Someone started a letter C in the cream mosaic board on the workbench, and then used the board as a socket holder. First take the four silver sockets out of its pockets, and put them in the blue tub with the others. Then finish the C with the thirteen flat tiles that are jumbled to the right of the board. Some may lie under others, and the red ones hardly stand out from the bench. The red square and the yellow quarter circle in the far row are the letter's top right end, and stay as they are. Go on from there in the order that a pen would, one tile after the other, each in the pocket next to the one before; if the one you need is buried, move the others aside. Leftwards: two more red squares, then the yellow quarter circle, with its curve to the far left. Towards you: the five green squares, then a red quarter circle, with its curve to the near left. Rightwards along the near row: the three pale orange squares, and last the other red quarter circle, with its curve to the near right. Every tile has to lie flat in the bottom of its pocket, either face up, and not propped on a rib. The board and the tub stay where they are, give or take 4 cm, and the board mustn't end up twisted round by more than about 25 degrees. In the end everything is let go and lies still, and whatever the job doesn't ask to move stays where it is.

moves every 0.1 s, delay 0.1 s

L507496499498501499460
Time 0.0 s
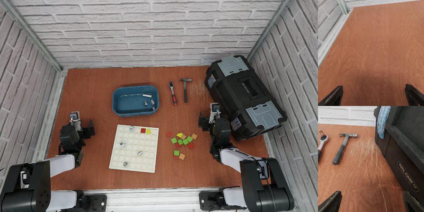C564 R561708339501543590600494502088 L398714330477552582597517516088

L515491498497502499460
L527483497492506497462
L535475498488509496483
L538475495483510495491
L540485489478512495500
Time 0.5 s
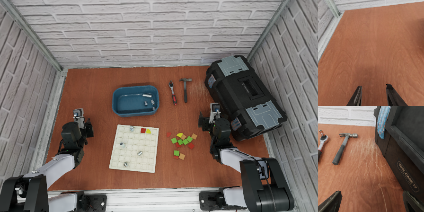C564 R561708339501543590600494502088 L407706332485555582598515508032

L530502483478509496500
L531507480476509497500
L534505480476509498500
L530498485482508498500
L532498486482509499500
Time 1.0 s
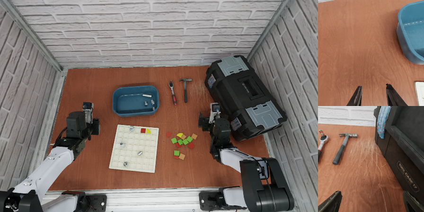C564 R561708339501543590600494502088 L421701331499572570599511491032

L534504483479509500500
L530504486482508500500
L533503486482508500500
L533506484480509501500
L528505487483507501500
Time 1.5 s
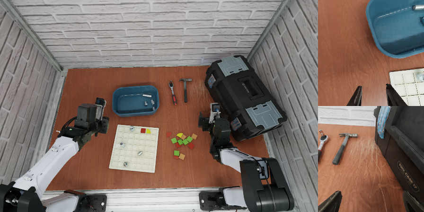C564 R561708339501543590600494502088 L435700329508583555597507476032

L532507486482508502500
L533509483480509503500
L528507486483507502500
L527509485484508503500
L522510484484506504500
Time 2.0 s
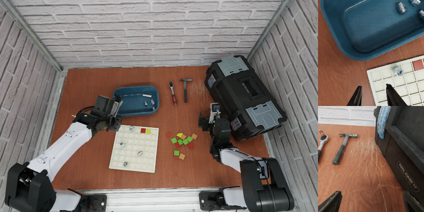C564 R561708339501543590600494502088 L449702328513592537593502463032

L524509487485507504500
L519508488488505503500
L513507487491503502500
L510505489493501502500
L511504492495500501500
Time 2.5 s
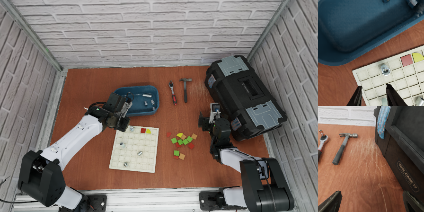C564 R561708339501543590600494502088 L457705325513596525590499456032

L511503494496499501500
L509503494497499501500
L508503495497499501500
L508503496
L508503497
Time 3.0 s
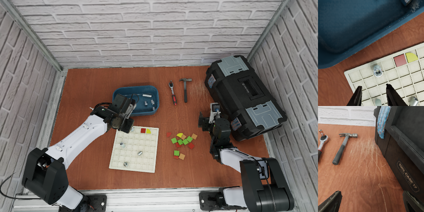C564 R561708339501543590600494502088 L461707324513597523589498455032

L506501497
L504500498
L502499499
hold
hold
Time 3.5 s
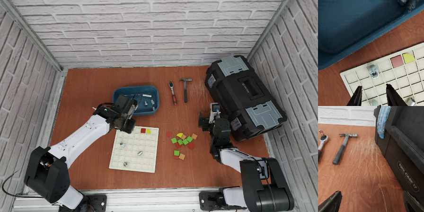C564 R561708339501543590600494502088 L463708324513597522589498455032

hold
L500500498
L499500497
L498501497
L498501498
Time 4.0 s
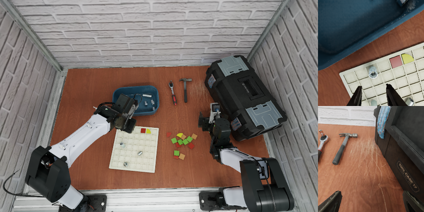C564 R561708339501543590600494502088 L464707324513597521590498456032

hold
hold
hold
L500505501503500499500
L501510502505500498500
L502517502508500496500
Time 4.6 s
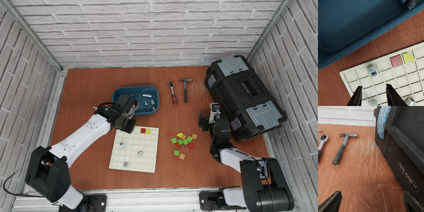C564 R561708339501543590600494502088 L463708323513597521590498456032

L503519504511500495500
L505514507512500494500
L507506511513500493500
L508500514512500493500
L506498512510500494500
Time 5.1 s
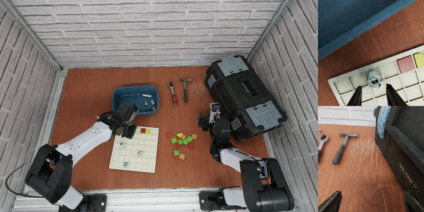C564 R561708339501543590600494502088 L463719322514596526590499456032

L505498509508500496500
L503500506506500497500
L502501504504500498500
L501503502503500498500
L501505501503500498500
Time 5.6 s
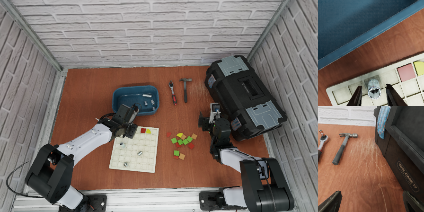C564 R561708339501543590600494502088 L464720324517594531590499456032

L500505500
L500504500
L500502501
L500502500
L500502499
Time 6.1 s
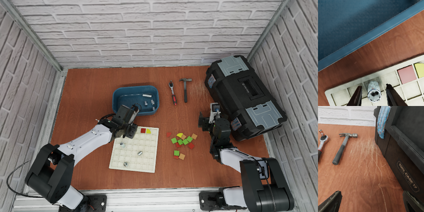C564 R561708339501543590600494502088 L464720325517593533590499456032

L499503499
hold
hold
L501498501
L500498501
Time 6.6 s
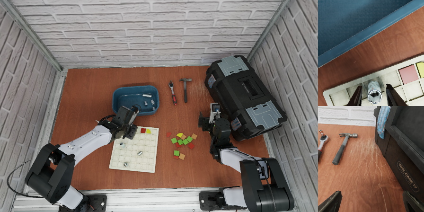C564 R561708339501543590600494502088 L464721324518593533590499456032

hold
hold
hold
hold
hold
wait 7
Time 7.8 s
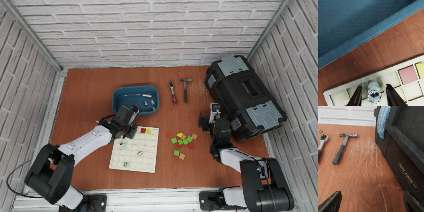C564 R561708339501543590600494502088 L464721325518592534590499456032

hold
hold
L501500499499500500478
L500500499499500500478
L500500500499500500489
L500500501500500500492
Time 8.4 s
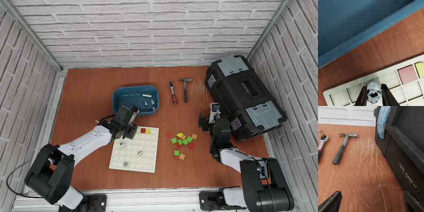C564 R561708339501543590600494502088 L464721324518593533590499455018

L500500500500500501492
L501500500500500501492
L500493500
L500486501
L500475501
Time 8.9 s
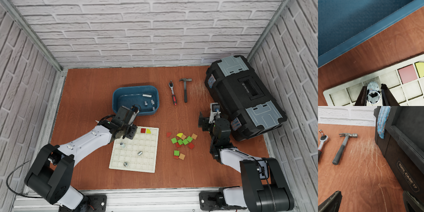C564 R561708339501543590600494502088 L464721324518593532590499455018

L501464503
L502452504502501499490
L501446503501502499490
L502446512500504500490
L502449521499506501490
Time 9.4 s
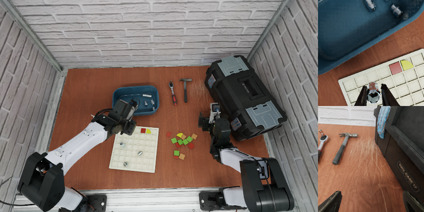C564 R561708339501543590600494502088 L465706326519592534589499455018

L502468532498506502490
L501491537496506503490
L501511536494507504490
L503515537494507504490
L505509541497507502490
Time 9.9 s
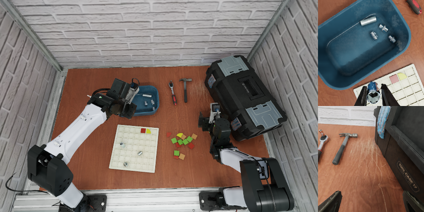C564 R561708339501543590600494502088 L467693340520592534587499451018

L506504544499507501490
L505509543499507500490
L505515542498506501490
L505520541497506501490
L504532530497505501490
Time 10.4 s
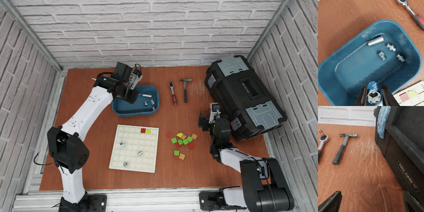C564 R561708339501543590600494502088 L469693359522592533584499446018

L502543519497504501490
L500545509497503501490
L501545509
L502544509
L501541509
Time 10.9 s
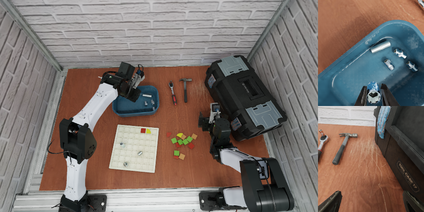C564 R561708339501543590600494502088 L469705363522593529582498443018

L501531510
L501527510
L501525509
L501527508
L500526507
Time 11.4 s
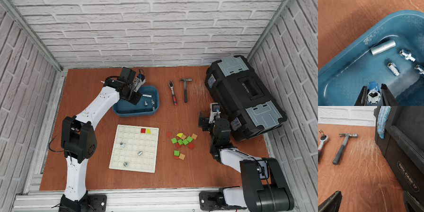C564 R561708339501543590600494502088 L469712364522593530582499443018

L500526506
L500525505
L499525504
L499525504
L499523504
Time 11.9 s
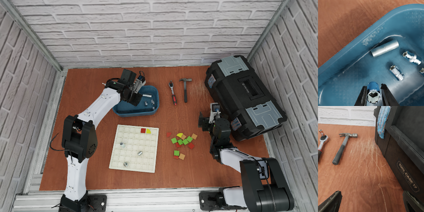C564 R561708339501543590600494502088 L469716364522593530582499443018

L499520504
L499518504
L499517504
L499517503
L499517503
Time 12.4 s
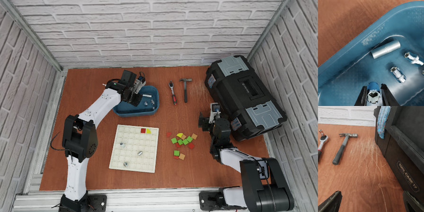C564 R561708339501543590600494502088 L470717365523592531582499443018

L498515502
L499509501
L500502501
hold
hold
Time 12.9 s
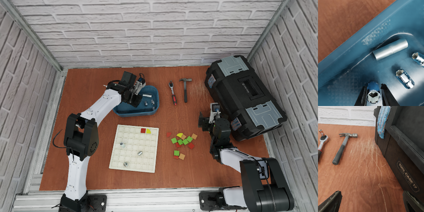C564 R561708339501543590600494502088 L469721365523593530582498442018

hold
hold
L500500500500500500514
L500500500500500500514
L500499500500500500512
hold
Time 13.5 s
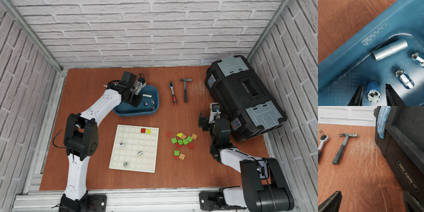C564 R561708339501543590600494502088 L469721366523593530582498442030

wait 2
L500490499
L500481499
L500463500
L501445501
L501432493
L500430481
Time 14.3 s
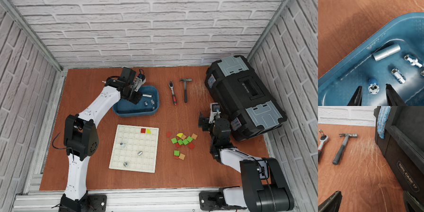C564 R561708339501543590600494502088 L470712367523592531582499442031

L499446463497501502500
L500456453498502502500
L503466446498504502500
L504478459499503501500
L504484463500503501500
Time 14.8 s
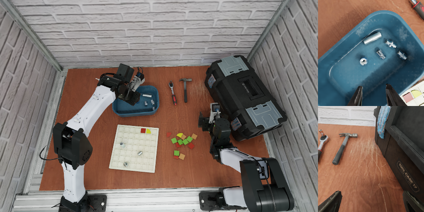C564 R561708339501543590600494502088 L470698355523594526580497440031

L503489462500503501500
L503489455500503502500
L506482469503503500500
L507482470504502499500
L505486468504502500500
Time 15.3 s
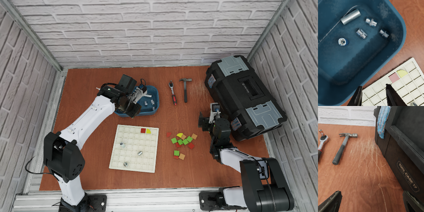C564 R561708339501543590600494502088 L472699339522595520576496435031

L503492458502502501500
L505490469503502500500
L505492471503502500500
L503497471503501500500
L502503461502502501500
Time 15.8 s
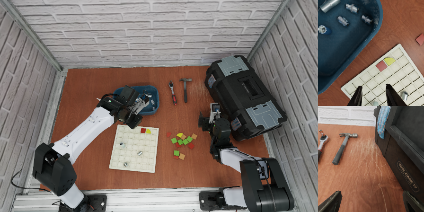C564 R561708339501543590600494502088 L473700326522596518572496431031

L504499470
L505498473503501499500
L504501474504501499500
L502508465502502501500
L503503473
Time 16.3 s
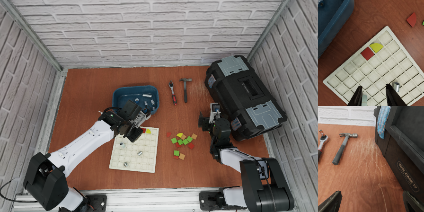C564 R561708339501543590600494502088 L474705312521597514568496427031

L504503475503501500500
L503504477504500499500
L502507473503500500500
L503504477503500499500
L503499488503499499500
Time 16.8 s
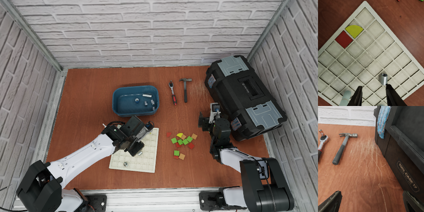C564 R561708339501543590600494502088 L476711299519597511564496423031

L502500493504498499500
L502501495504498499500
L501503493503498499500
L500502494503498499500
L501500496503498499500
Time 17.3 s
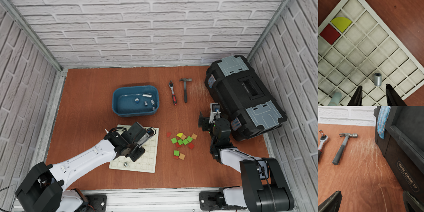C564 R561708339501543590600494502088 L476715295519598511564496423031

L501499496504498499500
L501499496504499499500
L501500496503499499500
L501497498503498499500
L501495500503498499500
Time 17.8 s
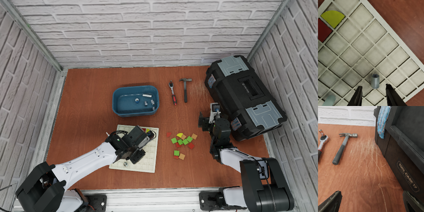C564 R561708339501543590600494502088 L476718293519597511563497423031

L500494500503498499500
L499494499503498499500
L499494499
L499494499
L500494500
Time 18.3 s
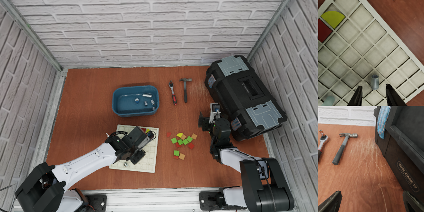C564 R561708339501543590600494502088 L477718293520597513564497423031

L499496500
hold
hold
hold
hold
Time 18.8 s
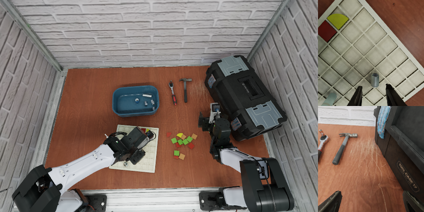C564 R561708339501543590600494502088 L477717293520597515565498424031

hold
L501505499
L502508498
L502509498
L502509500
L502510501
L502512501
L501513501
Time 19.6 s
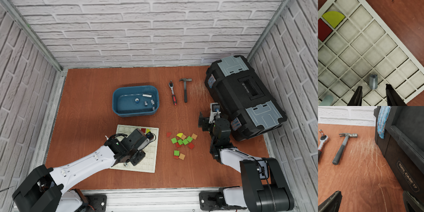C564 R561708339501543590600494502088 L477718292521597515564498424031

L501514501
L501512501
L501509501
L500507501
L500507501
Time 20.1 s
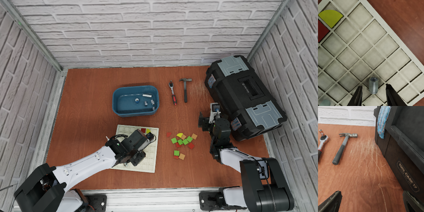C564 R561708339501543590600494502088 L477720293521596516565498424031

L500507500
L500507500
L499506500
L500503500
hold
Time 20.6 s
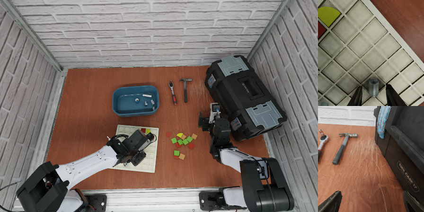C564 R561708339501543590600494502088 L477722293520597515565498424031

hold
hold
L500500500500501501477
L500500500500501501477
L500500500500501500488
L500499500500501500495
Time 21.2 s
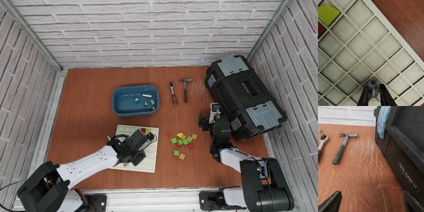C564 R561708339501543590600494502088 L477722293520597515565498424013

L500499500500501500495
L500499500500500500495
L500492500
L500485501
L500473506
L500463511
L498456524501496499490
L494455534501490499490
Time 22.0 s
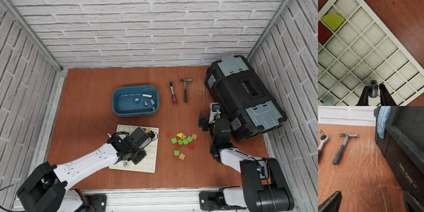C564 R561708339501543590600494502088 L478717294519597514565498424013

L490462540500486500490
L488473538498484501490
L486483535496483502490
L486485535496482502490
L487482537497481502490
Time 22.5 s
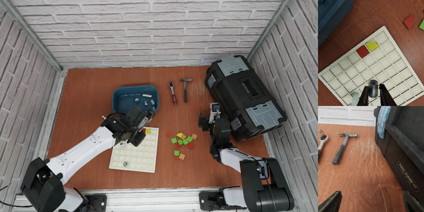C564 R561708339501543590600494502088 L476703311518596519576498435013

L489480538498480501490
L488483539498480501490
L486487539498480501490
L486489540498480502490
L486493541498479502490
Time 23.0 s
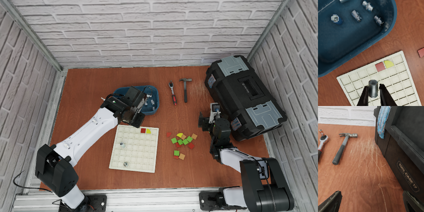C564 R561708339501543590600494502088 L474696329514596523589498454013

L486495542498479501490
L485498541498479501490
L484502541498481501490
L484505541498483501490
L485508540497485502490
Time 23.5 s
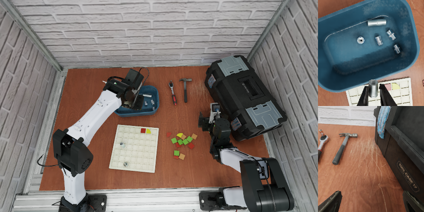C564 R561708339501543590600494502088 L471695347509596525597498475013

L486521530497489502490
L487533519497493502490
L489538508497496502490
L493538507499497501490
L495537508
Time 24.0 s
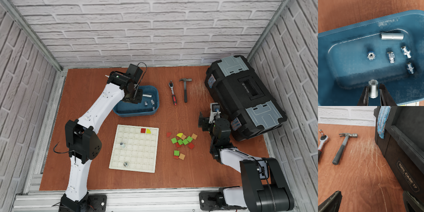C564 R561708339501543590600494502088 L467704356505597523599499484013

L496533508
L496522509502498499490
L497517510503498499490
L496516509503498499490
L495518506
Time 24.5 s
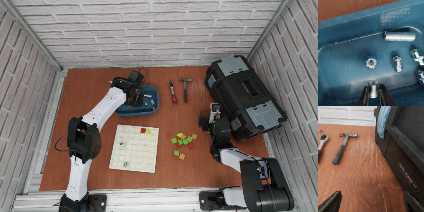C564 R561708339501543590600494502088 L468714357505597523599499484013

L494516505
L494513506
L494513505
L494514504
L494514503
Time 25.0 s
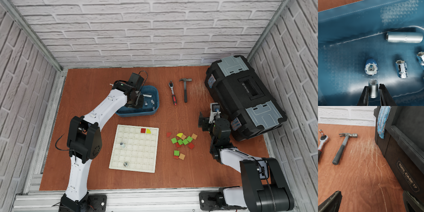C564 R561708339501543590600494502088 L468719357505597524599499484013

L494512503
L494510503
L494508503
L493507502
L493507502
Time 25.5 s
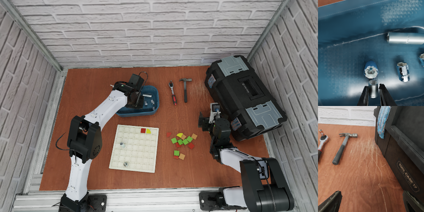C564 R561708339501543590600494502088 L468720358506597525599498484013

L493507502
L494506501
L495505500
L498502500
hold
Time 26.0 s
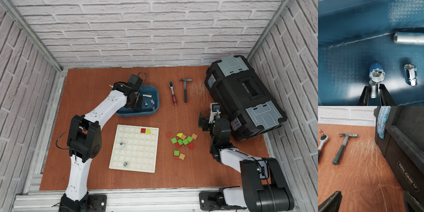C564 R561708339501543590600494502088 L466722358505597524599499485013

hold
hold
L500499500500500500519
L501499500500500500519
L501499500500500500516
hold
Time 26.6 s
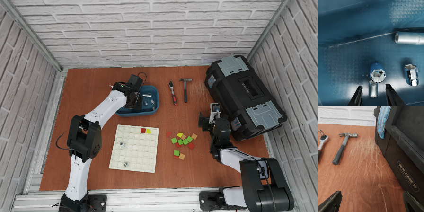C564 R561708339501543590600494502088 L466722358504597524599499485031

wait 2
L500490500
L501481500
L501464501
L500451500
L499440493
L497436484
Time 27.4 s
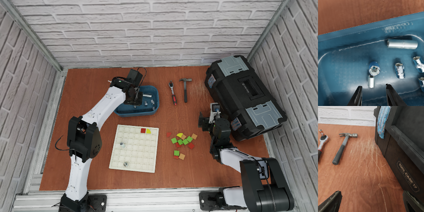C564 R561708339501543590600494502088 L467712360505596526599498486031

L494452467496502502500
L491466453495504502500
L492475444496505502500
L497476445499507500500
L501477451502509498500
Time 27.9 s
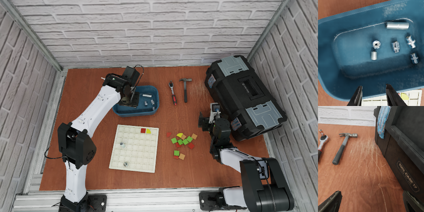C564 R561708339501543590600494502088 L464700348503598520599500484031

L501482454503510498500
L503485471503508497500
L504487471503509497500
L504490468503509497500
L502492456502511497500
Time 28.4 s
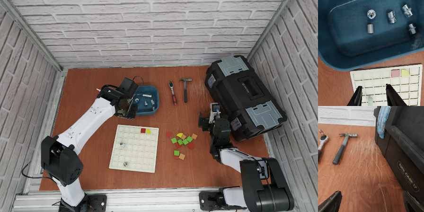C564 R561708339501543590600494502088 L463698333503598519597501478031

L504488468503509496500
L505488470503509496500
L504493468503509496500
L502499456501511497500
L503495466501509497500
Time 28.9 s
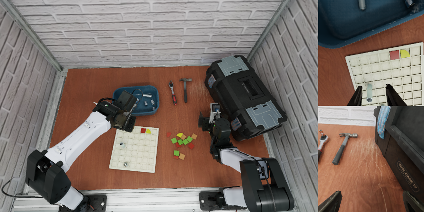C564 R561708339501543590600494502088 L462699318504598517595501470031

L503494468502509496500
L503496466502509496500
L500501455501511497500
L502497467501509497500
L502497467501509497500
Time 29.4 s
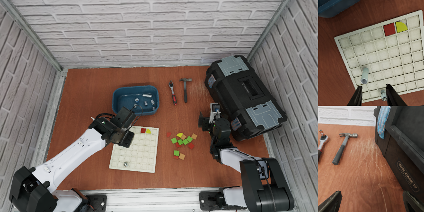C564 R561708339501543590600494502088 L461701303506599516592501461031

L502500465501509497500
L500504454500510498500
L500500466500508497500
L499504471500506497500
L499510472500506498500
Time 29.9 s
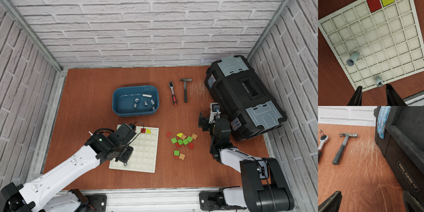C564 R561708339501543590600494502088 L462703291508598516587501451031

L498515468499506498500
L500511472500506498500
L502504484501503497500
L503505492501502496500
L502508496501501496500
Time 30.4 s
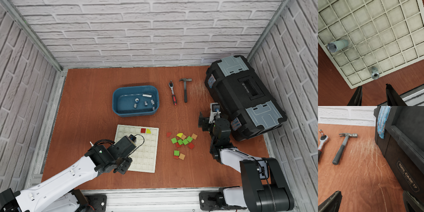C564 R561708339501543590600494502088 L461708281508599513584501446031

L501510495501501497500
L502508495501501497500
L503506496501501497500
L504506497501502497500
L503507496501502497500
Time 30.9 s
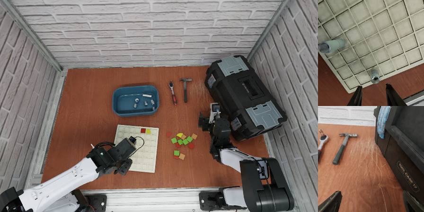C564 R561708339501543590600494502088 L461712281508599514584500446031

L502508496500502498500
L502506495
L503503496
L502501496
L501501495
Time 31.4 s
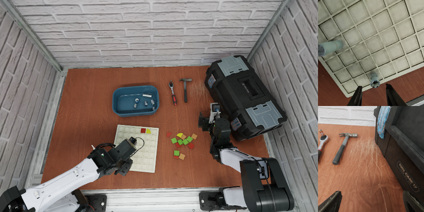C564 R561708339501543590600494502088 L461714281509599514584500446031

L501501495
L501501495
L501501495
L501500497
L501499498
L501497500
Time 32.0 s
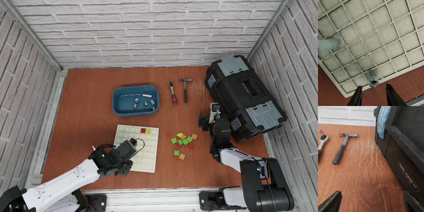C564 R561708339501543590600494502088 L461715280509599513584500445031

L501497500
hold
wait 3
L499505500
L499510500
L499511500
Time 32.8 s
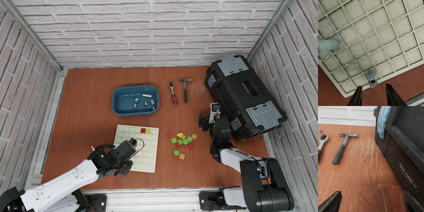C564 R561708339501543590600494502088 L461715280511598514584499445031

L500511501
L501510502
L501512501
L500512501
L500512501
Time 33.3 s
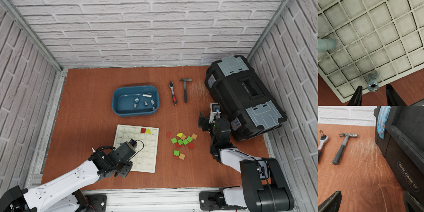C564 R561708339501543590600494502088 L461718279511598514584499445031

L500512501
L500510501
L500507501
L500505501
L499504501
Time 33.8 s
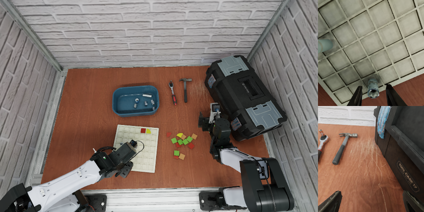C564 R561708339501543590600494502088 L461720279511598514584498445031

L499504500
L499504500
L499504500
L499502500
hold
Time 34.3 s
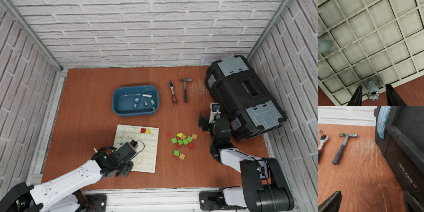C564 R561708339501543590600494502088 L461721279511598514583499445031

hold
hold
L499501500500500500478
L500500500500500500478
L500500500500500500489
L500500500500500500495
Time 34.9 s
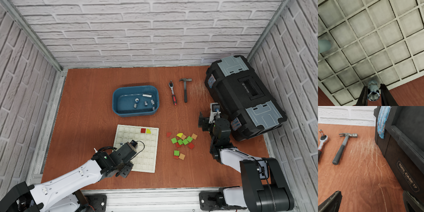C564 R561708339501543590600494502088 L461721279511598514583499445016

L500500500500500500495
L500500500500500500495
L500493500500500500504
L500485500
L500472501
L502460502
L502450512502498498500
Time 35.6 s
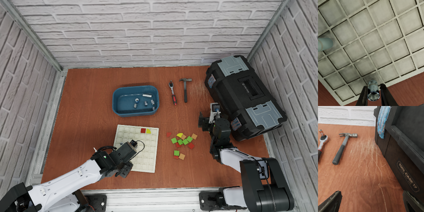C564 R561708339501543590600494502088 L461718279510599513583499445016

L499448519501495499500
L494459529499493501500
L492471535498492502500
L491483537497492503500
L494491525498495502500
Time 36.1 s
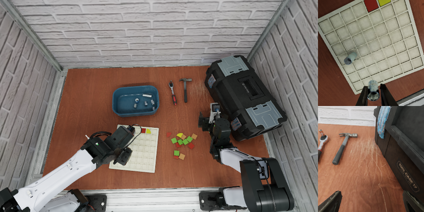C564 R561708339501543590600494502088 L462703291511598517588498452016

L497489527499495500500
L498487532500494500500
L498485543500492500500
L498488533500494500500
L498488532500494500500
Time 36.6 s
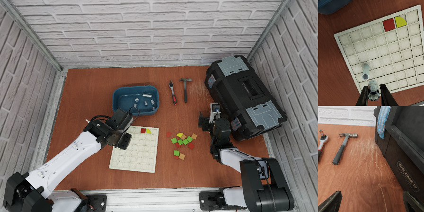C564 R561708339501543590600494502088 L460700305508598516592499461016

L497488533500494500500
L497486542500492500500
L497489533500494500500
L497490532500494500500
L496491533499493500500
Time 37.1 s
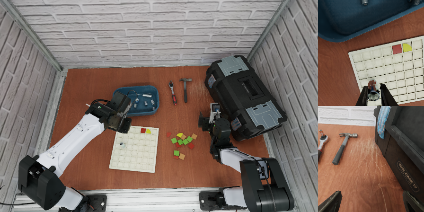C564 R561708339501543590600494502088 L459697319507598517595499469016

L496490542500491500500
L495493532500493500500
L495494530499493500500
L494495531499492500500
L495494542499490500500
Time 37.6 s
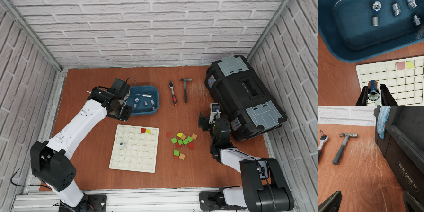C564 R561708339501543590600494502088 L457696333506598518597499475016

L495497532499491500500
L494500530499493501500
L493502530498494501500
L494502540499494501500
L493503530499495501500
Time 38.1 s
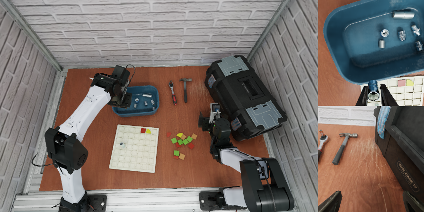C564 R561708339501543590600494502088 L457696348505598519598498482016

L492516518498497501500
L493527509497498501500
L495531512
L496539510
L497539508
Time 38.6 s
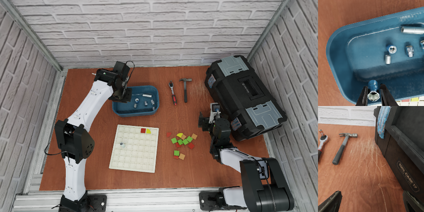C564 R561708339501543590600494502088 L455703355504598517599499486016

L498533506
L500521509
L500516510503500499500
L500515509
L499516506
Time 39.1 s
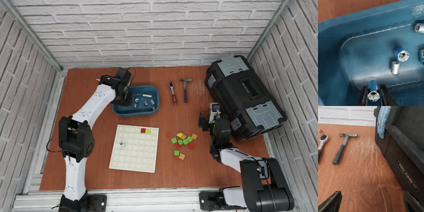C564 R561708339501543590600494502088 L455714356504599516599499486016

L498516504
L498515504
L498511504
L498511504
L498512503
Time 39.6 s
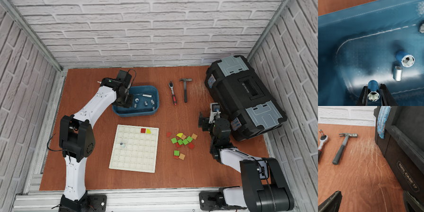C564 R561708339501543590600494502088 L455717356504598517599499485016

L497514502
L497512502
L498509503
L498506503
L497505502
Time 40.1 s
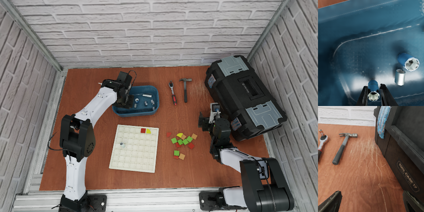C564 R561708339501543590600494502088 L455720356504598517599499485016

L497505502
L497505502
L497504501
L498503501
hold
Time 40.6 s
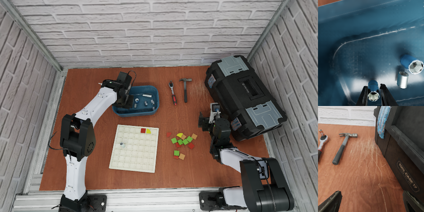C564 R561708339501543590600494502088 L454721357504598517599499486016

hold
hold
hold
L501499500500500500516
L501499500500500500516
L501499500500500500512
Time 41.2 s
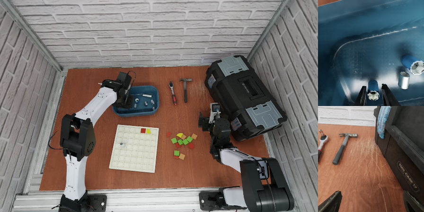C564 R561708339501543590600494502088 L454721357504599517599499486025

hold
hold
hold
L501489501
L501480501
L501462501
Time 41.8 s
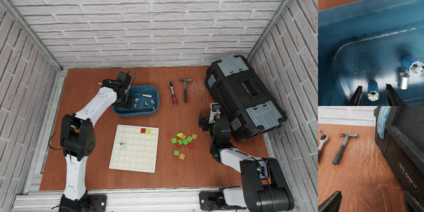C564 R561708339501543590600494502088 L454720357504598518599499486031

L499449497
L498440486499502500500
L497438473498504501500
L496456455497506501500
L497462449499507501500
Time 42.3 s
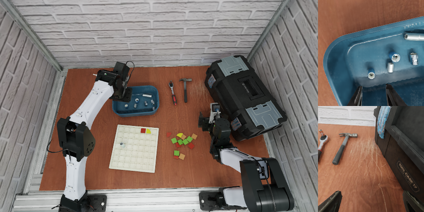C564 R561708339501543590600494502088 L454704357504598519599498485031

L499469445502508500500
L504477463504507499500
L504486466504508498500
L504491467505508498500
L503494458505508498500
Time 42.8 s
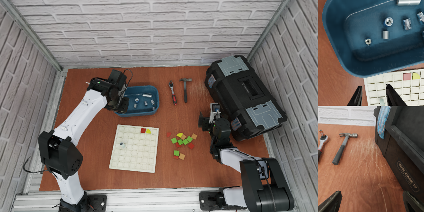C564 R561708339501543590600494502088 L453698339505599516597499477031

L505489469506507497500
L506489472508507496500
L505494471508507496500
L504501460506508498500
L505497470505507498500
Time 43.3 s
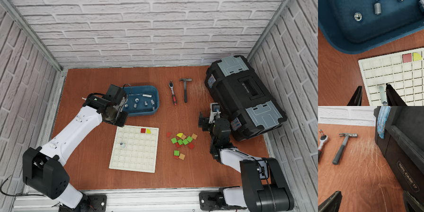C564 R561708339501543590600494502088 L454699324507598516595499469031

L506499473506507497500
L504503474506507497500
L502507468505507497500
L503504473505506497500
L504498485506504497500
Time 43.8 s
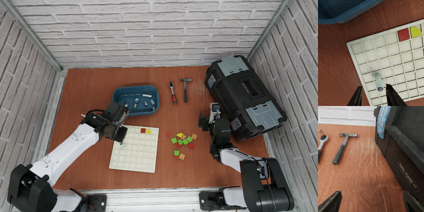C564 R561708339501543590600494502088 L454703310508598517592499461031

L504501490505503497500
L504504492504503498500
L502505491503502498500
L502503492504502498500
L502501493504502498500
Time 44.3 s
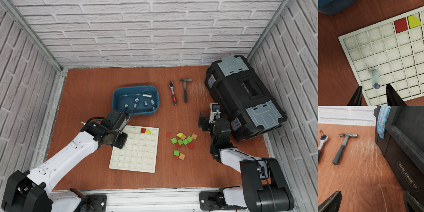C564 R561708339501543590600494502088 L455707305510598518591499458031

L503501494504502498500
L503501494504501498500
L502502493503501498500
L501499495503501498500
L501496497504500498500
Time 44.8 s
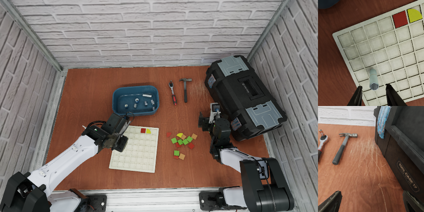C564 R561708339501543590600494502088 L455709303510598518590499456031

L502495498504500498500
L501495498503500498500
L501496498503500499500
L500496498
L500496498
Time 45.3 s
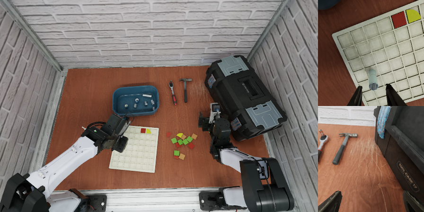C564 R561708339501543590600494502088 L456709303511597520590498456031

L500497499
hold
hold
hold
hold
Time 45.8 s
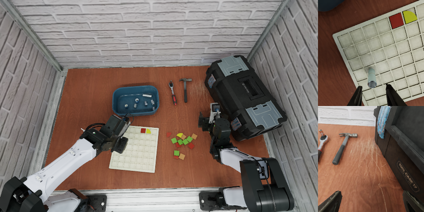C564 R561708339501543590600494502088 L456708303512597522590499456031

hold
hold
L499506500
L499511501
L499515501
L500516502
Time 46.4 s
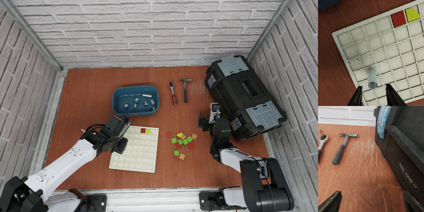C564 R561708339501543590600494502088 L455710302512597522590499456031

L500515503
L500515503
L501513503
L501513503
L500511503
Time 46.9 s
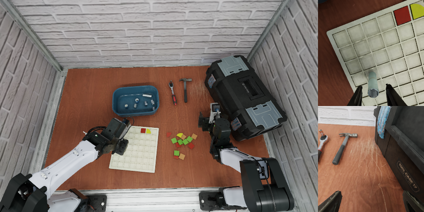C564 R561708339501543590600494502088 L455714302512597522590499456031

L500511502
L499511501
L499510501
L499508501
L500505502
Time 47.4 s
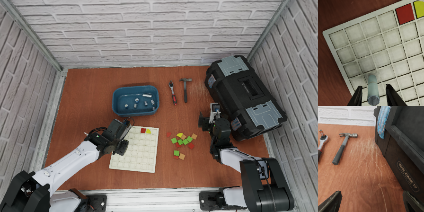C564 R561708339501543590600494502088 L455717302512597523590499456031

L499505501
L499505501
L499504501
L499504500
hold
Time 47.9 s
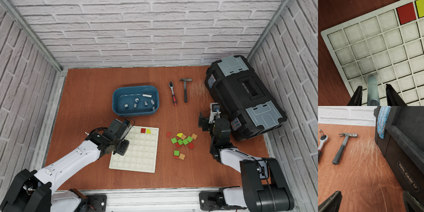C564 R561708339501543590600494502088 L456718302512597522590499456031

hold
hold
hold
L500499500500501499477
L500499501500501499477
L500499500500501499488
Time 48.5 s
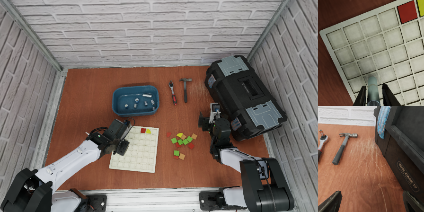C564 R561708339501543590600494502088 L455718302512597522590499456018

L500499500500500499494
L501500500500500499494
L501499500500500500495
R494498494496499500500 L500493501
R488496488491499501500 L500486501
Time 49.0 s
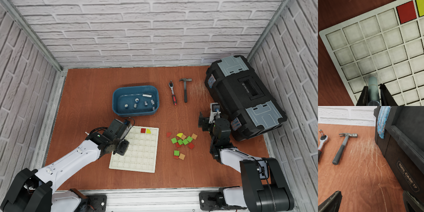C564 R561708339501543590600494502088 L456718302512597521590499456015

R480491478485498501500 L501477508
R473486472481498501500 L503468516
R481494476482500501500 L502472515
R484504470478501500500 L501475517
R486512465473502499500 L500478519497500501490
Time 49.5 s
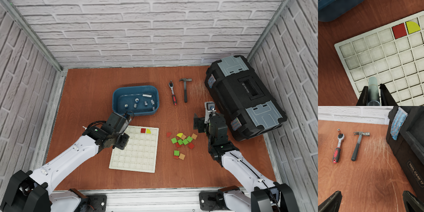C564 R552700333495553585600496508088 L457709308513596524590499456015

R486508467476501499500 L501480519497499501490
R485499470480501499500 L502478525
R488499469480501499500 L502479525
R485498467479501499500 L502478530497500502490
R485495467479501498500 L503480534
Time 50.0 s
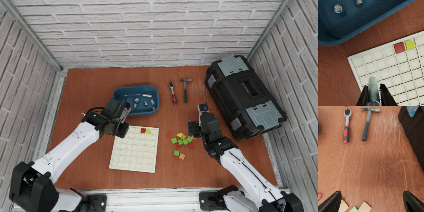C564 R545700323494572569599497512088 L457701319513596524591498458015

R485494466479501498500 L503483534497499502490
R486496465479501497500 L503486535497499502490
R494502472483502497500 L501492521497500501490
R494504471482502496500 L501496522497500501490
R492503470481502496500 L501498525497500501490
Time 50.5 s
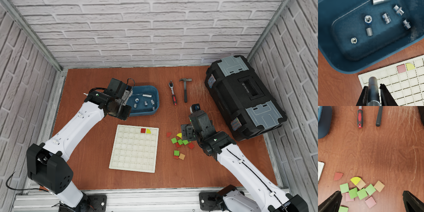C564 R537696315492584554599499515088 L458695335512596524591499459015

R485497469480500497500 L504498538
R490498475484501498500 L503499527
R492499473484501498500 L502502525497500501490
R492500471482500497500 L503502526
R486497469481499497500 L505502537498499500490
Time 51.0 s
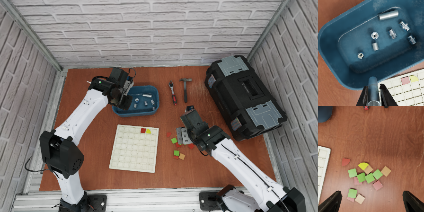C564 R532694308494592539599499516088 L459695348511597523592499460015

R490497476485500498500 L502505525
R498501480489501498500 L500517516497499501490
R504503484492501498500 L501526513496500501490
R504502488494501498500 L503526516
R503501491495501498500 L503531514
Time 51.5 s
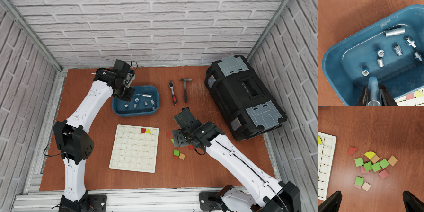C564 R528692303495596529599500517088 L460700359511597522592498461015

R503501492496501498500 L501530507
R502501494497500499500 L502525504
R500500496 L502519503
L503514504
L503511505
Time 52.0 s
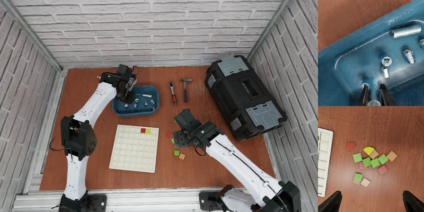C564 R529693300497597525599499516088 L459711360510598520592498461015

L502512503
L502510502
L502509502
L502508502
L502509502
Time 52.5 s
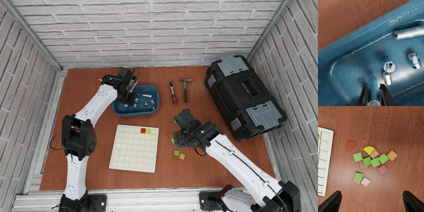C564 R529692300497597525599499516088 L460715361511597521592498461015

L502509501
L501507501
L501505500
L501503500
L501503500
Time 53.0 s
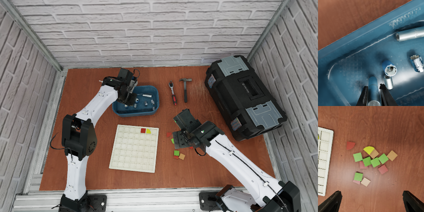C564 R529692300497597525599499516088 L460717361511597522592498461015

L501503499
L501503499
L501503499
L500503499
L500503499
L500502499
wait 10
R501501500500500500460 L500500500500500501518
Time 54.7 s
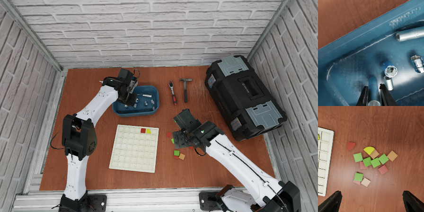C564 R529692300496597525599499516088 L460718361511597521592498461015

R501501500500500500460 L500500500500500501518
R501501500500500500465 L500500500500500500514
R501501500500500500485
R501501499499500500492
hold
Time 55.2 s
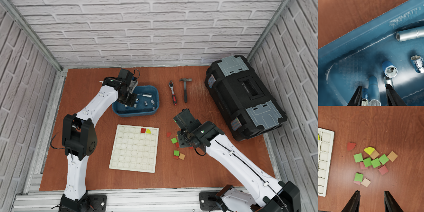C564 R529692301496597526599500516035 L460718361511597521592498461031

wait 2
R504508498500495499500 L500490500
R507515498500489499500 L500482500
R510523497501484500500 L500467500
R511524498502480501500 L501456501
R506516500504482502500 L500459499
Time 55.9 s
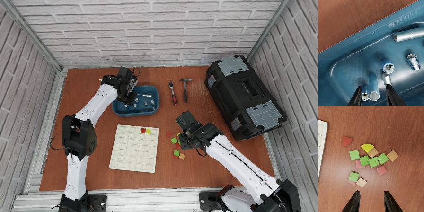C564 R532699299496597522597498525035 L460713362511597522592498461031

R503512502505481503500 L494461494
R502513503506481503500 L487465488497498501500
R504516501505481503500 L483462487498498501500
R505516501504481503500 L472464486500494500500
R503515502504480504500 L463465484503490499500
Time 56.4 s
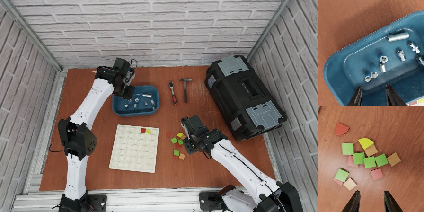C564 R536707298491597522590498544035 L459700361511597522593498462031

R503515502505480504500 L457464482506488498500
R503516501505480504500 L456464485509486497500
R503516500505481503500 L458467491512486497500
R502515501505482504500 L458473493512486497500
R499509502504486503500 L471479498510489498500
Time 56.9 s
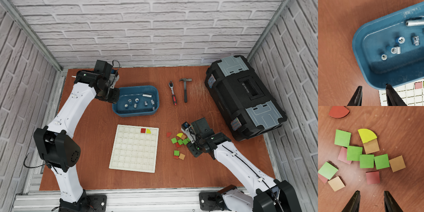C564 R540715297485597520579499561035 L442693352509597524597497475031

R497504502503490503500 L470480499510489499500
R496500502502494503500 L468480497511488499500
R497501500501497502500 L460481490511487499500
R498501499 L467478495510489499500
R498502498 L467476498512489499500
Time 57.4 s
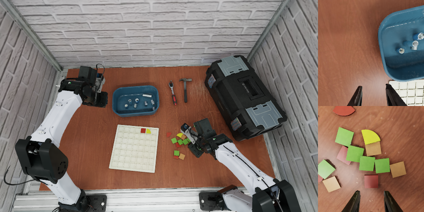C564 R541717299481596522573499568035 L429692347506596529599498488031

R499502497 L467478497511488500500
R499502497 L460482489510487500500
L467481494509489500500
L467480495510489500500
L470481495510490501500
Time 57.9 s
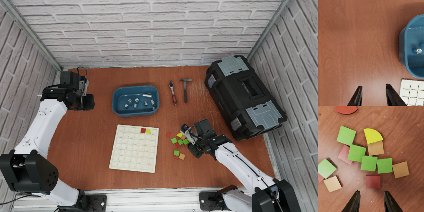C564 R540717298480596521572500569035 L416689343502593535600498501031

L469484492509489501500
L469482493510489501500
L479482498509492501500
L483484499508494501500
L485485499508495501500
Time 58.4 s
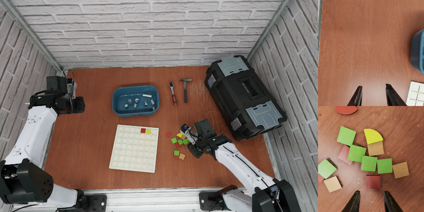C564 R540717298480596521572500569035 L406688340497592540599499510031

L484486497507494501500
L485485497507495501500
L487484499507495501500
L487485498507495501500
L488486498506495501500
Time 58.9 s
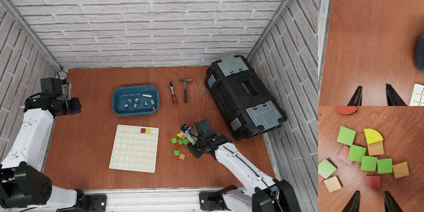C564 R540717298480596521572500569035 L402687338495591541599499515031

L488486498506496501500
L491486499506496501500
L493486499506497501500
L496486500506498501500
L496487501506498501500
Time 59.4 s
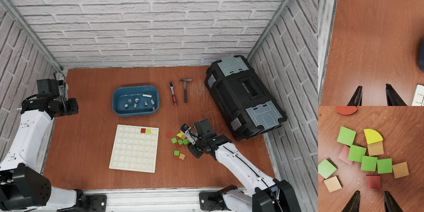C564 R540717298480596521572500569035 L399687337494591542599499517031

L496487501506498501500
L496487500505498501500
L496488501505498501500
L497492501503498501500
L498497501
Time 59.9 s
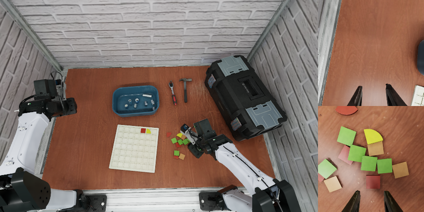C564 R540717298480596521572500569035 L398684337493589546598499518031

hold
hold
hold
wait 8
R501505501500500499507
R501510502499500498507
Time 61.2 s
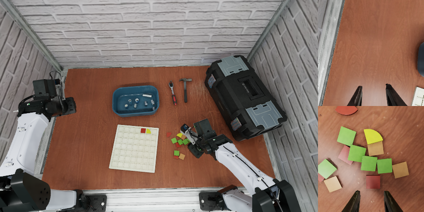C564 R540717298480596521572500569036 L398683337492588547598499519031

R501512502
R501513503
R502514502
R502513503500500497500
R502512503
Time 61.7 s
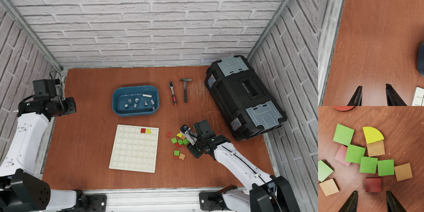C564 R540720298480596521572500569041 L398683337492588546598499519031

R502511503
R501512502
R501510501
R501508501
R500505502
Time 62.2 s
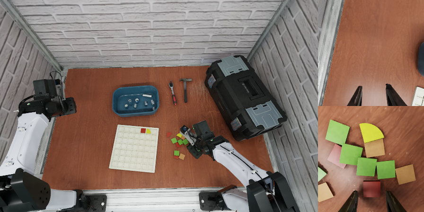C564 R541723298481596521573499569041 L398683337492588546598499519031

R500505501
R501505501
R501504500
R500502500
hold
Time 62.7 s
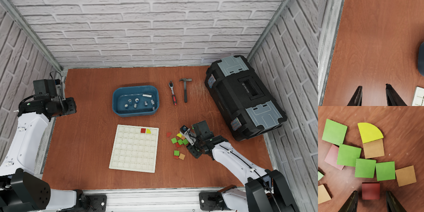C564 R541724299482596521573498569041 L398683337492588546598499519031

hold
R500502500499499500474
R500501500499499500474
R500501500499499499485
R501501500500500499492
R501501500500500499492
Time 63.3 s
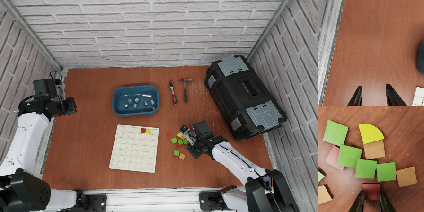C564 R540724299482596521573499569023 L398683337492588546598499519031

R500501500499500499492
R500492500
R501482499
R490470502499494499490
R479458507500489498490
R466463512501486498490
R462478510499485497490
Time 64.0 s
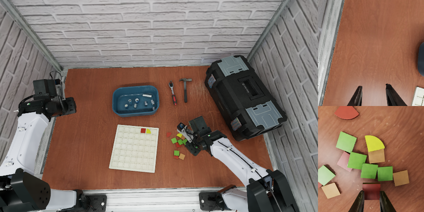C564 R536716301483596520568497573023 L398683337492588546598499519031

R463495505496486495490
R476500501496490496490
R474495506498491497490
R469492511500490497490
R460492514500487497490
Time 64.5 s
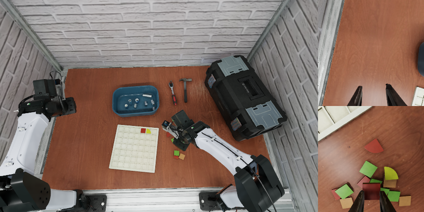C564 R523714304485598515556496583023 L398683337492588546598499519031

R469494509500490498490
R472494508500490498490
R471494509500489497490
R462494513500487497490
R470494509500489498490
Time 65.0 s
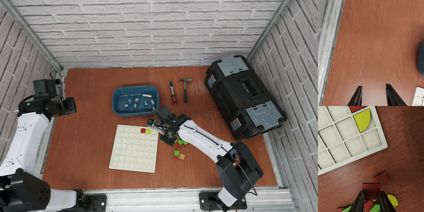C564 R508714309486598513543494590023 L398683337492588546598499519031

R472495507499489497490
R471494507499489496490
R463495511499487496490
R472495506499489497490
R474497505499489496490
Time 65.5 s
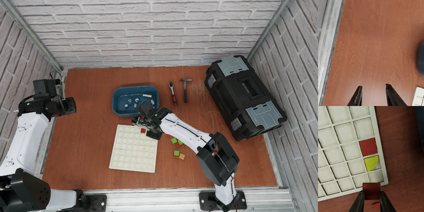C564 R493714315486598512529492595023 L398683337492588546598499519031

R477498504499489495490
R472499507499488496490
R475500504499489496490
R488499500498492496490
R493499499498494497490
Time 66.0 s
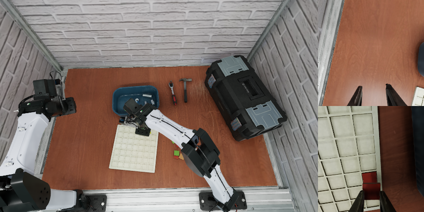C564 R481716319488599512517491598023 L398683337492588546598499519031

R494500499498496497490
R492501500499496498490
R491502500499496498490
R493501498499497498490
R493499500499497499490
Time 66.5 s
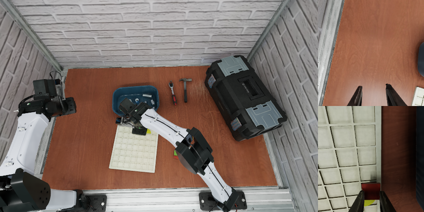C564 R477718320490599511513491599023 L398683337492588546598499519031

R494499500499497499490
R494499500499497499490
R495499499
R498498497
R500497496
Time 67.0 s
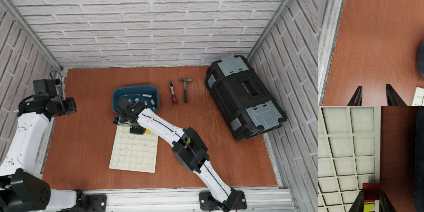C564 R474719321490599511511490599023 L398683337492588546598499519031

R501496497
R500496497
R500496497
R500496498
R500497498
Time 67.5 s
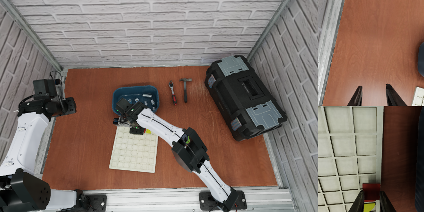C564 R474719320491599510510491599023 L398683337492588546598499519031

R500498499
hold
hold
hold
hold
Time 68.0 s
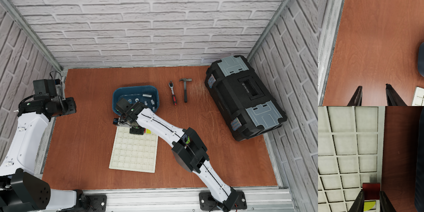C564 R475718320491599510509491599023 L398683337492588546598499519031

hold
R499503500500500499490
R498506500500501498490
R498509500500501496490
R500511499500502496490
R503511499500502496490
R505510500500502497490
R505508501500502498490
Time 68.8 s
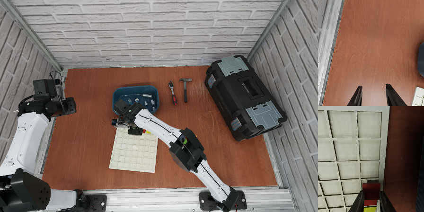C564 R473720320492599510508491599023 L398683337492588546598499519031

R504508501500502498490
R505508501500502498490
R505508501500502498490
R505508501500502498490
R505508501500502498490
R504507500499502498490
R503506500
R502503501
hold
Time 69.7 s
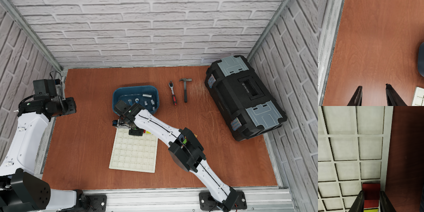C564 R474722320495599509508491599023 L398683337492588546598499519031

hold
hold
hold
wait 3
R498499500501501500490
R498500498
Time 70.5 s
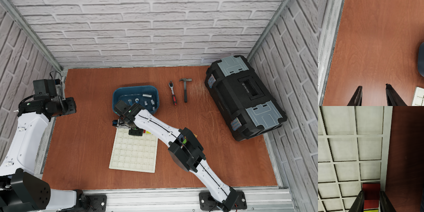C564 R474722320495599509509491599023 L398683337492588546598499519031

R498500498
R498500498
R498500498
R498500498
R498500498
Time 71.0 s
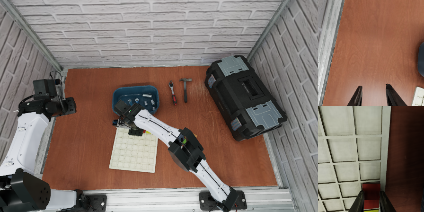C564 R474722320495599509511491599023 L398683337492588546598499519031

R498500498
R498500498
R498500498
hold
hold
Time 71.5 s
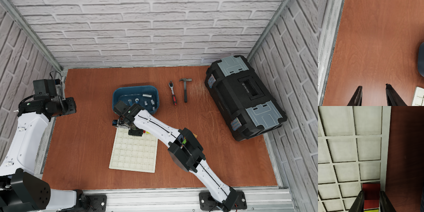C564 R474722320495599510511490599023 L398683337492588546598499519031

hold
R500499499
R500499500
R499499500
R498499499
R497499499
R497499499
R498499500
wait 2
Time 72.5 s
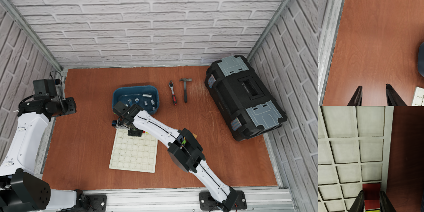C564 R473722319495599510510490599023 L398683337492588546598499519031

hold
hold
hold
R499499501500500502514
R499499500500500501505
hold
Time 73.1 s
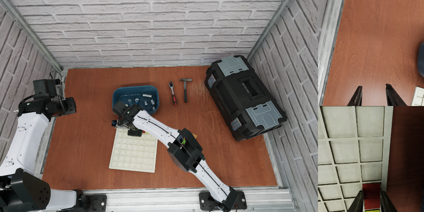C564 R473722319495599510510490599029 L398683337492588546598499519031

hold
hold
hold
hold
hold
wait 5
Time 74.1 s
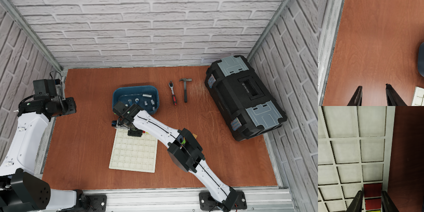C564 R473722319495599510510491599028 L398683337492588546598499519031

hold
R500498501
R501489501500500501507
R502480500500500501507
R514474497499495504500
R526469494499490508500
R527469494499488509500
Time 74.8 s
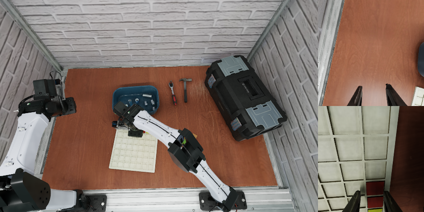C564 R475721317495600507509493599034 L398683337492588546598499519031

R528471499500486512500
R526480500500484514500
R530491493498482513500
R533492492497481513500
R531490494498480514500
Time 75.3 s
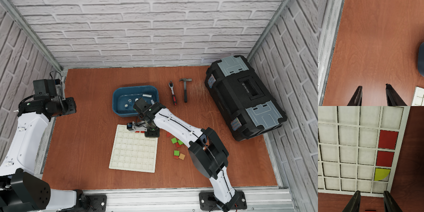C564 R493716314486599499497501600034 L398683337492588546598499519031

R529489494499480514500
R530488492498479514500
R532489490497479514500
R532490488496479513500
R534493486495479512500
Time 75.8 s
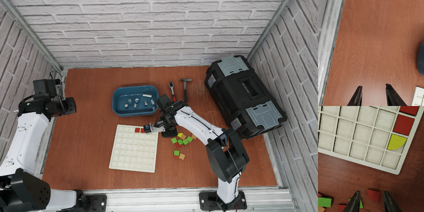C564 R508715313474596489479505598034 L398683337492588546598499519031

R533494484494479511500
R530495482494481509500
R525494482494483508500
R519495482495486507500
R515496484496488506500
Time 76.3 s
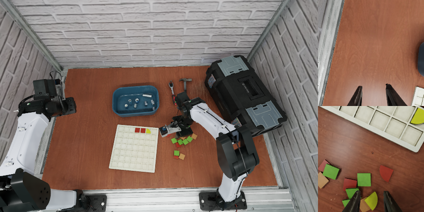C564 R522716311468592479462508592034 L398683337492588546598499519031

R513497484496490505500
R511496487496492504500
R510496488496493503500
R509496488496494503500
R509498487495495503500
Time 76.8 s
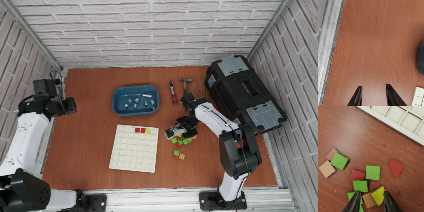C564 R527717310466591475454507588034 L398683337492588546598499519031

R510499487495495502500
R508498488495496502500
R505497489495497502500
R503497489495498501500
R502497489495498501500
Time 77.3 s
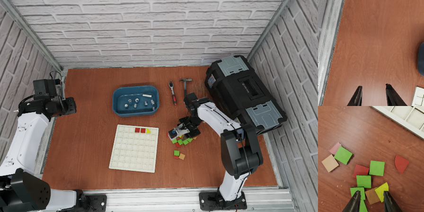C564 R529717310466590474451507587034 L398683337492588546598499519031

R501497489495498501500
R502497489495498501500
R501498490496499501500
R501498493497499500500
R501499496
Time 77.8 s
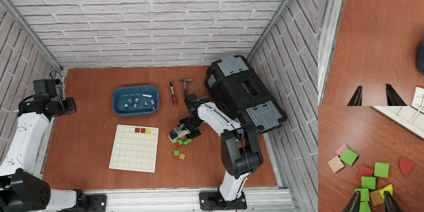C564 R529717307466589470449509586034 L398683337492588546598499519031

hold
hold
R499500502
R499500502
R499500502
R499500502
R499500502
R499500502
R500500502
R500500502
R500500502
R500500502
R500500502
R500500502
R500500502
R499500502
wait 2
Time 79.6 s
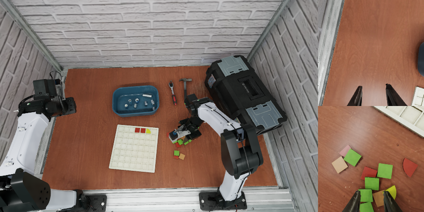C564 R530717307466589469449511585034 L398683337492588546598499519031

hold
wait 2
R501505498505502502500
R501509497509503503500
R501510495510504504500
R499506500510504504500
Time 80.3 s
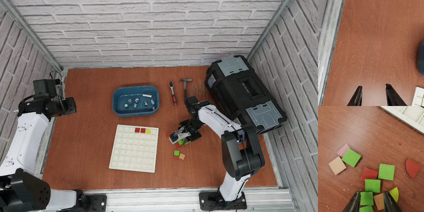C564 R530719305465589472449507586034 L398683337492588546598499519031

R496505505510503504500
R496506504508503503500
R497505501505502503500
R497504501503502502500
R496503501502502502500
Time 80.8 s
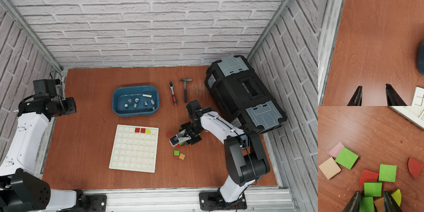C564 R530722306462590481452498587034 L398683337492588546598499519031

R496502498
R498502496
R499501495
R499500495
R499500495
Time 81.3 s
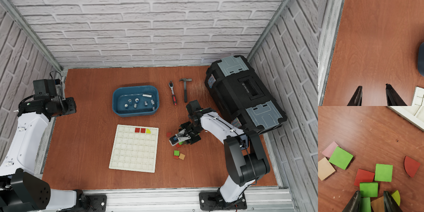C564 R529723307461590483453496588034 L398683337492588546598499519031

R499500495
R499499496
R498498499
R498498500
hold
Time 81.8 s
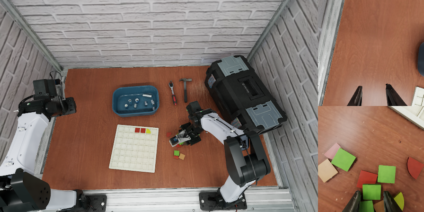C564 R529723306460590482454497588034 L398683337492588546598499519031

hold
hold
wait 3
R501500500500500500480
R501500500500500500480
R501500500500499500489
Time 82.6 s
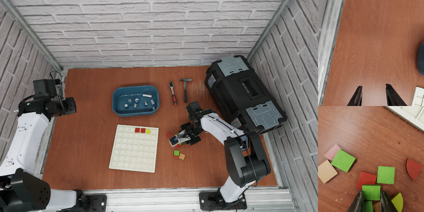C564 R529723305460590483453496588025 L398683337492588546598499519031

R500500500500499500492
R500500500500500500492
R501500500500500500492
R498494501
R495489503
R490479500502500496490
R484471498503500492490
R475476492504501487490
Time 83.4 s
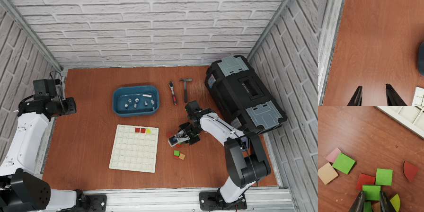C564 R527720305460590483452496588023 L398683337492588546598499519031

R474486489504502484490
R478498488502504483490
R490502494502506486490
R496506502503507488490
R498511504503506489490
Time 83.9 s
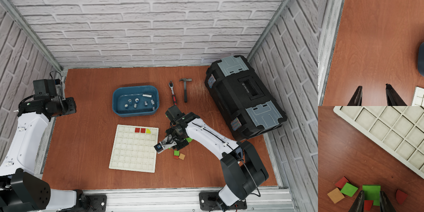C564 R515715298472595485449498586023 L398683337492588546598499519031

R496513504504505490490
R494515504504503491490
R495515506503503492490
R499517508502503493490
R501516508502503494490
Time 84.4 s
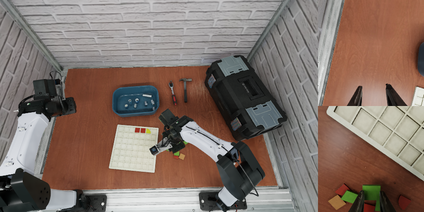C564 R513717297479597488451500587023 L398683337492588546598499519031

R501516509503502495490
R501516508503502496490
R502515506502501496490
R503514505501501496490
R503512504501501496490
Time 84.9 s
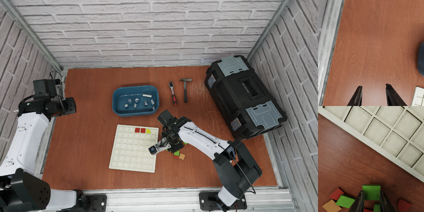C564 R512720298479597490452499588023 L398683337492588546598499519031

R504511504501501496490
R504511503501501495490
R504511503500501495490
R504510502500501496490
R502506502
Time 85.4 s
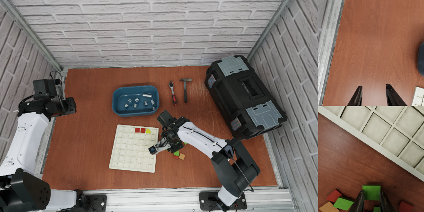C564 R513722298482598490452500588023 L398683337492588546598499519031

R500501503
hold
hold
hold
hold
R500499500500500500514
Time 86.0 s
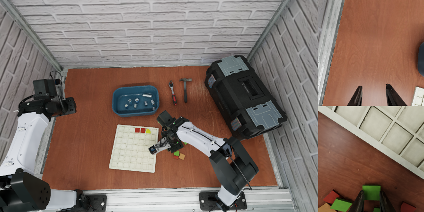C564 R513723299483598491453500588023 L398683337492588546598499519031

R500499500500500500512
R500499500500500500509
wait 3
R499492500
R500485500
R505476501499505503500
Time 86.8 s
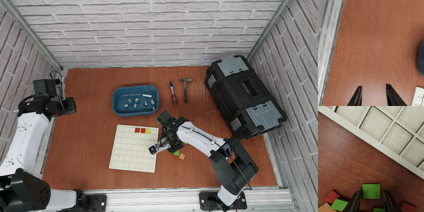C564 R513722299484598491453500588034 L398683337492588546598499519031

R512469502498511505500
R521473503498515507500
R524479504498516509500
R523490500497513509500
R515496496496509507500
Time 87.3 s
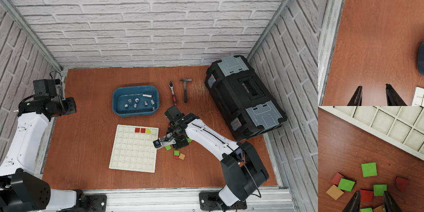C564 R519716301479597493466499594034 L398683337492588546598499519031

R509497498498506507500
R505495501500505507500
R506495501501505507500
R506494502501505507500
R505494502501505507500
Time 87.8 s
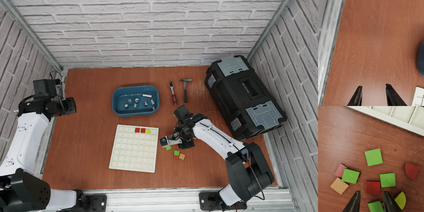C564 R525718301476597491474503596034 L398683337492588546598499519031

R504494502501505507500
R505495502501504507500
R502494501502503506500
R500493501502502506500
R497493500502501505500
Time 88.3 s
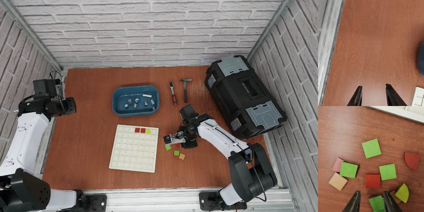C564 R528718302473596491479503598034 L398683337492588546598499519031

R497493500502500505500
R497493500502500504500
R497493500502500504500
R498494500501500504500
R499496500
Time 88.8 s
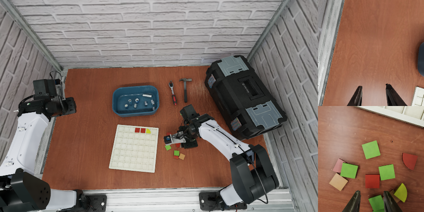C564 R527717302470595493480501598034 L398683337492588546598499519031

hold
hold
hold
hold
hold
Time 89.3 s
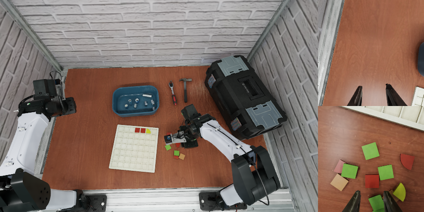C564 R527716302468594493480501598034 L398683337492588546598499519031

R500506500501500499507
R500510501501500499508
R501512501501500498505
R501512503
R501513503
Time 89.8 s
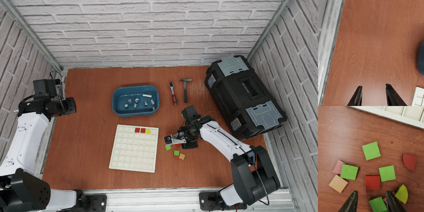C564 R527718301468594493480500598042 L398683337492588546598499519031

R502515502
R502514501
R502515501499500497500
R503516501499500497500
R503514500499500497500
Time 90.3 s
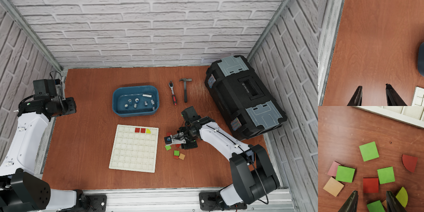C564 R527720302467594495480498598042 L398683337492588546598499519031

R503512500499500497500
R503510500499500497500
R503509500499500497500
R503509500498500497500
R503509499498500497500
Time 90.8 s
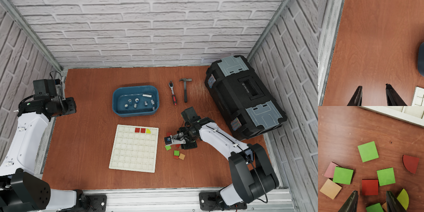C564 R527721302467594495480498598042 L398683337492588546598499519031

R503508500498500497500
R502504501
R501501502
R500499502
hold
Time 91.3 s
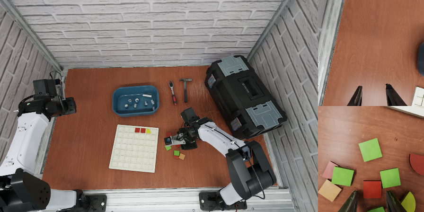C564 R528724302469595493480500598042 L398683337492588546598499519031

R500499502501500499473
R500499501501500499473
R500499500500500500485
R499499500500500500492
R499499500500500500492
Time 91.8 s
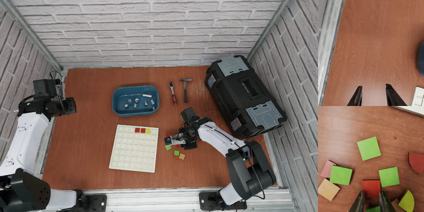C564 R528724302470595494480500598023 L398683337492588546598499519031

R499499500500500500492
R499491500
R499483500
R492472502500502500490
R485463503501504499490
R473467507502507498490
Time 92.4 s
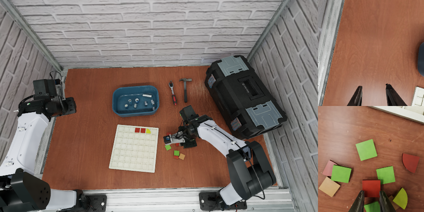C564 R526720303471595494479500598023 L398683337492588546598499519031

R466476509502509497490
R465487510501510496490
R465497511500511495490
R466503512499512495490
R466503513500512495490
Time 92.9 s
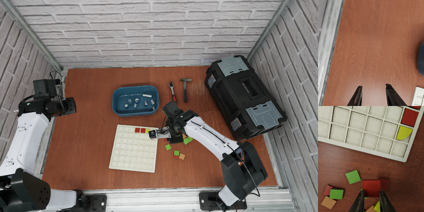C564 R511712307473596500484495599023 L398683337492588546598499519031

R464501515500512496490
R463500516501512496490
R464500515501511496490
R464501514501511495490
R464501514500511495490
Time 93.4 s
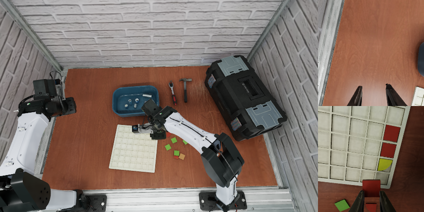C564 R493712313477597505493494600023 L398683337492588546598499519031

R465502514500511495490
R468505513500511495490
R473507511500510494490
R477508509499509495490
R482508507499508495490
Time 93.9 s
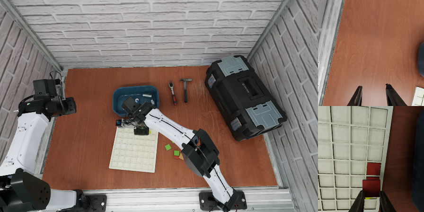C564 R476713318482598509501491600023 L398683337492588546598499519031

R492506503499507496490
R495507502499506497490
R496508501499505497490
R493508504499504498490
R492509503499503498490
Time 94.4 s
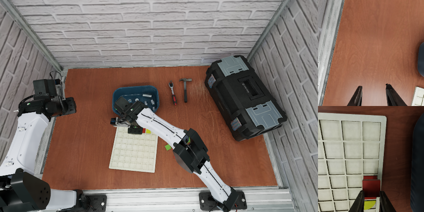C564 R471715320486599510506491599023 L398683337492588546598499519031

R494509502499503498490
R495508502500503499490
R494507502
R494507503
R495505503
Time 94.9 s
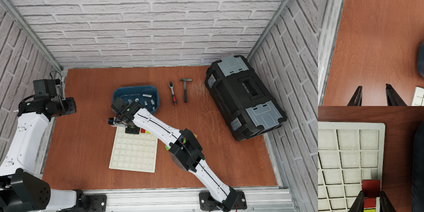C564 R468717321487599510507491599023 L398683337492588546598499519031

R498505501
R500504500
R499503501
R499503501
R499503501
R499503500
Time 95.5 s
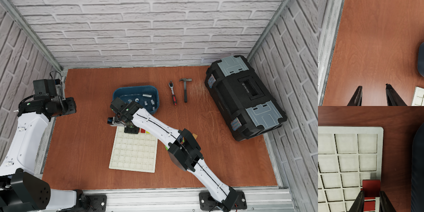C564 R467718321487599510508491599023 L398683337492588546598499519031

R500502500
hold
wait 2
R501504500
R501507500
R502509499
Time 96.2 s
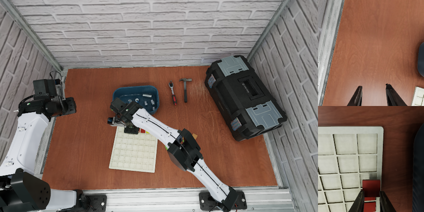C564 R467718321488599510509491599023 L398683337492588546598499519031

R501509499
R500508500
R499504501
R499503501
R500502501
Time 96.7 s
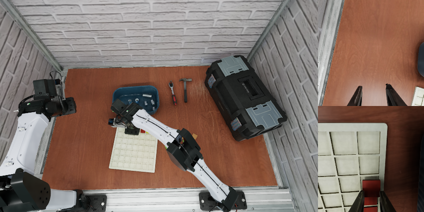C564 R468721321488599509509492599023 L398683337492588546598499519031

R500502500
R501502500
R501502500
hold
hold
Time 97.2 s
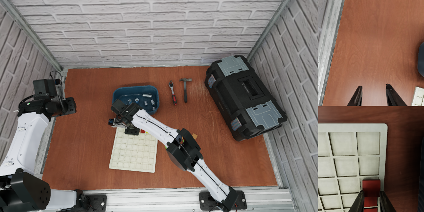C564 R468721321488599509509492599023 L398683337492588546598499519031

R500500500500501501490
hold
R498499499
R497499498
R496499497
R495499496
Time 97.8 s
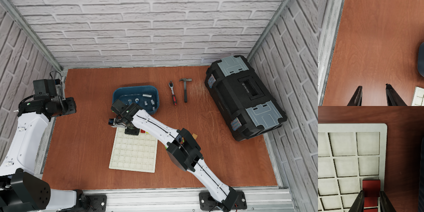C564 R468721321488599510510491599023 L398683337492588546598499519031

R495499497
R496499497
R496499497
R496499497
R496499497
R496499497
R496499497
R496499497
R497499497
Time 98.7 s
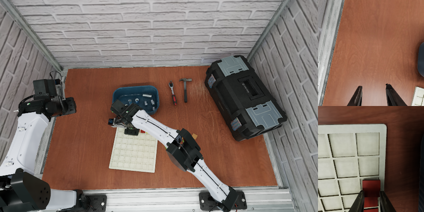C564 R467721320488599510510491599023 L398683337492588546598499519031

R498499499
R501499502
R502500503
R502499503
R501497501
R499494499
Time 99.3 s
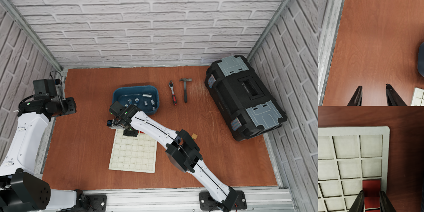C564 R466721319487599510509491599023 L398683337492588546598499519031

R501494501
R504494505500499499490
R506497506
R506499504
R507501502
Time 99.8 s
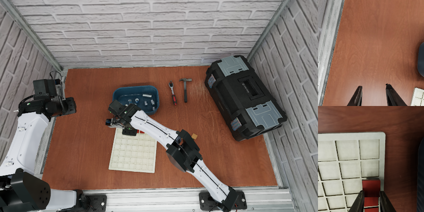C564 R465719319485598510509491599023 L398683337492588546598499519031

R507502502
R506502501
R506502502
R505502502
R503501502
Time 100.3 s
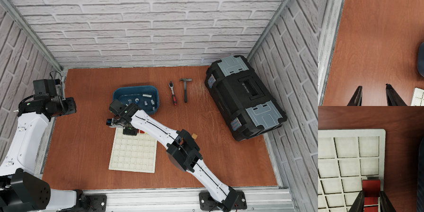C564 R466719320486599509509492599023 L398683337492588546598499519031

R502500501
hold
hold
hold
R501500501
R501502501
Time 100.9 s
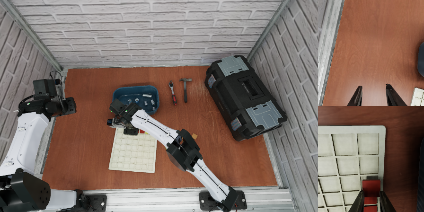C564 R467720320487599509508492599023 L398683337492588546598499519031

R501504501
R501506500
R502506499
R501505500
R500503500
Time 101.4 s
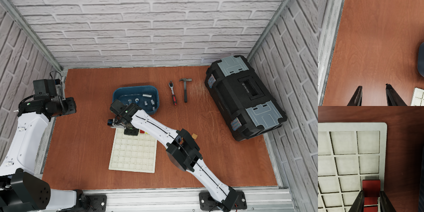C564 R467721320488599509508492599023 L398683337492588546598499519031

R500502501
R500502501
R500502500
R500502500
hold
hold
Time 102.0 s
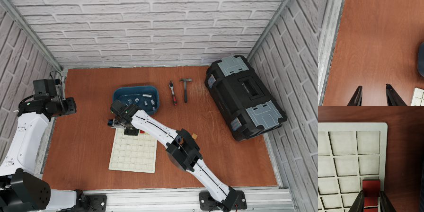C564 R467721320488599509508492599023 L398683337492588546598499519031

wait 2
R500499500501500501490
R498499499
R496499497
R495499497
R495499497
R496499498
R496499498
R496499498
R496499498
R496499498
R496499498
R496499498
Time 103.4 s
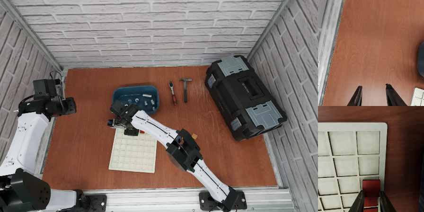C564 R467721320488599510508491599023 L398683337492588546598499519031

R496499498
R496499498
R497499499
hold
hold
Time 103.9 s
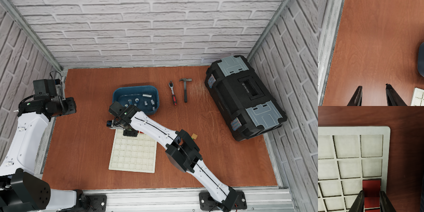C564 R466721319488599510508490599023 L398683337492588546598499519031

hold
hold
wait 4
R500498499
R500495500
R503495503
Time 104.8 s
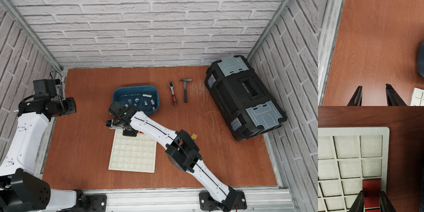C564 R465721319487599510508491599023 L398683337492588546598499519031

R506496505500499498490
R508499505
R507500503500499497490
R507501501500499497490
R505501499500498497490
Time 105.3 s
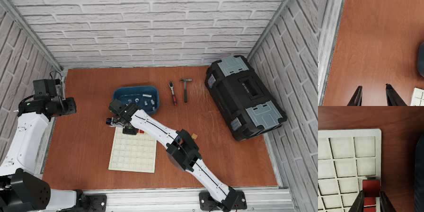C564 R465720321486599510509491599023 L398683337492588546598499519031

R504500500
R504500500
R503500500
R503500501
R502500501
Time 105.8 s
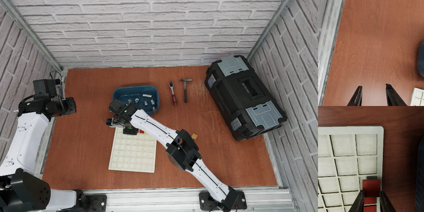C564 R466720320487599509507491599023 L398683337492588546598499519031

R502500501
R501500501
hold
hold
hold
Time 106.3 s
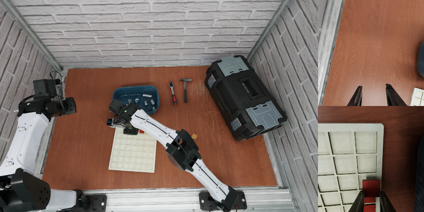C564 R466720321489599510507491599023 L398683337492588546598499519031

R499501498
R497502497499500502490
R498504497
R499506497
R498503498
R497501498
R497501499
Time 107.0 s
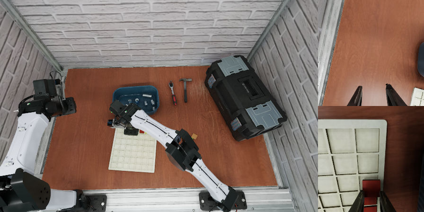C564 R467721320489599509507491599023 L398683337492588546598499519031

R497501498
R497501499
R497501499
R498501499
R497501498
R499500499
R500500500500501502490
R498499499
R495500496
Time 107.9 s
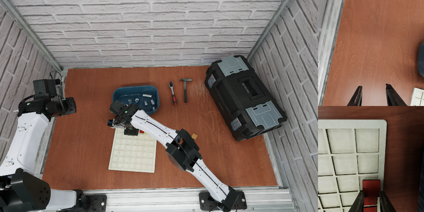C564 R467721320489599510507491599023 L398683337492588546598499519031

R493500496
R493500496
R493499496
R493499497
R493499497
R493500497
R494500497
R494500497
R494500497
R496499499
R498499500
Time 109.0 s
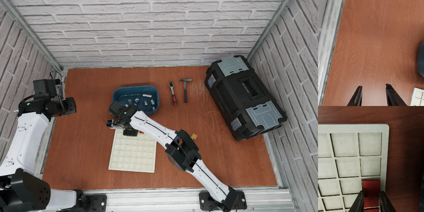C564 R466721319488599510507491599023 L398683337492588546598499519031

hold
hold
hold
R500499501500500500514
R500500500500500500505
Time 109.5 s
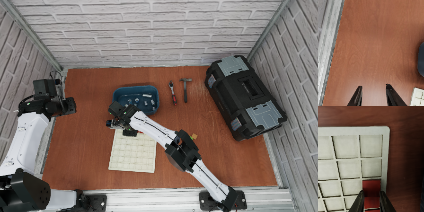C564 R465721319488599510508491599024 L398683337492588546598499519031

hold
hold
hold
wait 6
R502492500500500500507
R503482499500500500507
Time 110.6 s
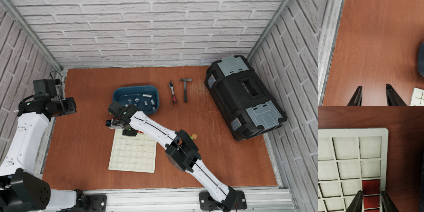C564 R465721319487599510508491599029 L398683337492588546598499519031

R510478499501508502500
R514473499502516504500
R521472499504523507500
R520466503507526509500
R521468507510528510500
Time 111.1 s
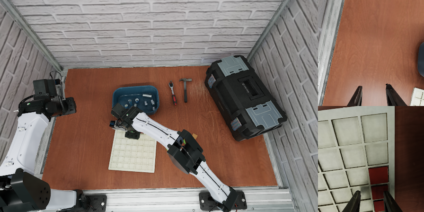C564 R471721315491599508520494598034 L398683337492588546598499519031

R518471513512529511500
R518475513513530511500
R518477513513530511500
R518477514514530510500
R519476514515530509500
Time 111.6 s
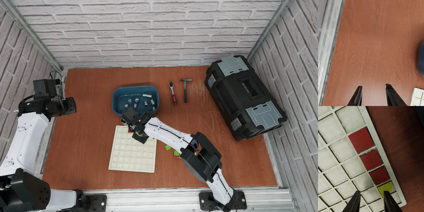C564 R481719313489598517552491585034 L398683337492588546598499519031

R520475514515531509500
R522476514516531508500
R522477514516531507500
R523477514516531507500
R524478513516531506500
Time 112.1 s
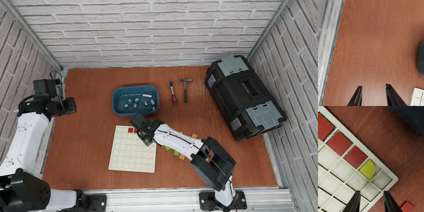C564 R490719312493595530578486562034 L398683337492588546598499519031

R525478511516531505500
R526477511516531504500
R527478511517531503500
R528479510517530502500
R529479508517530502500
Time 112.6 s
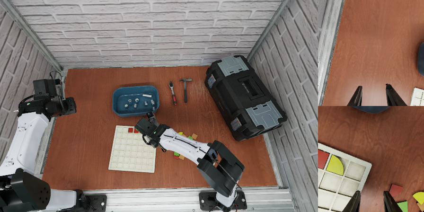C564 R499718313505592540594482529034 L398683337492588546598499519031

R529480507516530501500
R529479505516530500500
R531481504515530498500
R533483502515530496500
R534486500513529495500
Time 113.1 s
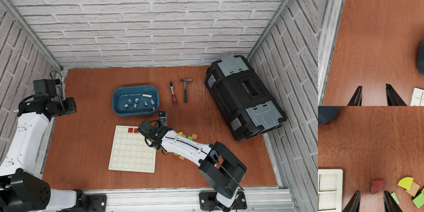C564 R508717315519586546598482493034 L398683337492588546598499519031

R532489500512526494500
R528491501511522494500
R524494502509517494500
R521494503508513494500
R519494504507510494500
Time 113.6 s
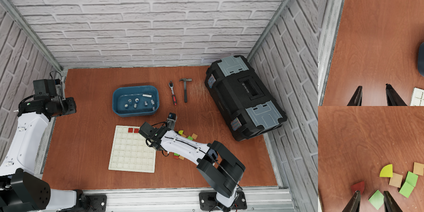C564 R515717314534582546592482465034 L398683337492588546598499519031

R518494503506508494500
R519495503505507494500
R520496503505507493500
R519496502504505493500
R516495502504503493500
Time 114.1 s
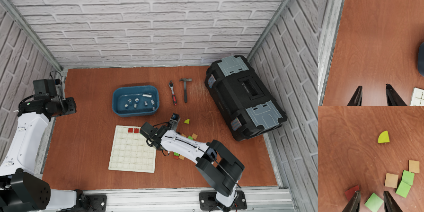C564 R518718314537581545589483457034 L398683337492588546598499519031

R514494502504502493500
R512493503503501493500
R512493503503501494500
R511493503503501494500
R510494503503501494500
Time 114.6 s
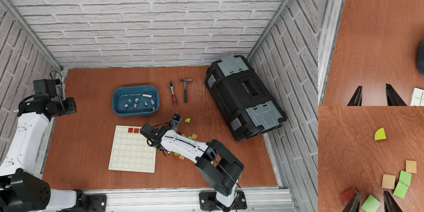C564 R519718314540580545587482455034 L398683337492588546598499519031

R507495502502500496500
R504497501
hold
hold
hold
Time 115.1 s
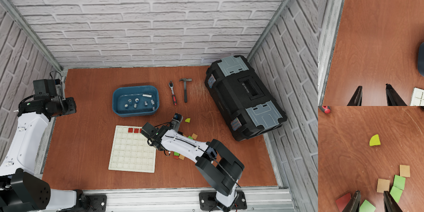C564 R521717315543577547586479454034 L398683337492588546598499519031

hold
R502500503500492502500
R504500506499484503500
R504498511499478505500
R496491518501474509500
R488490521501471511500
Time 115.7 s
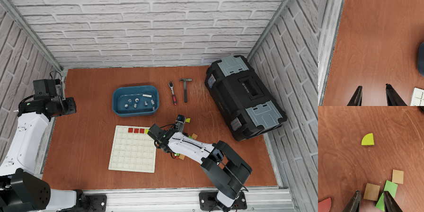C564 R528719314541578548590474465034 L398683337492588546598499519031

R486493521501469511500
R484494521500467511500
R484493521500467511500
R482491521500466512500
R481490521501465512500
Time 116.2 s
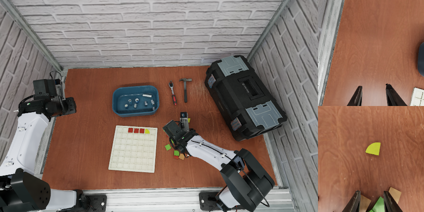C564 R533720317522582552597478494034 L398683337492588546598499519031

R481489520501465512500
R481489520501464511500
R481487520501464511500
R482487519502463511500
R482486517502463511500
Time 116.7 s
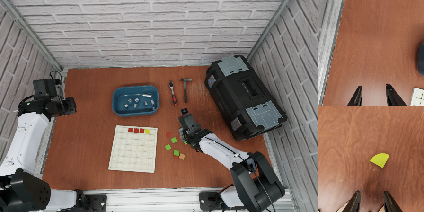C564 R536721321500587549595485527034 L398683337492588546598499519031

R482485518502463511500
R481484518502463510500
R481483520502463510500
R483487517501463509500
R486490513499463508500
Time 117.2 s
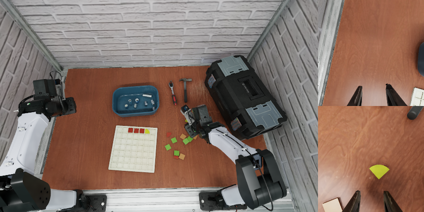C564 R539720326480589541581491558034 L398683337492588546598499519031

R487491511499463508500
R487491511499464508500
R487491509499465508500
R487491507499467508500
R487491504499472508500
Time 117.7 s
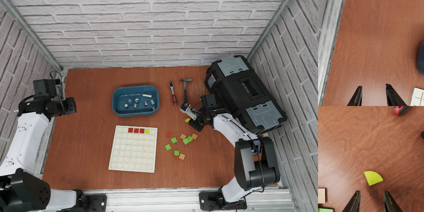C564 R542720331468591526557497582034 L398683337492588546598499519031

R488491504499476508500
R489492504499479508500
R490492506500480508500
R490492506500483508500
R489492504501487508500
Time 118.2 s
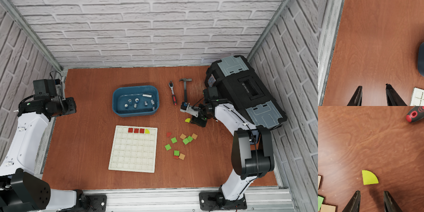C564 R543720333463592514536500593034 L398683337492588546598499519031

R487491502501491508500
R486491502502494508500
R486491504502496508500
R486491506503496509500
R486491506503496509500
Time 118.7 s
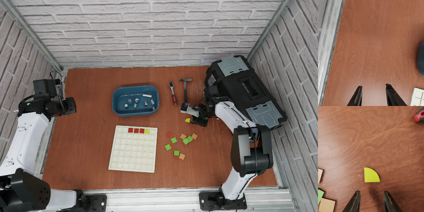C564 R544720332462592510530502595034 L398683337492588546598499519031

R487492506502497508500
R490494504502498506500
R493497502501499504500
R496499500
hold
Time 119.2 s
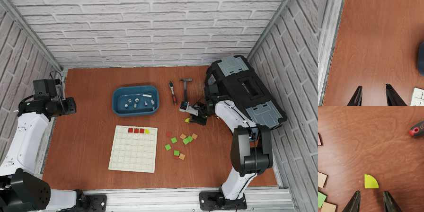C564 R541717334456589511528502596034 L398683337492588546598499519031

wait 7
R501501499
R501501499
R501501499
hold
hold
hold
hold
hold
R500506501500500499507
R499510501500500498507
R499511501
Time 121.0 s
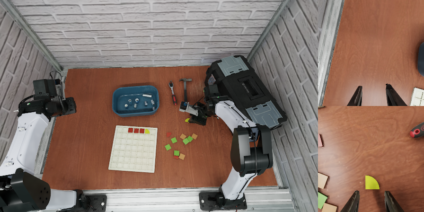C564 R541718334455589511527502596039 L398683337492588546598499519031

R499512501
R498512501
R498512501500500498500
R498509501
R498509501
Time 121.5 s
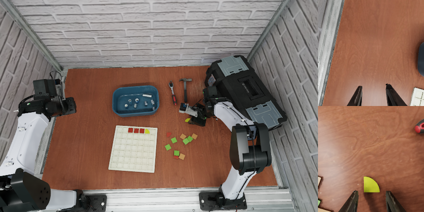C564 R541722334457590511527502596041 L398683337492588546598499519031

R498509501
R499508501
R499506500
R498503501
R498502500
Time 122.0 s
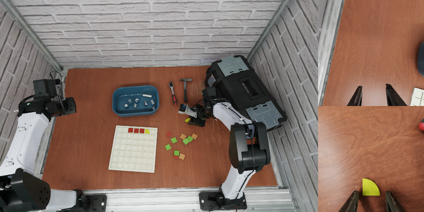C564 R541723334457590511527501596041 L398683337492588546598499519031

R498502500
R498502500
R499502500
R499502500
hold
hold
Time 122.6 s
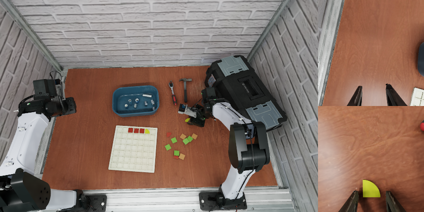C564 R540724334458590511527501596041 L398683337492588546598499519031

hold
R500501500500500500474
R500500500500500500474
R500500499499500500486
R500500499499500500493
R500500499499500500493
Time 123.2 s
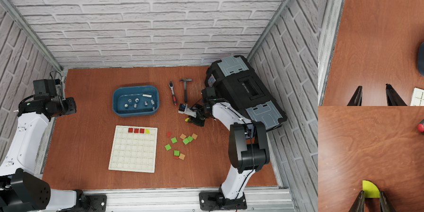C564 R540724335458590512528500596023 L398683337492588546598499519031

R500500499499500500493
R500490499
R500481499
R488469498500498499490
R476459499502497498490
R463463497503496498490
R458469496503497498490
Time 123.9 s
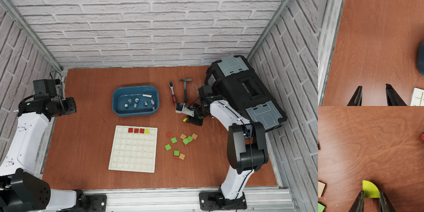C564 R536720333459591507525503597023 L398683337492588546598499519031

R459477497503499498490
R473482500503501498490
R472484502504501498490
R469486503504501498490
R462487503504500498490
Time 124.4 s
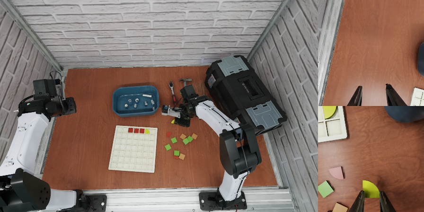C564 R521716329462592505520503598023 L398683337492588546598499519031

R468489503504500499490
R469494502503500499490
R469496502502501498490
R462495503502500498490
R468494503503500499490
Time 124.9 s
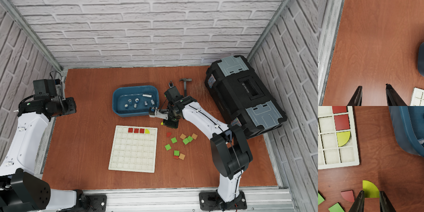C564 R506715327465593505516501599023 L398683337492588546598499519031

R468493501503500499490
R468494502502500498490
R460494503503500498490
R467494502
R469495499502500498490
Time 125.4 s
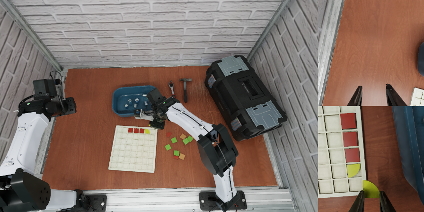C564 R491714325467594505512499599023 L398683337492588546598499519031

R468494500502500498490
R461494502502499498490
R469495500
R469498498501499498490
R472499499
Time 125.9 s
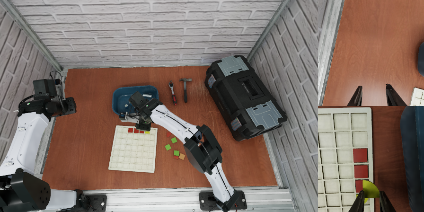C564 R476714322469595505509498600023 L398683337492588546598499519031

R470500502502500498490
R472500499
R483498499
R488499501501501499490
R490500504
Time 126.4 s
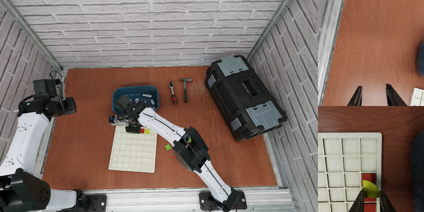C564 R466716320472596504507497600023 L398683337492588546598499519031

R489501505
R489502503502500500490
R490501501
R489498503
R490498504
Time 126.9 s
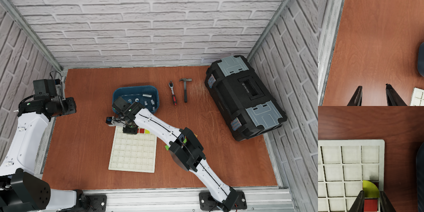C564 R462719320473596504507497600023 L398683337492588546598499519031

R489498505
R492498504
R494497504
R496496504
R497495505
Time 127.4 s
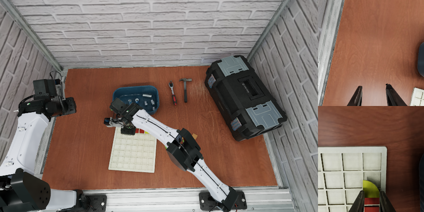C564 R460720319473596505507497600023 L398683337492588546598499519031

R497495505
R497495505
R497495505
R497496504
R499498503
hold
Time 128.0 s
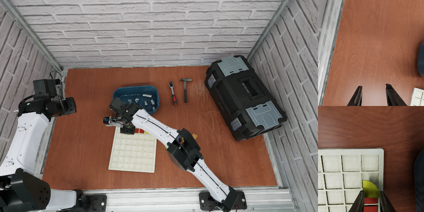C564 R459719320473596506507496600023 L398683337492588546598499519031

hold
R499503502500500499490
R498506502
R498507501500500498490
R502509498
R502507498
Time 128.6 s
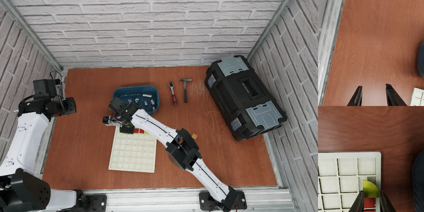C564 R458720321473596507507495600023 L398683337492588546598499519031

R502504497
R501504497
R501504497
R501504497
R501503497
R501503497
R501503497
R501503497
R501502497
R501502498
R502502498
R502502499
R502502499
R502501499
R502501499
hold
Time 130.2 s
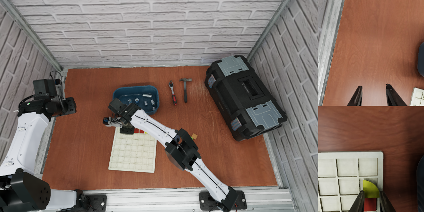C564 R458722321474596506507495600023 L398683337492588546598499519031

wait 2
R499500499
R498500497
R497500496
R496500495
R496500495
R496499495
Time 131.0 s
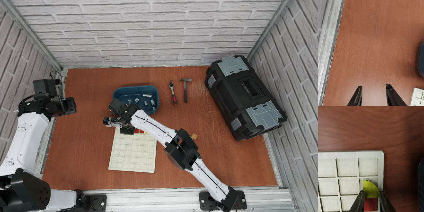C564 R459722321474596506508495600023 L398683337492588546598499519031

R497500495
R496500495
R496499495
R496499495
R497499495
R497500496
R498498498
R500497500
R500497500
R499497499
R499497498
R499497499
R499497498
R499497498
R499497498
R499497498
R499497499
R499497499
R498497499
R498497499
R498497499
R499497499
R499497499
R498497499
R499497499
R499497500
R499498499
R499498499
R499498499
R500498500
R501498502
R501498503
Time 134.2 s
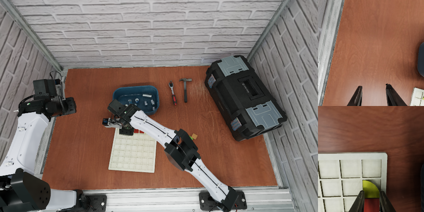C564 R458722320474596506507496600023 L398683337492588546598499519031

R501498503
R501498503
R501498503
R501498503
R501498503501501500514
R501498503501501500506
R501498503
R500498503
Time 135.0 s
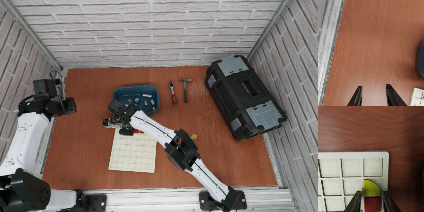C564 R458722319475597505506496600031 L398683337492588546598499519031

R500498503
R500498503
R500498503
R500498502
R500498502
R499498502
R499498502
R499499501
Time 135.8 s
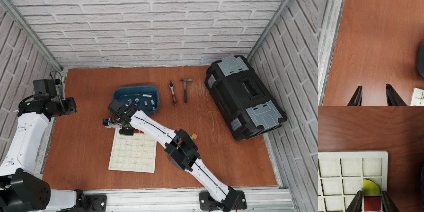C564 R458722319475597506507496600029 L398683337492588546598499519031

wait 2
R500490500500500500506
R501482500500500500506
R514477495500496501500
R527477488499491502500
R528483486498491501500
R527489488499488504500
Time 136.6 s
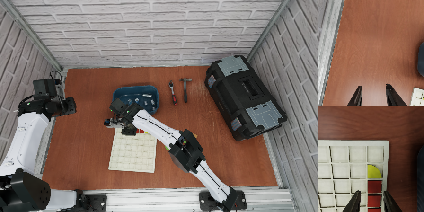C564 R464715317476597505504496600034 L398683337492588546598499519031

R527499488499486505500
R535509480497484503500
R522507486497487504500
R519502488498486506500
R521501486498485506500
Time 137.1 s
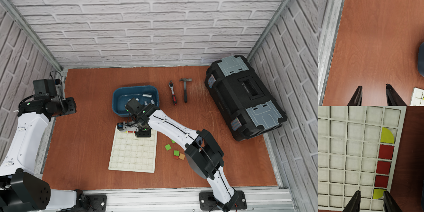C564 R478713314473596501493497600034 L398683337492588546598499519031

R532503479497483505500
R522502485497487505500
R522502485497486505500
R524504483497485505500
R534507477496483504500
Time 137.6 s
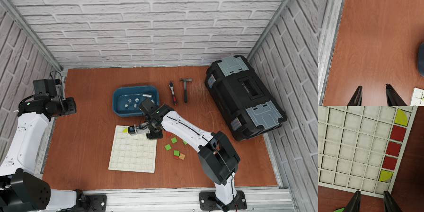C564 R490712311469595497480496598034 L398683337492588546598499519031

R524504481496486504500
R524504483496486504500
R523507481495485504500
R527511476494485503500
R525509478494487503500
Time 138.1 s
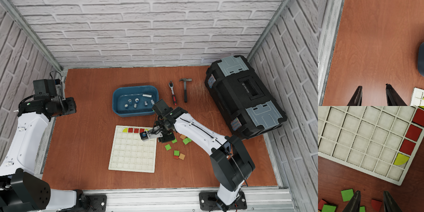C564 R502712307467594493467496594034 L398683337492588546598499519031

R516506483495490502500
R511507484495491502500
R510509483494492502500
R512512482493493502500
R511511484493494502500
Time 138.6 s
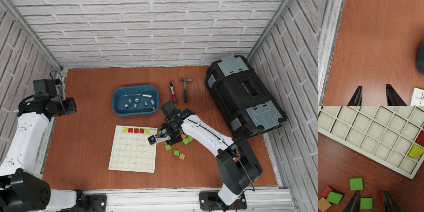C564 R509714304467594489459496591034 L398683337492588546598499519031

R508509486494495502500
R506508486495495502500
R506507487495495502500
R507507487495495502500
R504506489495496502500
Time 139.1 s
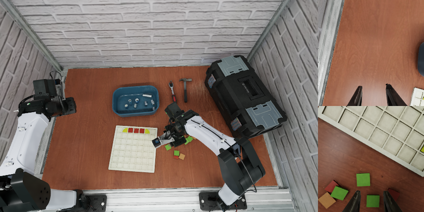C564 R513715303468594487456497590034 L398683337492588546598499519031

R502506489495497502500
R500505489495497502500
R499505489495498502500
R500505490494498502500
R500505490494498502500
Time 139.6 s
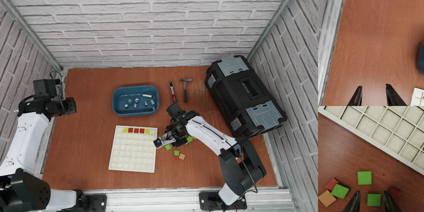C564 R514716302467594487454497589034 L398683337492588546598499519031

R500504491495498501500
R501505491495499500500
R501505493496499499500
R501505494497500499500
R501505496
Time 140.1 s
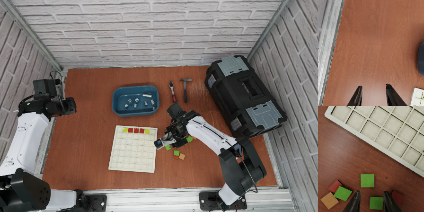C564 R514716301465592484453498588034 L398683337492588546598499519031

R502504498
R501503499
R500502500
hold
hold
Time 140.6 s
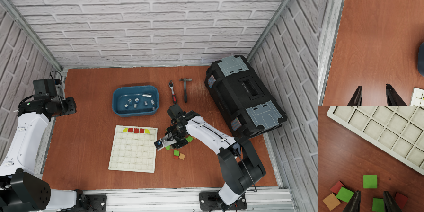C564 R514717300466592482453500588034 L398683337492588546598499519031

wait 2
R501505500
R501510499
R501512499
R499512501
R498509504
R498509505
R498507505
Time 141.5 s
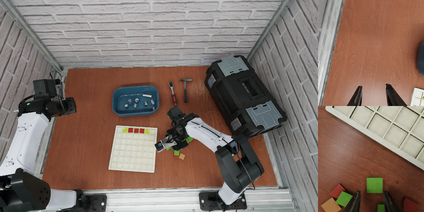C564 R515721298467592480453502588034 L398683337492588546598499519031

R498508504
R498508504
R498506504
R498504504
R498502504
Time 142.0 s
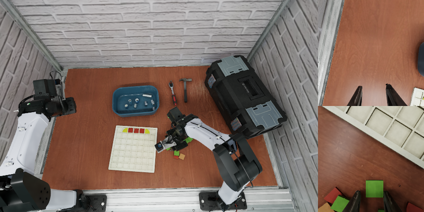C564 R515724299467592481453502588034 L398683337492588546598499519031

R499501503
R499501503
R499501502
R499501502
R500501502
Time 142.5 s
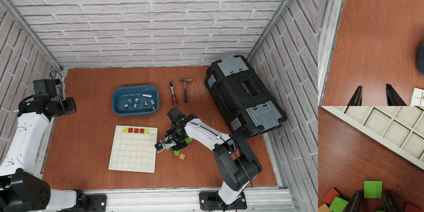C564 R515724299466592481453501588034 L398683337492588546598499519031

hold
hold
hold
hold
R501501500500500499481
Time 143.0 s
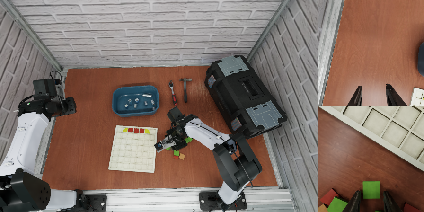C564 R514724299466592482453500588034 L398683337492588546598499519031

R501501500500500499481
R502500500500500498489
R502500500500500498492
R502501500500500498492
R502501500500500498492
R502491500
R502482500
R492470504501505498490
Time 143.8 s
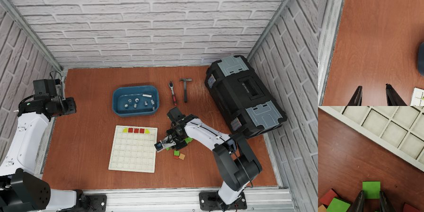C564 R514724299466592482453500588023 L398683337492588546598499519031

R479458507503510498490
R464460512505513499490
R456468513506514499490
R455480514504515499490
R469488511502513499490
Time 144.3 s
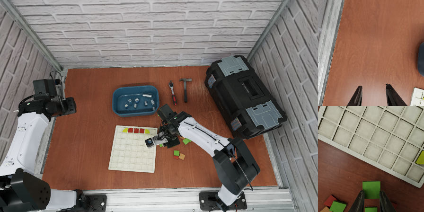C564 R504715302468594489462498593023 L398683337492588546598499519031

R468495513501513498490
R465496514502514498490
R454494517504514498490
R463493513503511500490
R464493513503512499490
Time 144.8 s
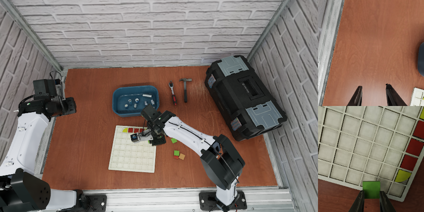C564 R490714305471596496476497597023 L398683337492588546598499519031

R464493515503513499490
R456493518504515498490
R465494511502511499490
R466496509502511499490
R470498510501512498490
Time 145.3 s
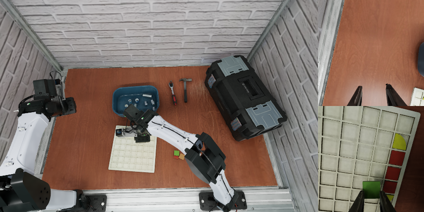C564 R476714309474597503489494599023 L398683337492588546598499519031

R467498513502512498490
R468499509502510498490
R480497503501507499490
R485498503500506499490
R487499503500505500490
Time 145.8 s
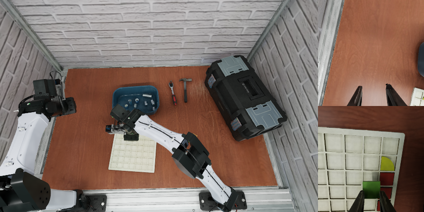C564 R466716312478597508501492600023 L398683337492588546598499519031

R484500505501504500490
R484501503
R485499501
R486498501501501501490
R486498502
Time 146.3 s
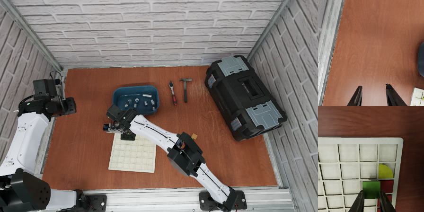C564 R462718313481598508505493600023 L398683337492588546598499519031

R485498503501502502490
R488498501
R491497500
R492495500
R492494500
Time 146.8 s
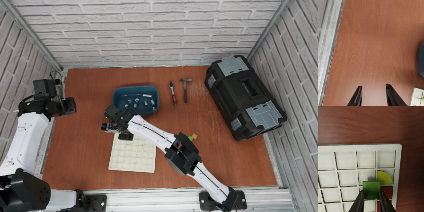C564 R460719314482598509508493599023 L398683337492588546598499519031

R492495501502499502490
R492495501502499502490
R493496500
R495497500
R497499500
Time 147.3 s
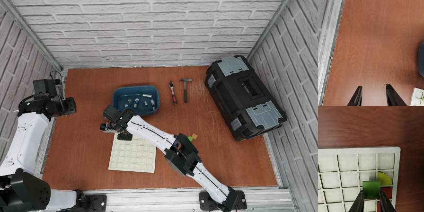C564 R459718313481598510507492599023 L398683337492588546598499519031

R498499502
R499500502
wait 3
R499503500
R499506500
R499509500
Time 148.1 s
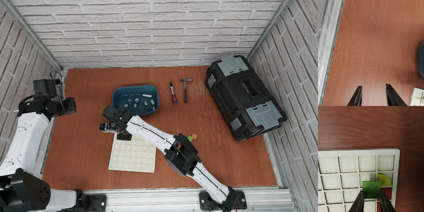C564 R458718314480597510507491599023 L398683337492588546598499519031

R499510499
R501512498
R502513497
R502510497
R502507497
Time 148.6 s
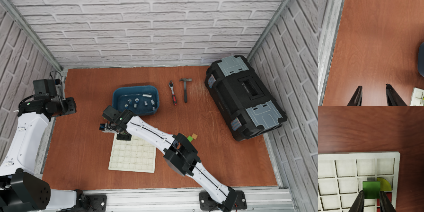C564 R457720314479597511507491599023 L398683337492588546598499519031

R502506497
R502505497
R502505497
R502503497
R501501498
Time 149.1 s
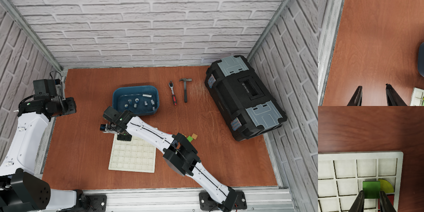C564 R458721314480597510507491599023 L398683337492588546598499519031

R501501498
R501501498
R501501498
R501500499
R500499501499500500490
R499499499
R498499496
R497499495
R497499493
R497499494
R498500494
R499499496
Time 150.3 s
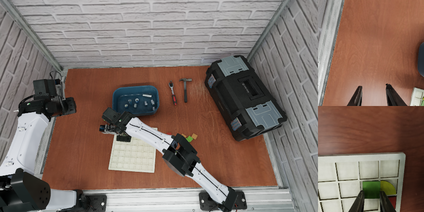C564 R457722313480597511508490599023 L398683337492588546598499519031

R499499497
R499498497
R499498497
R499499497
R499498497
R499498497
R498498498
R498498498
R498498498
R498498501
R499498503
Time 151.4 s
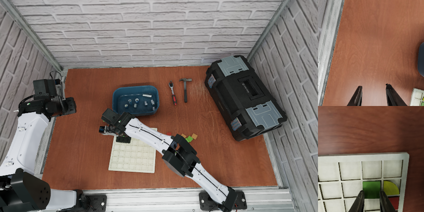C564 R457722311480598509507492599023 L398683337492588546598499519031

R499498504
R500499503
R500500503
R501500503
R501500503
R501500503
R500500503
R500500503
R500500503
R500500502
R500500502
R500501502
R500502502
R500502501
R500502501
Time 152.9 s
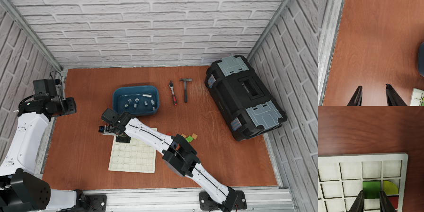C564 R456721311480597509507492599023 L398683337492588546598499519031

R501502500
R501502500
R501502500
R502502500
R501502500
R501502500
R501502499
R501502499
hold
R501502499
R501502499
R501502499
hold
R501501500
R501501500
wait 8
R501498500
R500495501
R503495502
R505495503
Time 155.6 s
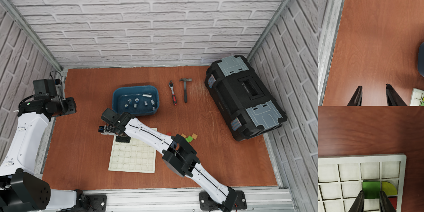C564 R456721312480597510507491599023 L398683337492588546598499519031

R506495503
R506495503
R506495503
R506495503
R506495502
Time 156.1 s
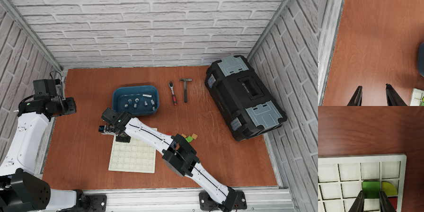C564 R456721312479597509507492599023 L398683337492588546598499519031

R506495503
R506495502
R504495503
R504495503
R504495502
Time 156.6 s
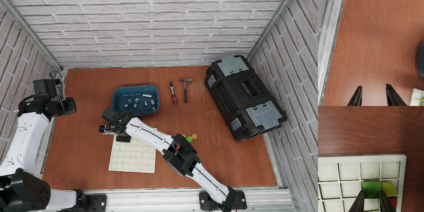C564 R456721312478597509506493600023 L398683337492588546598499519031

R503495501
R500494500
R498494499
R498494499
R498495498
R498495498
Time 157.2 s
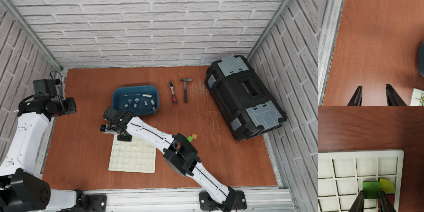C564 R458721313480598509507492599023 L398683337492588546598499519031

R497495499
R496495499
R495495499
R495495500
R495495500
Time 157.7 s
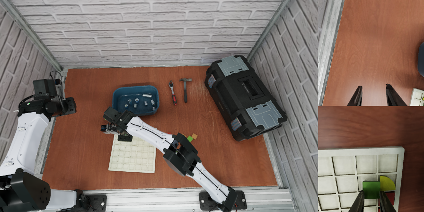C564 R459721313482598509507492599023 L398683337492588546598499519031

R495495501
R496496501
R496496501
R496497501
R497498501
R497498501
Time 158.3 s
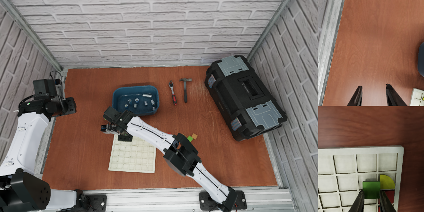C564 R459721313482598509507492599023 L398683337492588546598499519031

R497498501
R498501501
R500503500
R500503500
R502504498
R502506498
R503507497
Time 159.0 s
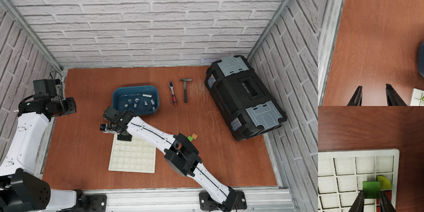C564 R458720313479597511507490599023 L398683337492588546598499519031

R503508497
R503508496
R503507497
R503505498
R501502499
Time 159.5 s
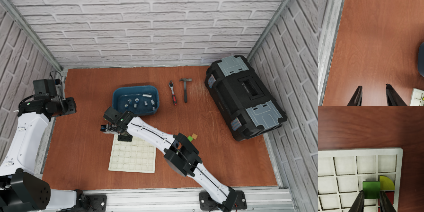C564 R459721313480597510507491599023 L398683337492588546598499519031

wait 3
R498501499
R495501497
R495501497
R493501497
R491501495
R492502495
R495505495
R498507496
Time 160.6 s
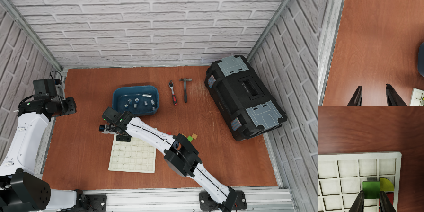C564 R457719312478597511507491599023 L398683337492588546598499519031

R499508497
R499508497
R499508497
R500509497
R501511497
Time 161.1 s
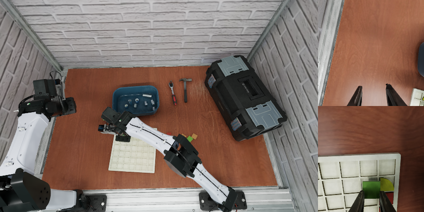C564 R456718312478597511507491599023 L398683337492588546598499519031

R503512497
R503509499
R502504501
hold
hold
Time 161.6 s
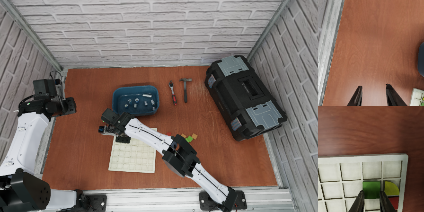C564 R456721311480597509507492599023 L398683337492588546598499519031

R500497501
R500495500
R502495503
R504496505
R506496507501499500490
R505496507
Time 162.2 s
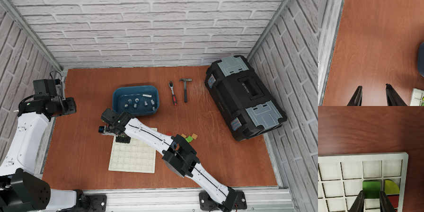C564 R457721311480598509507492599023 L398683337492588546598499519031

R503496505
R503496504
R503496504
R503496504
R503496504
R503496504
R502497503
R501497501
R500497500
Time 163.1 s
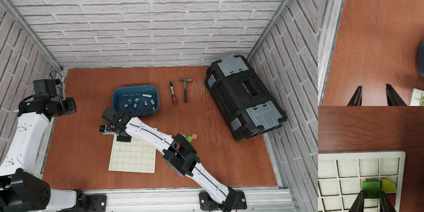C564 R458721312481598509506492599023 L398683337492588546598499519031

R499496500
R498495500
R498495500
R499495501
R499495501
R499495501
R498495501
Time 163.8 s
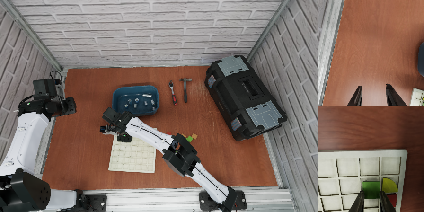C564 R458721312481598509506492600023 L398683337492588546598499519031

R498495501
R499497501
R499497501
R499498501
hold
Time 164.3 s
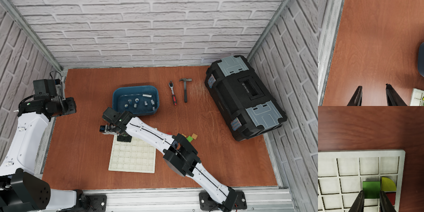C564 R458720312481598509506492599023 L398683337492588546598499519031

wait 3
R499501501
R499503501
R499505501
R499504501
R500505500
R501505499
R501505499
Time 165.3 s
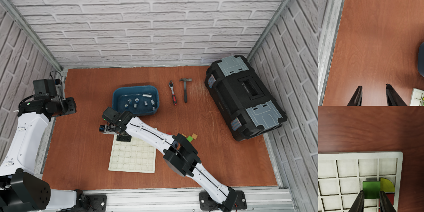C564 R457720313479597510506491599023 L398683337492588546598499519031

R501505499
R501505499
R501505499
R501505499
R501505499
R501505499
R501505499
R501504499
R501504499
R501504499
R501504499
R501504499
R501504499
R501504500
R501504499
R501504499
R501504499
R501504500
R501503500
R501503499
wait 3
R499500498
R497500496
R496500496
R497500496
R497500496
R497500496
R497500496
R497500496
R497500496
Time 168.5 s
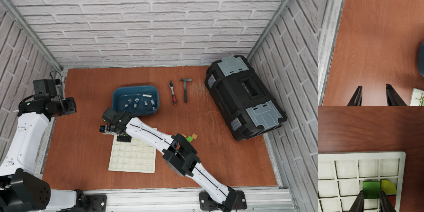C564 R457721312480598510506491599023 L398683337492588546598499519031

R498500497
R498500497
R498500497
R498500497
R499498499
R500497500
R500497500
R500497499
R500497499
R500497499
R500497499
R500497499
R500497499
R500497499
R500497499
R500498499
R500498499
R500497500
R500498500
R499497500
R499498501
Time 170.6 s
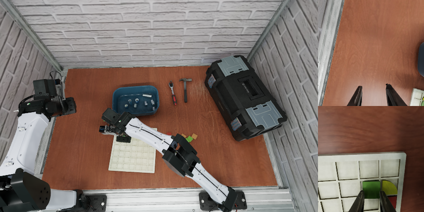C564 R457721312480598510507491599023 L398683337492588546598499519031

R500497501
R500497503
R500498503
R500498503
R500498503
R500498503
R500498503
R500498503
R500498503
R500498503
R500498503
R499498502
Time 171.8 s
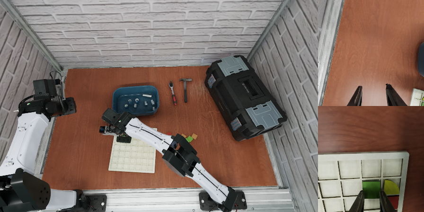C564 R457722311481598509506492600023 L398683337492588546598499519031

R499498502
R499498501
R498498500
R498499499
R497500499
R496500498
R497500498
R497500498
R497500498
R497500498
R497500498
R497500498
R498500498
hold
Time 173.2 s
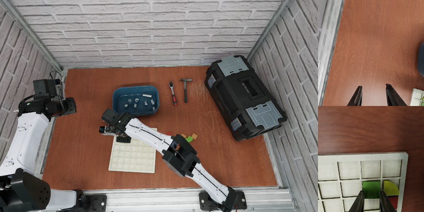C564 R457722311480598510506491599023 L398683337492588546598499519031

hold
hold
hold
R500500500500500500514
R500500500500500500506
hold
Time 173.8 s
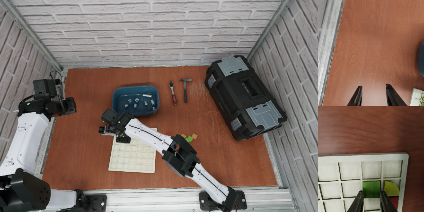C564 R457721311480598510506491599029 L398683337492588546598499519031

hold
hold
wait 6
R501491499500500499506
R502483499500500499506
R514477495498500501500
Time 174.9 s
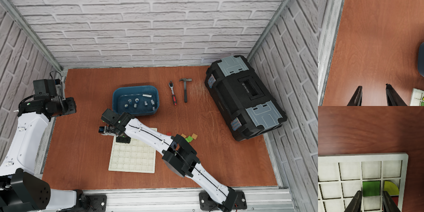C564 R456721311480598510506491599033 L398683337492588546598499519031

R528477490497501503500
R531482489496501503500
R530484492496500506500
R528490496497500509500
R537499491495499508500
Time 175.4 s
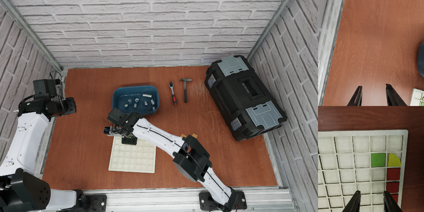C564 R467713307479598507508494600034 L398683337492588546598499519031

R525500493496499507500
R521497494497498509500
R522496494498498510500
R534499487496497509500
R523496492497497507500
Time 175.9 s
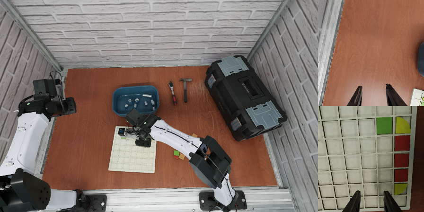C564 R481714303475597502510500599034 L398683337492588546598499519031

R522496494497498508500
R525498492497497509500
R536502484495497508500
R526499489496497507500
R524497492497497508500
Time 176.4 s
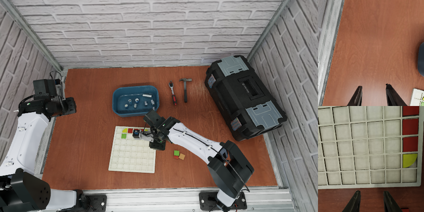C564 R495713300469595498511505599034 L398683337492588546598499519031

R526499490496497508500
R536502483494497508500
R527500487495497507500
R525500487496496507500
R524502486496496507500
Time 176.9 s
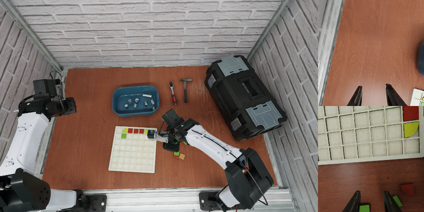C564 R508712298463593496513509599034 L398683337492588546598499519031

R528505483494496507500
R526504486495497507500
R515502488496496506500
R511503487496495505500
R509504488496496504500
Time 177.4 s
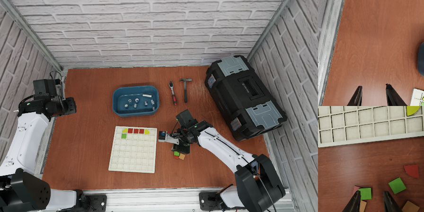C564 R518713295458591494512512599034 L398683337492588546598499519031

R510506487496497504500
R511506489496497503500
R509505489496497504500
R508504491496497504500
R508504489496498504500
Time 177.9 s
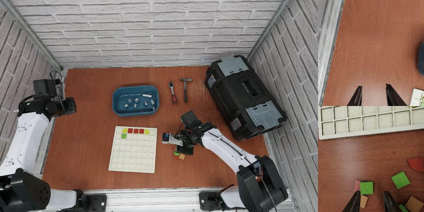C564 R521714294457590492510513599034 L398683337492588546598499519031

R508504489496498503500
R505503490497498503500
R502502491497498503500
R500502491497498503500
R500501492497498503500
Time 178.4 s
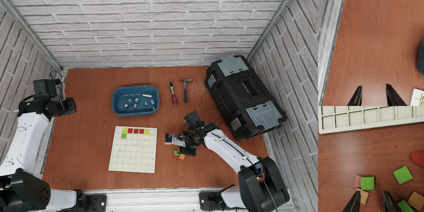C564 R524715293456589492510514599034 L398683337492588546598499519031

R500501493497498503500
R500501493497498503500
R500502493497499502500
R500502494497499501500
R500501496
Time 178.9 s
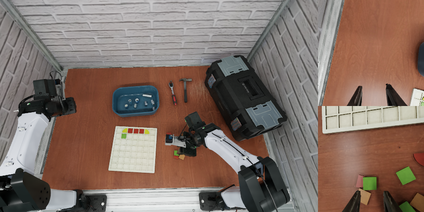C564 R524715292454588490508515598034 L398683337492588546598499519031

hold
hold
hold
hold
hold
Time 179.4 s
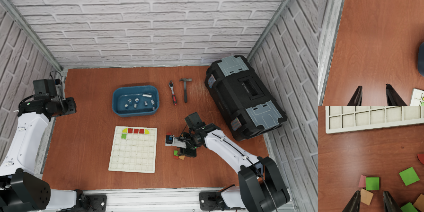C564 R524715291454588489508517598034 L398683337492588546598499519031

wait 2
R500506501
R500511500499500500500
R500513500
R499514499499500500500
R498512500
R498512500
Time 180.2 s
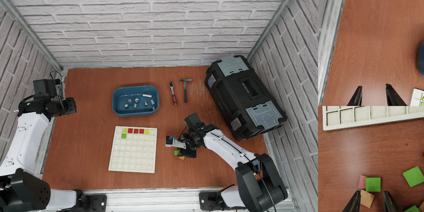C564 R524718290455588487508519598034 L398683337492588546598499519031

R498510500500500500500
R498510500
R497511500
R498509500
R498507500
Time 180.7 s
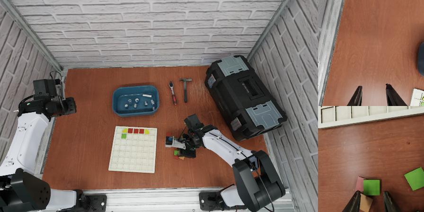C564 R524721291455588487508519598034 L398683337492588546598499519031

R498504500
R498504500
R498504499
R498504499
R499503499
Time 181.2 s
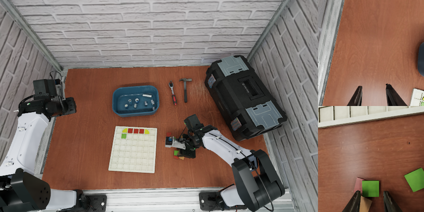C564 R524722291454588487508518598034 L398683337492588546598499519031

R499502499
hold
hold
hold
hold
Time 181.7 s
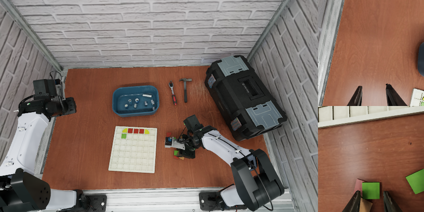C564 R524722291454588487508519598034 L398683337492588546598499519031

hold
R500501500
R500502499
hold
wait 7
R501501499500500499481
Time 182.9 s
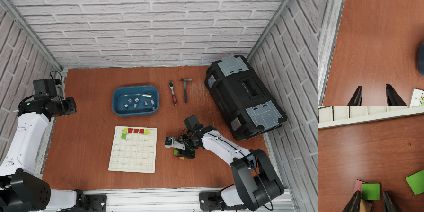C564 R523723291454588487508518598034 L398683337492588546598499519031

R501501499500500500481
R501501500499500499489
R502500500499500499492
R501500500500500499492
R501500500500500499492
R502491500
R501482500
R490471503501499498490
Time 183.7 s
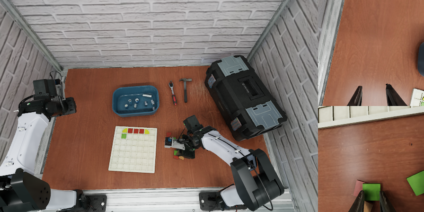C564 R523723290454588486508519598023 L398683337492588546598499519031

R478460509505499497490
R464463515509499497490
R459473517509501497490
R459485517508503496490
R473492515505504496490
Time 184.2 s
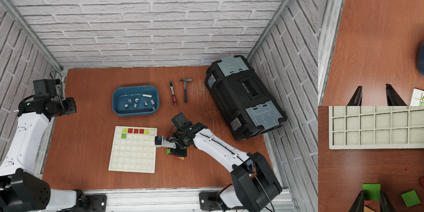C564 R512714291459590488504515599023 L398683337492588546598499519031

R471495518506505496490
R467493521508504497490
R456491523509503498490
R466491519508502499490
R467491520508503499490
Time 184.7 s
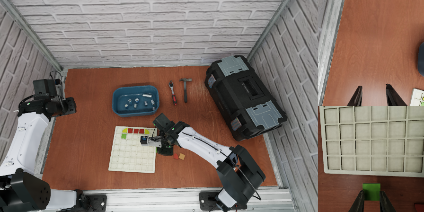C564 R499715293465593490505512599023 L398683337492588546598499519031

R464491521509503498490
R455490523509503498490
R465491517508502499490
R468491517507503498490
R467491518507503497490
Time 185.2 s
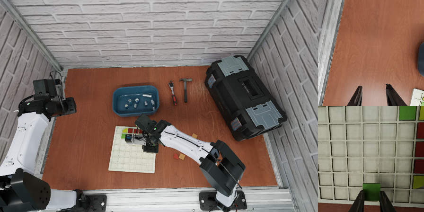C564 R485715296469595497505505600023 L398683337492588546598499519031

R457491521508502497490
R467492516507501499490
R470494514507502498490
R472495515507502498490
R466495517507502498490
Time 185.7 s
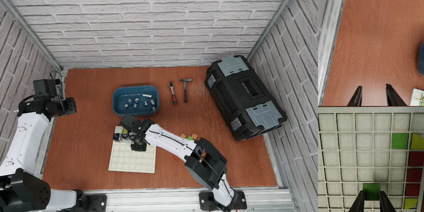C564 R473715300473596502505500600023 L398683337492588546598499519031

R468495515507501498490
R481494511505502499490
R487495510504502499490
R489496510504502500490
R485497511504502501490
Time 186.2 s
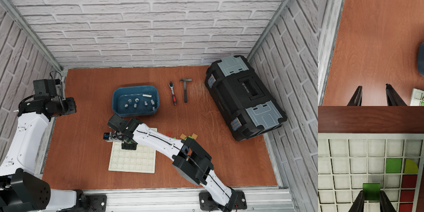C564 R463717302477597505505496600023 L398683337492588546598499519031

R485497510504501501490
R486496509504501501490
R486495509504501502490
R487495509504501502490
R486495509504501502490
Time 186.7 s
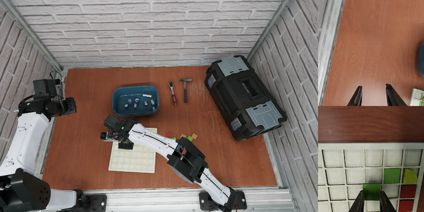C564 R460719303478597506505495600023 L398683337492588546598499519031

R488494508504501502490
R491493507503501502490
R494491507503501502490
R494491508503501502490
R493491508503501503490
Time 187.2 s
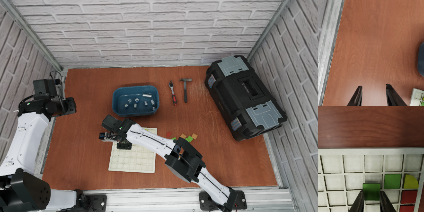C564 R458720303479597507505494600023 L398683337492588546598499519031

R494492508503501503490
R495493507503501502490
R496495506503501502490
R496495504
R498498502
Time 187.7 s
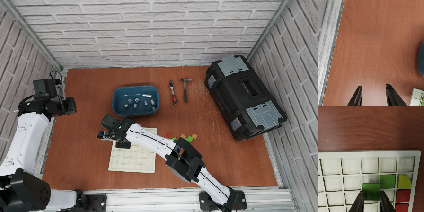C564 R457718305477597509506492600023 L398683337492588546598499519031

R499499501
hold
hold
hold
hold
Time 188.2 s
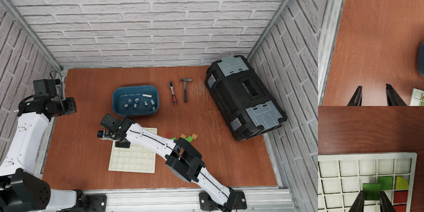C564 R456718305476597510506491599023 L398683337492588546598499519031

R502500499
R501499499
R500498499
R500498499
R500498499
R500498499
R500498499
R500498500
R500498500
R500498499
R500498500
R500501500
R500504499499500499490
R500507499
R500508500
R500510500
R500510499
R500510499
R500510500
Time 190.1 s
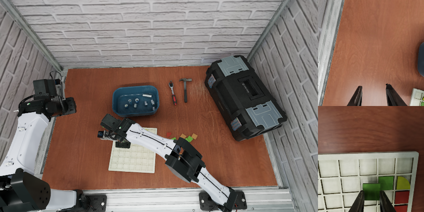C564 R457719305477597510506491599023 L398683337492588546598499519031

R499509500
R499509500
R499509500
R500509500
R500508499
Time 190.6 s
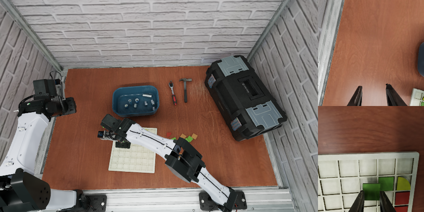C564 R456719305476597510506491599023 L398683337492588546598499519031

R501507499
R501505499
hold
hold
hold
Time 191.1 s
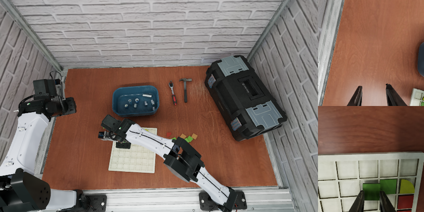C564 R457721305478597510506492599023 L398683337492588546598499519031

hold
R498500499
R497501497
R496500497
R495500496
R495498497
R496498499
R496498499
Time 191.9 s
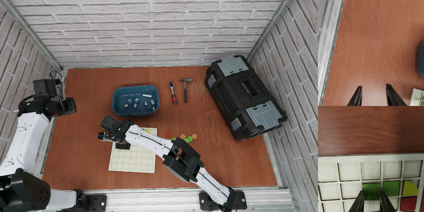C564 R456722304478597509506492599023 L398683337492588546598499519031

R496498499
R497498499
R497498499
R497498499
R497498500
R499498500
R499498500
R500498501
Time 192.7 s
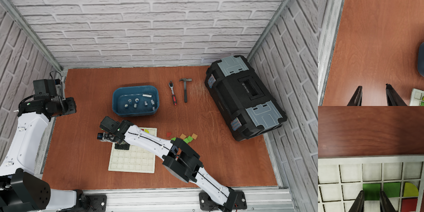C564 R455722304478597509506492599023 L398683337492588546598499519031

R500498500
R500498500
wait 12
R500499501500500499514
R500499501500500499506
hold
R502504499
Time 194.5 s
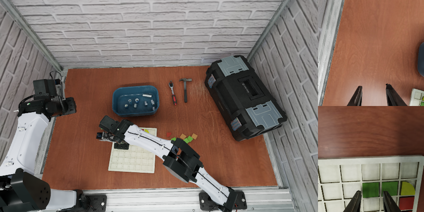C564 R455720304477597510506491599031 L398683337492588546598499519031

R503506498
R502505499
R502505499
R502505500
R501503500
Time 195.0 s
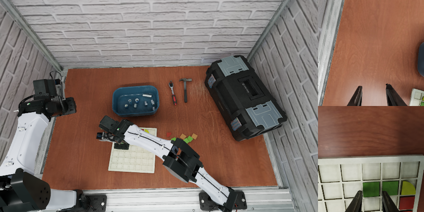C564 R455721304478597509506492599029 L398683337492588546598499519031

hold
hold
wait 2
R501492501500500500506
R501484501500500500506
R514477501500497501500
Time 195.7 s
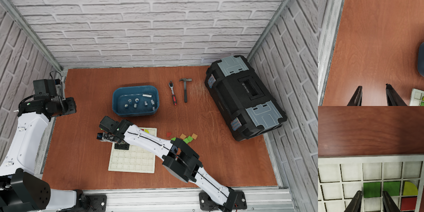C564 R456721303479597509506492600033 L398683337492588546598499519031

R526471502500494502500
R540475501499491503500
R542469505500489507500
R538469508501489510500
R534473507501487511500
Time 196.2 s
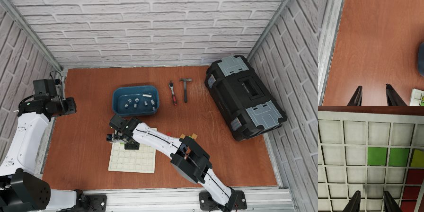C564 R470719302483599503500497600034 L398683337492588546598499519031

R532479504501486510500
R532482503500485509500
R533482503500485509500
R535481503501485510500
R536481501501485509500
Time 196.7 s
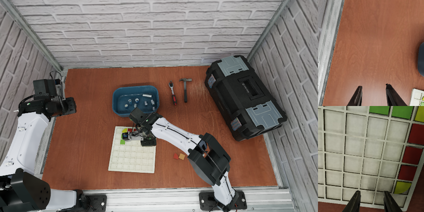C564 R487718305480598498489500599034 L398683337492588546598499519031

R536482501501485509500
R536483501500485509500
R537485499500485508500
R537488498499485508500
R534489495499485507500
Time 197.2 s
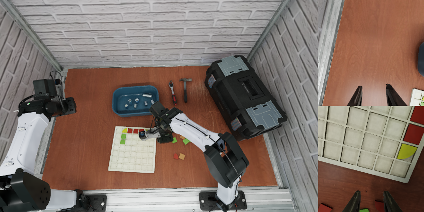C564 R504716308476597493477501597034 L398683337492588546598499519031

R530491494499486507500
R525491492499488506500
R515490492499490506500
R511491493500492505500
R510492493500493505500
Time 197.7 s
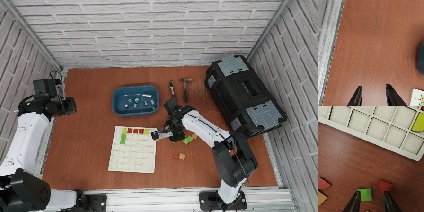C564 R515717309475596489467502594034 L398683337492588546598499519031

R511493493499495505500
R511493495500496505500
R509492495500496505500
R507492494500496505500
R506492495501496505500
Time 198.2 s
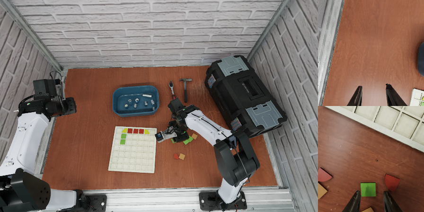C564 R519719308475596486463504593034 L398683337492588546598499519031

R506492496501497505500
R504490497501497505500
R501489498501498505500
R499488498501498505500
R498488498501499505500
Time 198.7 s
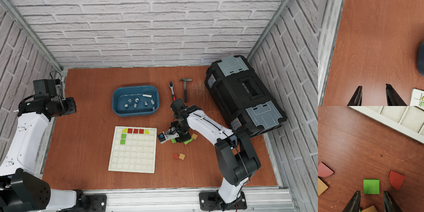C564 R521720308476596485461504592034 L398683337492588546598499519031

R498488498501499505500
R499488498501499505500
R499490497501499504500
R500494497
R500499496
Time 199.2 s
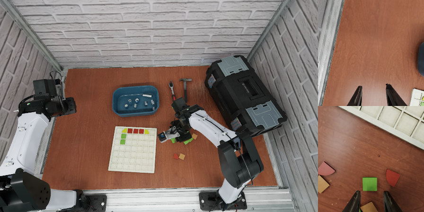C564 R521717308472595487460501592034 L398683337492588546598499519031

R501501497
R502502497
R501501498
R501501499
hold
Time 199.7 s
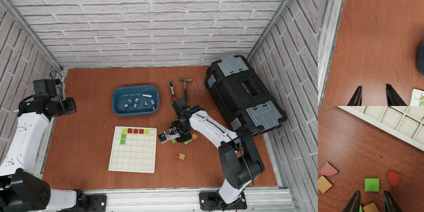C564 R521717307471595486459501591034 L398683337492588546598499519031

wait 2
R501506501
R502510501501501500500
R502511502
R501512504
R498511507503500500500
R498513506
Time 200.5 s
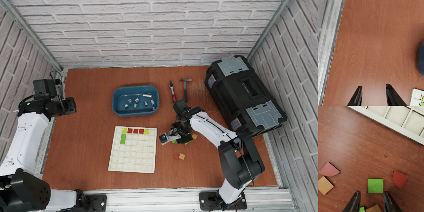C564 R522719306472595485460502592034 L398683337492588546598499519031

R499512505
R500513504
R499514504
R500514503
R500512503
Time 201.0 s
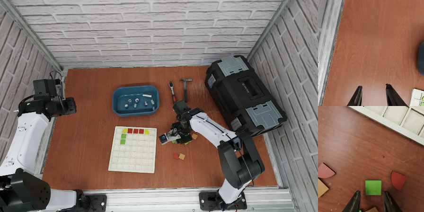C564 R521721307471595487460500592034 L398683337492588546598499519031

R500510503
R500509503
R500509503
R500509502
R500508502
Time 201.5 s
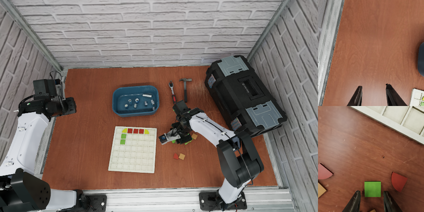C564 R521722307471595487460500592034 L398683337492588546598499519031

R501505502
R501502502
hold
hold
hold
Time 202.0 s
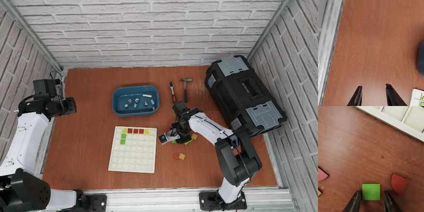C564 R521724308471595487460500592034 L398683337492588546598499519031

hold
hold
R500500499500501500481
R500500499500501500481
R500500499500500500489
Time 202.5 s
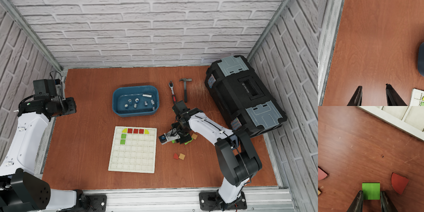C564 R521724308472595488460500592025 L398683337492588546598499519031

R501500500500500500492
R501500499500500500492
R500500499500501500492
R500491499
R500482499
R491470499501504499490
R482458498502507498490
R467459500504509498490
R458468498505511499490
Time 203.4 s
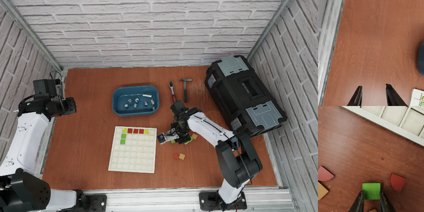C564 R519719307473596488462501593023 L398683337492588546598499519031

R456480497504513498490
R456487497503514497490
R454488503504515498490
R452492504504515498490
R453496503503516497490
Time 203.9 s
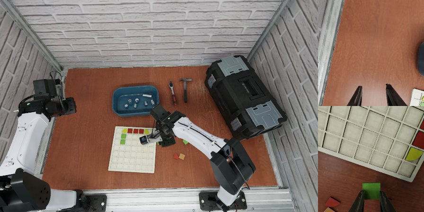C564 R501713303476597495471498596023 L398683337492588546598499519031

R452496503504515497490
R451495503504515498490
R468494504503512499490
R469495502503512498490
R467495501502513497490
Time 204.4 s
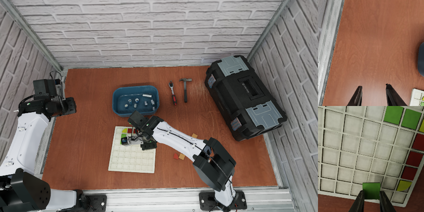C564 R484714301479598501483496598023 L398683337492588546598499519031

R456495502503513497490
R452498497503512497490
R458500496502512497490
R467502498502512497490
R475501500502511497490
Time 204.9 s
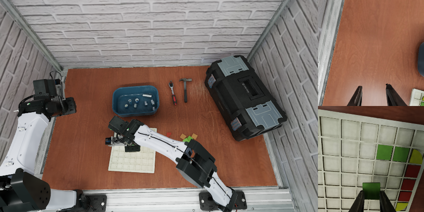C564 R467714299482598506494493600023 L398683337492588546598499519031

R485499501501509498490
R487500500501507498490
R487501500501505499490
R485502500501504500490
R486503499501503500490
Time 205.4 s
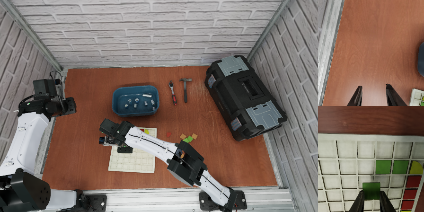C564 R461716298486599508502493600023 L398683337492588546598499519031

R487501499501503500490
R487500500502502500490
R486500501502502501490
R487501500
R490500500
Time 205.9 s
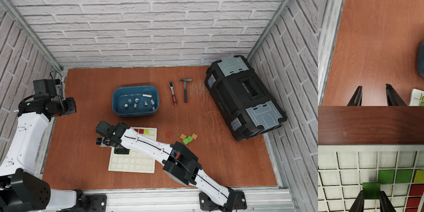C564 R458718298487599508504493600023 L398683337492588546598499519031

R492498501
R493496501
R493496501
R493496501
R493497501
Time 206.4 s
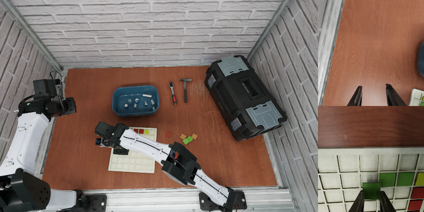C564 R457719297487599508504493600023 L398683337492588546598499519031

R494497501
R496499500
hold
hold
hold
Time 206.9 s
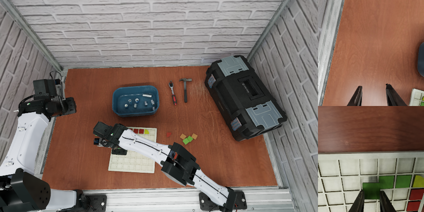C564 R456718297486599509505492600023 L398683337492588546598499519031

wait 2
R501502501500501499490
R503505501
R504507502
R504507501500501499490
R505509500
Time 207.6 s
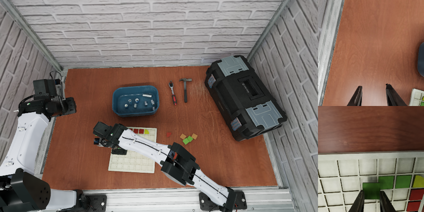C564 R456719298487599509505491599023 L398683337492588546598499519031

R505510501
R504509501
R502507501
R502505502
R502505502
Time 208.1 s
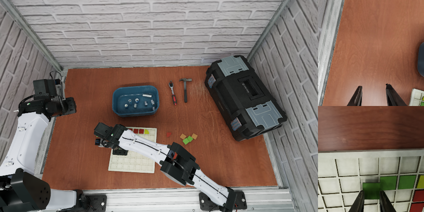C564 R457720297488599509505492600023 L398683337492588546598499519031

R502504502
R502505501
R502504501
R502502501
hold
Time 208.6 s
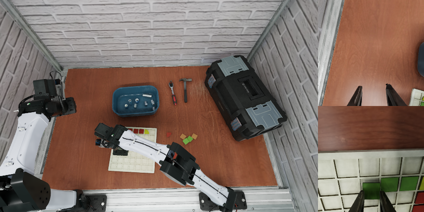C564 R457721297488599509505492600023 L398683337492588546598499519031

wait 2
R500499500501500501490
R497499498
R495499497
R494499498
R493499497
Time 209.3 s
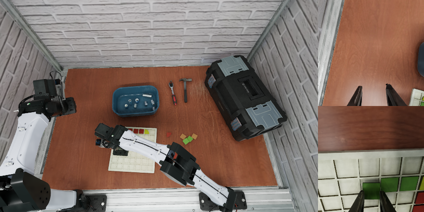C564 R457721297488599509506491599023 L398683337492588546598499519031

R493499497
R493499497
R494499498
R494499498
R496499498
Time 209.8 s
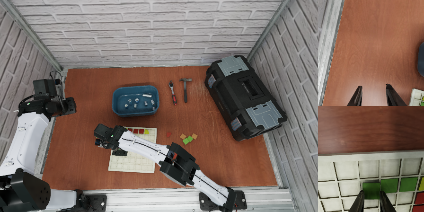C564 R456721297488599510507490599023 L398683337492588546598499519031

R498499498
hold
hold
hold
hold
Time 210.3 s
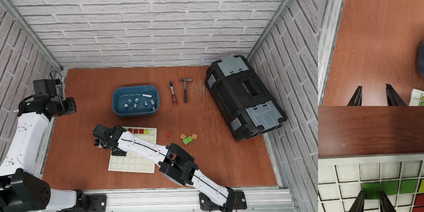C564 R455721297488599511506490599023 L398683337492588546598499519031

R499499499
R499499498
R499499499
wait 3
R500499500499500500514
R500499500499500500506
hold
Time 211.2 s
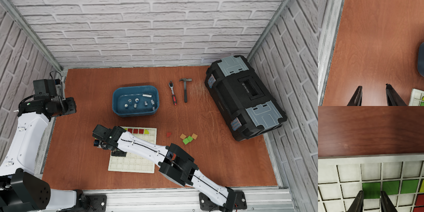C564 R455721297488599510506490599029 L398683337492588546598499519031

hold
R501501499
R501501500
hold
hold
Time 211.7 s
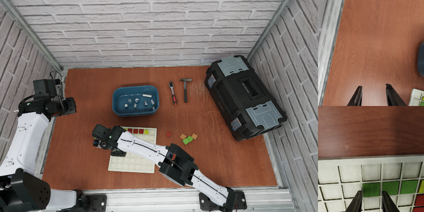C564 R454721296487599510506491599029 L398683337492588546598499519031

hold
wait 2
R501491501500500500506
R502483501500500500506
R515478501501505501500
R529476501501510503500
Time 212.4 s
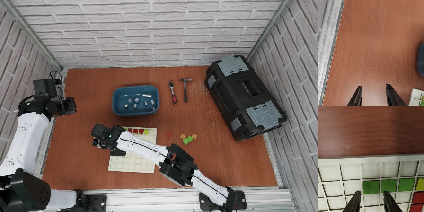C564 R454719296487599510506491599034 L398683337492588546598499519031

R530478500501510503500
R529471507504512508500
R526471512507513512500
R536478510506515511500
R538481510507516510500
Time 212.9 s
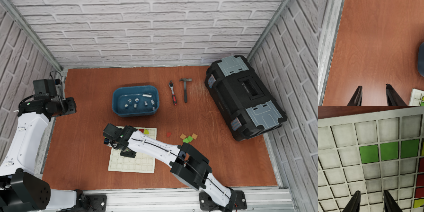C564 R470717294491599509518493598034 L398683337492588546598499519031

R535482513508516511500
R535483512508516511500
R536484513509516511500
R537484513509516510500
R537485513510516510500
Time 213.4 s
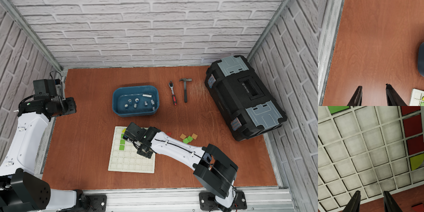C564 R488716295487598513537493592034 L398683337492588546598499519031

R538486513510516509500
R540487512510516508500
R540487513510516508500
R541488512511516507500
R542489512511516507500
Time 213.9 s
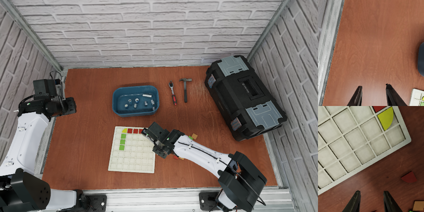C564 R504715297484597520555492583034 L398683337492588546598499519031

R543489512511516506500
R543491512511516505500
R539493511510515505500
R534495510510513504500
R528496509509511503500
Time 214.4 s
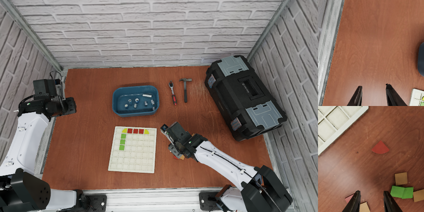C564 R521715299484595528571491570034 L398683337492588546598499519031

R518495509508507503500
R515496509508505502500
R513497508508504502500
R514498506507504502500
R512497506507503501500
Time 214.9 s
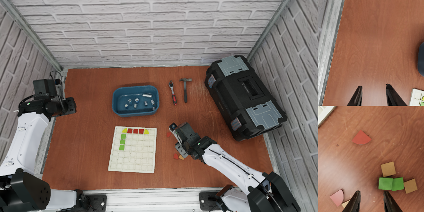C564 R528716300485594532577490563034 L398683337492588546598499519031

R511496507507502501500
R510496507507502501500
R511497506507502501500
R510497506507501501500
R507496505507500501500
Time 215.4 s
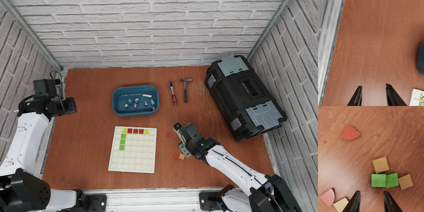C564 R532717301486593534580490559034 L398683337492588546598499519031

R504495505507499501500
R502494505506499501500
R502494505506499501500
R502494505506500501500
R502494505506499501500
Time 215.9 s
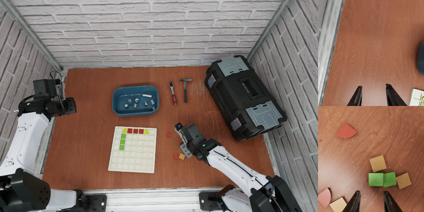C564 R533718301486593535580490559034 L398683337492588546598499519031

R502495504505500500500
R501497504503500500500
R501499502
hold
hold
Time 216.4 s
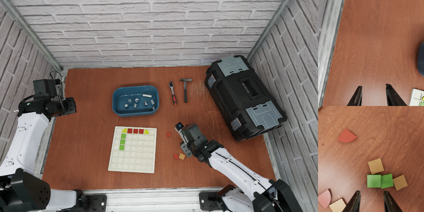C564 R533716302484591539580489559034 L398683337492588546598499519031

hold
hold
hold
hold
R501506502499500500508
R501510503498500499508
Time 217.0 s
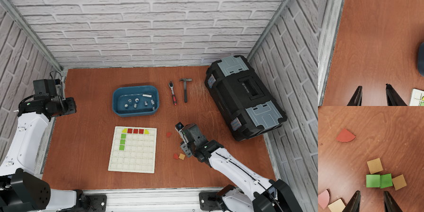C564 R533716302485591539580488559036 L398683337492588546598499519031

R501512504
R500514502
R499513502
R499513502498500500500
R498511502
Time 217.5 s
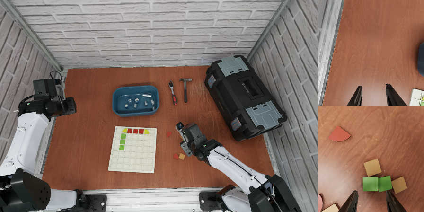C564 R534719304486591539580487558042 L398683337492588546598499519031

R499512502
R498512501
R499511500
R498508499
R498505500
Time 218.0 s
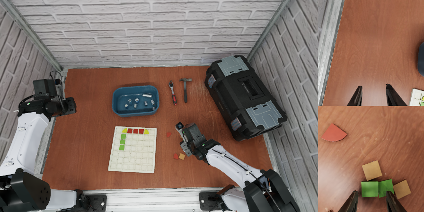C564 R534722304487591538581487558042 L398683337492588546598499519031

R498505499
R498505499
R498505498
R499504498
R499502499
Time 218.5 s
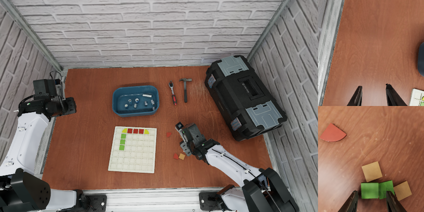C564 R534723304487592538581487558042 L398683337492588546598499519031

hold
hold
hold
hold
hold
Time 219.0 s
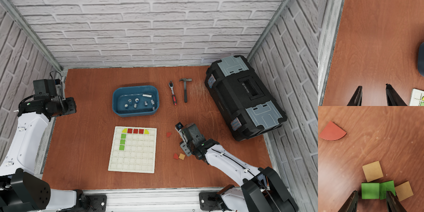C564 R534723304487592537580488558042 L398683337492588546598499519031

R499500500500500501473
R500500500500500500473
R500500500500500500485
R500500500500500500492
R500500500500500500492
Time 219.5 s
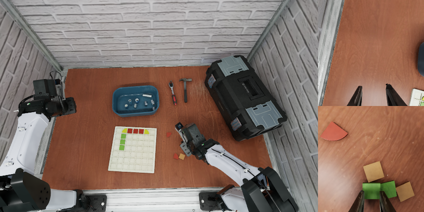C564 R534723304486592537580488558023 L398683337492588546598499519031

R500500500500500500492
R500491500
R500482500
R488470498499494499490
R475460498498489499490
R463467495497486498490
R458481489496484497490
R459496483493485495490
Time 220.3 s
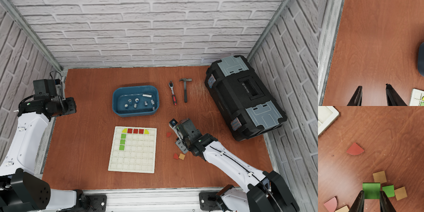C564 R525713305483592536574488566023 L398683337492588546598499519031

R475503485493490495490
R473500489495490496490
R469497491496490497490
R458496491496487497490
R468497492497490497490
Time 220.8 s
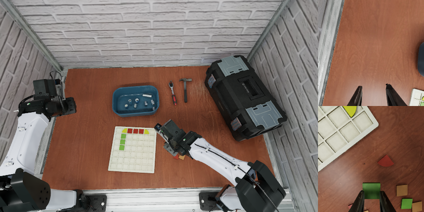C564 R512713301482594528562489578023 L398683337492588546598499519031

R470498491497490496490
R469498490497489496490
R459498490497486495490
R470498491497489496490
R471498491497489496490
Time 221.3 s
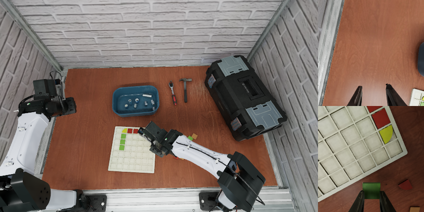C564 R497713299481596522549490587023 L398683337492588546598499519031

R471499489496489495490
R461499488496486494490
R470500488497488495490
R472500487497488495490
R473499487497488494490
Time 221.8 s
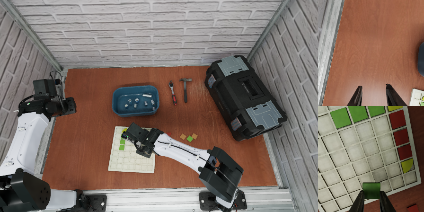C564 R483713296481597518535490593023 L398683337492588546598499519031

R462499488497486494490
R472500488497489495490
R475503487496488493490
R478505487496489492490
R473505488497488493490
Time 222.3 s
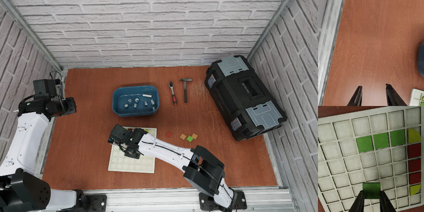C564 R470713295482597514522490597023 L398683337492588546598499519031

R477506485497489493490
R490505486497492494490
R494505489497494495490
R496506491497495495490
R492507492498496496490
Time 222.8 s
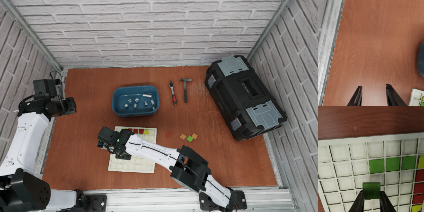C564 R461715293484598511511490599023 L398683337492588546598499519031

R492507491498496496490
R494507489498497496490
R494505491498497497490
R495505491498497497490
R494505492498497497490
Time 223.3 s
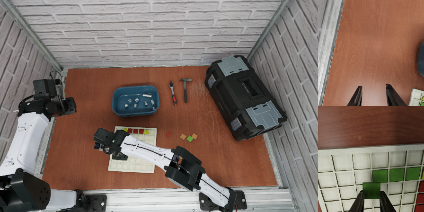C564 R457717292485598511508491599023 L398683337492588546598499519031

R496505492498497497490
R499504491498498497490
R502503491498498497490
R502501492499499497490
R502502492499499497490
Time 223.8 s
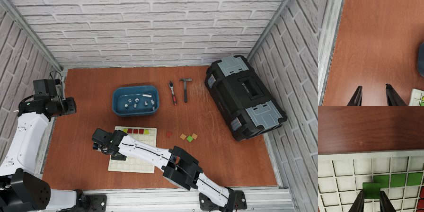C564 R455718292485598510507491599023 L398683337492588546598499519031

R502501492499499497490
R501501494
R501501497
hold
R502501501
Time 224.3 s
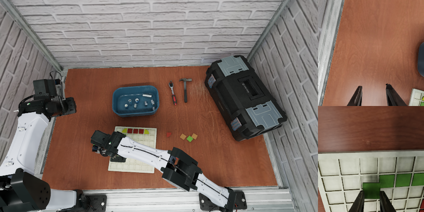C564 R456718290487599509505491599023 L398683337492588546598499519031

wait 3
R500503502
R501506503
R502508503
R503510503
R503512502
R502510502
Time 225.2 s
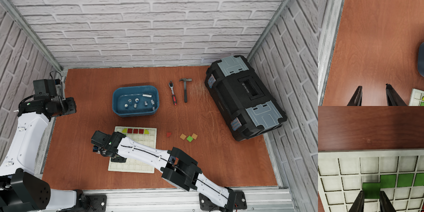C564 R456719290488599509505492600023 L398683337492588546598499519031

R502508502
R502507502
R502506502
R503506502
R503506502
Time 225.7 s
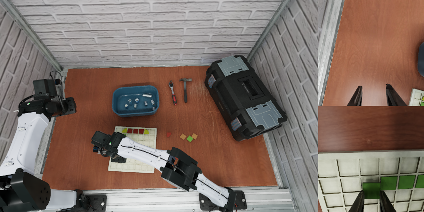C564 R456720290487599509505492600023 L398683337492588546598499519031

R502505502
R501502501
hold
hold
hold
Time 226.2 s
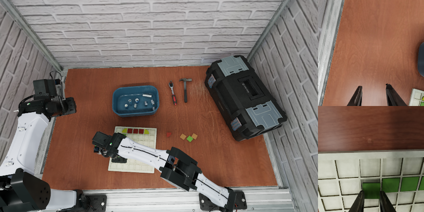C564 R456721289488599509505492600023 L398683337492588546598499519031

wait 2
R498499499
R496499498
R494499497
R493499498
R494499499
R496499498
R497499498
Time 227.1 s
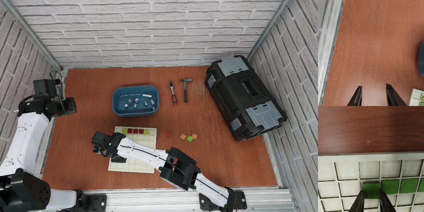C564 R456721290488599509505492600023 L398683337492588546598499519031

R497499498
R497499498
R497499498
R498499498
R499499498
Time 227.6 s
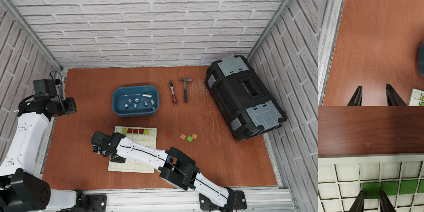C564 R455721290488599509505492599023 L398683337492588546598499519031

hold
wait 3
R500499499500500499490
R500499498
R499499498
hold
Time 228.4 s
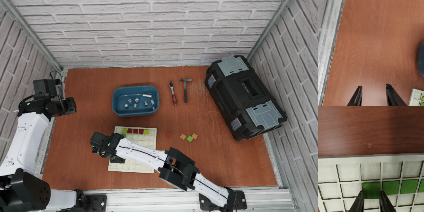C564 R455721289488599509506491599023 L398683337492588546598499519031

hold
hold
hold
R500500501500500500514
R500500501500500500506
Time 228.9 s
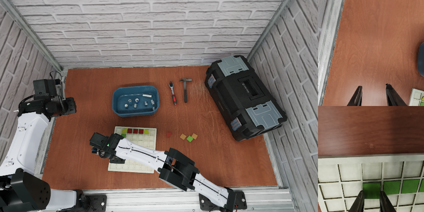C564 R455721289489599509506491599024 L398683337492588546598499519031

hold
hold
hold
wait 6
R501491500500500500506
R502482501500500500506
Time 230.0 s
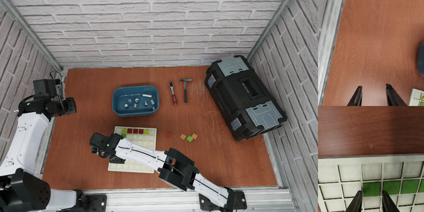C564 R454721289489599509506491599030 L398683337492588546598499519031

R515477504499503500500
R529475507499506500500
R531478505499506500500
R535475510499509503500
R535474512500510505500
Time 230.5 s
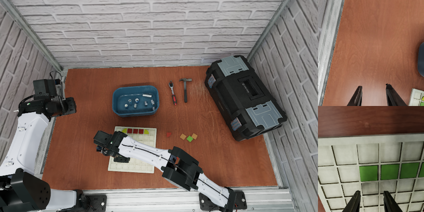C564 R461719290493599508509493599034 L398683337492588546598499519031

R541480512500511505500
R541482513500511506500
R538484513500511507500
R536485513501510507500
R536485512501510507500
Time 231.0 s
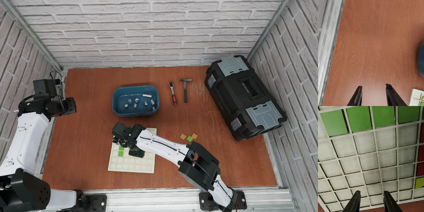C564 R480716295495600507523494597034 L398683337492588546598499519031

R537486511501510507500
R538486511500510507500
R538487512500510506500
R538487512501510506500
R539489510501509506500
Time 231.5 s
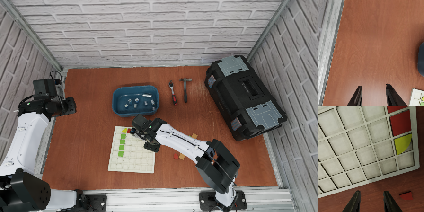C564 R496715301495600507537495593034 L398683337492588546598499519031

R540489509501509506500
R540489509501508506500
R539490510501507506500
R539493509501507505500
R535495508501506505500
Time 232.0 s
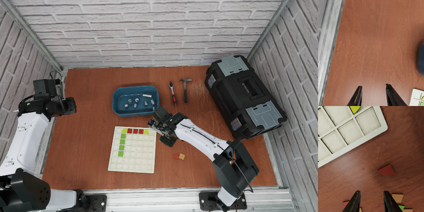C564 R514715306494600507552497586034 L398683337492588546598499519031

R530496506501504505500
R524496504501503505500
R513494501502500504500
R510495500502499504500
R508497500502499504500
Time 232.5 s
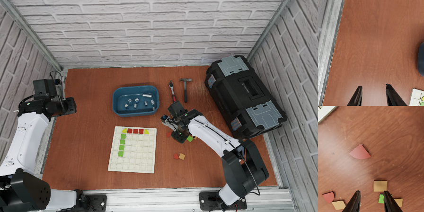C564 R525716310494600506560499580034 L398683337492588546598499519031

R509498500502499504500
R509498500502500504500
R508497500502499504500
R506496500502499504500
R506496500502499504500
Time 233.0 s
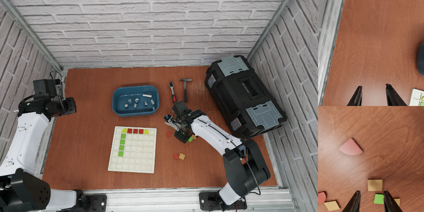C564 R529718311493600506561499580034 L398683337492588546598499519031

R506496500502499504500
R504496499502499504500
R502494498502499503500
R499494497502498503500
R499493497502498503500
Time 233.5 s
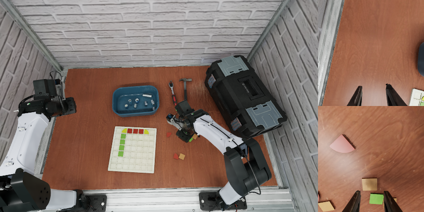C564 R531719312493600506562499579034 L398683337492588546598499519031

R499493497502498503500
R499493497502498503500
R499494497502499503500
R499496499
hold
hold
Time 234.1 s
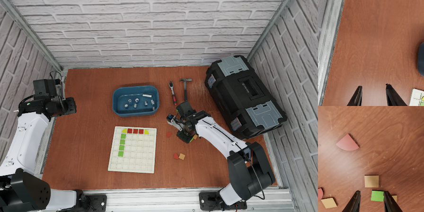C564 R531717311490599508560499580034 L398683337492588546598499519031

hold
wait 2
R501507499499500499508
R501511499499500499508
R501512499
R500513500
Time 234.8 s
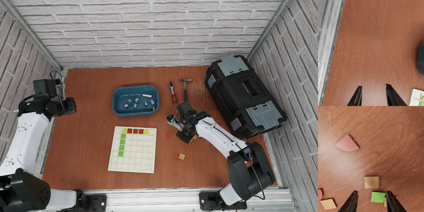C564 R531718311490599508560500580042 L398683337492588546598499519031

R500514501
R500516500
R501516499
R501516499
R501515499
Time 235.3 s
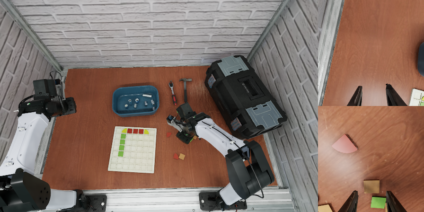C564 R531720311489599509560499580042 L398683337492588546598499519031

R501513499
R501511499
R501509499
R501508499
R501508499497499498500
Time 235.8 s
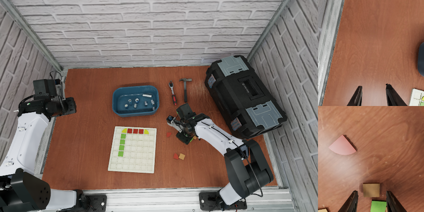C564 R530722311489599510560499580042 L398683337492588546598499519031

R501508498497499498500
R501507499
R500502501
hold
hold
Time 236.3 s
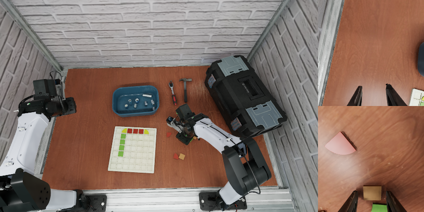C564 R531724310490599507560500580042 L398683337492588546598499519031

hold
hold
hold
hold
R501500500500500500473
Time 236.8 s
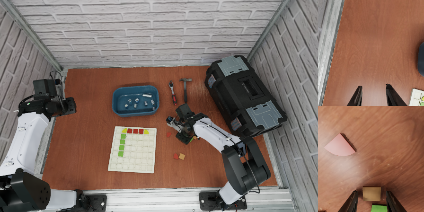C564 R531724311490599507560500580042 L398683337492588546598499519031

R501500500500500500473
R500500499500500500485
R500500499500500500492
R500500499500501500492
R500500499500501500492
R500495499
R501489499
R499479498
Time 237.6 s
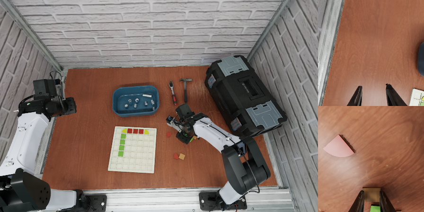C564 R531724311490599508560500580023 L398683337492588546598499519031

R498469497
R489469492
R483473487503501502490
R482481484503501502490
R488493487
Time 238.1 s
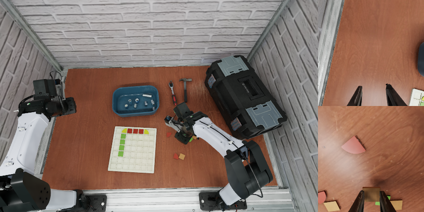C564 R528718309490599507559500581023 L398683337492588546598499519031

R495501491501503501490
R498506494501503501490
R496504498502502501490
R495504499503502501490
R495505500503502501490
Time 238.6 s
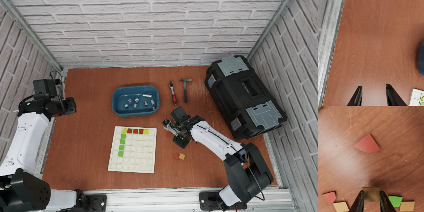C564 R526719305490599506559501581023 L398683337492588546598499519031

R497507500
R498507501
R499507501
R499505501
R499503500
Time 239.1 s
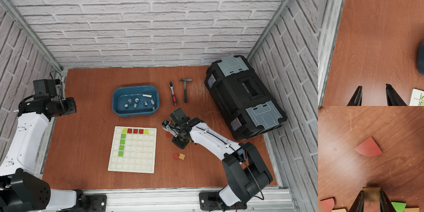C564 R525722305489599507559501580023 L398683337492588546598499519031

hold
hold
hold
hold
hold
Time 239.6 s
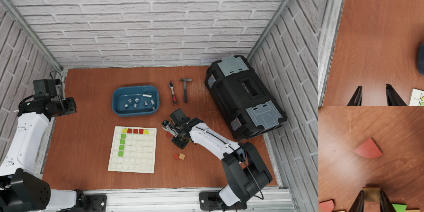C564 R525722305489599508560500580023 L398683337492588546598499519031

hold
hold
hold
hold
hold
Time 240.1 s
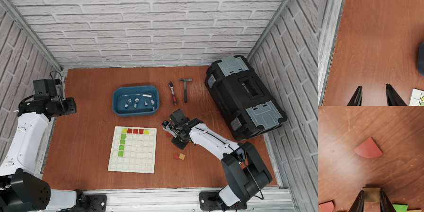C564 R525723305490599508561500579023 L398683337492588546598499519031

R500499500500499500514
R500499500500499500512
R500499500500499500509
hold
hold
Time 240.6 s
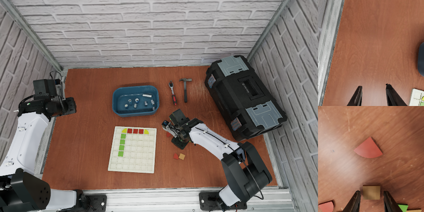C564 R525723305490599508561500579034 L398683337492588546598499519031

hold
R500490500
R500482500500501501500
R499479502501509501500
R499478504503517502500
R499480504504523503500
R501483504503527503500
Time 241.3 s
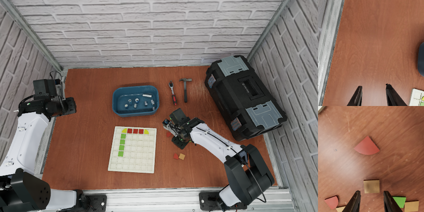C564 R525719305490599509566500575034 L398683337492588546598499519031

R503486503503529502500
R506489502502531501500
R507491502503531501500
R509492501503532501500
R510494501503532501500
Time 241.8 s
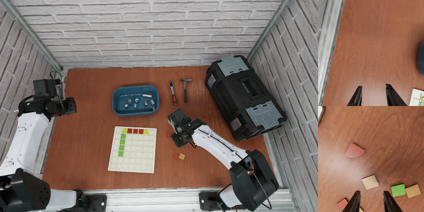C564 R525716306492599515587500550034 L398683337492588546598499519031

R511494502503532501500
R511496502504531500500
R511496503504531500500
R511497503504531500500
R511496504505532500500
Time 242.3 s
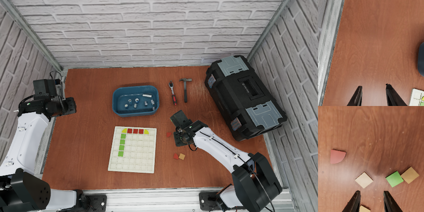C564 R527716306498598518599499517034 L398683337492588546598499519031

R512497503505532500500
R512497503505532499500
R512497503505532499500
R512498503505532498500
R512499504505532498500
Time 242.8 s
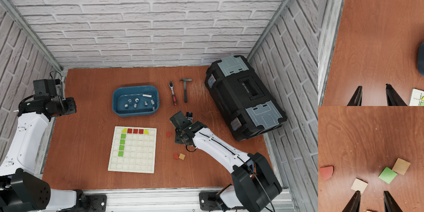C564 R530716307505598522598499481034 L398683337492588546598499519031

R513500503504532497500
R513501503504532497500
R513501504503531496500
R513501505503529496500
R513500506504528496500
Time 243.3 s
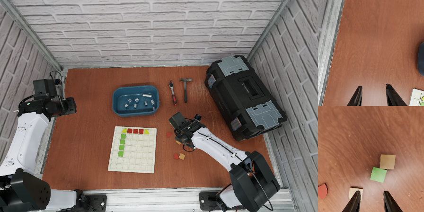C564 R532717308513597521586499449034 L398683337492588546598499519031

R512500505503522496500
R510499504502515496500
R508498504502510497500
R507497504502506497500
R507498504501504497500
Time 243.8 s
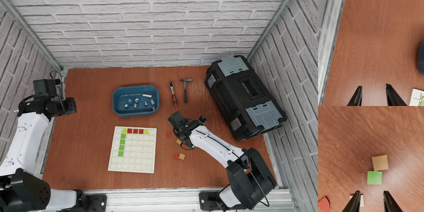C564 R534717309518596520574500433034 L398683337492588546598499519031

R506498504501503497500
R505498503501503497500
R504499502
R503500501
hold
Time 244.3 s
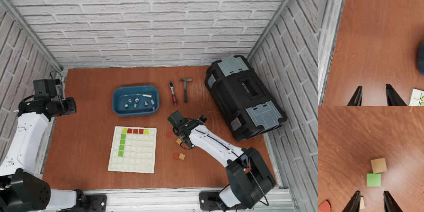C564 R535717310521596521572499431034 L398683337492588546598499519031

hold
hold
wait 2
R501506500500500502508
R502510500500500503508
R502512499500500503500
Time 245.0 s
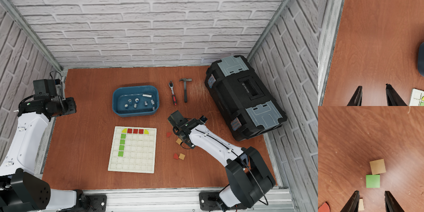C564 R536717310522595521571499430040 L398683337492588546598499519031

R501515497499499503500
R498515497499498503500
R497515497499498503500
R497514497499497503500
R496514497498497503500
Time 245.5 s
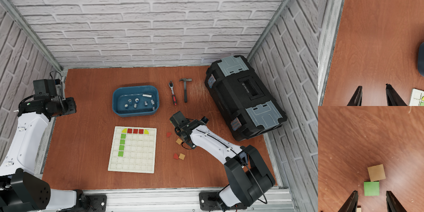C564 R537720311522595521570500429042 L398683337492588546598499519031

R496514497498497503500
R496512496498498503500
R496509495498498503500
R496507496499498503500
R497506496499498503500
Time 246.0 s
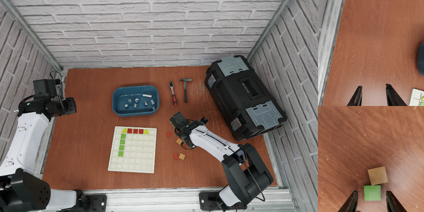C564 R537722311521595521570500429042 L398683337492588546598499519031

R497506495498498503500
R497506495498498502500
R497504496498498502500
R498503498
R498502498
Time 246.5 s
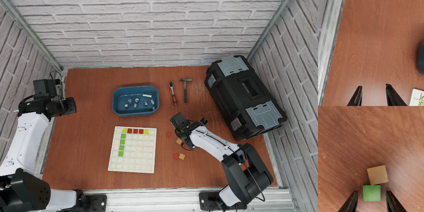C564 R537724310519596520571500429042 L398683337492588546598499519031

hold
hold
R499501499500500500473
R499501499500500500473
R499501499500500501485
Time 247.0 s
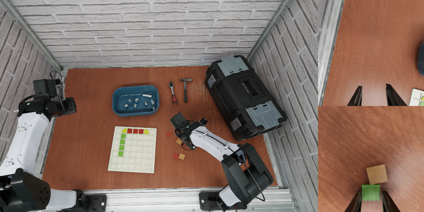C564 R537724310519596519572500430027 L398683337492588546598499519031

R500501500500500501492
R500501500500500501492
R499501499500500501492
R499492499
R499483499
R489470497500496502490
R479458496500492503490
R466460495501489504490
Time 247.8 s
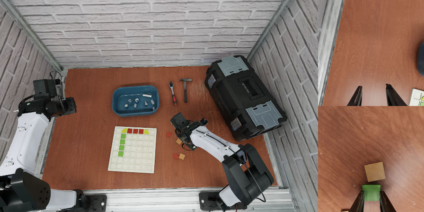C564 R536722309518597518572499431023 L398683337492588546598499519031

R459471490500488503490
R458484485498488502490
R473490488497493501490
R472493491498495501490
R468495491498495501490
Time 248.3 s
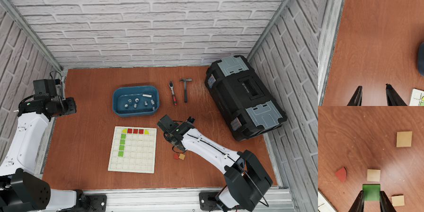C564 R521714305510597521583503444023 L398683337492588546598499519031

R459495489498493501490
R468494491499494501490
R470494492499495501490
R468494491498495501490
R460494490498493501490
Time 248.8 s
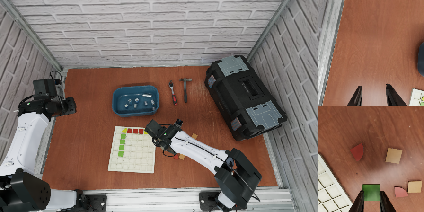C564 R508714300506598519588503453023 L398683337492588546598499519031

R468495491498494501490
R470495490498494501490
R469495490498494501490
R460494489498493501490
R468495490498494501490
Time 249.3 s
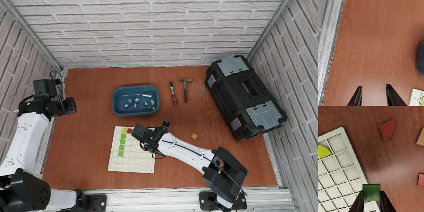C564 R494714296502599517593505463023 L398683337492588546598499519031

R469495490498494501490
R469495489498494500490
R460495488498492500490
R469496488498493500490
R471496488497493500490
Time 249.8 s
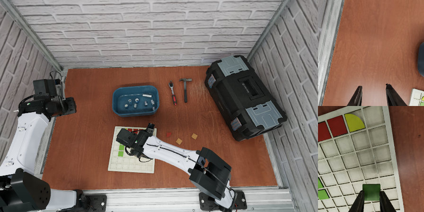C564 R479714292497599515596507473023 L398683337492588546598499519031

R471496489497492499490
R461495488497490500490
R470497488498491499490
R473499485497491499490
R475501487497491498490
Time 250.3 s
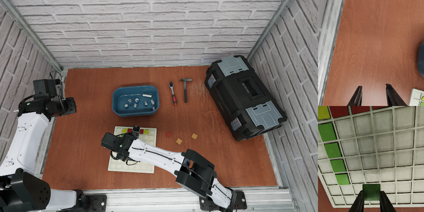C564 R465714288494599512598508482023 L398683337492588546598499519031

R472501489498491499490
R474502489498491499490
R486500490498494498490
R489500492499496498490
R491501494499497498490
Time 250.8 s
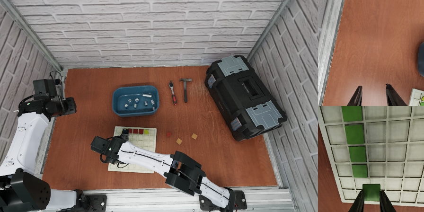C564 R456715284492599509599509490023 L398683337492588546598499519031

R490503494499497498490
R490504493499497498490
R492503493500497498490
R492501494
R492501494
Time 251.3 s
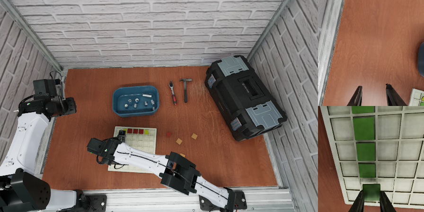C564 R452717283493599507599508492023 L398683337492588546598499519031

R492501495
R495501496
R498499497
R499498498
R499497498
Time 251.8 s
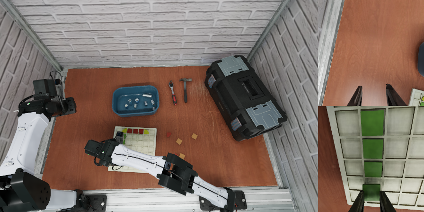C564 R450719282493599507599508494023 L398683337492588546598499519031

R499497498
R500498498
R500499498
hold
hold
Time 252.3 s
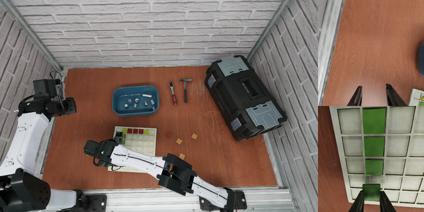C564 R450718281493600507600507494023 L398683337492588546598499519031

hold
R501500502
hold
hold
hold
hold
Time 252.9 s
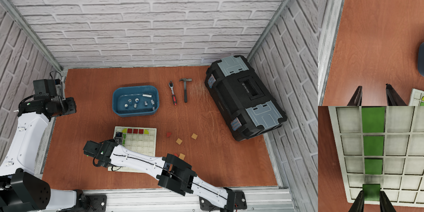C564 R450718281494600507600507494023 L398683337492588546598499519031

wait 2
R500502501498500501490
R501505502497500502490
R501507503496499503490
R501509501496499503490
R499507500496499503490
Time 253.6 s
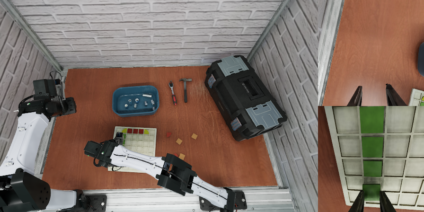C564 R451720281494600507600506494023 L398683337492588546598499519031

R497502500497499503490
R497499499498499503490
R498499499498498502490
R498499499498498502490
R499499499498498502490
R499499498498499502490
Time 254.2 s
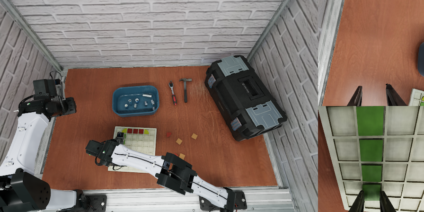C564 R450721282493600506600507494023 L398683337492588546598499519031

R499499498498499502490
R499499499
hold
hold
hold
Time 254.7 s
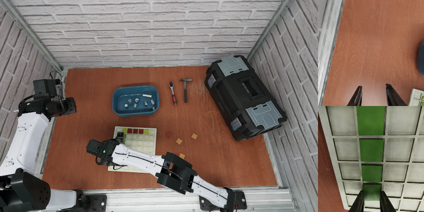C564 R450721281493600505600508494023 L398683337492588546598499519031

hold
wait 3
R500498500499500500490
R500498500498500501490
R500498501
R500498503
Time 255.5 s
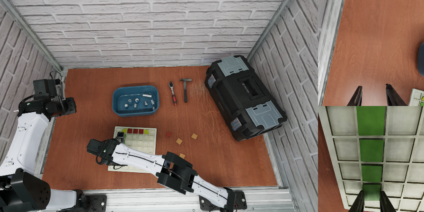C564 R450721282492600504600508494023 L398683337492588546598499519031

R501498503
R501498504
R502498503
R501498503
R501498503
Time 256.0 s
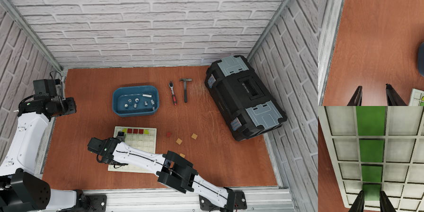C564 R451721282491600501599509494023 L398683337492588546598499519031

R501498503
R501498503
R501498503
R501498503
R501498503
R501498503
R501498503
R501499502
R501499502
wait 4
R500498500502501499490
hold
hold
R500498499
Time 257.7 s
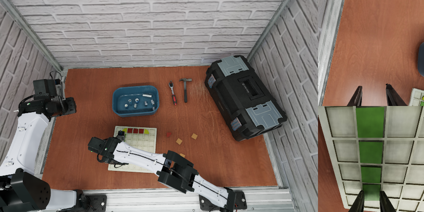C564 R451721283491600503599509495023 L398683337492588546598499519031

R501499499
hold
hold
R500499498
R500499498
hold
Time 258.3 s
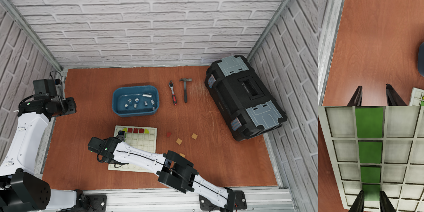C564 R451721283492600504599508494023 L398683337492588546598499519031

hold
hold
hold
hold
R500499499499499500514
R500500499499499500505
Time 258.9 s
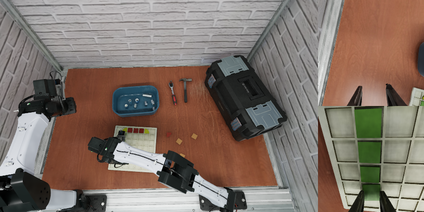C564 R451721283492600504599508493024 L398683337492588546598499519031

hold
hold
hold
hold
hold
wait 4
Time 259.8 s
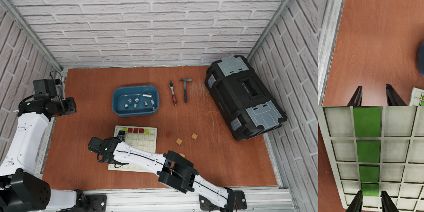C564 R452721283492600504599508494028 L398683337492588546598499519031

R500491500500500500507
R501482501500500500507
R509477505501492500500
R517477509503484500500
R527483512504478499500
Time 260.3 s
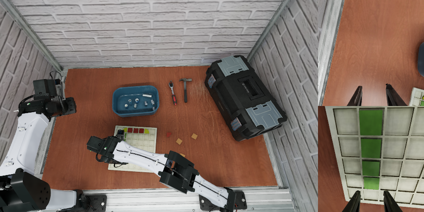C564 R452717283492600503600509498034 L398683337492588546598499519031

R533491516504475498500
R532499518505473498500
R528503519506471499500
R526504518506470501500
R524502519507470502500
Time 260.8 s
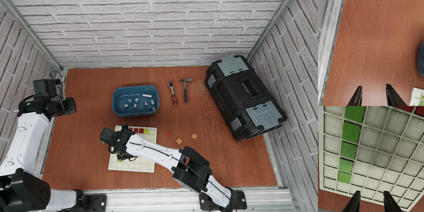C564 R466713288494600503596505527034 L398683337492588546598499519031

R524500520507470503500
R523499521507470503500
R522500520507470504500
R523501520507470504500
R523502519507469504500
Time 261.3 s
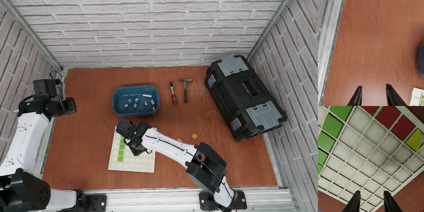C564 R480712295491599506582504557034 L398683337492588546598499519031

R522502518506469504500
R521502518506469505500
R521502517505469505500
R522502516505469506500
R522502516505468506500
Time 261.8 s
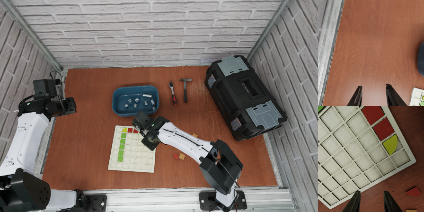C564 R493712302486599507558503581034 L398683337492588546598499519031

R522503515504468506500
R521504514504468506500
R519507513503469506500
R516508509502472506500
R512508507502475506500
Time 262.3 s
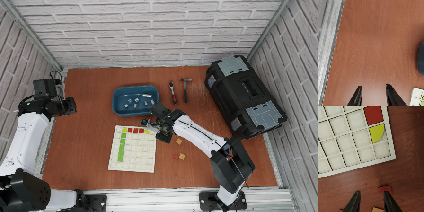C564 R505713310480598504528502596034 L398683337492588546598499519031

R504507502501482505500
R502507501501486505500
R502508501500490504500
R503509501500492504500
R504509501499493503500
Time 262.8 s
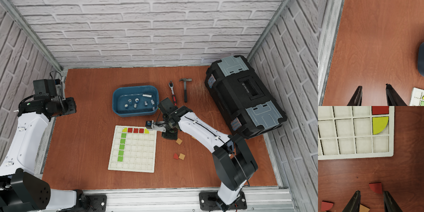C564 R509714312476597502510500600034 L398683337492588546598499519031

R504510501499494503500
R503510501499494503500
R503511500498494503500
R501511499498496503500
R499510497498497502500
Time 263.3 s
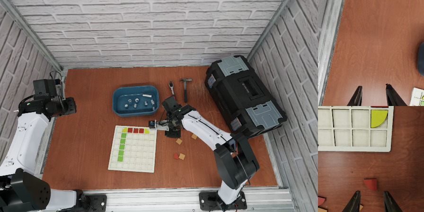C564 R512715315475597502503499600034 L398683337492588546598499519031

R498510496497498502500
R497510496497499502500
R497510496497499502500
R497510496497500502500
R498509496497500501500
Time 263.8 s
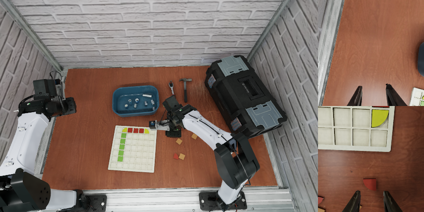C564 R512715315473596502501499600034 L398683337492588546598499519031

R499508497
R499507499
R500505499
R501503499
hold
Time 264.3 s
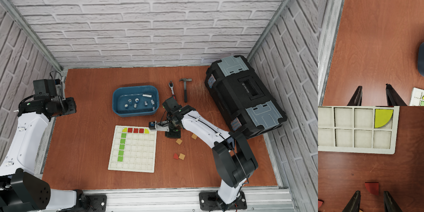C564 R512717314473596499501501600034 L398683337492588546598499519031

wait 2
R500504500500500500507
R500508500501500499507
R500510500
R500510501
R499510502
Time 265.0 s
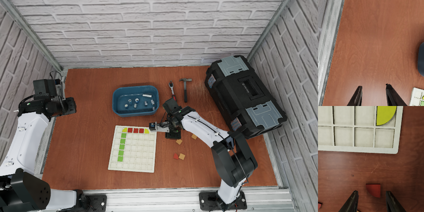C564 R512720313473596499501501600041 L398683337492588546598499519031

R499509503
R500509502
R500508502
R500506502
R500503502
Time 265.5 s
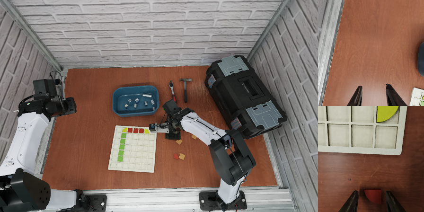C564 R512723313473596499501501600041 L398683337492588546598499519031

R500502502
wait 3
R501502500
R501502500
R502502500
R502501501
hold
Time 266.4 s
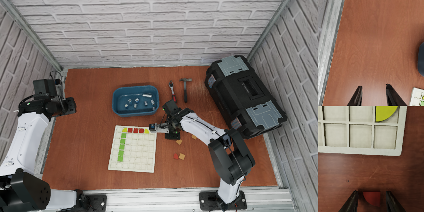C564 R512723314473596500501500600041 L398683337492588546598499519031

hold
hold
hold
R500500500500500500474
R500500500500500500474
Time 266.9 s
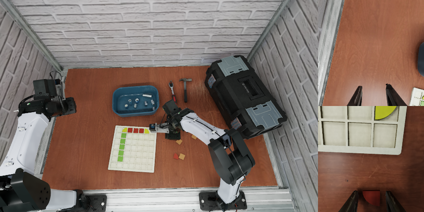C564 R512724314474596500501500600035 L398683337492588546598499519031

R499500500500500500486
R500500500500500500493
R500500500500500500493
R500500500500500500493
R499490500
R500481500
R494471498500508502490
R488463496501517503490
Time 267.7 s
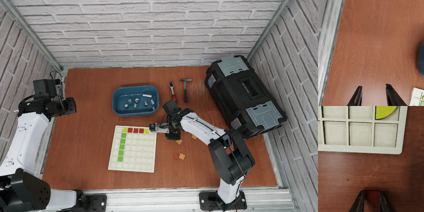C564 R512723314474597499502501600023 L398683337492588546598499519031

R478464491502523505490
R469466487503526506490
R466476484502528506490
R467486483501530506490
R467489486502532507490
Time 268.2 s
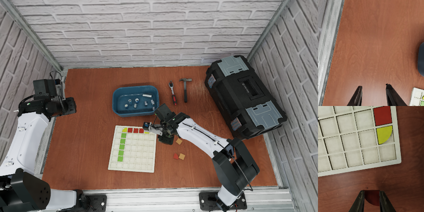C564 R503716307472596505526502597023 L398683337492588546598499519031

R466487489504533508490
R464484492506533509490
R463482493508533509490
R463483493508534509490
R464483493508534509490
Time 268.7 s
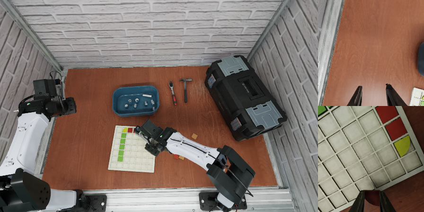C564 R490717297474595515556503583023 L398683337492588546598499519031

R465484494508534509490
R464485495508534509490
R462487497508534508490
R462488496508534508490
R465489494508534507490
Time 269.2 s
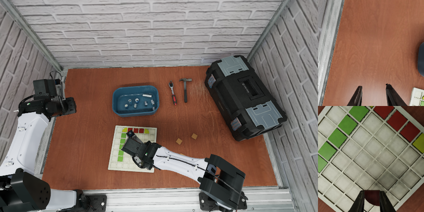C564 R476716289476592530581502558023 L398683337492588546598499519031

R469490493508534506490
R470491492508534505490
R472492491508534504490
R476495492508533502490
R483496493508529501490
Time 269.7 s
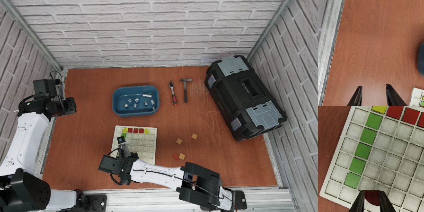C564 R460716283484589542596505526023 L398683337492588546598499519031

R490497496507526500490
R499495500506518499490
R501495501506513499490
R500496501506510499490
R496497499506508499490
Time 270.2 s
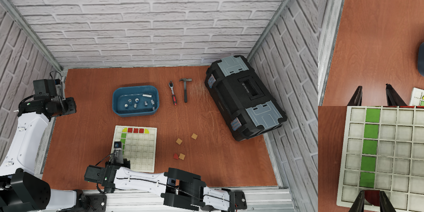C564 R453717280493588548600506503023 L398683337492588546598499519031

R493498498505506499490
R495497498505505499490
R496496499505504499490
R496496500505504499490
R496496500505504499490
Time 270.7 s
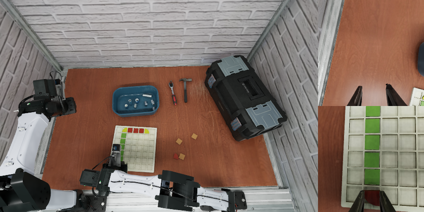C564 R451719278496587549600506496023 L398683337492588546598499519031

R498495501505503499490
R501494502504501499490
R502493503504501499490
R501492504504500499490
R501492503504500499490
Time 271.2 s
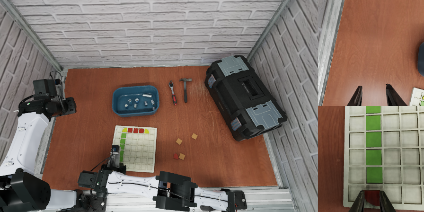C564 R450720277497587550600506494023 L398683337492588546598499519031

R500493503504500499490
R499494502503500500490
R499496501
hold
hold
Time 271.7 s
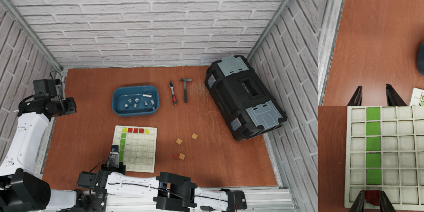C564 R450718278498585553600506494023 L398683337492588546598499519031

hold
R500502499503500500490
R500504498507500499490
R501507497510500499490
R501510497511500499490
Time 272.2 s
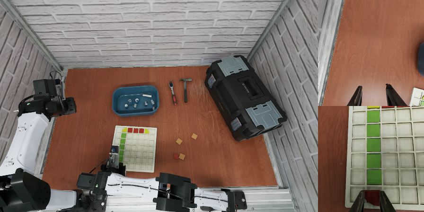C564 R450717278498583556600506494023 L398683337492588546598499519031

R503514499508500499490
R502514502505501499490
R502512504
R501510504
R501508503
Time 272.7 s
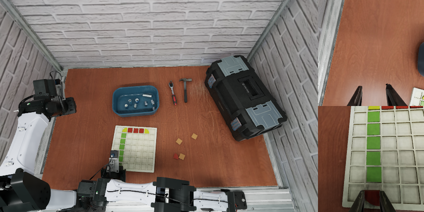C564 R450719277498578562600506495023 L398683337492588546598499519031

R501507503
R501507502
R501507502
R502507502
R502506502
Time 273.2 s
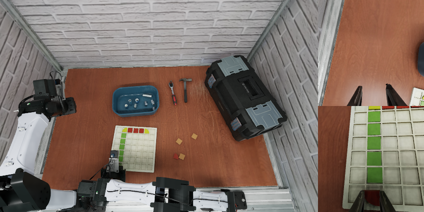C564 R449720277498578563600506495023 L398683337492588546598499519031

R502504501
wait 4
R500502500501501499490
hold
hold
hold
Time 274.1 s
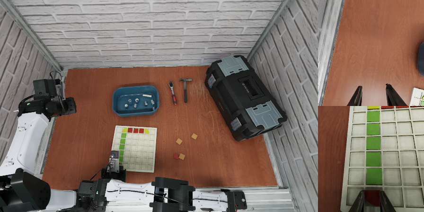C564 R450721277499577564600506495023 L398683337492588546598499519031

hold
hold
hold
hold
hold
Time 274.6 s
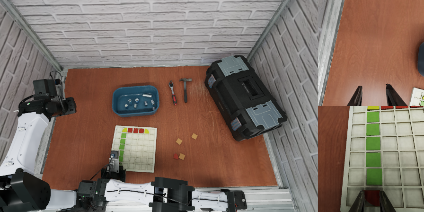C564 R450721278499577564600506494023 L398683337492588546598499519031

R500500500
R500499500500499500490
R501499498
R502500497
R503500496
R504500495
R504500495
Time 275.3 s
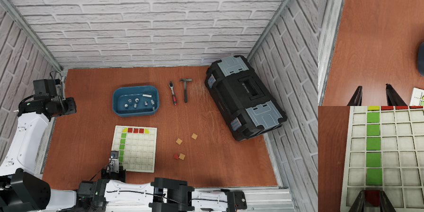C564 R450721277499576565600506495023 L398683337492588546598499519031

R504500496
R504500496
R504500496497500500490
R504500496497500500490
R504500495497500500490
R504500496497500500490
R504500496497500500490
R502499497497500500490
R500498499496500500490
R500497500496500500490
R500497498496499500490
R502497497496499500490
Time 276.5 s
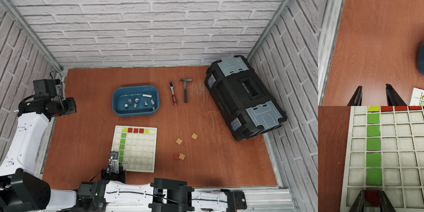C564 R450721277500575566600505495023 L398683337492588546598499519031

R501498497497499501490
R501498497497499501490
R501498497496499500490
R501498497496499500490
R501498497497499501490
R501497497497499501490
R501498497497499501490
R501498497497499500490
R501498497
R501498497
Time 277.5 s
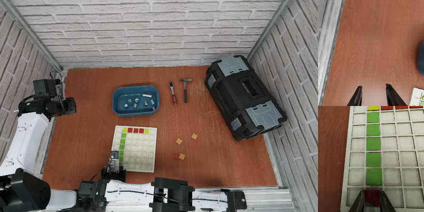C564 R450721278499576564600506494023 L398683337492588546598499519031

R501498498
R502498499
R502498499
R502498500
R501498500
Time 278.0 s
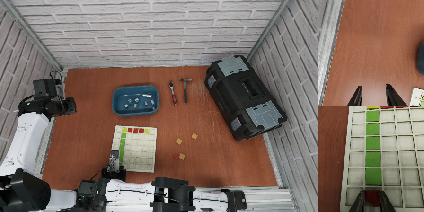C564 R450721277499577563600506495023 L398683337492588546598499519031

R501498500
R501498500
R501498500
R500498500
R500498500
R499498501
R499498501
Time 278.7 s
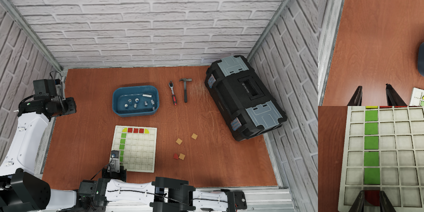C564 R451721277500578563600505495023 L398683337492588546598499519031

R498498501
R498498501
R498498501
R499496501
R500495500
R499495500
R498495500
R498495501
R497495501
R497495501
R497495501
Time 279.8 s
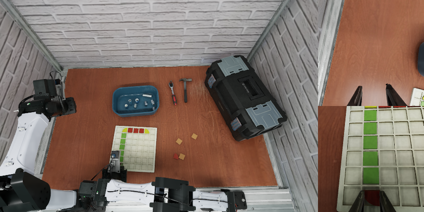C564 R451721277501578563600503495023 L398683337492588546598499519031

R496495502502500502490
R496495502502500502490
R497495502
R497495502
R497496502
R497496502
R497496502
R497496501
R497497501
R497497501
R498498500
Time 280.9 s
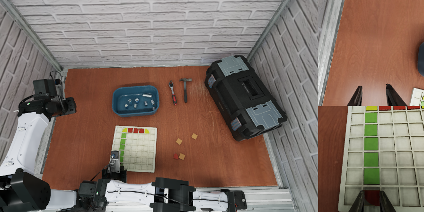C564 R451720277500577564600504495023 L398683337492588546598499519031

hold
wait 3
R500501500
R500502501499500501490
R500504501
R500507500
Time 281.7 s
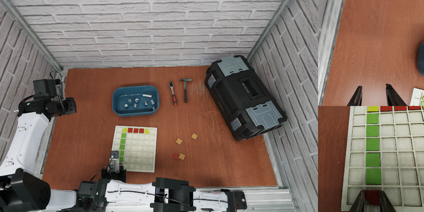C564 R450720277499577564600506495023 L398683337492588546598499519031

R502508500
R504509500
R505509500
R505509500
R505508500
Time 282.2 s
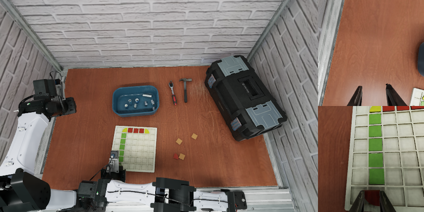C564 R449720277497576564600508495023 L398683337492588546598499519031

R505508500
R505507500
R503505500
R501504500
R501503500
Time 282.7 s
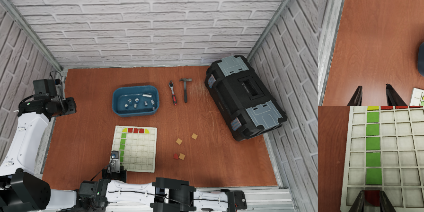C564 R450721277498577564600507495023 L398683337492588546598499519031

R501503500
R500503499
R500503499
R500502499
R500502499
R500502499
R500502499
R500502500
R500502499
R500502499
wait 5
R500500500
R500499500
R501499499
R502500498
R503500498
R504500497
R504500497
R504501497
R504500497
R504501497
R504500498
R504500498
R504501498
R504500498
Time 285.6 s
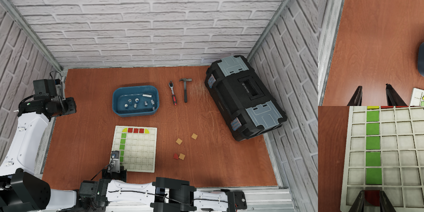C564 R450721277498577564600507495023 L398683337492588546598499519031

R504500498
R504500498
R503501499
R503501499
R502501499
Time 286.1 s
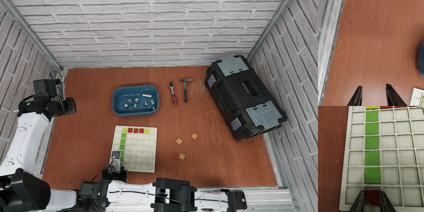C564 R451721277498577564600507495023 L398683337492588546598499519031

R502501499
R502501499
R502500499
R502500499
R502501499
hold
hold
hold
R500500500
R500499500
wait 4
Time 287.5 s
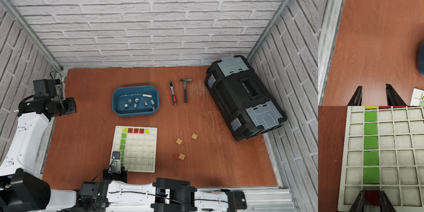C564 R451721277499577564600506495023 L398683337492588546598499519031

R499499500500500500514
R499499500500500500506
R498498501
R494497503502500503500
R493496504502500503500
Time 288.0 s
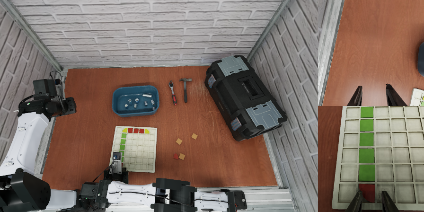C564 R453722275501578562600502495029 L398683337492588546598499519031

R493496504502500503500
R493496504502500503500
R493496504502500503500
R494496504502500503500
R496497504
R497497504
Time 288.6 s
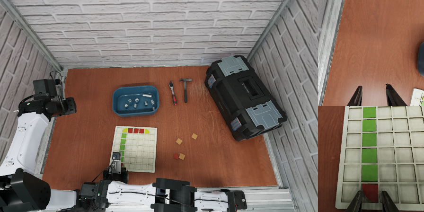C564 R452721276499578562600505495029 L398683337492588546598499519031

R499497503
R500498503
R501499502
hold
hold
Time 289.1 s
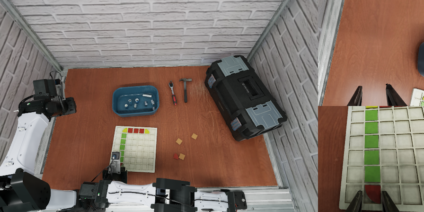C564 R451721276498577563600506495029 L398683337492588546598499519031

R502492500500500499506
R503484500500500499506
R516478501498493499500
R530476503495487499500
R542479503493481499500
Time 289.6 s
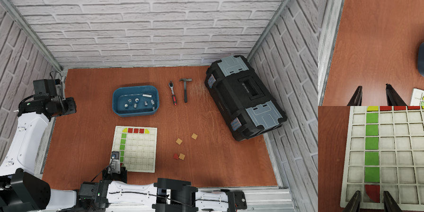C564 R454719276498577564600504498034 L398683337492588546598499519031

R537482505491479502500
R518490501492482504500
R516499497491480502500
R520504496491478501500
R520504494491481501500
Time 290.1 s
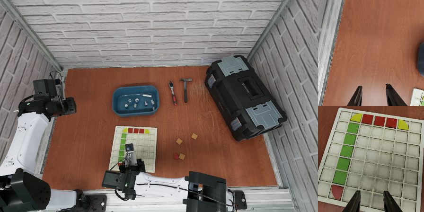C564 R471713280489581558598500518034 L398683337492588546598499519031

R522498497491480502500
R520496498491478503500
R518500495492481502500
R522500495492480501500
R523500495491477501500
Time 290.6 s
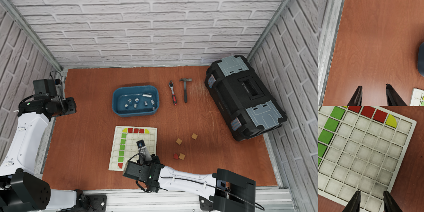C564 R485713282483586549593498536034 L398683337492588546598499519031

R520502493492480501500
R523500495492479500500
R524500494492476500500
R520502491492479500500
R525501492492478500500
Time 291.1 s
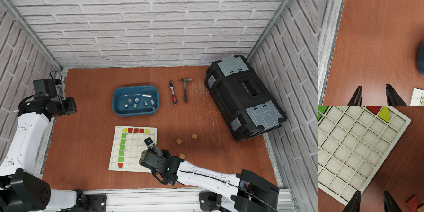C564 R497713284478589539584498554034 L398683337492588546598499519031

R527502491491476499500
R523505488492479498500
R528504489492478497500
R530505488491475497500
R525505487491478498500
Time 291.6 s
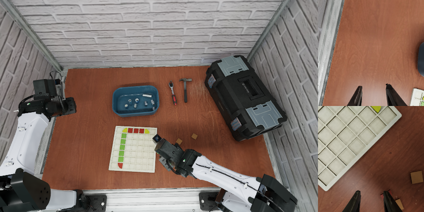C564 R509712287475592530572497570034 L398683337492588546598499519031

R526506488492479498500
R521508485492478499500
R522509485492479499500
R516507486493483500500
R510507485494485502500
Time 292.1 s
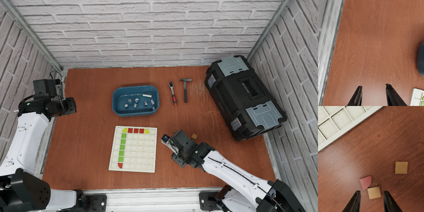C564 R522713289478595522558495581034 L398683337492588546598499519031

R507508486494487503500
R506508486494489503500
R505507488495491503500
R503507487495492504500
R503507487495493504500
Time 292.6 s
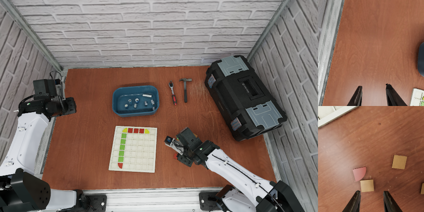C564 R527715288479596518549495587034 L398683337492588546598499519031

R502506488495494504500
R500505489495494505500
R498504489495495505500
R496503488495496505500
R494503488495497505500
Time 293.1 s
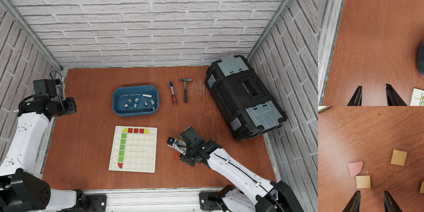C564 R530716289479596517545494589034 L398683337492588546598499519031

R494503488495498505500
R494503488495498505500
R494503488495498505500
R495502489496498505500
R495500493497499504500
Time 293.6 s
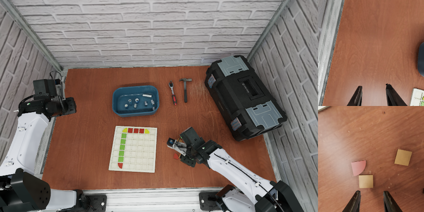C564 R530717287478597514544497590034 L398683337492588546598499519031

R496499496498499503500
R498499499
hold
hold
hold
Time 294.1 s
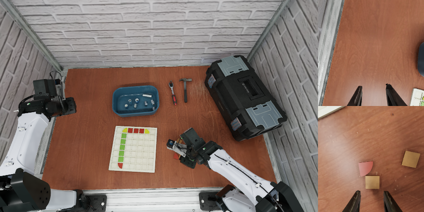C564 R529717285474596511543501590034 L398683337492588546598499519031

hold
R500505501501500499508
R500509501501500499508
R500511501
R500513502
R500514503
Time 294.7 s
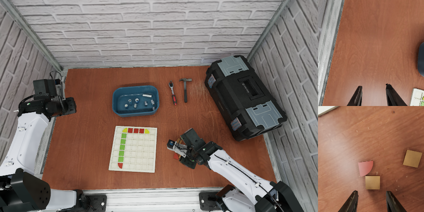C564 R529718285474596511543501590041 L398683337492588546598499519031

R500514503
R500511503
R499510503
R499511503
R500510503
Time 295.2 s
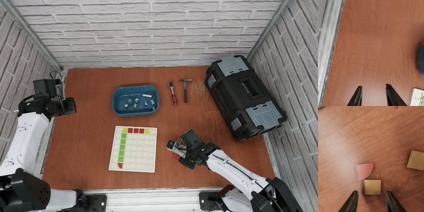C564 R529721285474596511543501590041 L398683337492588546598499519031

R501508502
R500505503
R500505502
R501505501
R501505501
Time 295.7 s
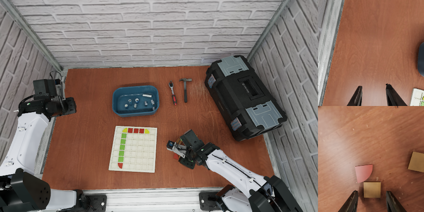C564 R529723286474596512543501590041 L398683337492588546598499519031

R501504501
R501503502
R501501501
hold
hold
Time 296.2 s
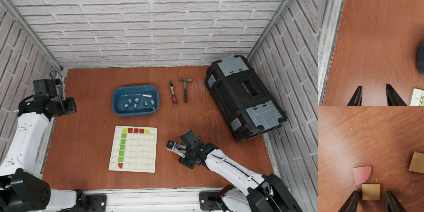C564 R529724286475596512543500590041 L398683337492588546598499519031

hold
hold
R500500499500500499473
R500500499500500499473
R500500499500500499485
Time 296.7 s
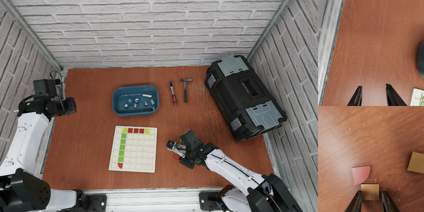C564 R529724286475596513543499590027 L398683337492588546598499519031

R500500499499500500492
R500500499499501500492
R500500499499501500492
R500491499
R500482499
R490469499500497499490
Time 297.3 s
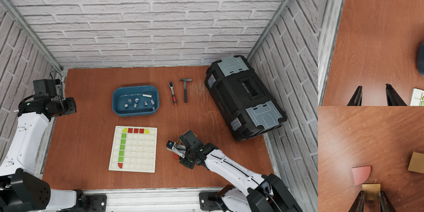C564 R529723286476596512543499590023 L398683337492588546598499519031

R479458500501494498490
R465465500501492498490
R461478497500493496490
R462493493498495494490
R476499496498498495490
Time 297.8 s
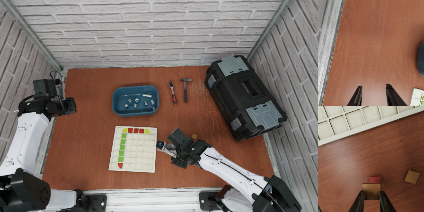C564 R518713284477597510533498594023 L398683337492588546598499519031

R473497499500498497490
R468495501502498497490
R457495501502495497490
R466496501502497498490
R468496502501497498490
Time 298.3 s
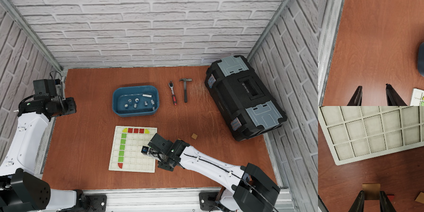C564 R505713281482598507526498597023 L398683337492588546598499519031

R466496501501497498490
R456496500502495497490
R467497500502496498490
R469497499501496497490
R469497499501496496490
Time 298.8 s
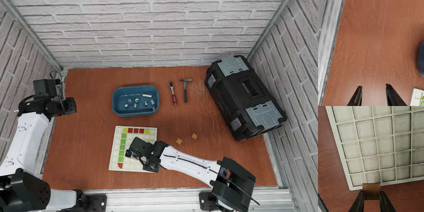C564 R491713279484599507519496598023 L398683337492588546598499519031

R459497499501495496490
R469498498501496497490
R472501497501496497490
R474502498501496496490
R469503499501495496490
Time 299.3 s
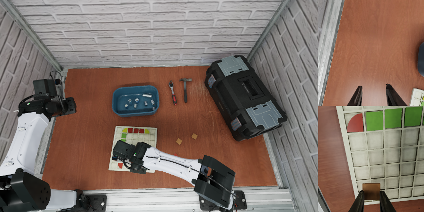C564 R478713278488599507512495599023 L398683337492588546598499519031

R471504498501495496490
R484502499501497497490
R490503500501498497490
R491504500500498497490
R488506501
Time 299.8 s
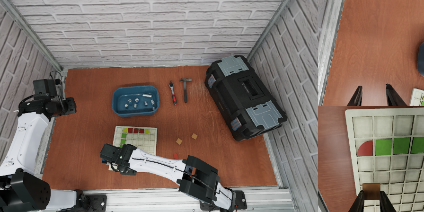C564 R469715276490599507508494600023 L398683337492588546598499519031

R488506500
R490506500
R490504500501499499490
R489503501
R490504501501499499490
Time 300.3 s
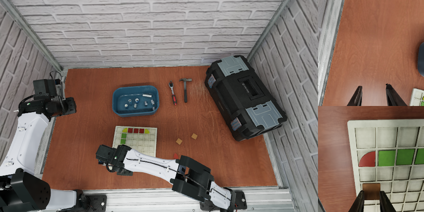C564 R465717276491599506506494600023 L398683337492588546598499519031

R492503501
R495502502
R497501501
R497500502
R497500502
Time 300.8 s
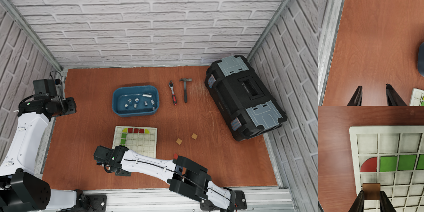C564 R463718275492599506505494600023 L398683337492588546598499519031

R497501502
R498501501
hold
hold
hold
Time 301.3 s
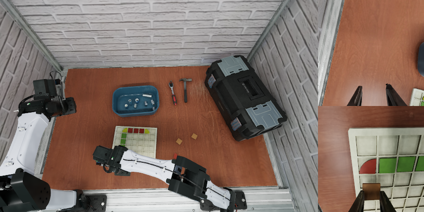C564 R463718276492599507505493600023 L398683337492588546598499519031

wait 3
R500503500501500499490
R500506499502501498490
R501508498503501496490
R501507498502501497490
R501506499
R501505501
R501503502
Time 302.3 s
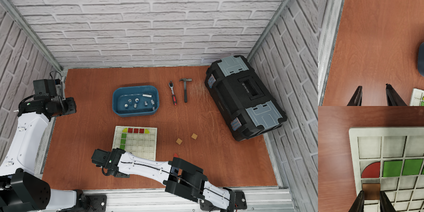C564 R463720275495599509505491599023 L398683337492588546598499519031

R501503501
R501503501
R501503501
R501503501
R501503501
R502503501
R502503500
R502502500
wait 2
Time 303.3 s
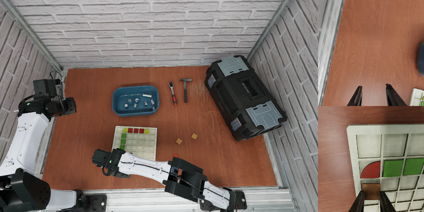C564 R463721275496599510506491599023 L398683337492588546598499519031

hold
R499500499
R496500498
R495500498
R493499498
R493499498
R493499498
R494499498
R494499498
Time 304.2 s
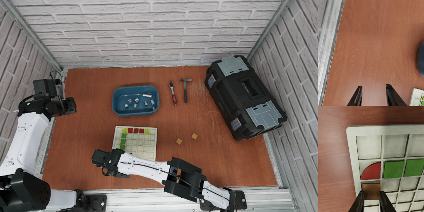C564 R463721275496599510506491599023 L398683337492588546598499519031

R494499498
R494499498
R495499498
R497499499
R498499499
hold
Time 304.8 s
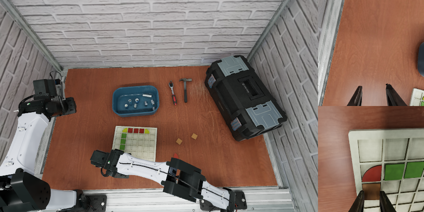C564 R462721274496599510506490599023 L398683337492588546598499519031

hold
hold
R499499500500500501514
R499499500500500501505
hold
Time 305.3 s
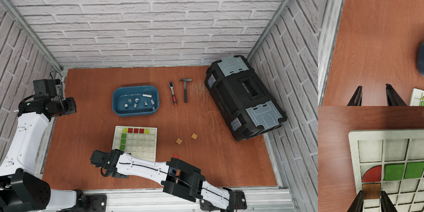C564 R462721274496599510506490599029 L398683337492588546598499519031

hold
hold
hold
hold
hold
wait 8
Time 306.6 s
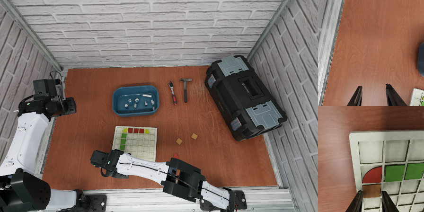C564 R462722274496599510506490599028 L398683337492588546598499519031

hold
R501489501500500500507
R502480501500500500507
R513474507500503502500
R523468512500507504500
R525469512500508505500
R529475518500510507500
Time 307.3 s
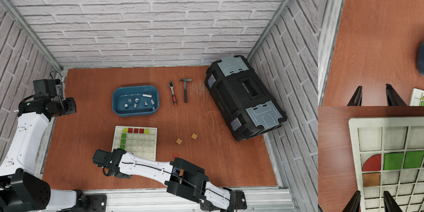C564 R466718275497600509508491599034 L398683337492588546598499519031

R530485519500510507500
R536492519500511507500
R523492516501508506500
R520490517502508508500
R520489519502509509500
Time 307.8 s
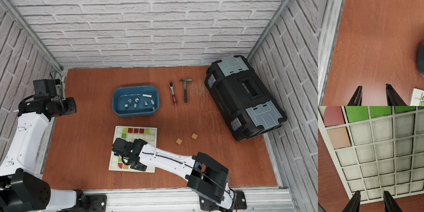C564 R481715281495600508522493597034 L398683337492588546598499519031

R531491519501510509500
R522490517501508508500
R521490519502508508500
R522491519503508508500
R531493518502509508500
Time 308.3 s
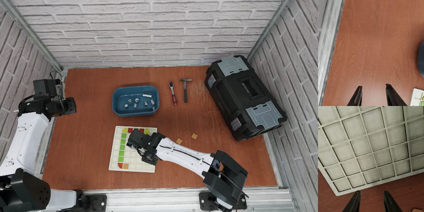C564 R493714287490599508534495594034 L398683337492588546598499519031

R523492516502507507500
R522491519503506507500
R523492519504506508500
R532494519503507507500
R524493517503505506500
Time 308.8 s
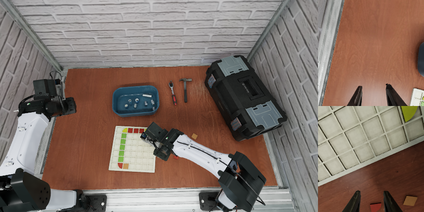C564 R506714293486599510547498588034 L398683337492588546598499519031

R522494518504505506500
R521497517504504507500
R525498515503504506500
R523496517504504506500
R510494513504501505500
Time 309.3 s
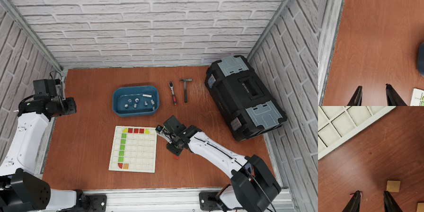C564 R518715299483598512557500582034 L398683337492588546598499519031

R507497510504500504500
R505499509503499504500
R507500509503499503500
R507499510503500503500
R505498509504499503500
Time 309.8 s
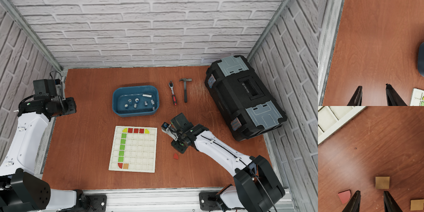C564 R523717301481597514560501580034 L398683337492588546598499519031

R505498508504499503500
R505498508503499503500
R505497509503499503500
R502496508503499503500
R500497505503499502500
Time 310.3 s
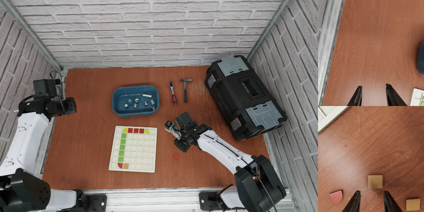C564 R526718303480597514562501579034 L398683337492588546598499519031

R498496504503498502500
R498496504503498502500
R498495504503498502500
R498495504503498502500
R499495503502499501500
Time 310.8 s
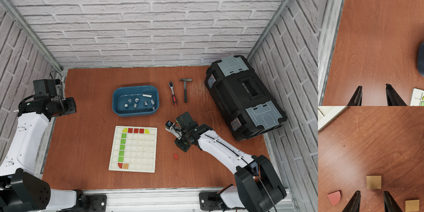C564 R526718303479597515561501579034 L398683337492588546598499519031

R499497503
R500498502
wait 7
R500505501501500500507
R501509501500500500508
R501512501500500500505
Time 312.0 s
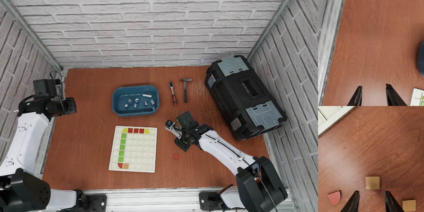C564 R525717304478596517561500579039 L398683337492588546598499519031

R502515499
R502519496
R503521495498499498500
R503520494497499498500
R503519495
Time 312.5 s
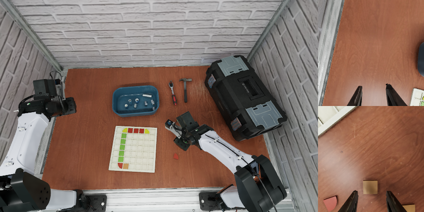C564 R525719306477595519561499579042 L398683337492588546598499519031

R503519495
R503518494
R503516494497500498500
R503513495
R503512494
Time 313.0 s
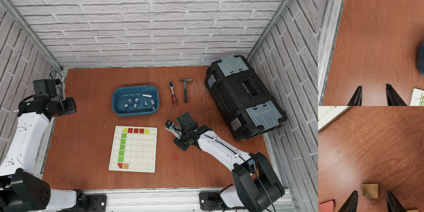C564 R525721306477595519560499580042 L398683337492588546598499519031

R503512494
R503512494
R503511494
R503507496
R501502499
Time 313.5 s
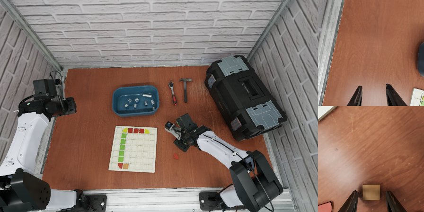C564 R526723305478596517560500580042 L398683337492588546598499519031

hold
hold
R500500500501500500473
R500500500500500500473
R501500500500500500485
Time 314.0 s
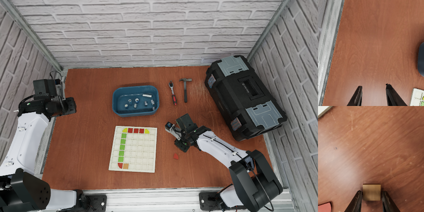C564 R526724304478596517560500580027 L398683337492588546598499519031

R501500500500500500492
R500500500500500500492
R500500500500500500492
R501491499
R500483500
R493470496500496498490
R484457494500492497490
R472461490501489497490
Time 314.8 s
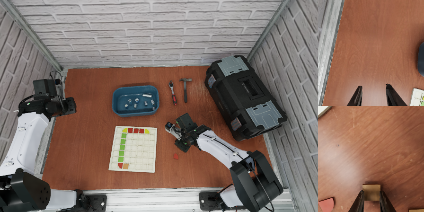C564 R525721304479597515560501580023 L398683337492588546598499519031

R465473482500487496490
R466487476498488494490
R467493476498490493490
R466497480499492493490
R466498481499492493490
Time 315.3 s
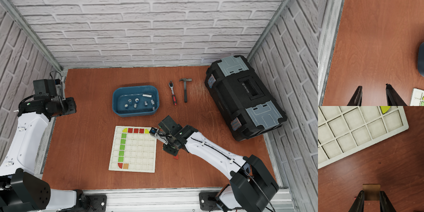C564 R510713297480597511542498591023 L398683337492588546598499519031

R465497482500492493490
R464496483500492493490
R464496482500492494490
R464497482500492493490
R465497481501492493490
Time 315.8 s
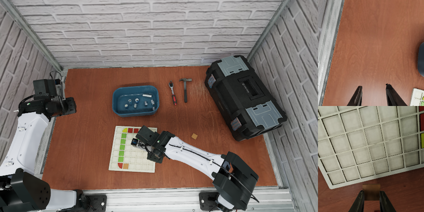C564 R494713288484598508527496596023 L398683337492588546598499519031

R465497481501492493490
R467500481501492493490
R471502483501493493490
R476503486501494493490
R482503488501495494490
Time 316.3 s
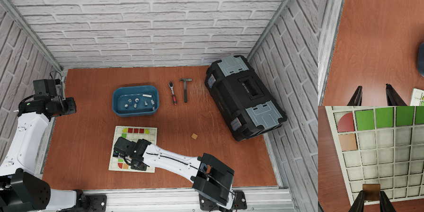C564 R478714280488599507512494599023 L398683337492588546598499519031

R490500493501498495490
R493501495501499496490
R494503496501499496490
R493504496501499497490
R493505495501499497490
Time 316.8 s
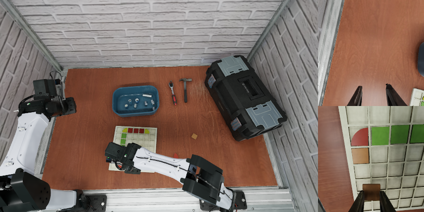C564 R473716277491599507507493600023 L398683337492588546598499519031

R493503495
R492502496
R493502497502500498490
R494502497
R496501498
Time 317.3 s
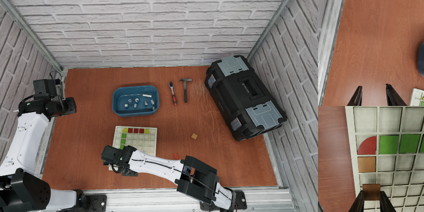C564 R470718275492599507505493600023 L398683337492588546598499519031

R497499499
R498498500
R499498500
hold
hold
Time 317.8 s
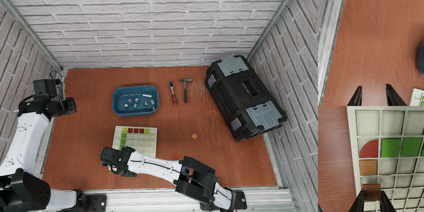C564 R470718275492599508505493600023 L398683337492588546598499519031

hold
hold
hold
hold
hold
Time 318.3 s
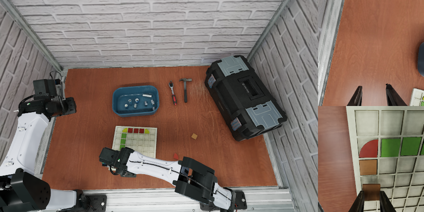C564 R470718275494599509505492599023 L398683337492588546598499519031

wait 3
R500502501500500499490
R501505501
R502508502500500498490
R503507502
R503507502
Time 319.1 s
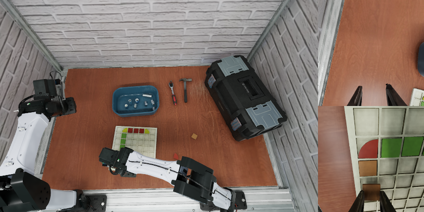C564 R470719275495599509505492599023 L398683337492588546598499519031

R502507502
R502505502
R502505502
R502505501
R502505501
R502505501
R503505501
R503504501
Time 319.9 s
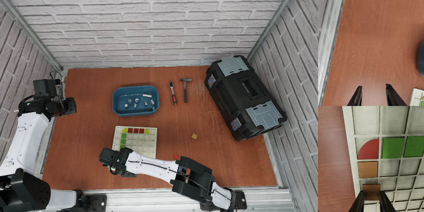C564 R470720275496600509505491599023 L398683337492588546598499519031

R502502501
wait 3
R498500498
R496500496
R494500496
R493499497
R492499497
R493499497
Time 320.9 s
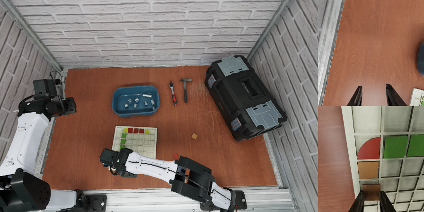C564 R470721275497600509505491599023 L398683337492588546598499519031

R493499497
R493499497
R493499497
R495500497
R497500498
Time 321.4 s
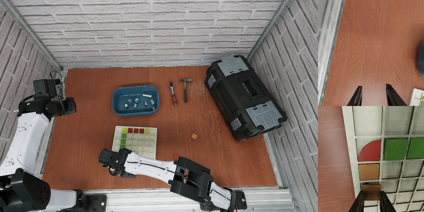C564 R470721275497599510505491599023 L398683337492588546598499519031

R498499498
R498499498
R498499499
hold
hold
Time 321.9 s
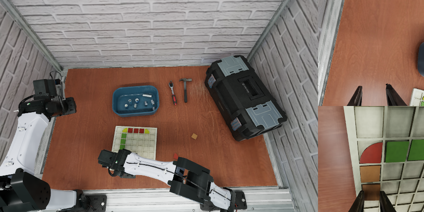C564 R469721274497599510505491599023 L398683337492588546598499519031

hold
hold
R500499500500501500514
R500499500500501500505
hold
hold
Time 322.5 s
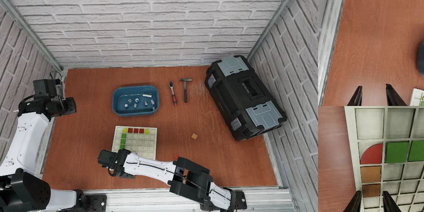C564 R469721274496600509506491599030 L398683337492588546598499519031

hold
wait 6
R501492501501500500507
R501483501501500500507
R513475506500502501500
R526470510500505502500
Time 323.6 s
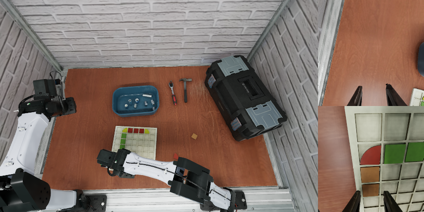C564 R468720274496599509506491599034 L398683337492588546598499519031

R540473515499507503500
R548476519499508504500
R545483520500508505500
R542490519500507506500
R539493517500505507500
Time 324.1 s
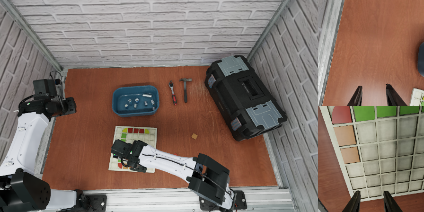C564 R483714281496600509517492598034 L398683337492588546598499519031

R537492517500505508500
R536490519501505509500
R536490519501505509500
R536492518501504508500
R537493517501503507500
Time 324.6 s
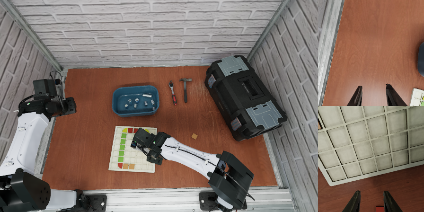C564 R499714288492599508529495596034 L398683337492588546598499519031

R538493517502503507500
R538494516502503507500
R538494516502503507500
R537494516502503508500
R537495515502503507500
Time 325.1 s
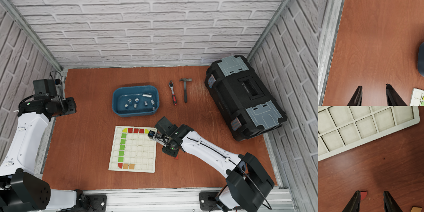C564 R515713296487599509539497592034 L398683337492588546598499519031

R537495514502503507500
R537495515502502507500
R537495514502502507500
R536498513503502507500
R532500510503501506500
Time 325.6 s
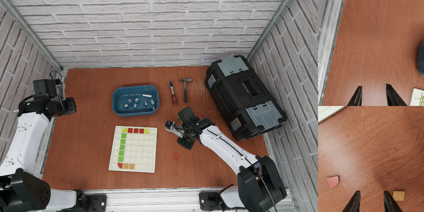C564 R531713305483598511550499587034 L398683337492588546598499519031

R526500508503500506500
R521499507503499506500
R512498504503498505500
R509501502502497504500
R507503500502497503500
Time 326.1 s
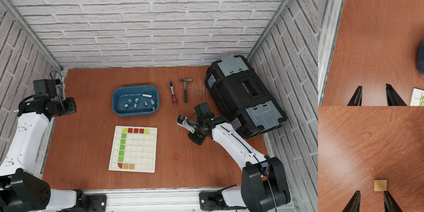C564 R541714310479597513555500584034 L398683337492588546598499519031

R508504500501498503500
R509506499
R508506499
R508508498
R508508497500498502500
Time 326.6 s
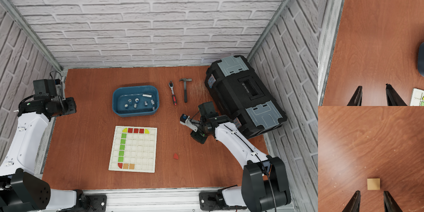C564 R544714312478596515555499584034 L398683337492588546598499519031

R507508497
R504506496
R501505496
R500504495
R500505494
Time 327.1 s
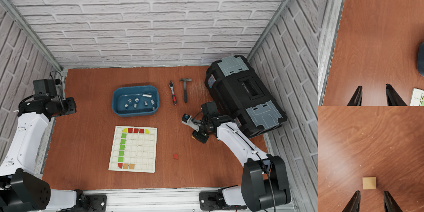C564 R545716313478596516555499584034 L398683337492588546598499519031

R501505494
R501505494
R501503495
R500501497
hold
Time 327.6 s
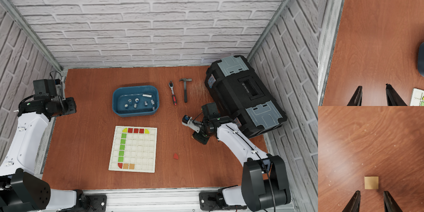C564 R546717311477596514554500584034 L398683337492588546598499519031

hold
hold
R500498501
R501504501500501500507
R501508500500501500507
R501510500
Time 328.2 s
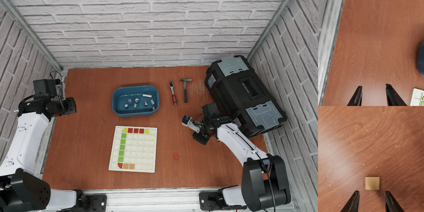C564 R546717311476596515553501585039 L398683337492588546598499519031

R500512500
R500512501
R500512501500500499500
R500510501
R500510501
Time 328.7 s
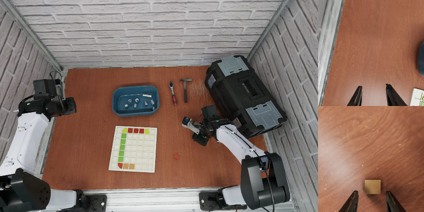C564 R546721311476596515554500584041 L398683337492588546598499519031

R501510501
R501509500
R501506501
R501504501
R501504501
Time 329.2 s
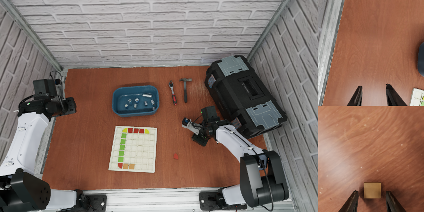C564 R546723311476596515553500584041 L398683337492588546598499519031

R501503500
R501504500
R501503500
hold
hold
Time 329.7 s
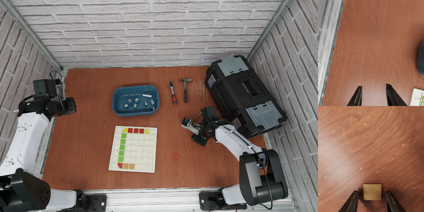C564 R546724311476596515553501585041 L398683337492588546598499519031

hold
hold
R501500501500500499474
R501500501500500499474
R501500500500500499486
R501500500500500499492
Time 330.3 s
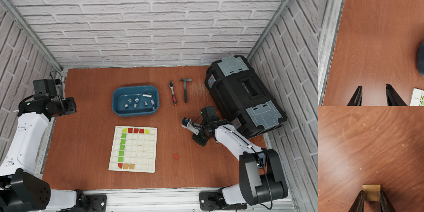C564 R546724311476596515553500585023 L398683337492588546598499519031

R501500500500500499492
R501500500500501499492
R501490500
R501481500
R492469496500497498490
R482458493500494498490
R469463486501492497490
R463475480500492497490
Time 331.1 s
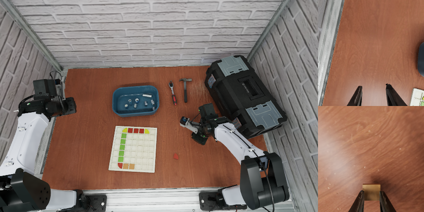C564 R543717311478597514549499587023 L398683337492588546598499519031

R462488474498494496490
R476493481498498497490
R475492485500499498490
R471491487501499498490
R463491484501497498490
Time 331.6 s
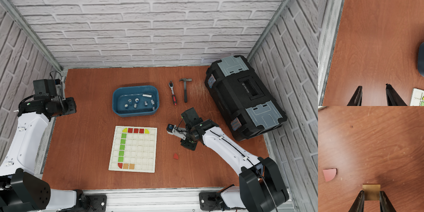C564 R531714302482598510538498592023 L398683337492588546598499519031

R470491489
R472494489501499498490
R471497487500498497490
R463497483500496497490
R471497487
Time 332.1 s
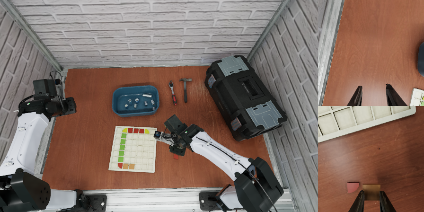C564 R518713296484598509529496595023 L398683337492588546598499519031

R472496488500499498490
R471496487500499497490
R462496484500497497490
R471497486500498498490
R473497486500498498490
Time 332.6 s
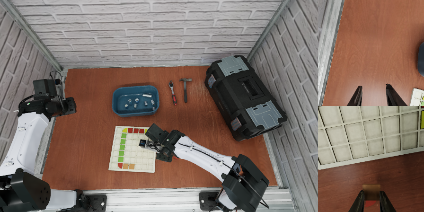C564 R504713289487599508520495598023 L398683337492588546598499519031

R472497485500498497490
R464497483501496496490
R471497485500497497490
R474499485500498497490
R477501486500498497490
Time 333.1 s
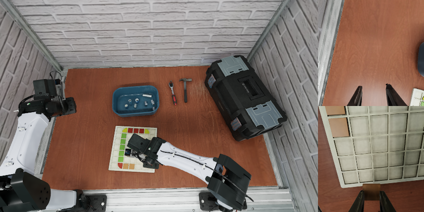C564 R491713282489599508511494599023 L398683337492588546598499519031

R473502487501498497490
R474503485500497497490
R484500490
R490501493
R492502495500501499490
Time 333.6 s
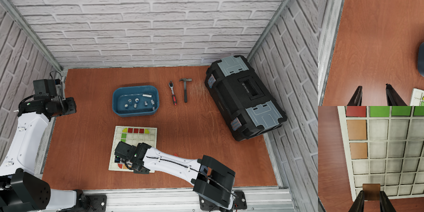C564 R482715278492599508506493600023 L398683337492588546598499519031

R490504494
R489504493
R490503494501501499490
R489502495
R489502496501501500490
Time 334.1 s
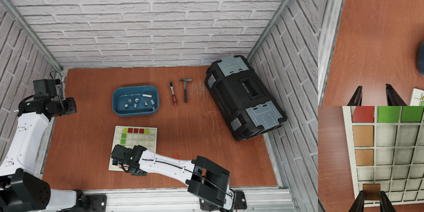C564 R480717276494600508505493600023 L398683337492588546598499519031

R490502496
R493501497
R494499498
R496498499
R496497499
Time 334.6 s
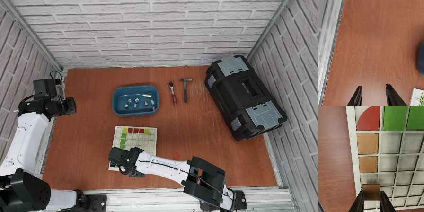C564 R478718275495600508504492600023 L398683337492588546598499519031

R496498499
R496498499
R497498499
hold
hold
hold
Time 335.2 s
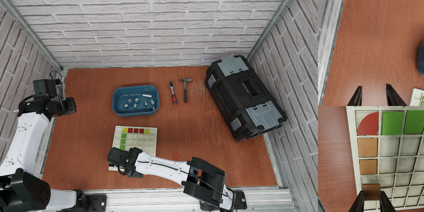C564 R477718275494599508506492600023 L398683337492588546598499519031

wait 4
R501503500
R502506501500499499490
R502509502
R503509502501499498490
R502509502
R502508502
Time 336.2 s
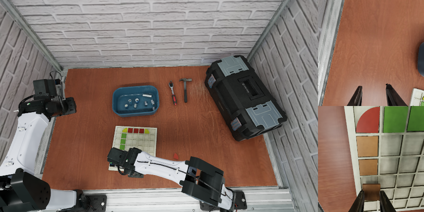C564 R477719275496600508506492600023 L398683337492588546598499519031

R501507502
R501506501
R502506500
R502505500
R502505500
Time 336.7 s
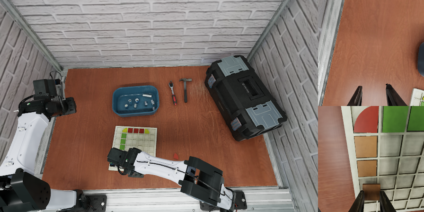C564 R477720275496600509506491599023 L398683337492588546598499519031

R503505500
R503505500
R502503500
hold
hold
hold
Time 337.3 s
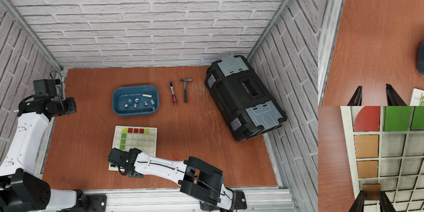C564 R478721275496600509505491599023 L398683337492588546598499519031

R499501498
R496501496
R496501496
R494500495
R492500495
R492500495
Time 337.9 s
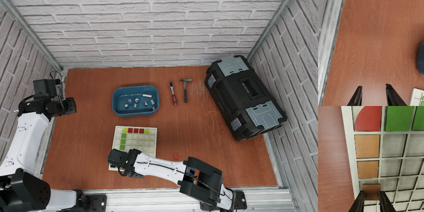C564 R478721275497599510504490599023 L398683337492588546598499519031

R492500496
R493500496
R493500496
R493500496
R493500496499501502490
R495500496
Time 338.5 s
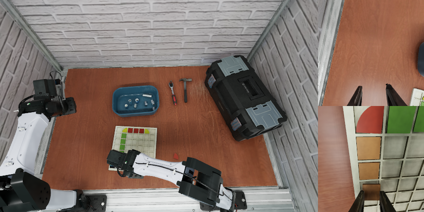C564 R477721274497599511504489599023 L398683337492588546598499519031

R496500497
R497500498
R497499498
R498500498
R498500499
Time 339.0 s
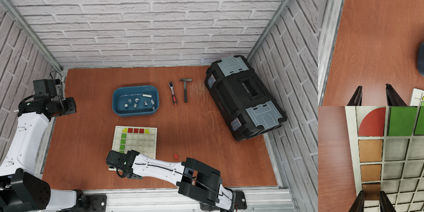C564 R477721274497599510505490599023 L398683337492588546598499519031

R499500499
hold
hold
R500499500500500501514
R500499500500500500506
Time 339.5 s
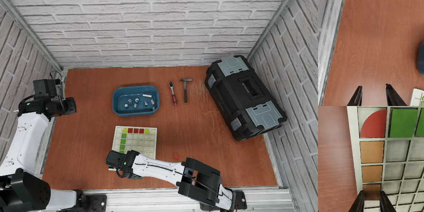C564 R476721273496599510505490599024 L398683337492588546598499519031

hold
R503500502
R503499503
R503498503
R503498503
R503498503
R503498503
R502499502
R502499502
R502499501
R501499501
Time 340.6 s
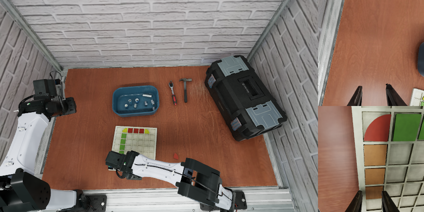C564 R475722273495599509504491600029 L398683337492588546598499519031

hold
hold
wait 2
R500490501500500501506
R501481501500500501506
R513473504499503503500
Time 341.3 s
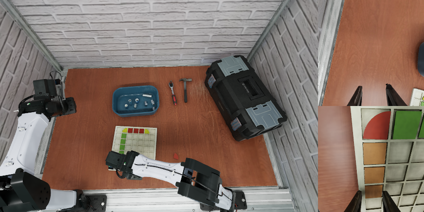C564 R476721273497600509504491599033 L398683337492588546598499519031

R525466509499505507500
R537470512498507509500
R543479512498507509500
R539491510497506510500
R522498504497502508500
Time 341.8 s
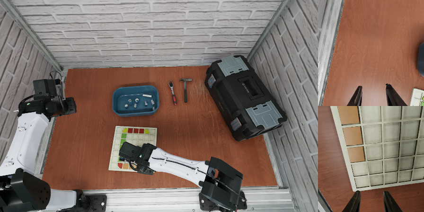C564 R490713278494599509515492599034 L398683337492588546598499519031

R519498505498501509500
R520496508499502511500
R530495508499503512500
R520493507499502511500
R517495508500501511500
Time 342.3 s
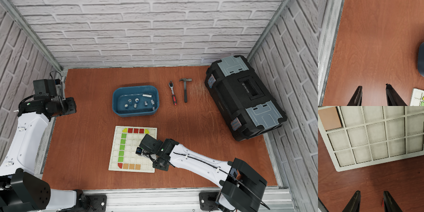C564 R505714282490599507525496597034 L398683337492588546598499519031

R516499507500500511500
R522502506499500510500
R520500507500500510500
R506497505501498509500
R502500502501497508500
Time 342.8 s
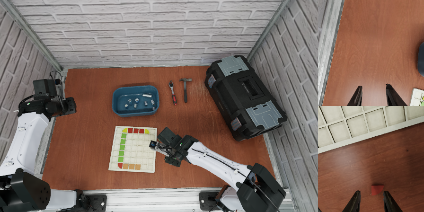C564 R515714286484598507532498595034 L398683337492588546598499519031

R501501502501497507500
R504503501501497507500
R503501502501498507500
R501500502501497507500
R500500502501497507500
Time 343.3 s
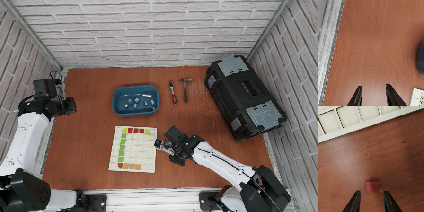C564 R519716287481598507533500594034 L398683337492588546598499519031

R500501502501497507500
R501501501501498506500
R498499501501497506500
R495497500502497506500
R494497499502497505500
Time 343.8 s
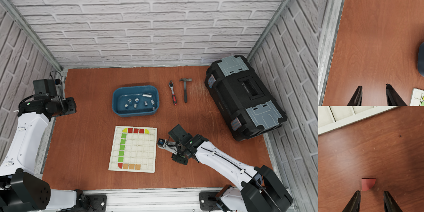C564 R522717288480598507534500594034 L398683337492588546598499519031

R494497499501497505500
R494497499501497505500
R494497499501497505500
R495498499501497504500
R496498499501498503500
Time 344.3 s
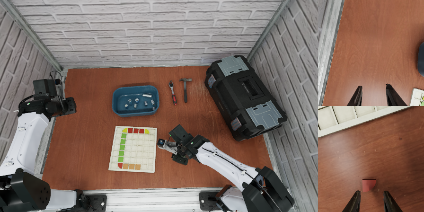C564 R521717288477597507533501595034 L398683337492588546598499519031

R497499500
hold
hold
hold
hold
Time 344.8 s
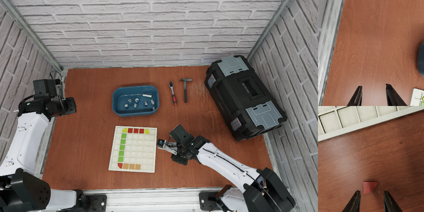C564 R520717288474596508531501595034 L398683337492588546598499519031

R500506499500500499508
R500511498501500499508
R500512498
R500512499
R499511501
R499512502501501498500
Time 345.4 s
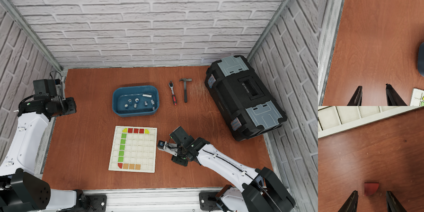C564 R520719287474596508531500595042 L398683337492588546598499519031

R500512501500501497500
R501513500500501497500
R502514500500501497500
R503512500500501497500
R502509501500501497500
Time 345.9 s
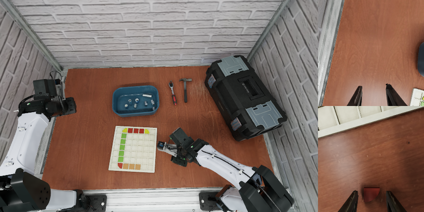C564 R520722287473596509530500595042 L398683337492588546598499519031

R501507501500501497500
R502506501500501497500
R502507500499501496500
R503506500499502497500
R502503501
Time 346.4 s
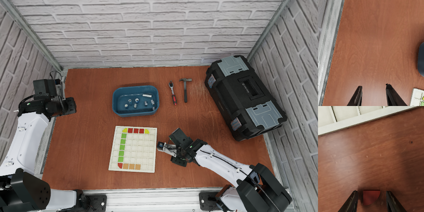C564 R520723287474596509530499595042 L398683337492588546598499519031

hold
hold
hold
R500500501500500499473
R500500501500500499473
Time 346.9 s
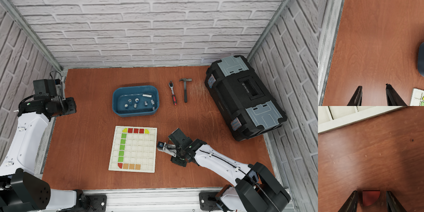C564 R520724287475597509532499595036 L398683337492588546598499519031

R500500500500500500485
R500500499499499500493
R500500499499499500493
R500500499499499500492
R500491499
R500482499
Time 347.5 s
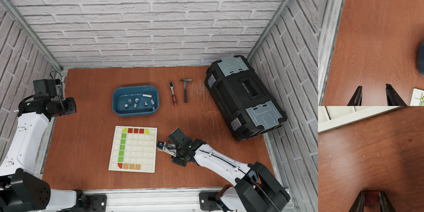C564 R520724288476597509532499595023 L398683337492588546598499519031

R497474499501507502490
R495468500503515505490
R489469497505521506490
R484473497506525506490
R479481497506528506490
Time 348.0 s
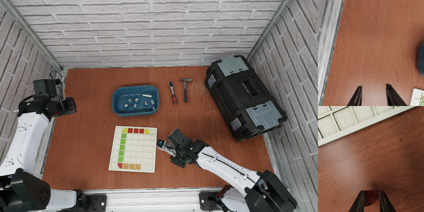C564 R518717286475596513542499591023 L398683337492588546598499519031

R477485499506530506490
R475487502508532507490
R472487506510533508490
R471488507511534509490
R471491508511534508490
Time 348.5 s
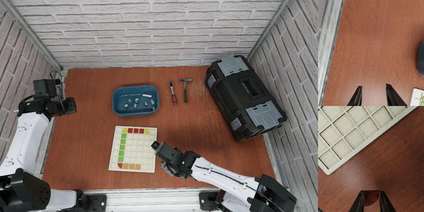C564 R509715280478595524566496575023 L398683337492588546598499519031

R472491507511534508490
R472490508511534507490
R473490507512534507490
R475491506512534506490
R479494504512533504490
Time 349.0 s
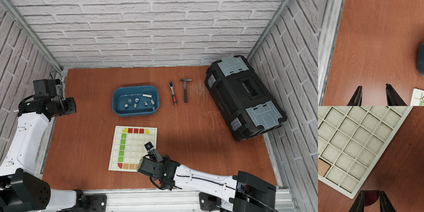C564 R496715278485591539588494548023 L398683337492588546598499519031

R481496504512533503490
R485498504512532502490
R489499504511529502490
R495498504510525501490
R498498505509519500490
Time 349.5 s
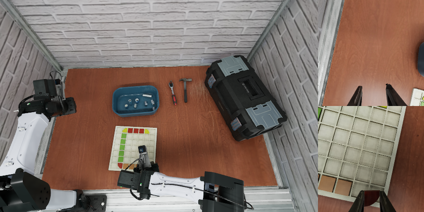C564 R485717276497587550599494516023 L398683337492588546598499519031

R500497505508515500490
R500498504507511499490
R500498504506509499490
R498498503506508498490
R498499503506507498490
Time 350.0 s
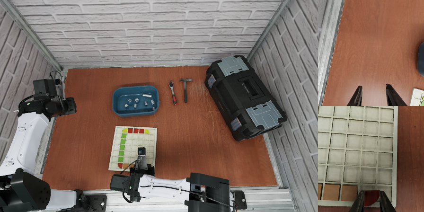C564 R482718276505585552600494500023 L398683337492588546598499519031

R500498503506506498490
R503496504505504498490
R505495505505502498490
R504494506505501498490
R504494506505501498490
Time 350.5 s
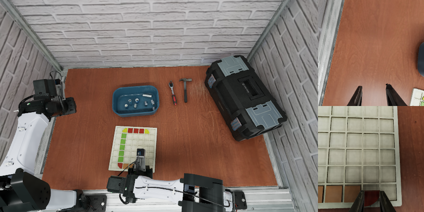C564 R480719275507584553600494495023 L398683337492588546598499519031

R504494506505501498490
R503495504504501499490
R502496503
R501498501
hold
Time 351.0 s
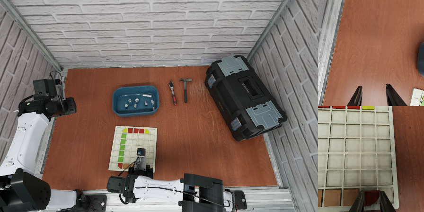C564 R481718277509582556600493494023 L398683337492588546598499519031

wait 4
R499503500499500501490
R499506499498500502490
R499508499498500503490
R500510499498500503490
R501512498
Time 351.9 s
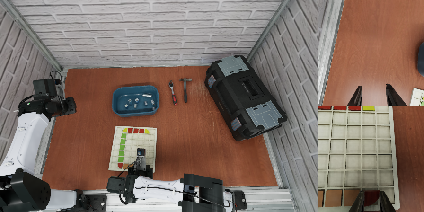C564 R481719277508582557600494494023 L398683337492588546598499519031

R500509498
R500507499
R501507499
R501507498
R502507498
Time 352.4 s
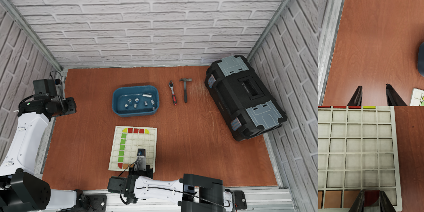C564 R481720277507582557600496494023 L398683337492588546598499519031

R502506498
R502506498
R501504499
R500502499
hold
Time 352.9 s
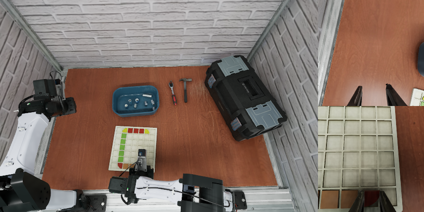C564 R481721276507583556600496494023 L398683337492588546598499519031

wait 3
R499499499
R498500498
R497500499
R496499499
R497499499
R497499499
R497499499
R497499499
R497499500
R497500499
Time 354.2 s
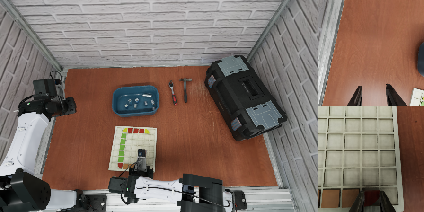C564 R481721276507583555600496494023 L398683337492588546598499519031

hold
hold
hold
hold
hold
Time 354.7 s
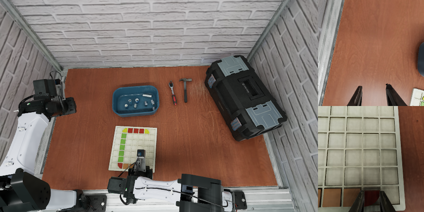C564 R480721275507583555600495494023 L398683337492588546598499519031

hold
R500500501500501500514
R500500501500501500506
hold
hold
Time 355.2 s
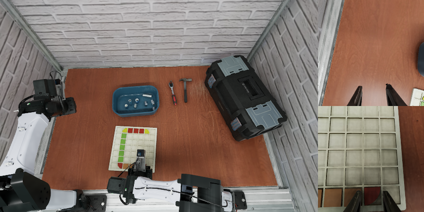C564 R480721276507583555600496494031 L398683337492588546598499519031

hold
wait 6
R500493500500500500506
R500486500500500500506
R499473501497500501500
R497462501493500502500
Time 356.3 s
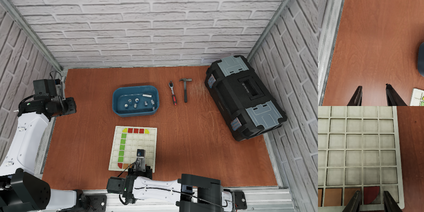C564 R480720275508583555600494493034 L398683337492588546598499519031

R490450504489500503500
R485440507486499505500
R479439509485498505500
R478445508484497503500
R481458505484496500500
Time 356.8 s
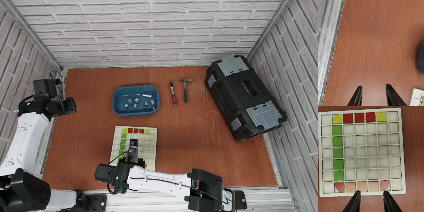C564 R470701280502590545600502491034 L398683337492588546598499519031

R485475503485496496500
R499494497488496492500
R506502493491496492500
R511503492494496494500
R506501495496497497500
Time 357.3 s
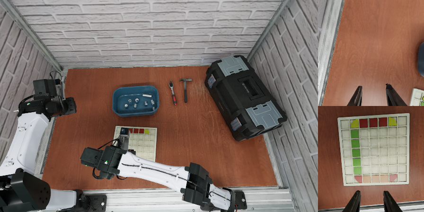C564 R464691282502594533600501491034 L398683337492588546598499519031

R502500497498497499500
R500499498499497500500
hold
hold
hold
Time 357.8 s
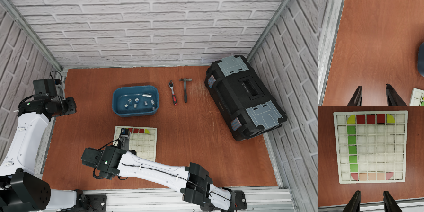C564 R465691281503595531600499494034 L398683337492588546598499519031

hold
hold
hold
hold
R499498500
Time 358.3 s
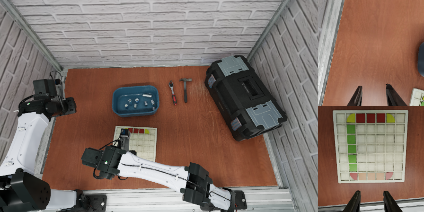C564 R465692281504595531600498494034 L398683337492588546598499519031

R499497500
R500497500
R500496501
R500496501
R500496500
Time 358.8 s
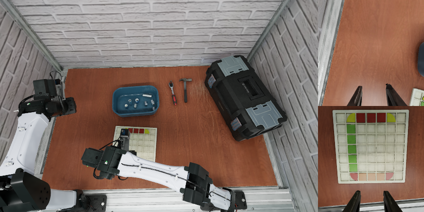C564 R465692281504595531600498494034 L398683337492588546598499519031

R500496500
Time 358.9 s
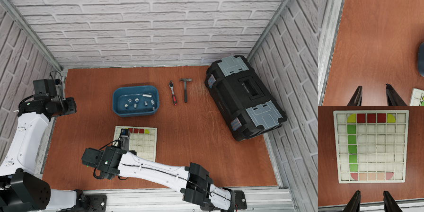C564 R465692281503595531600499494034 L398683337492588546598499519031

done
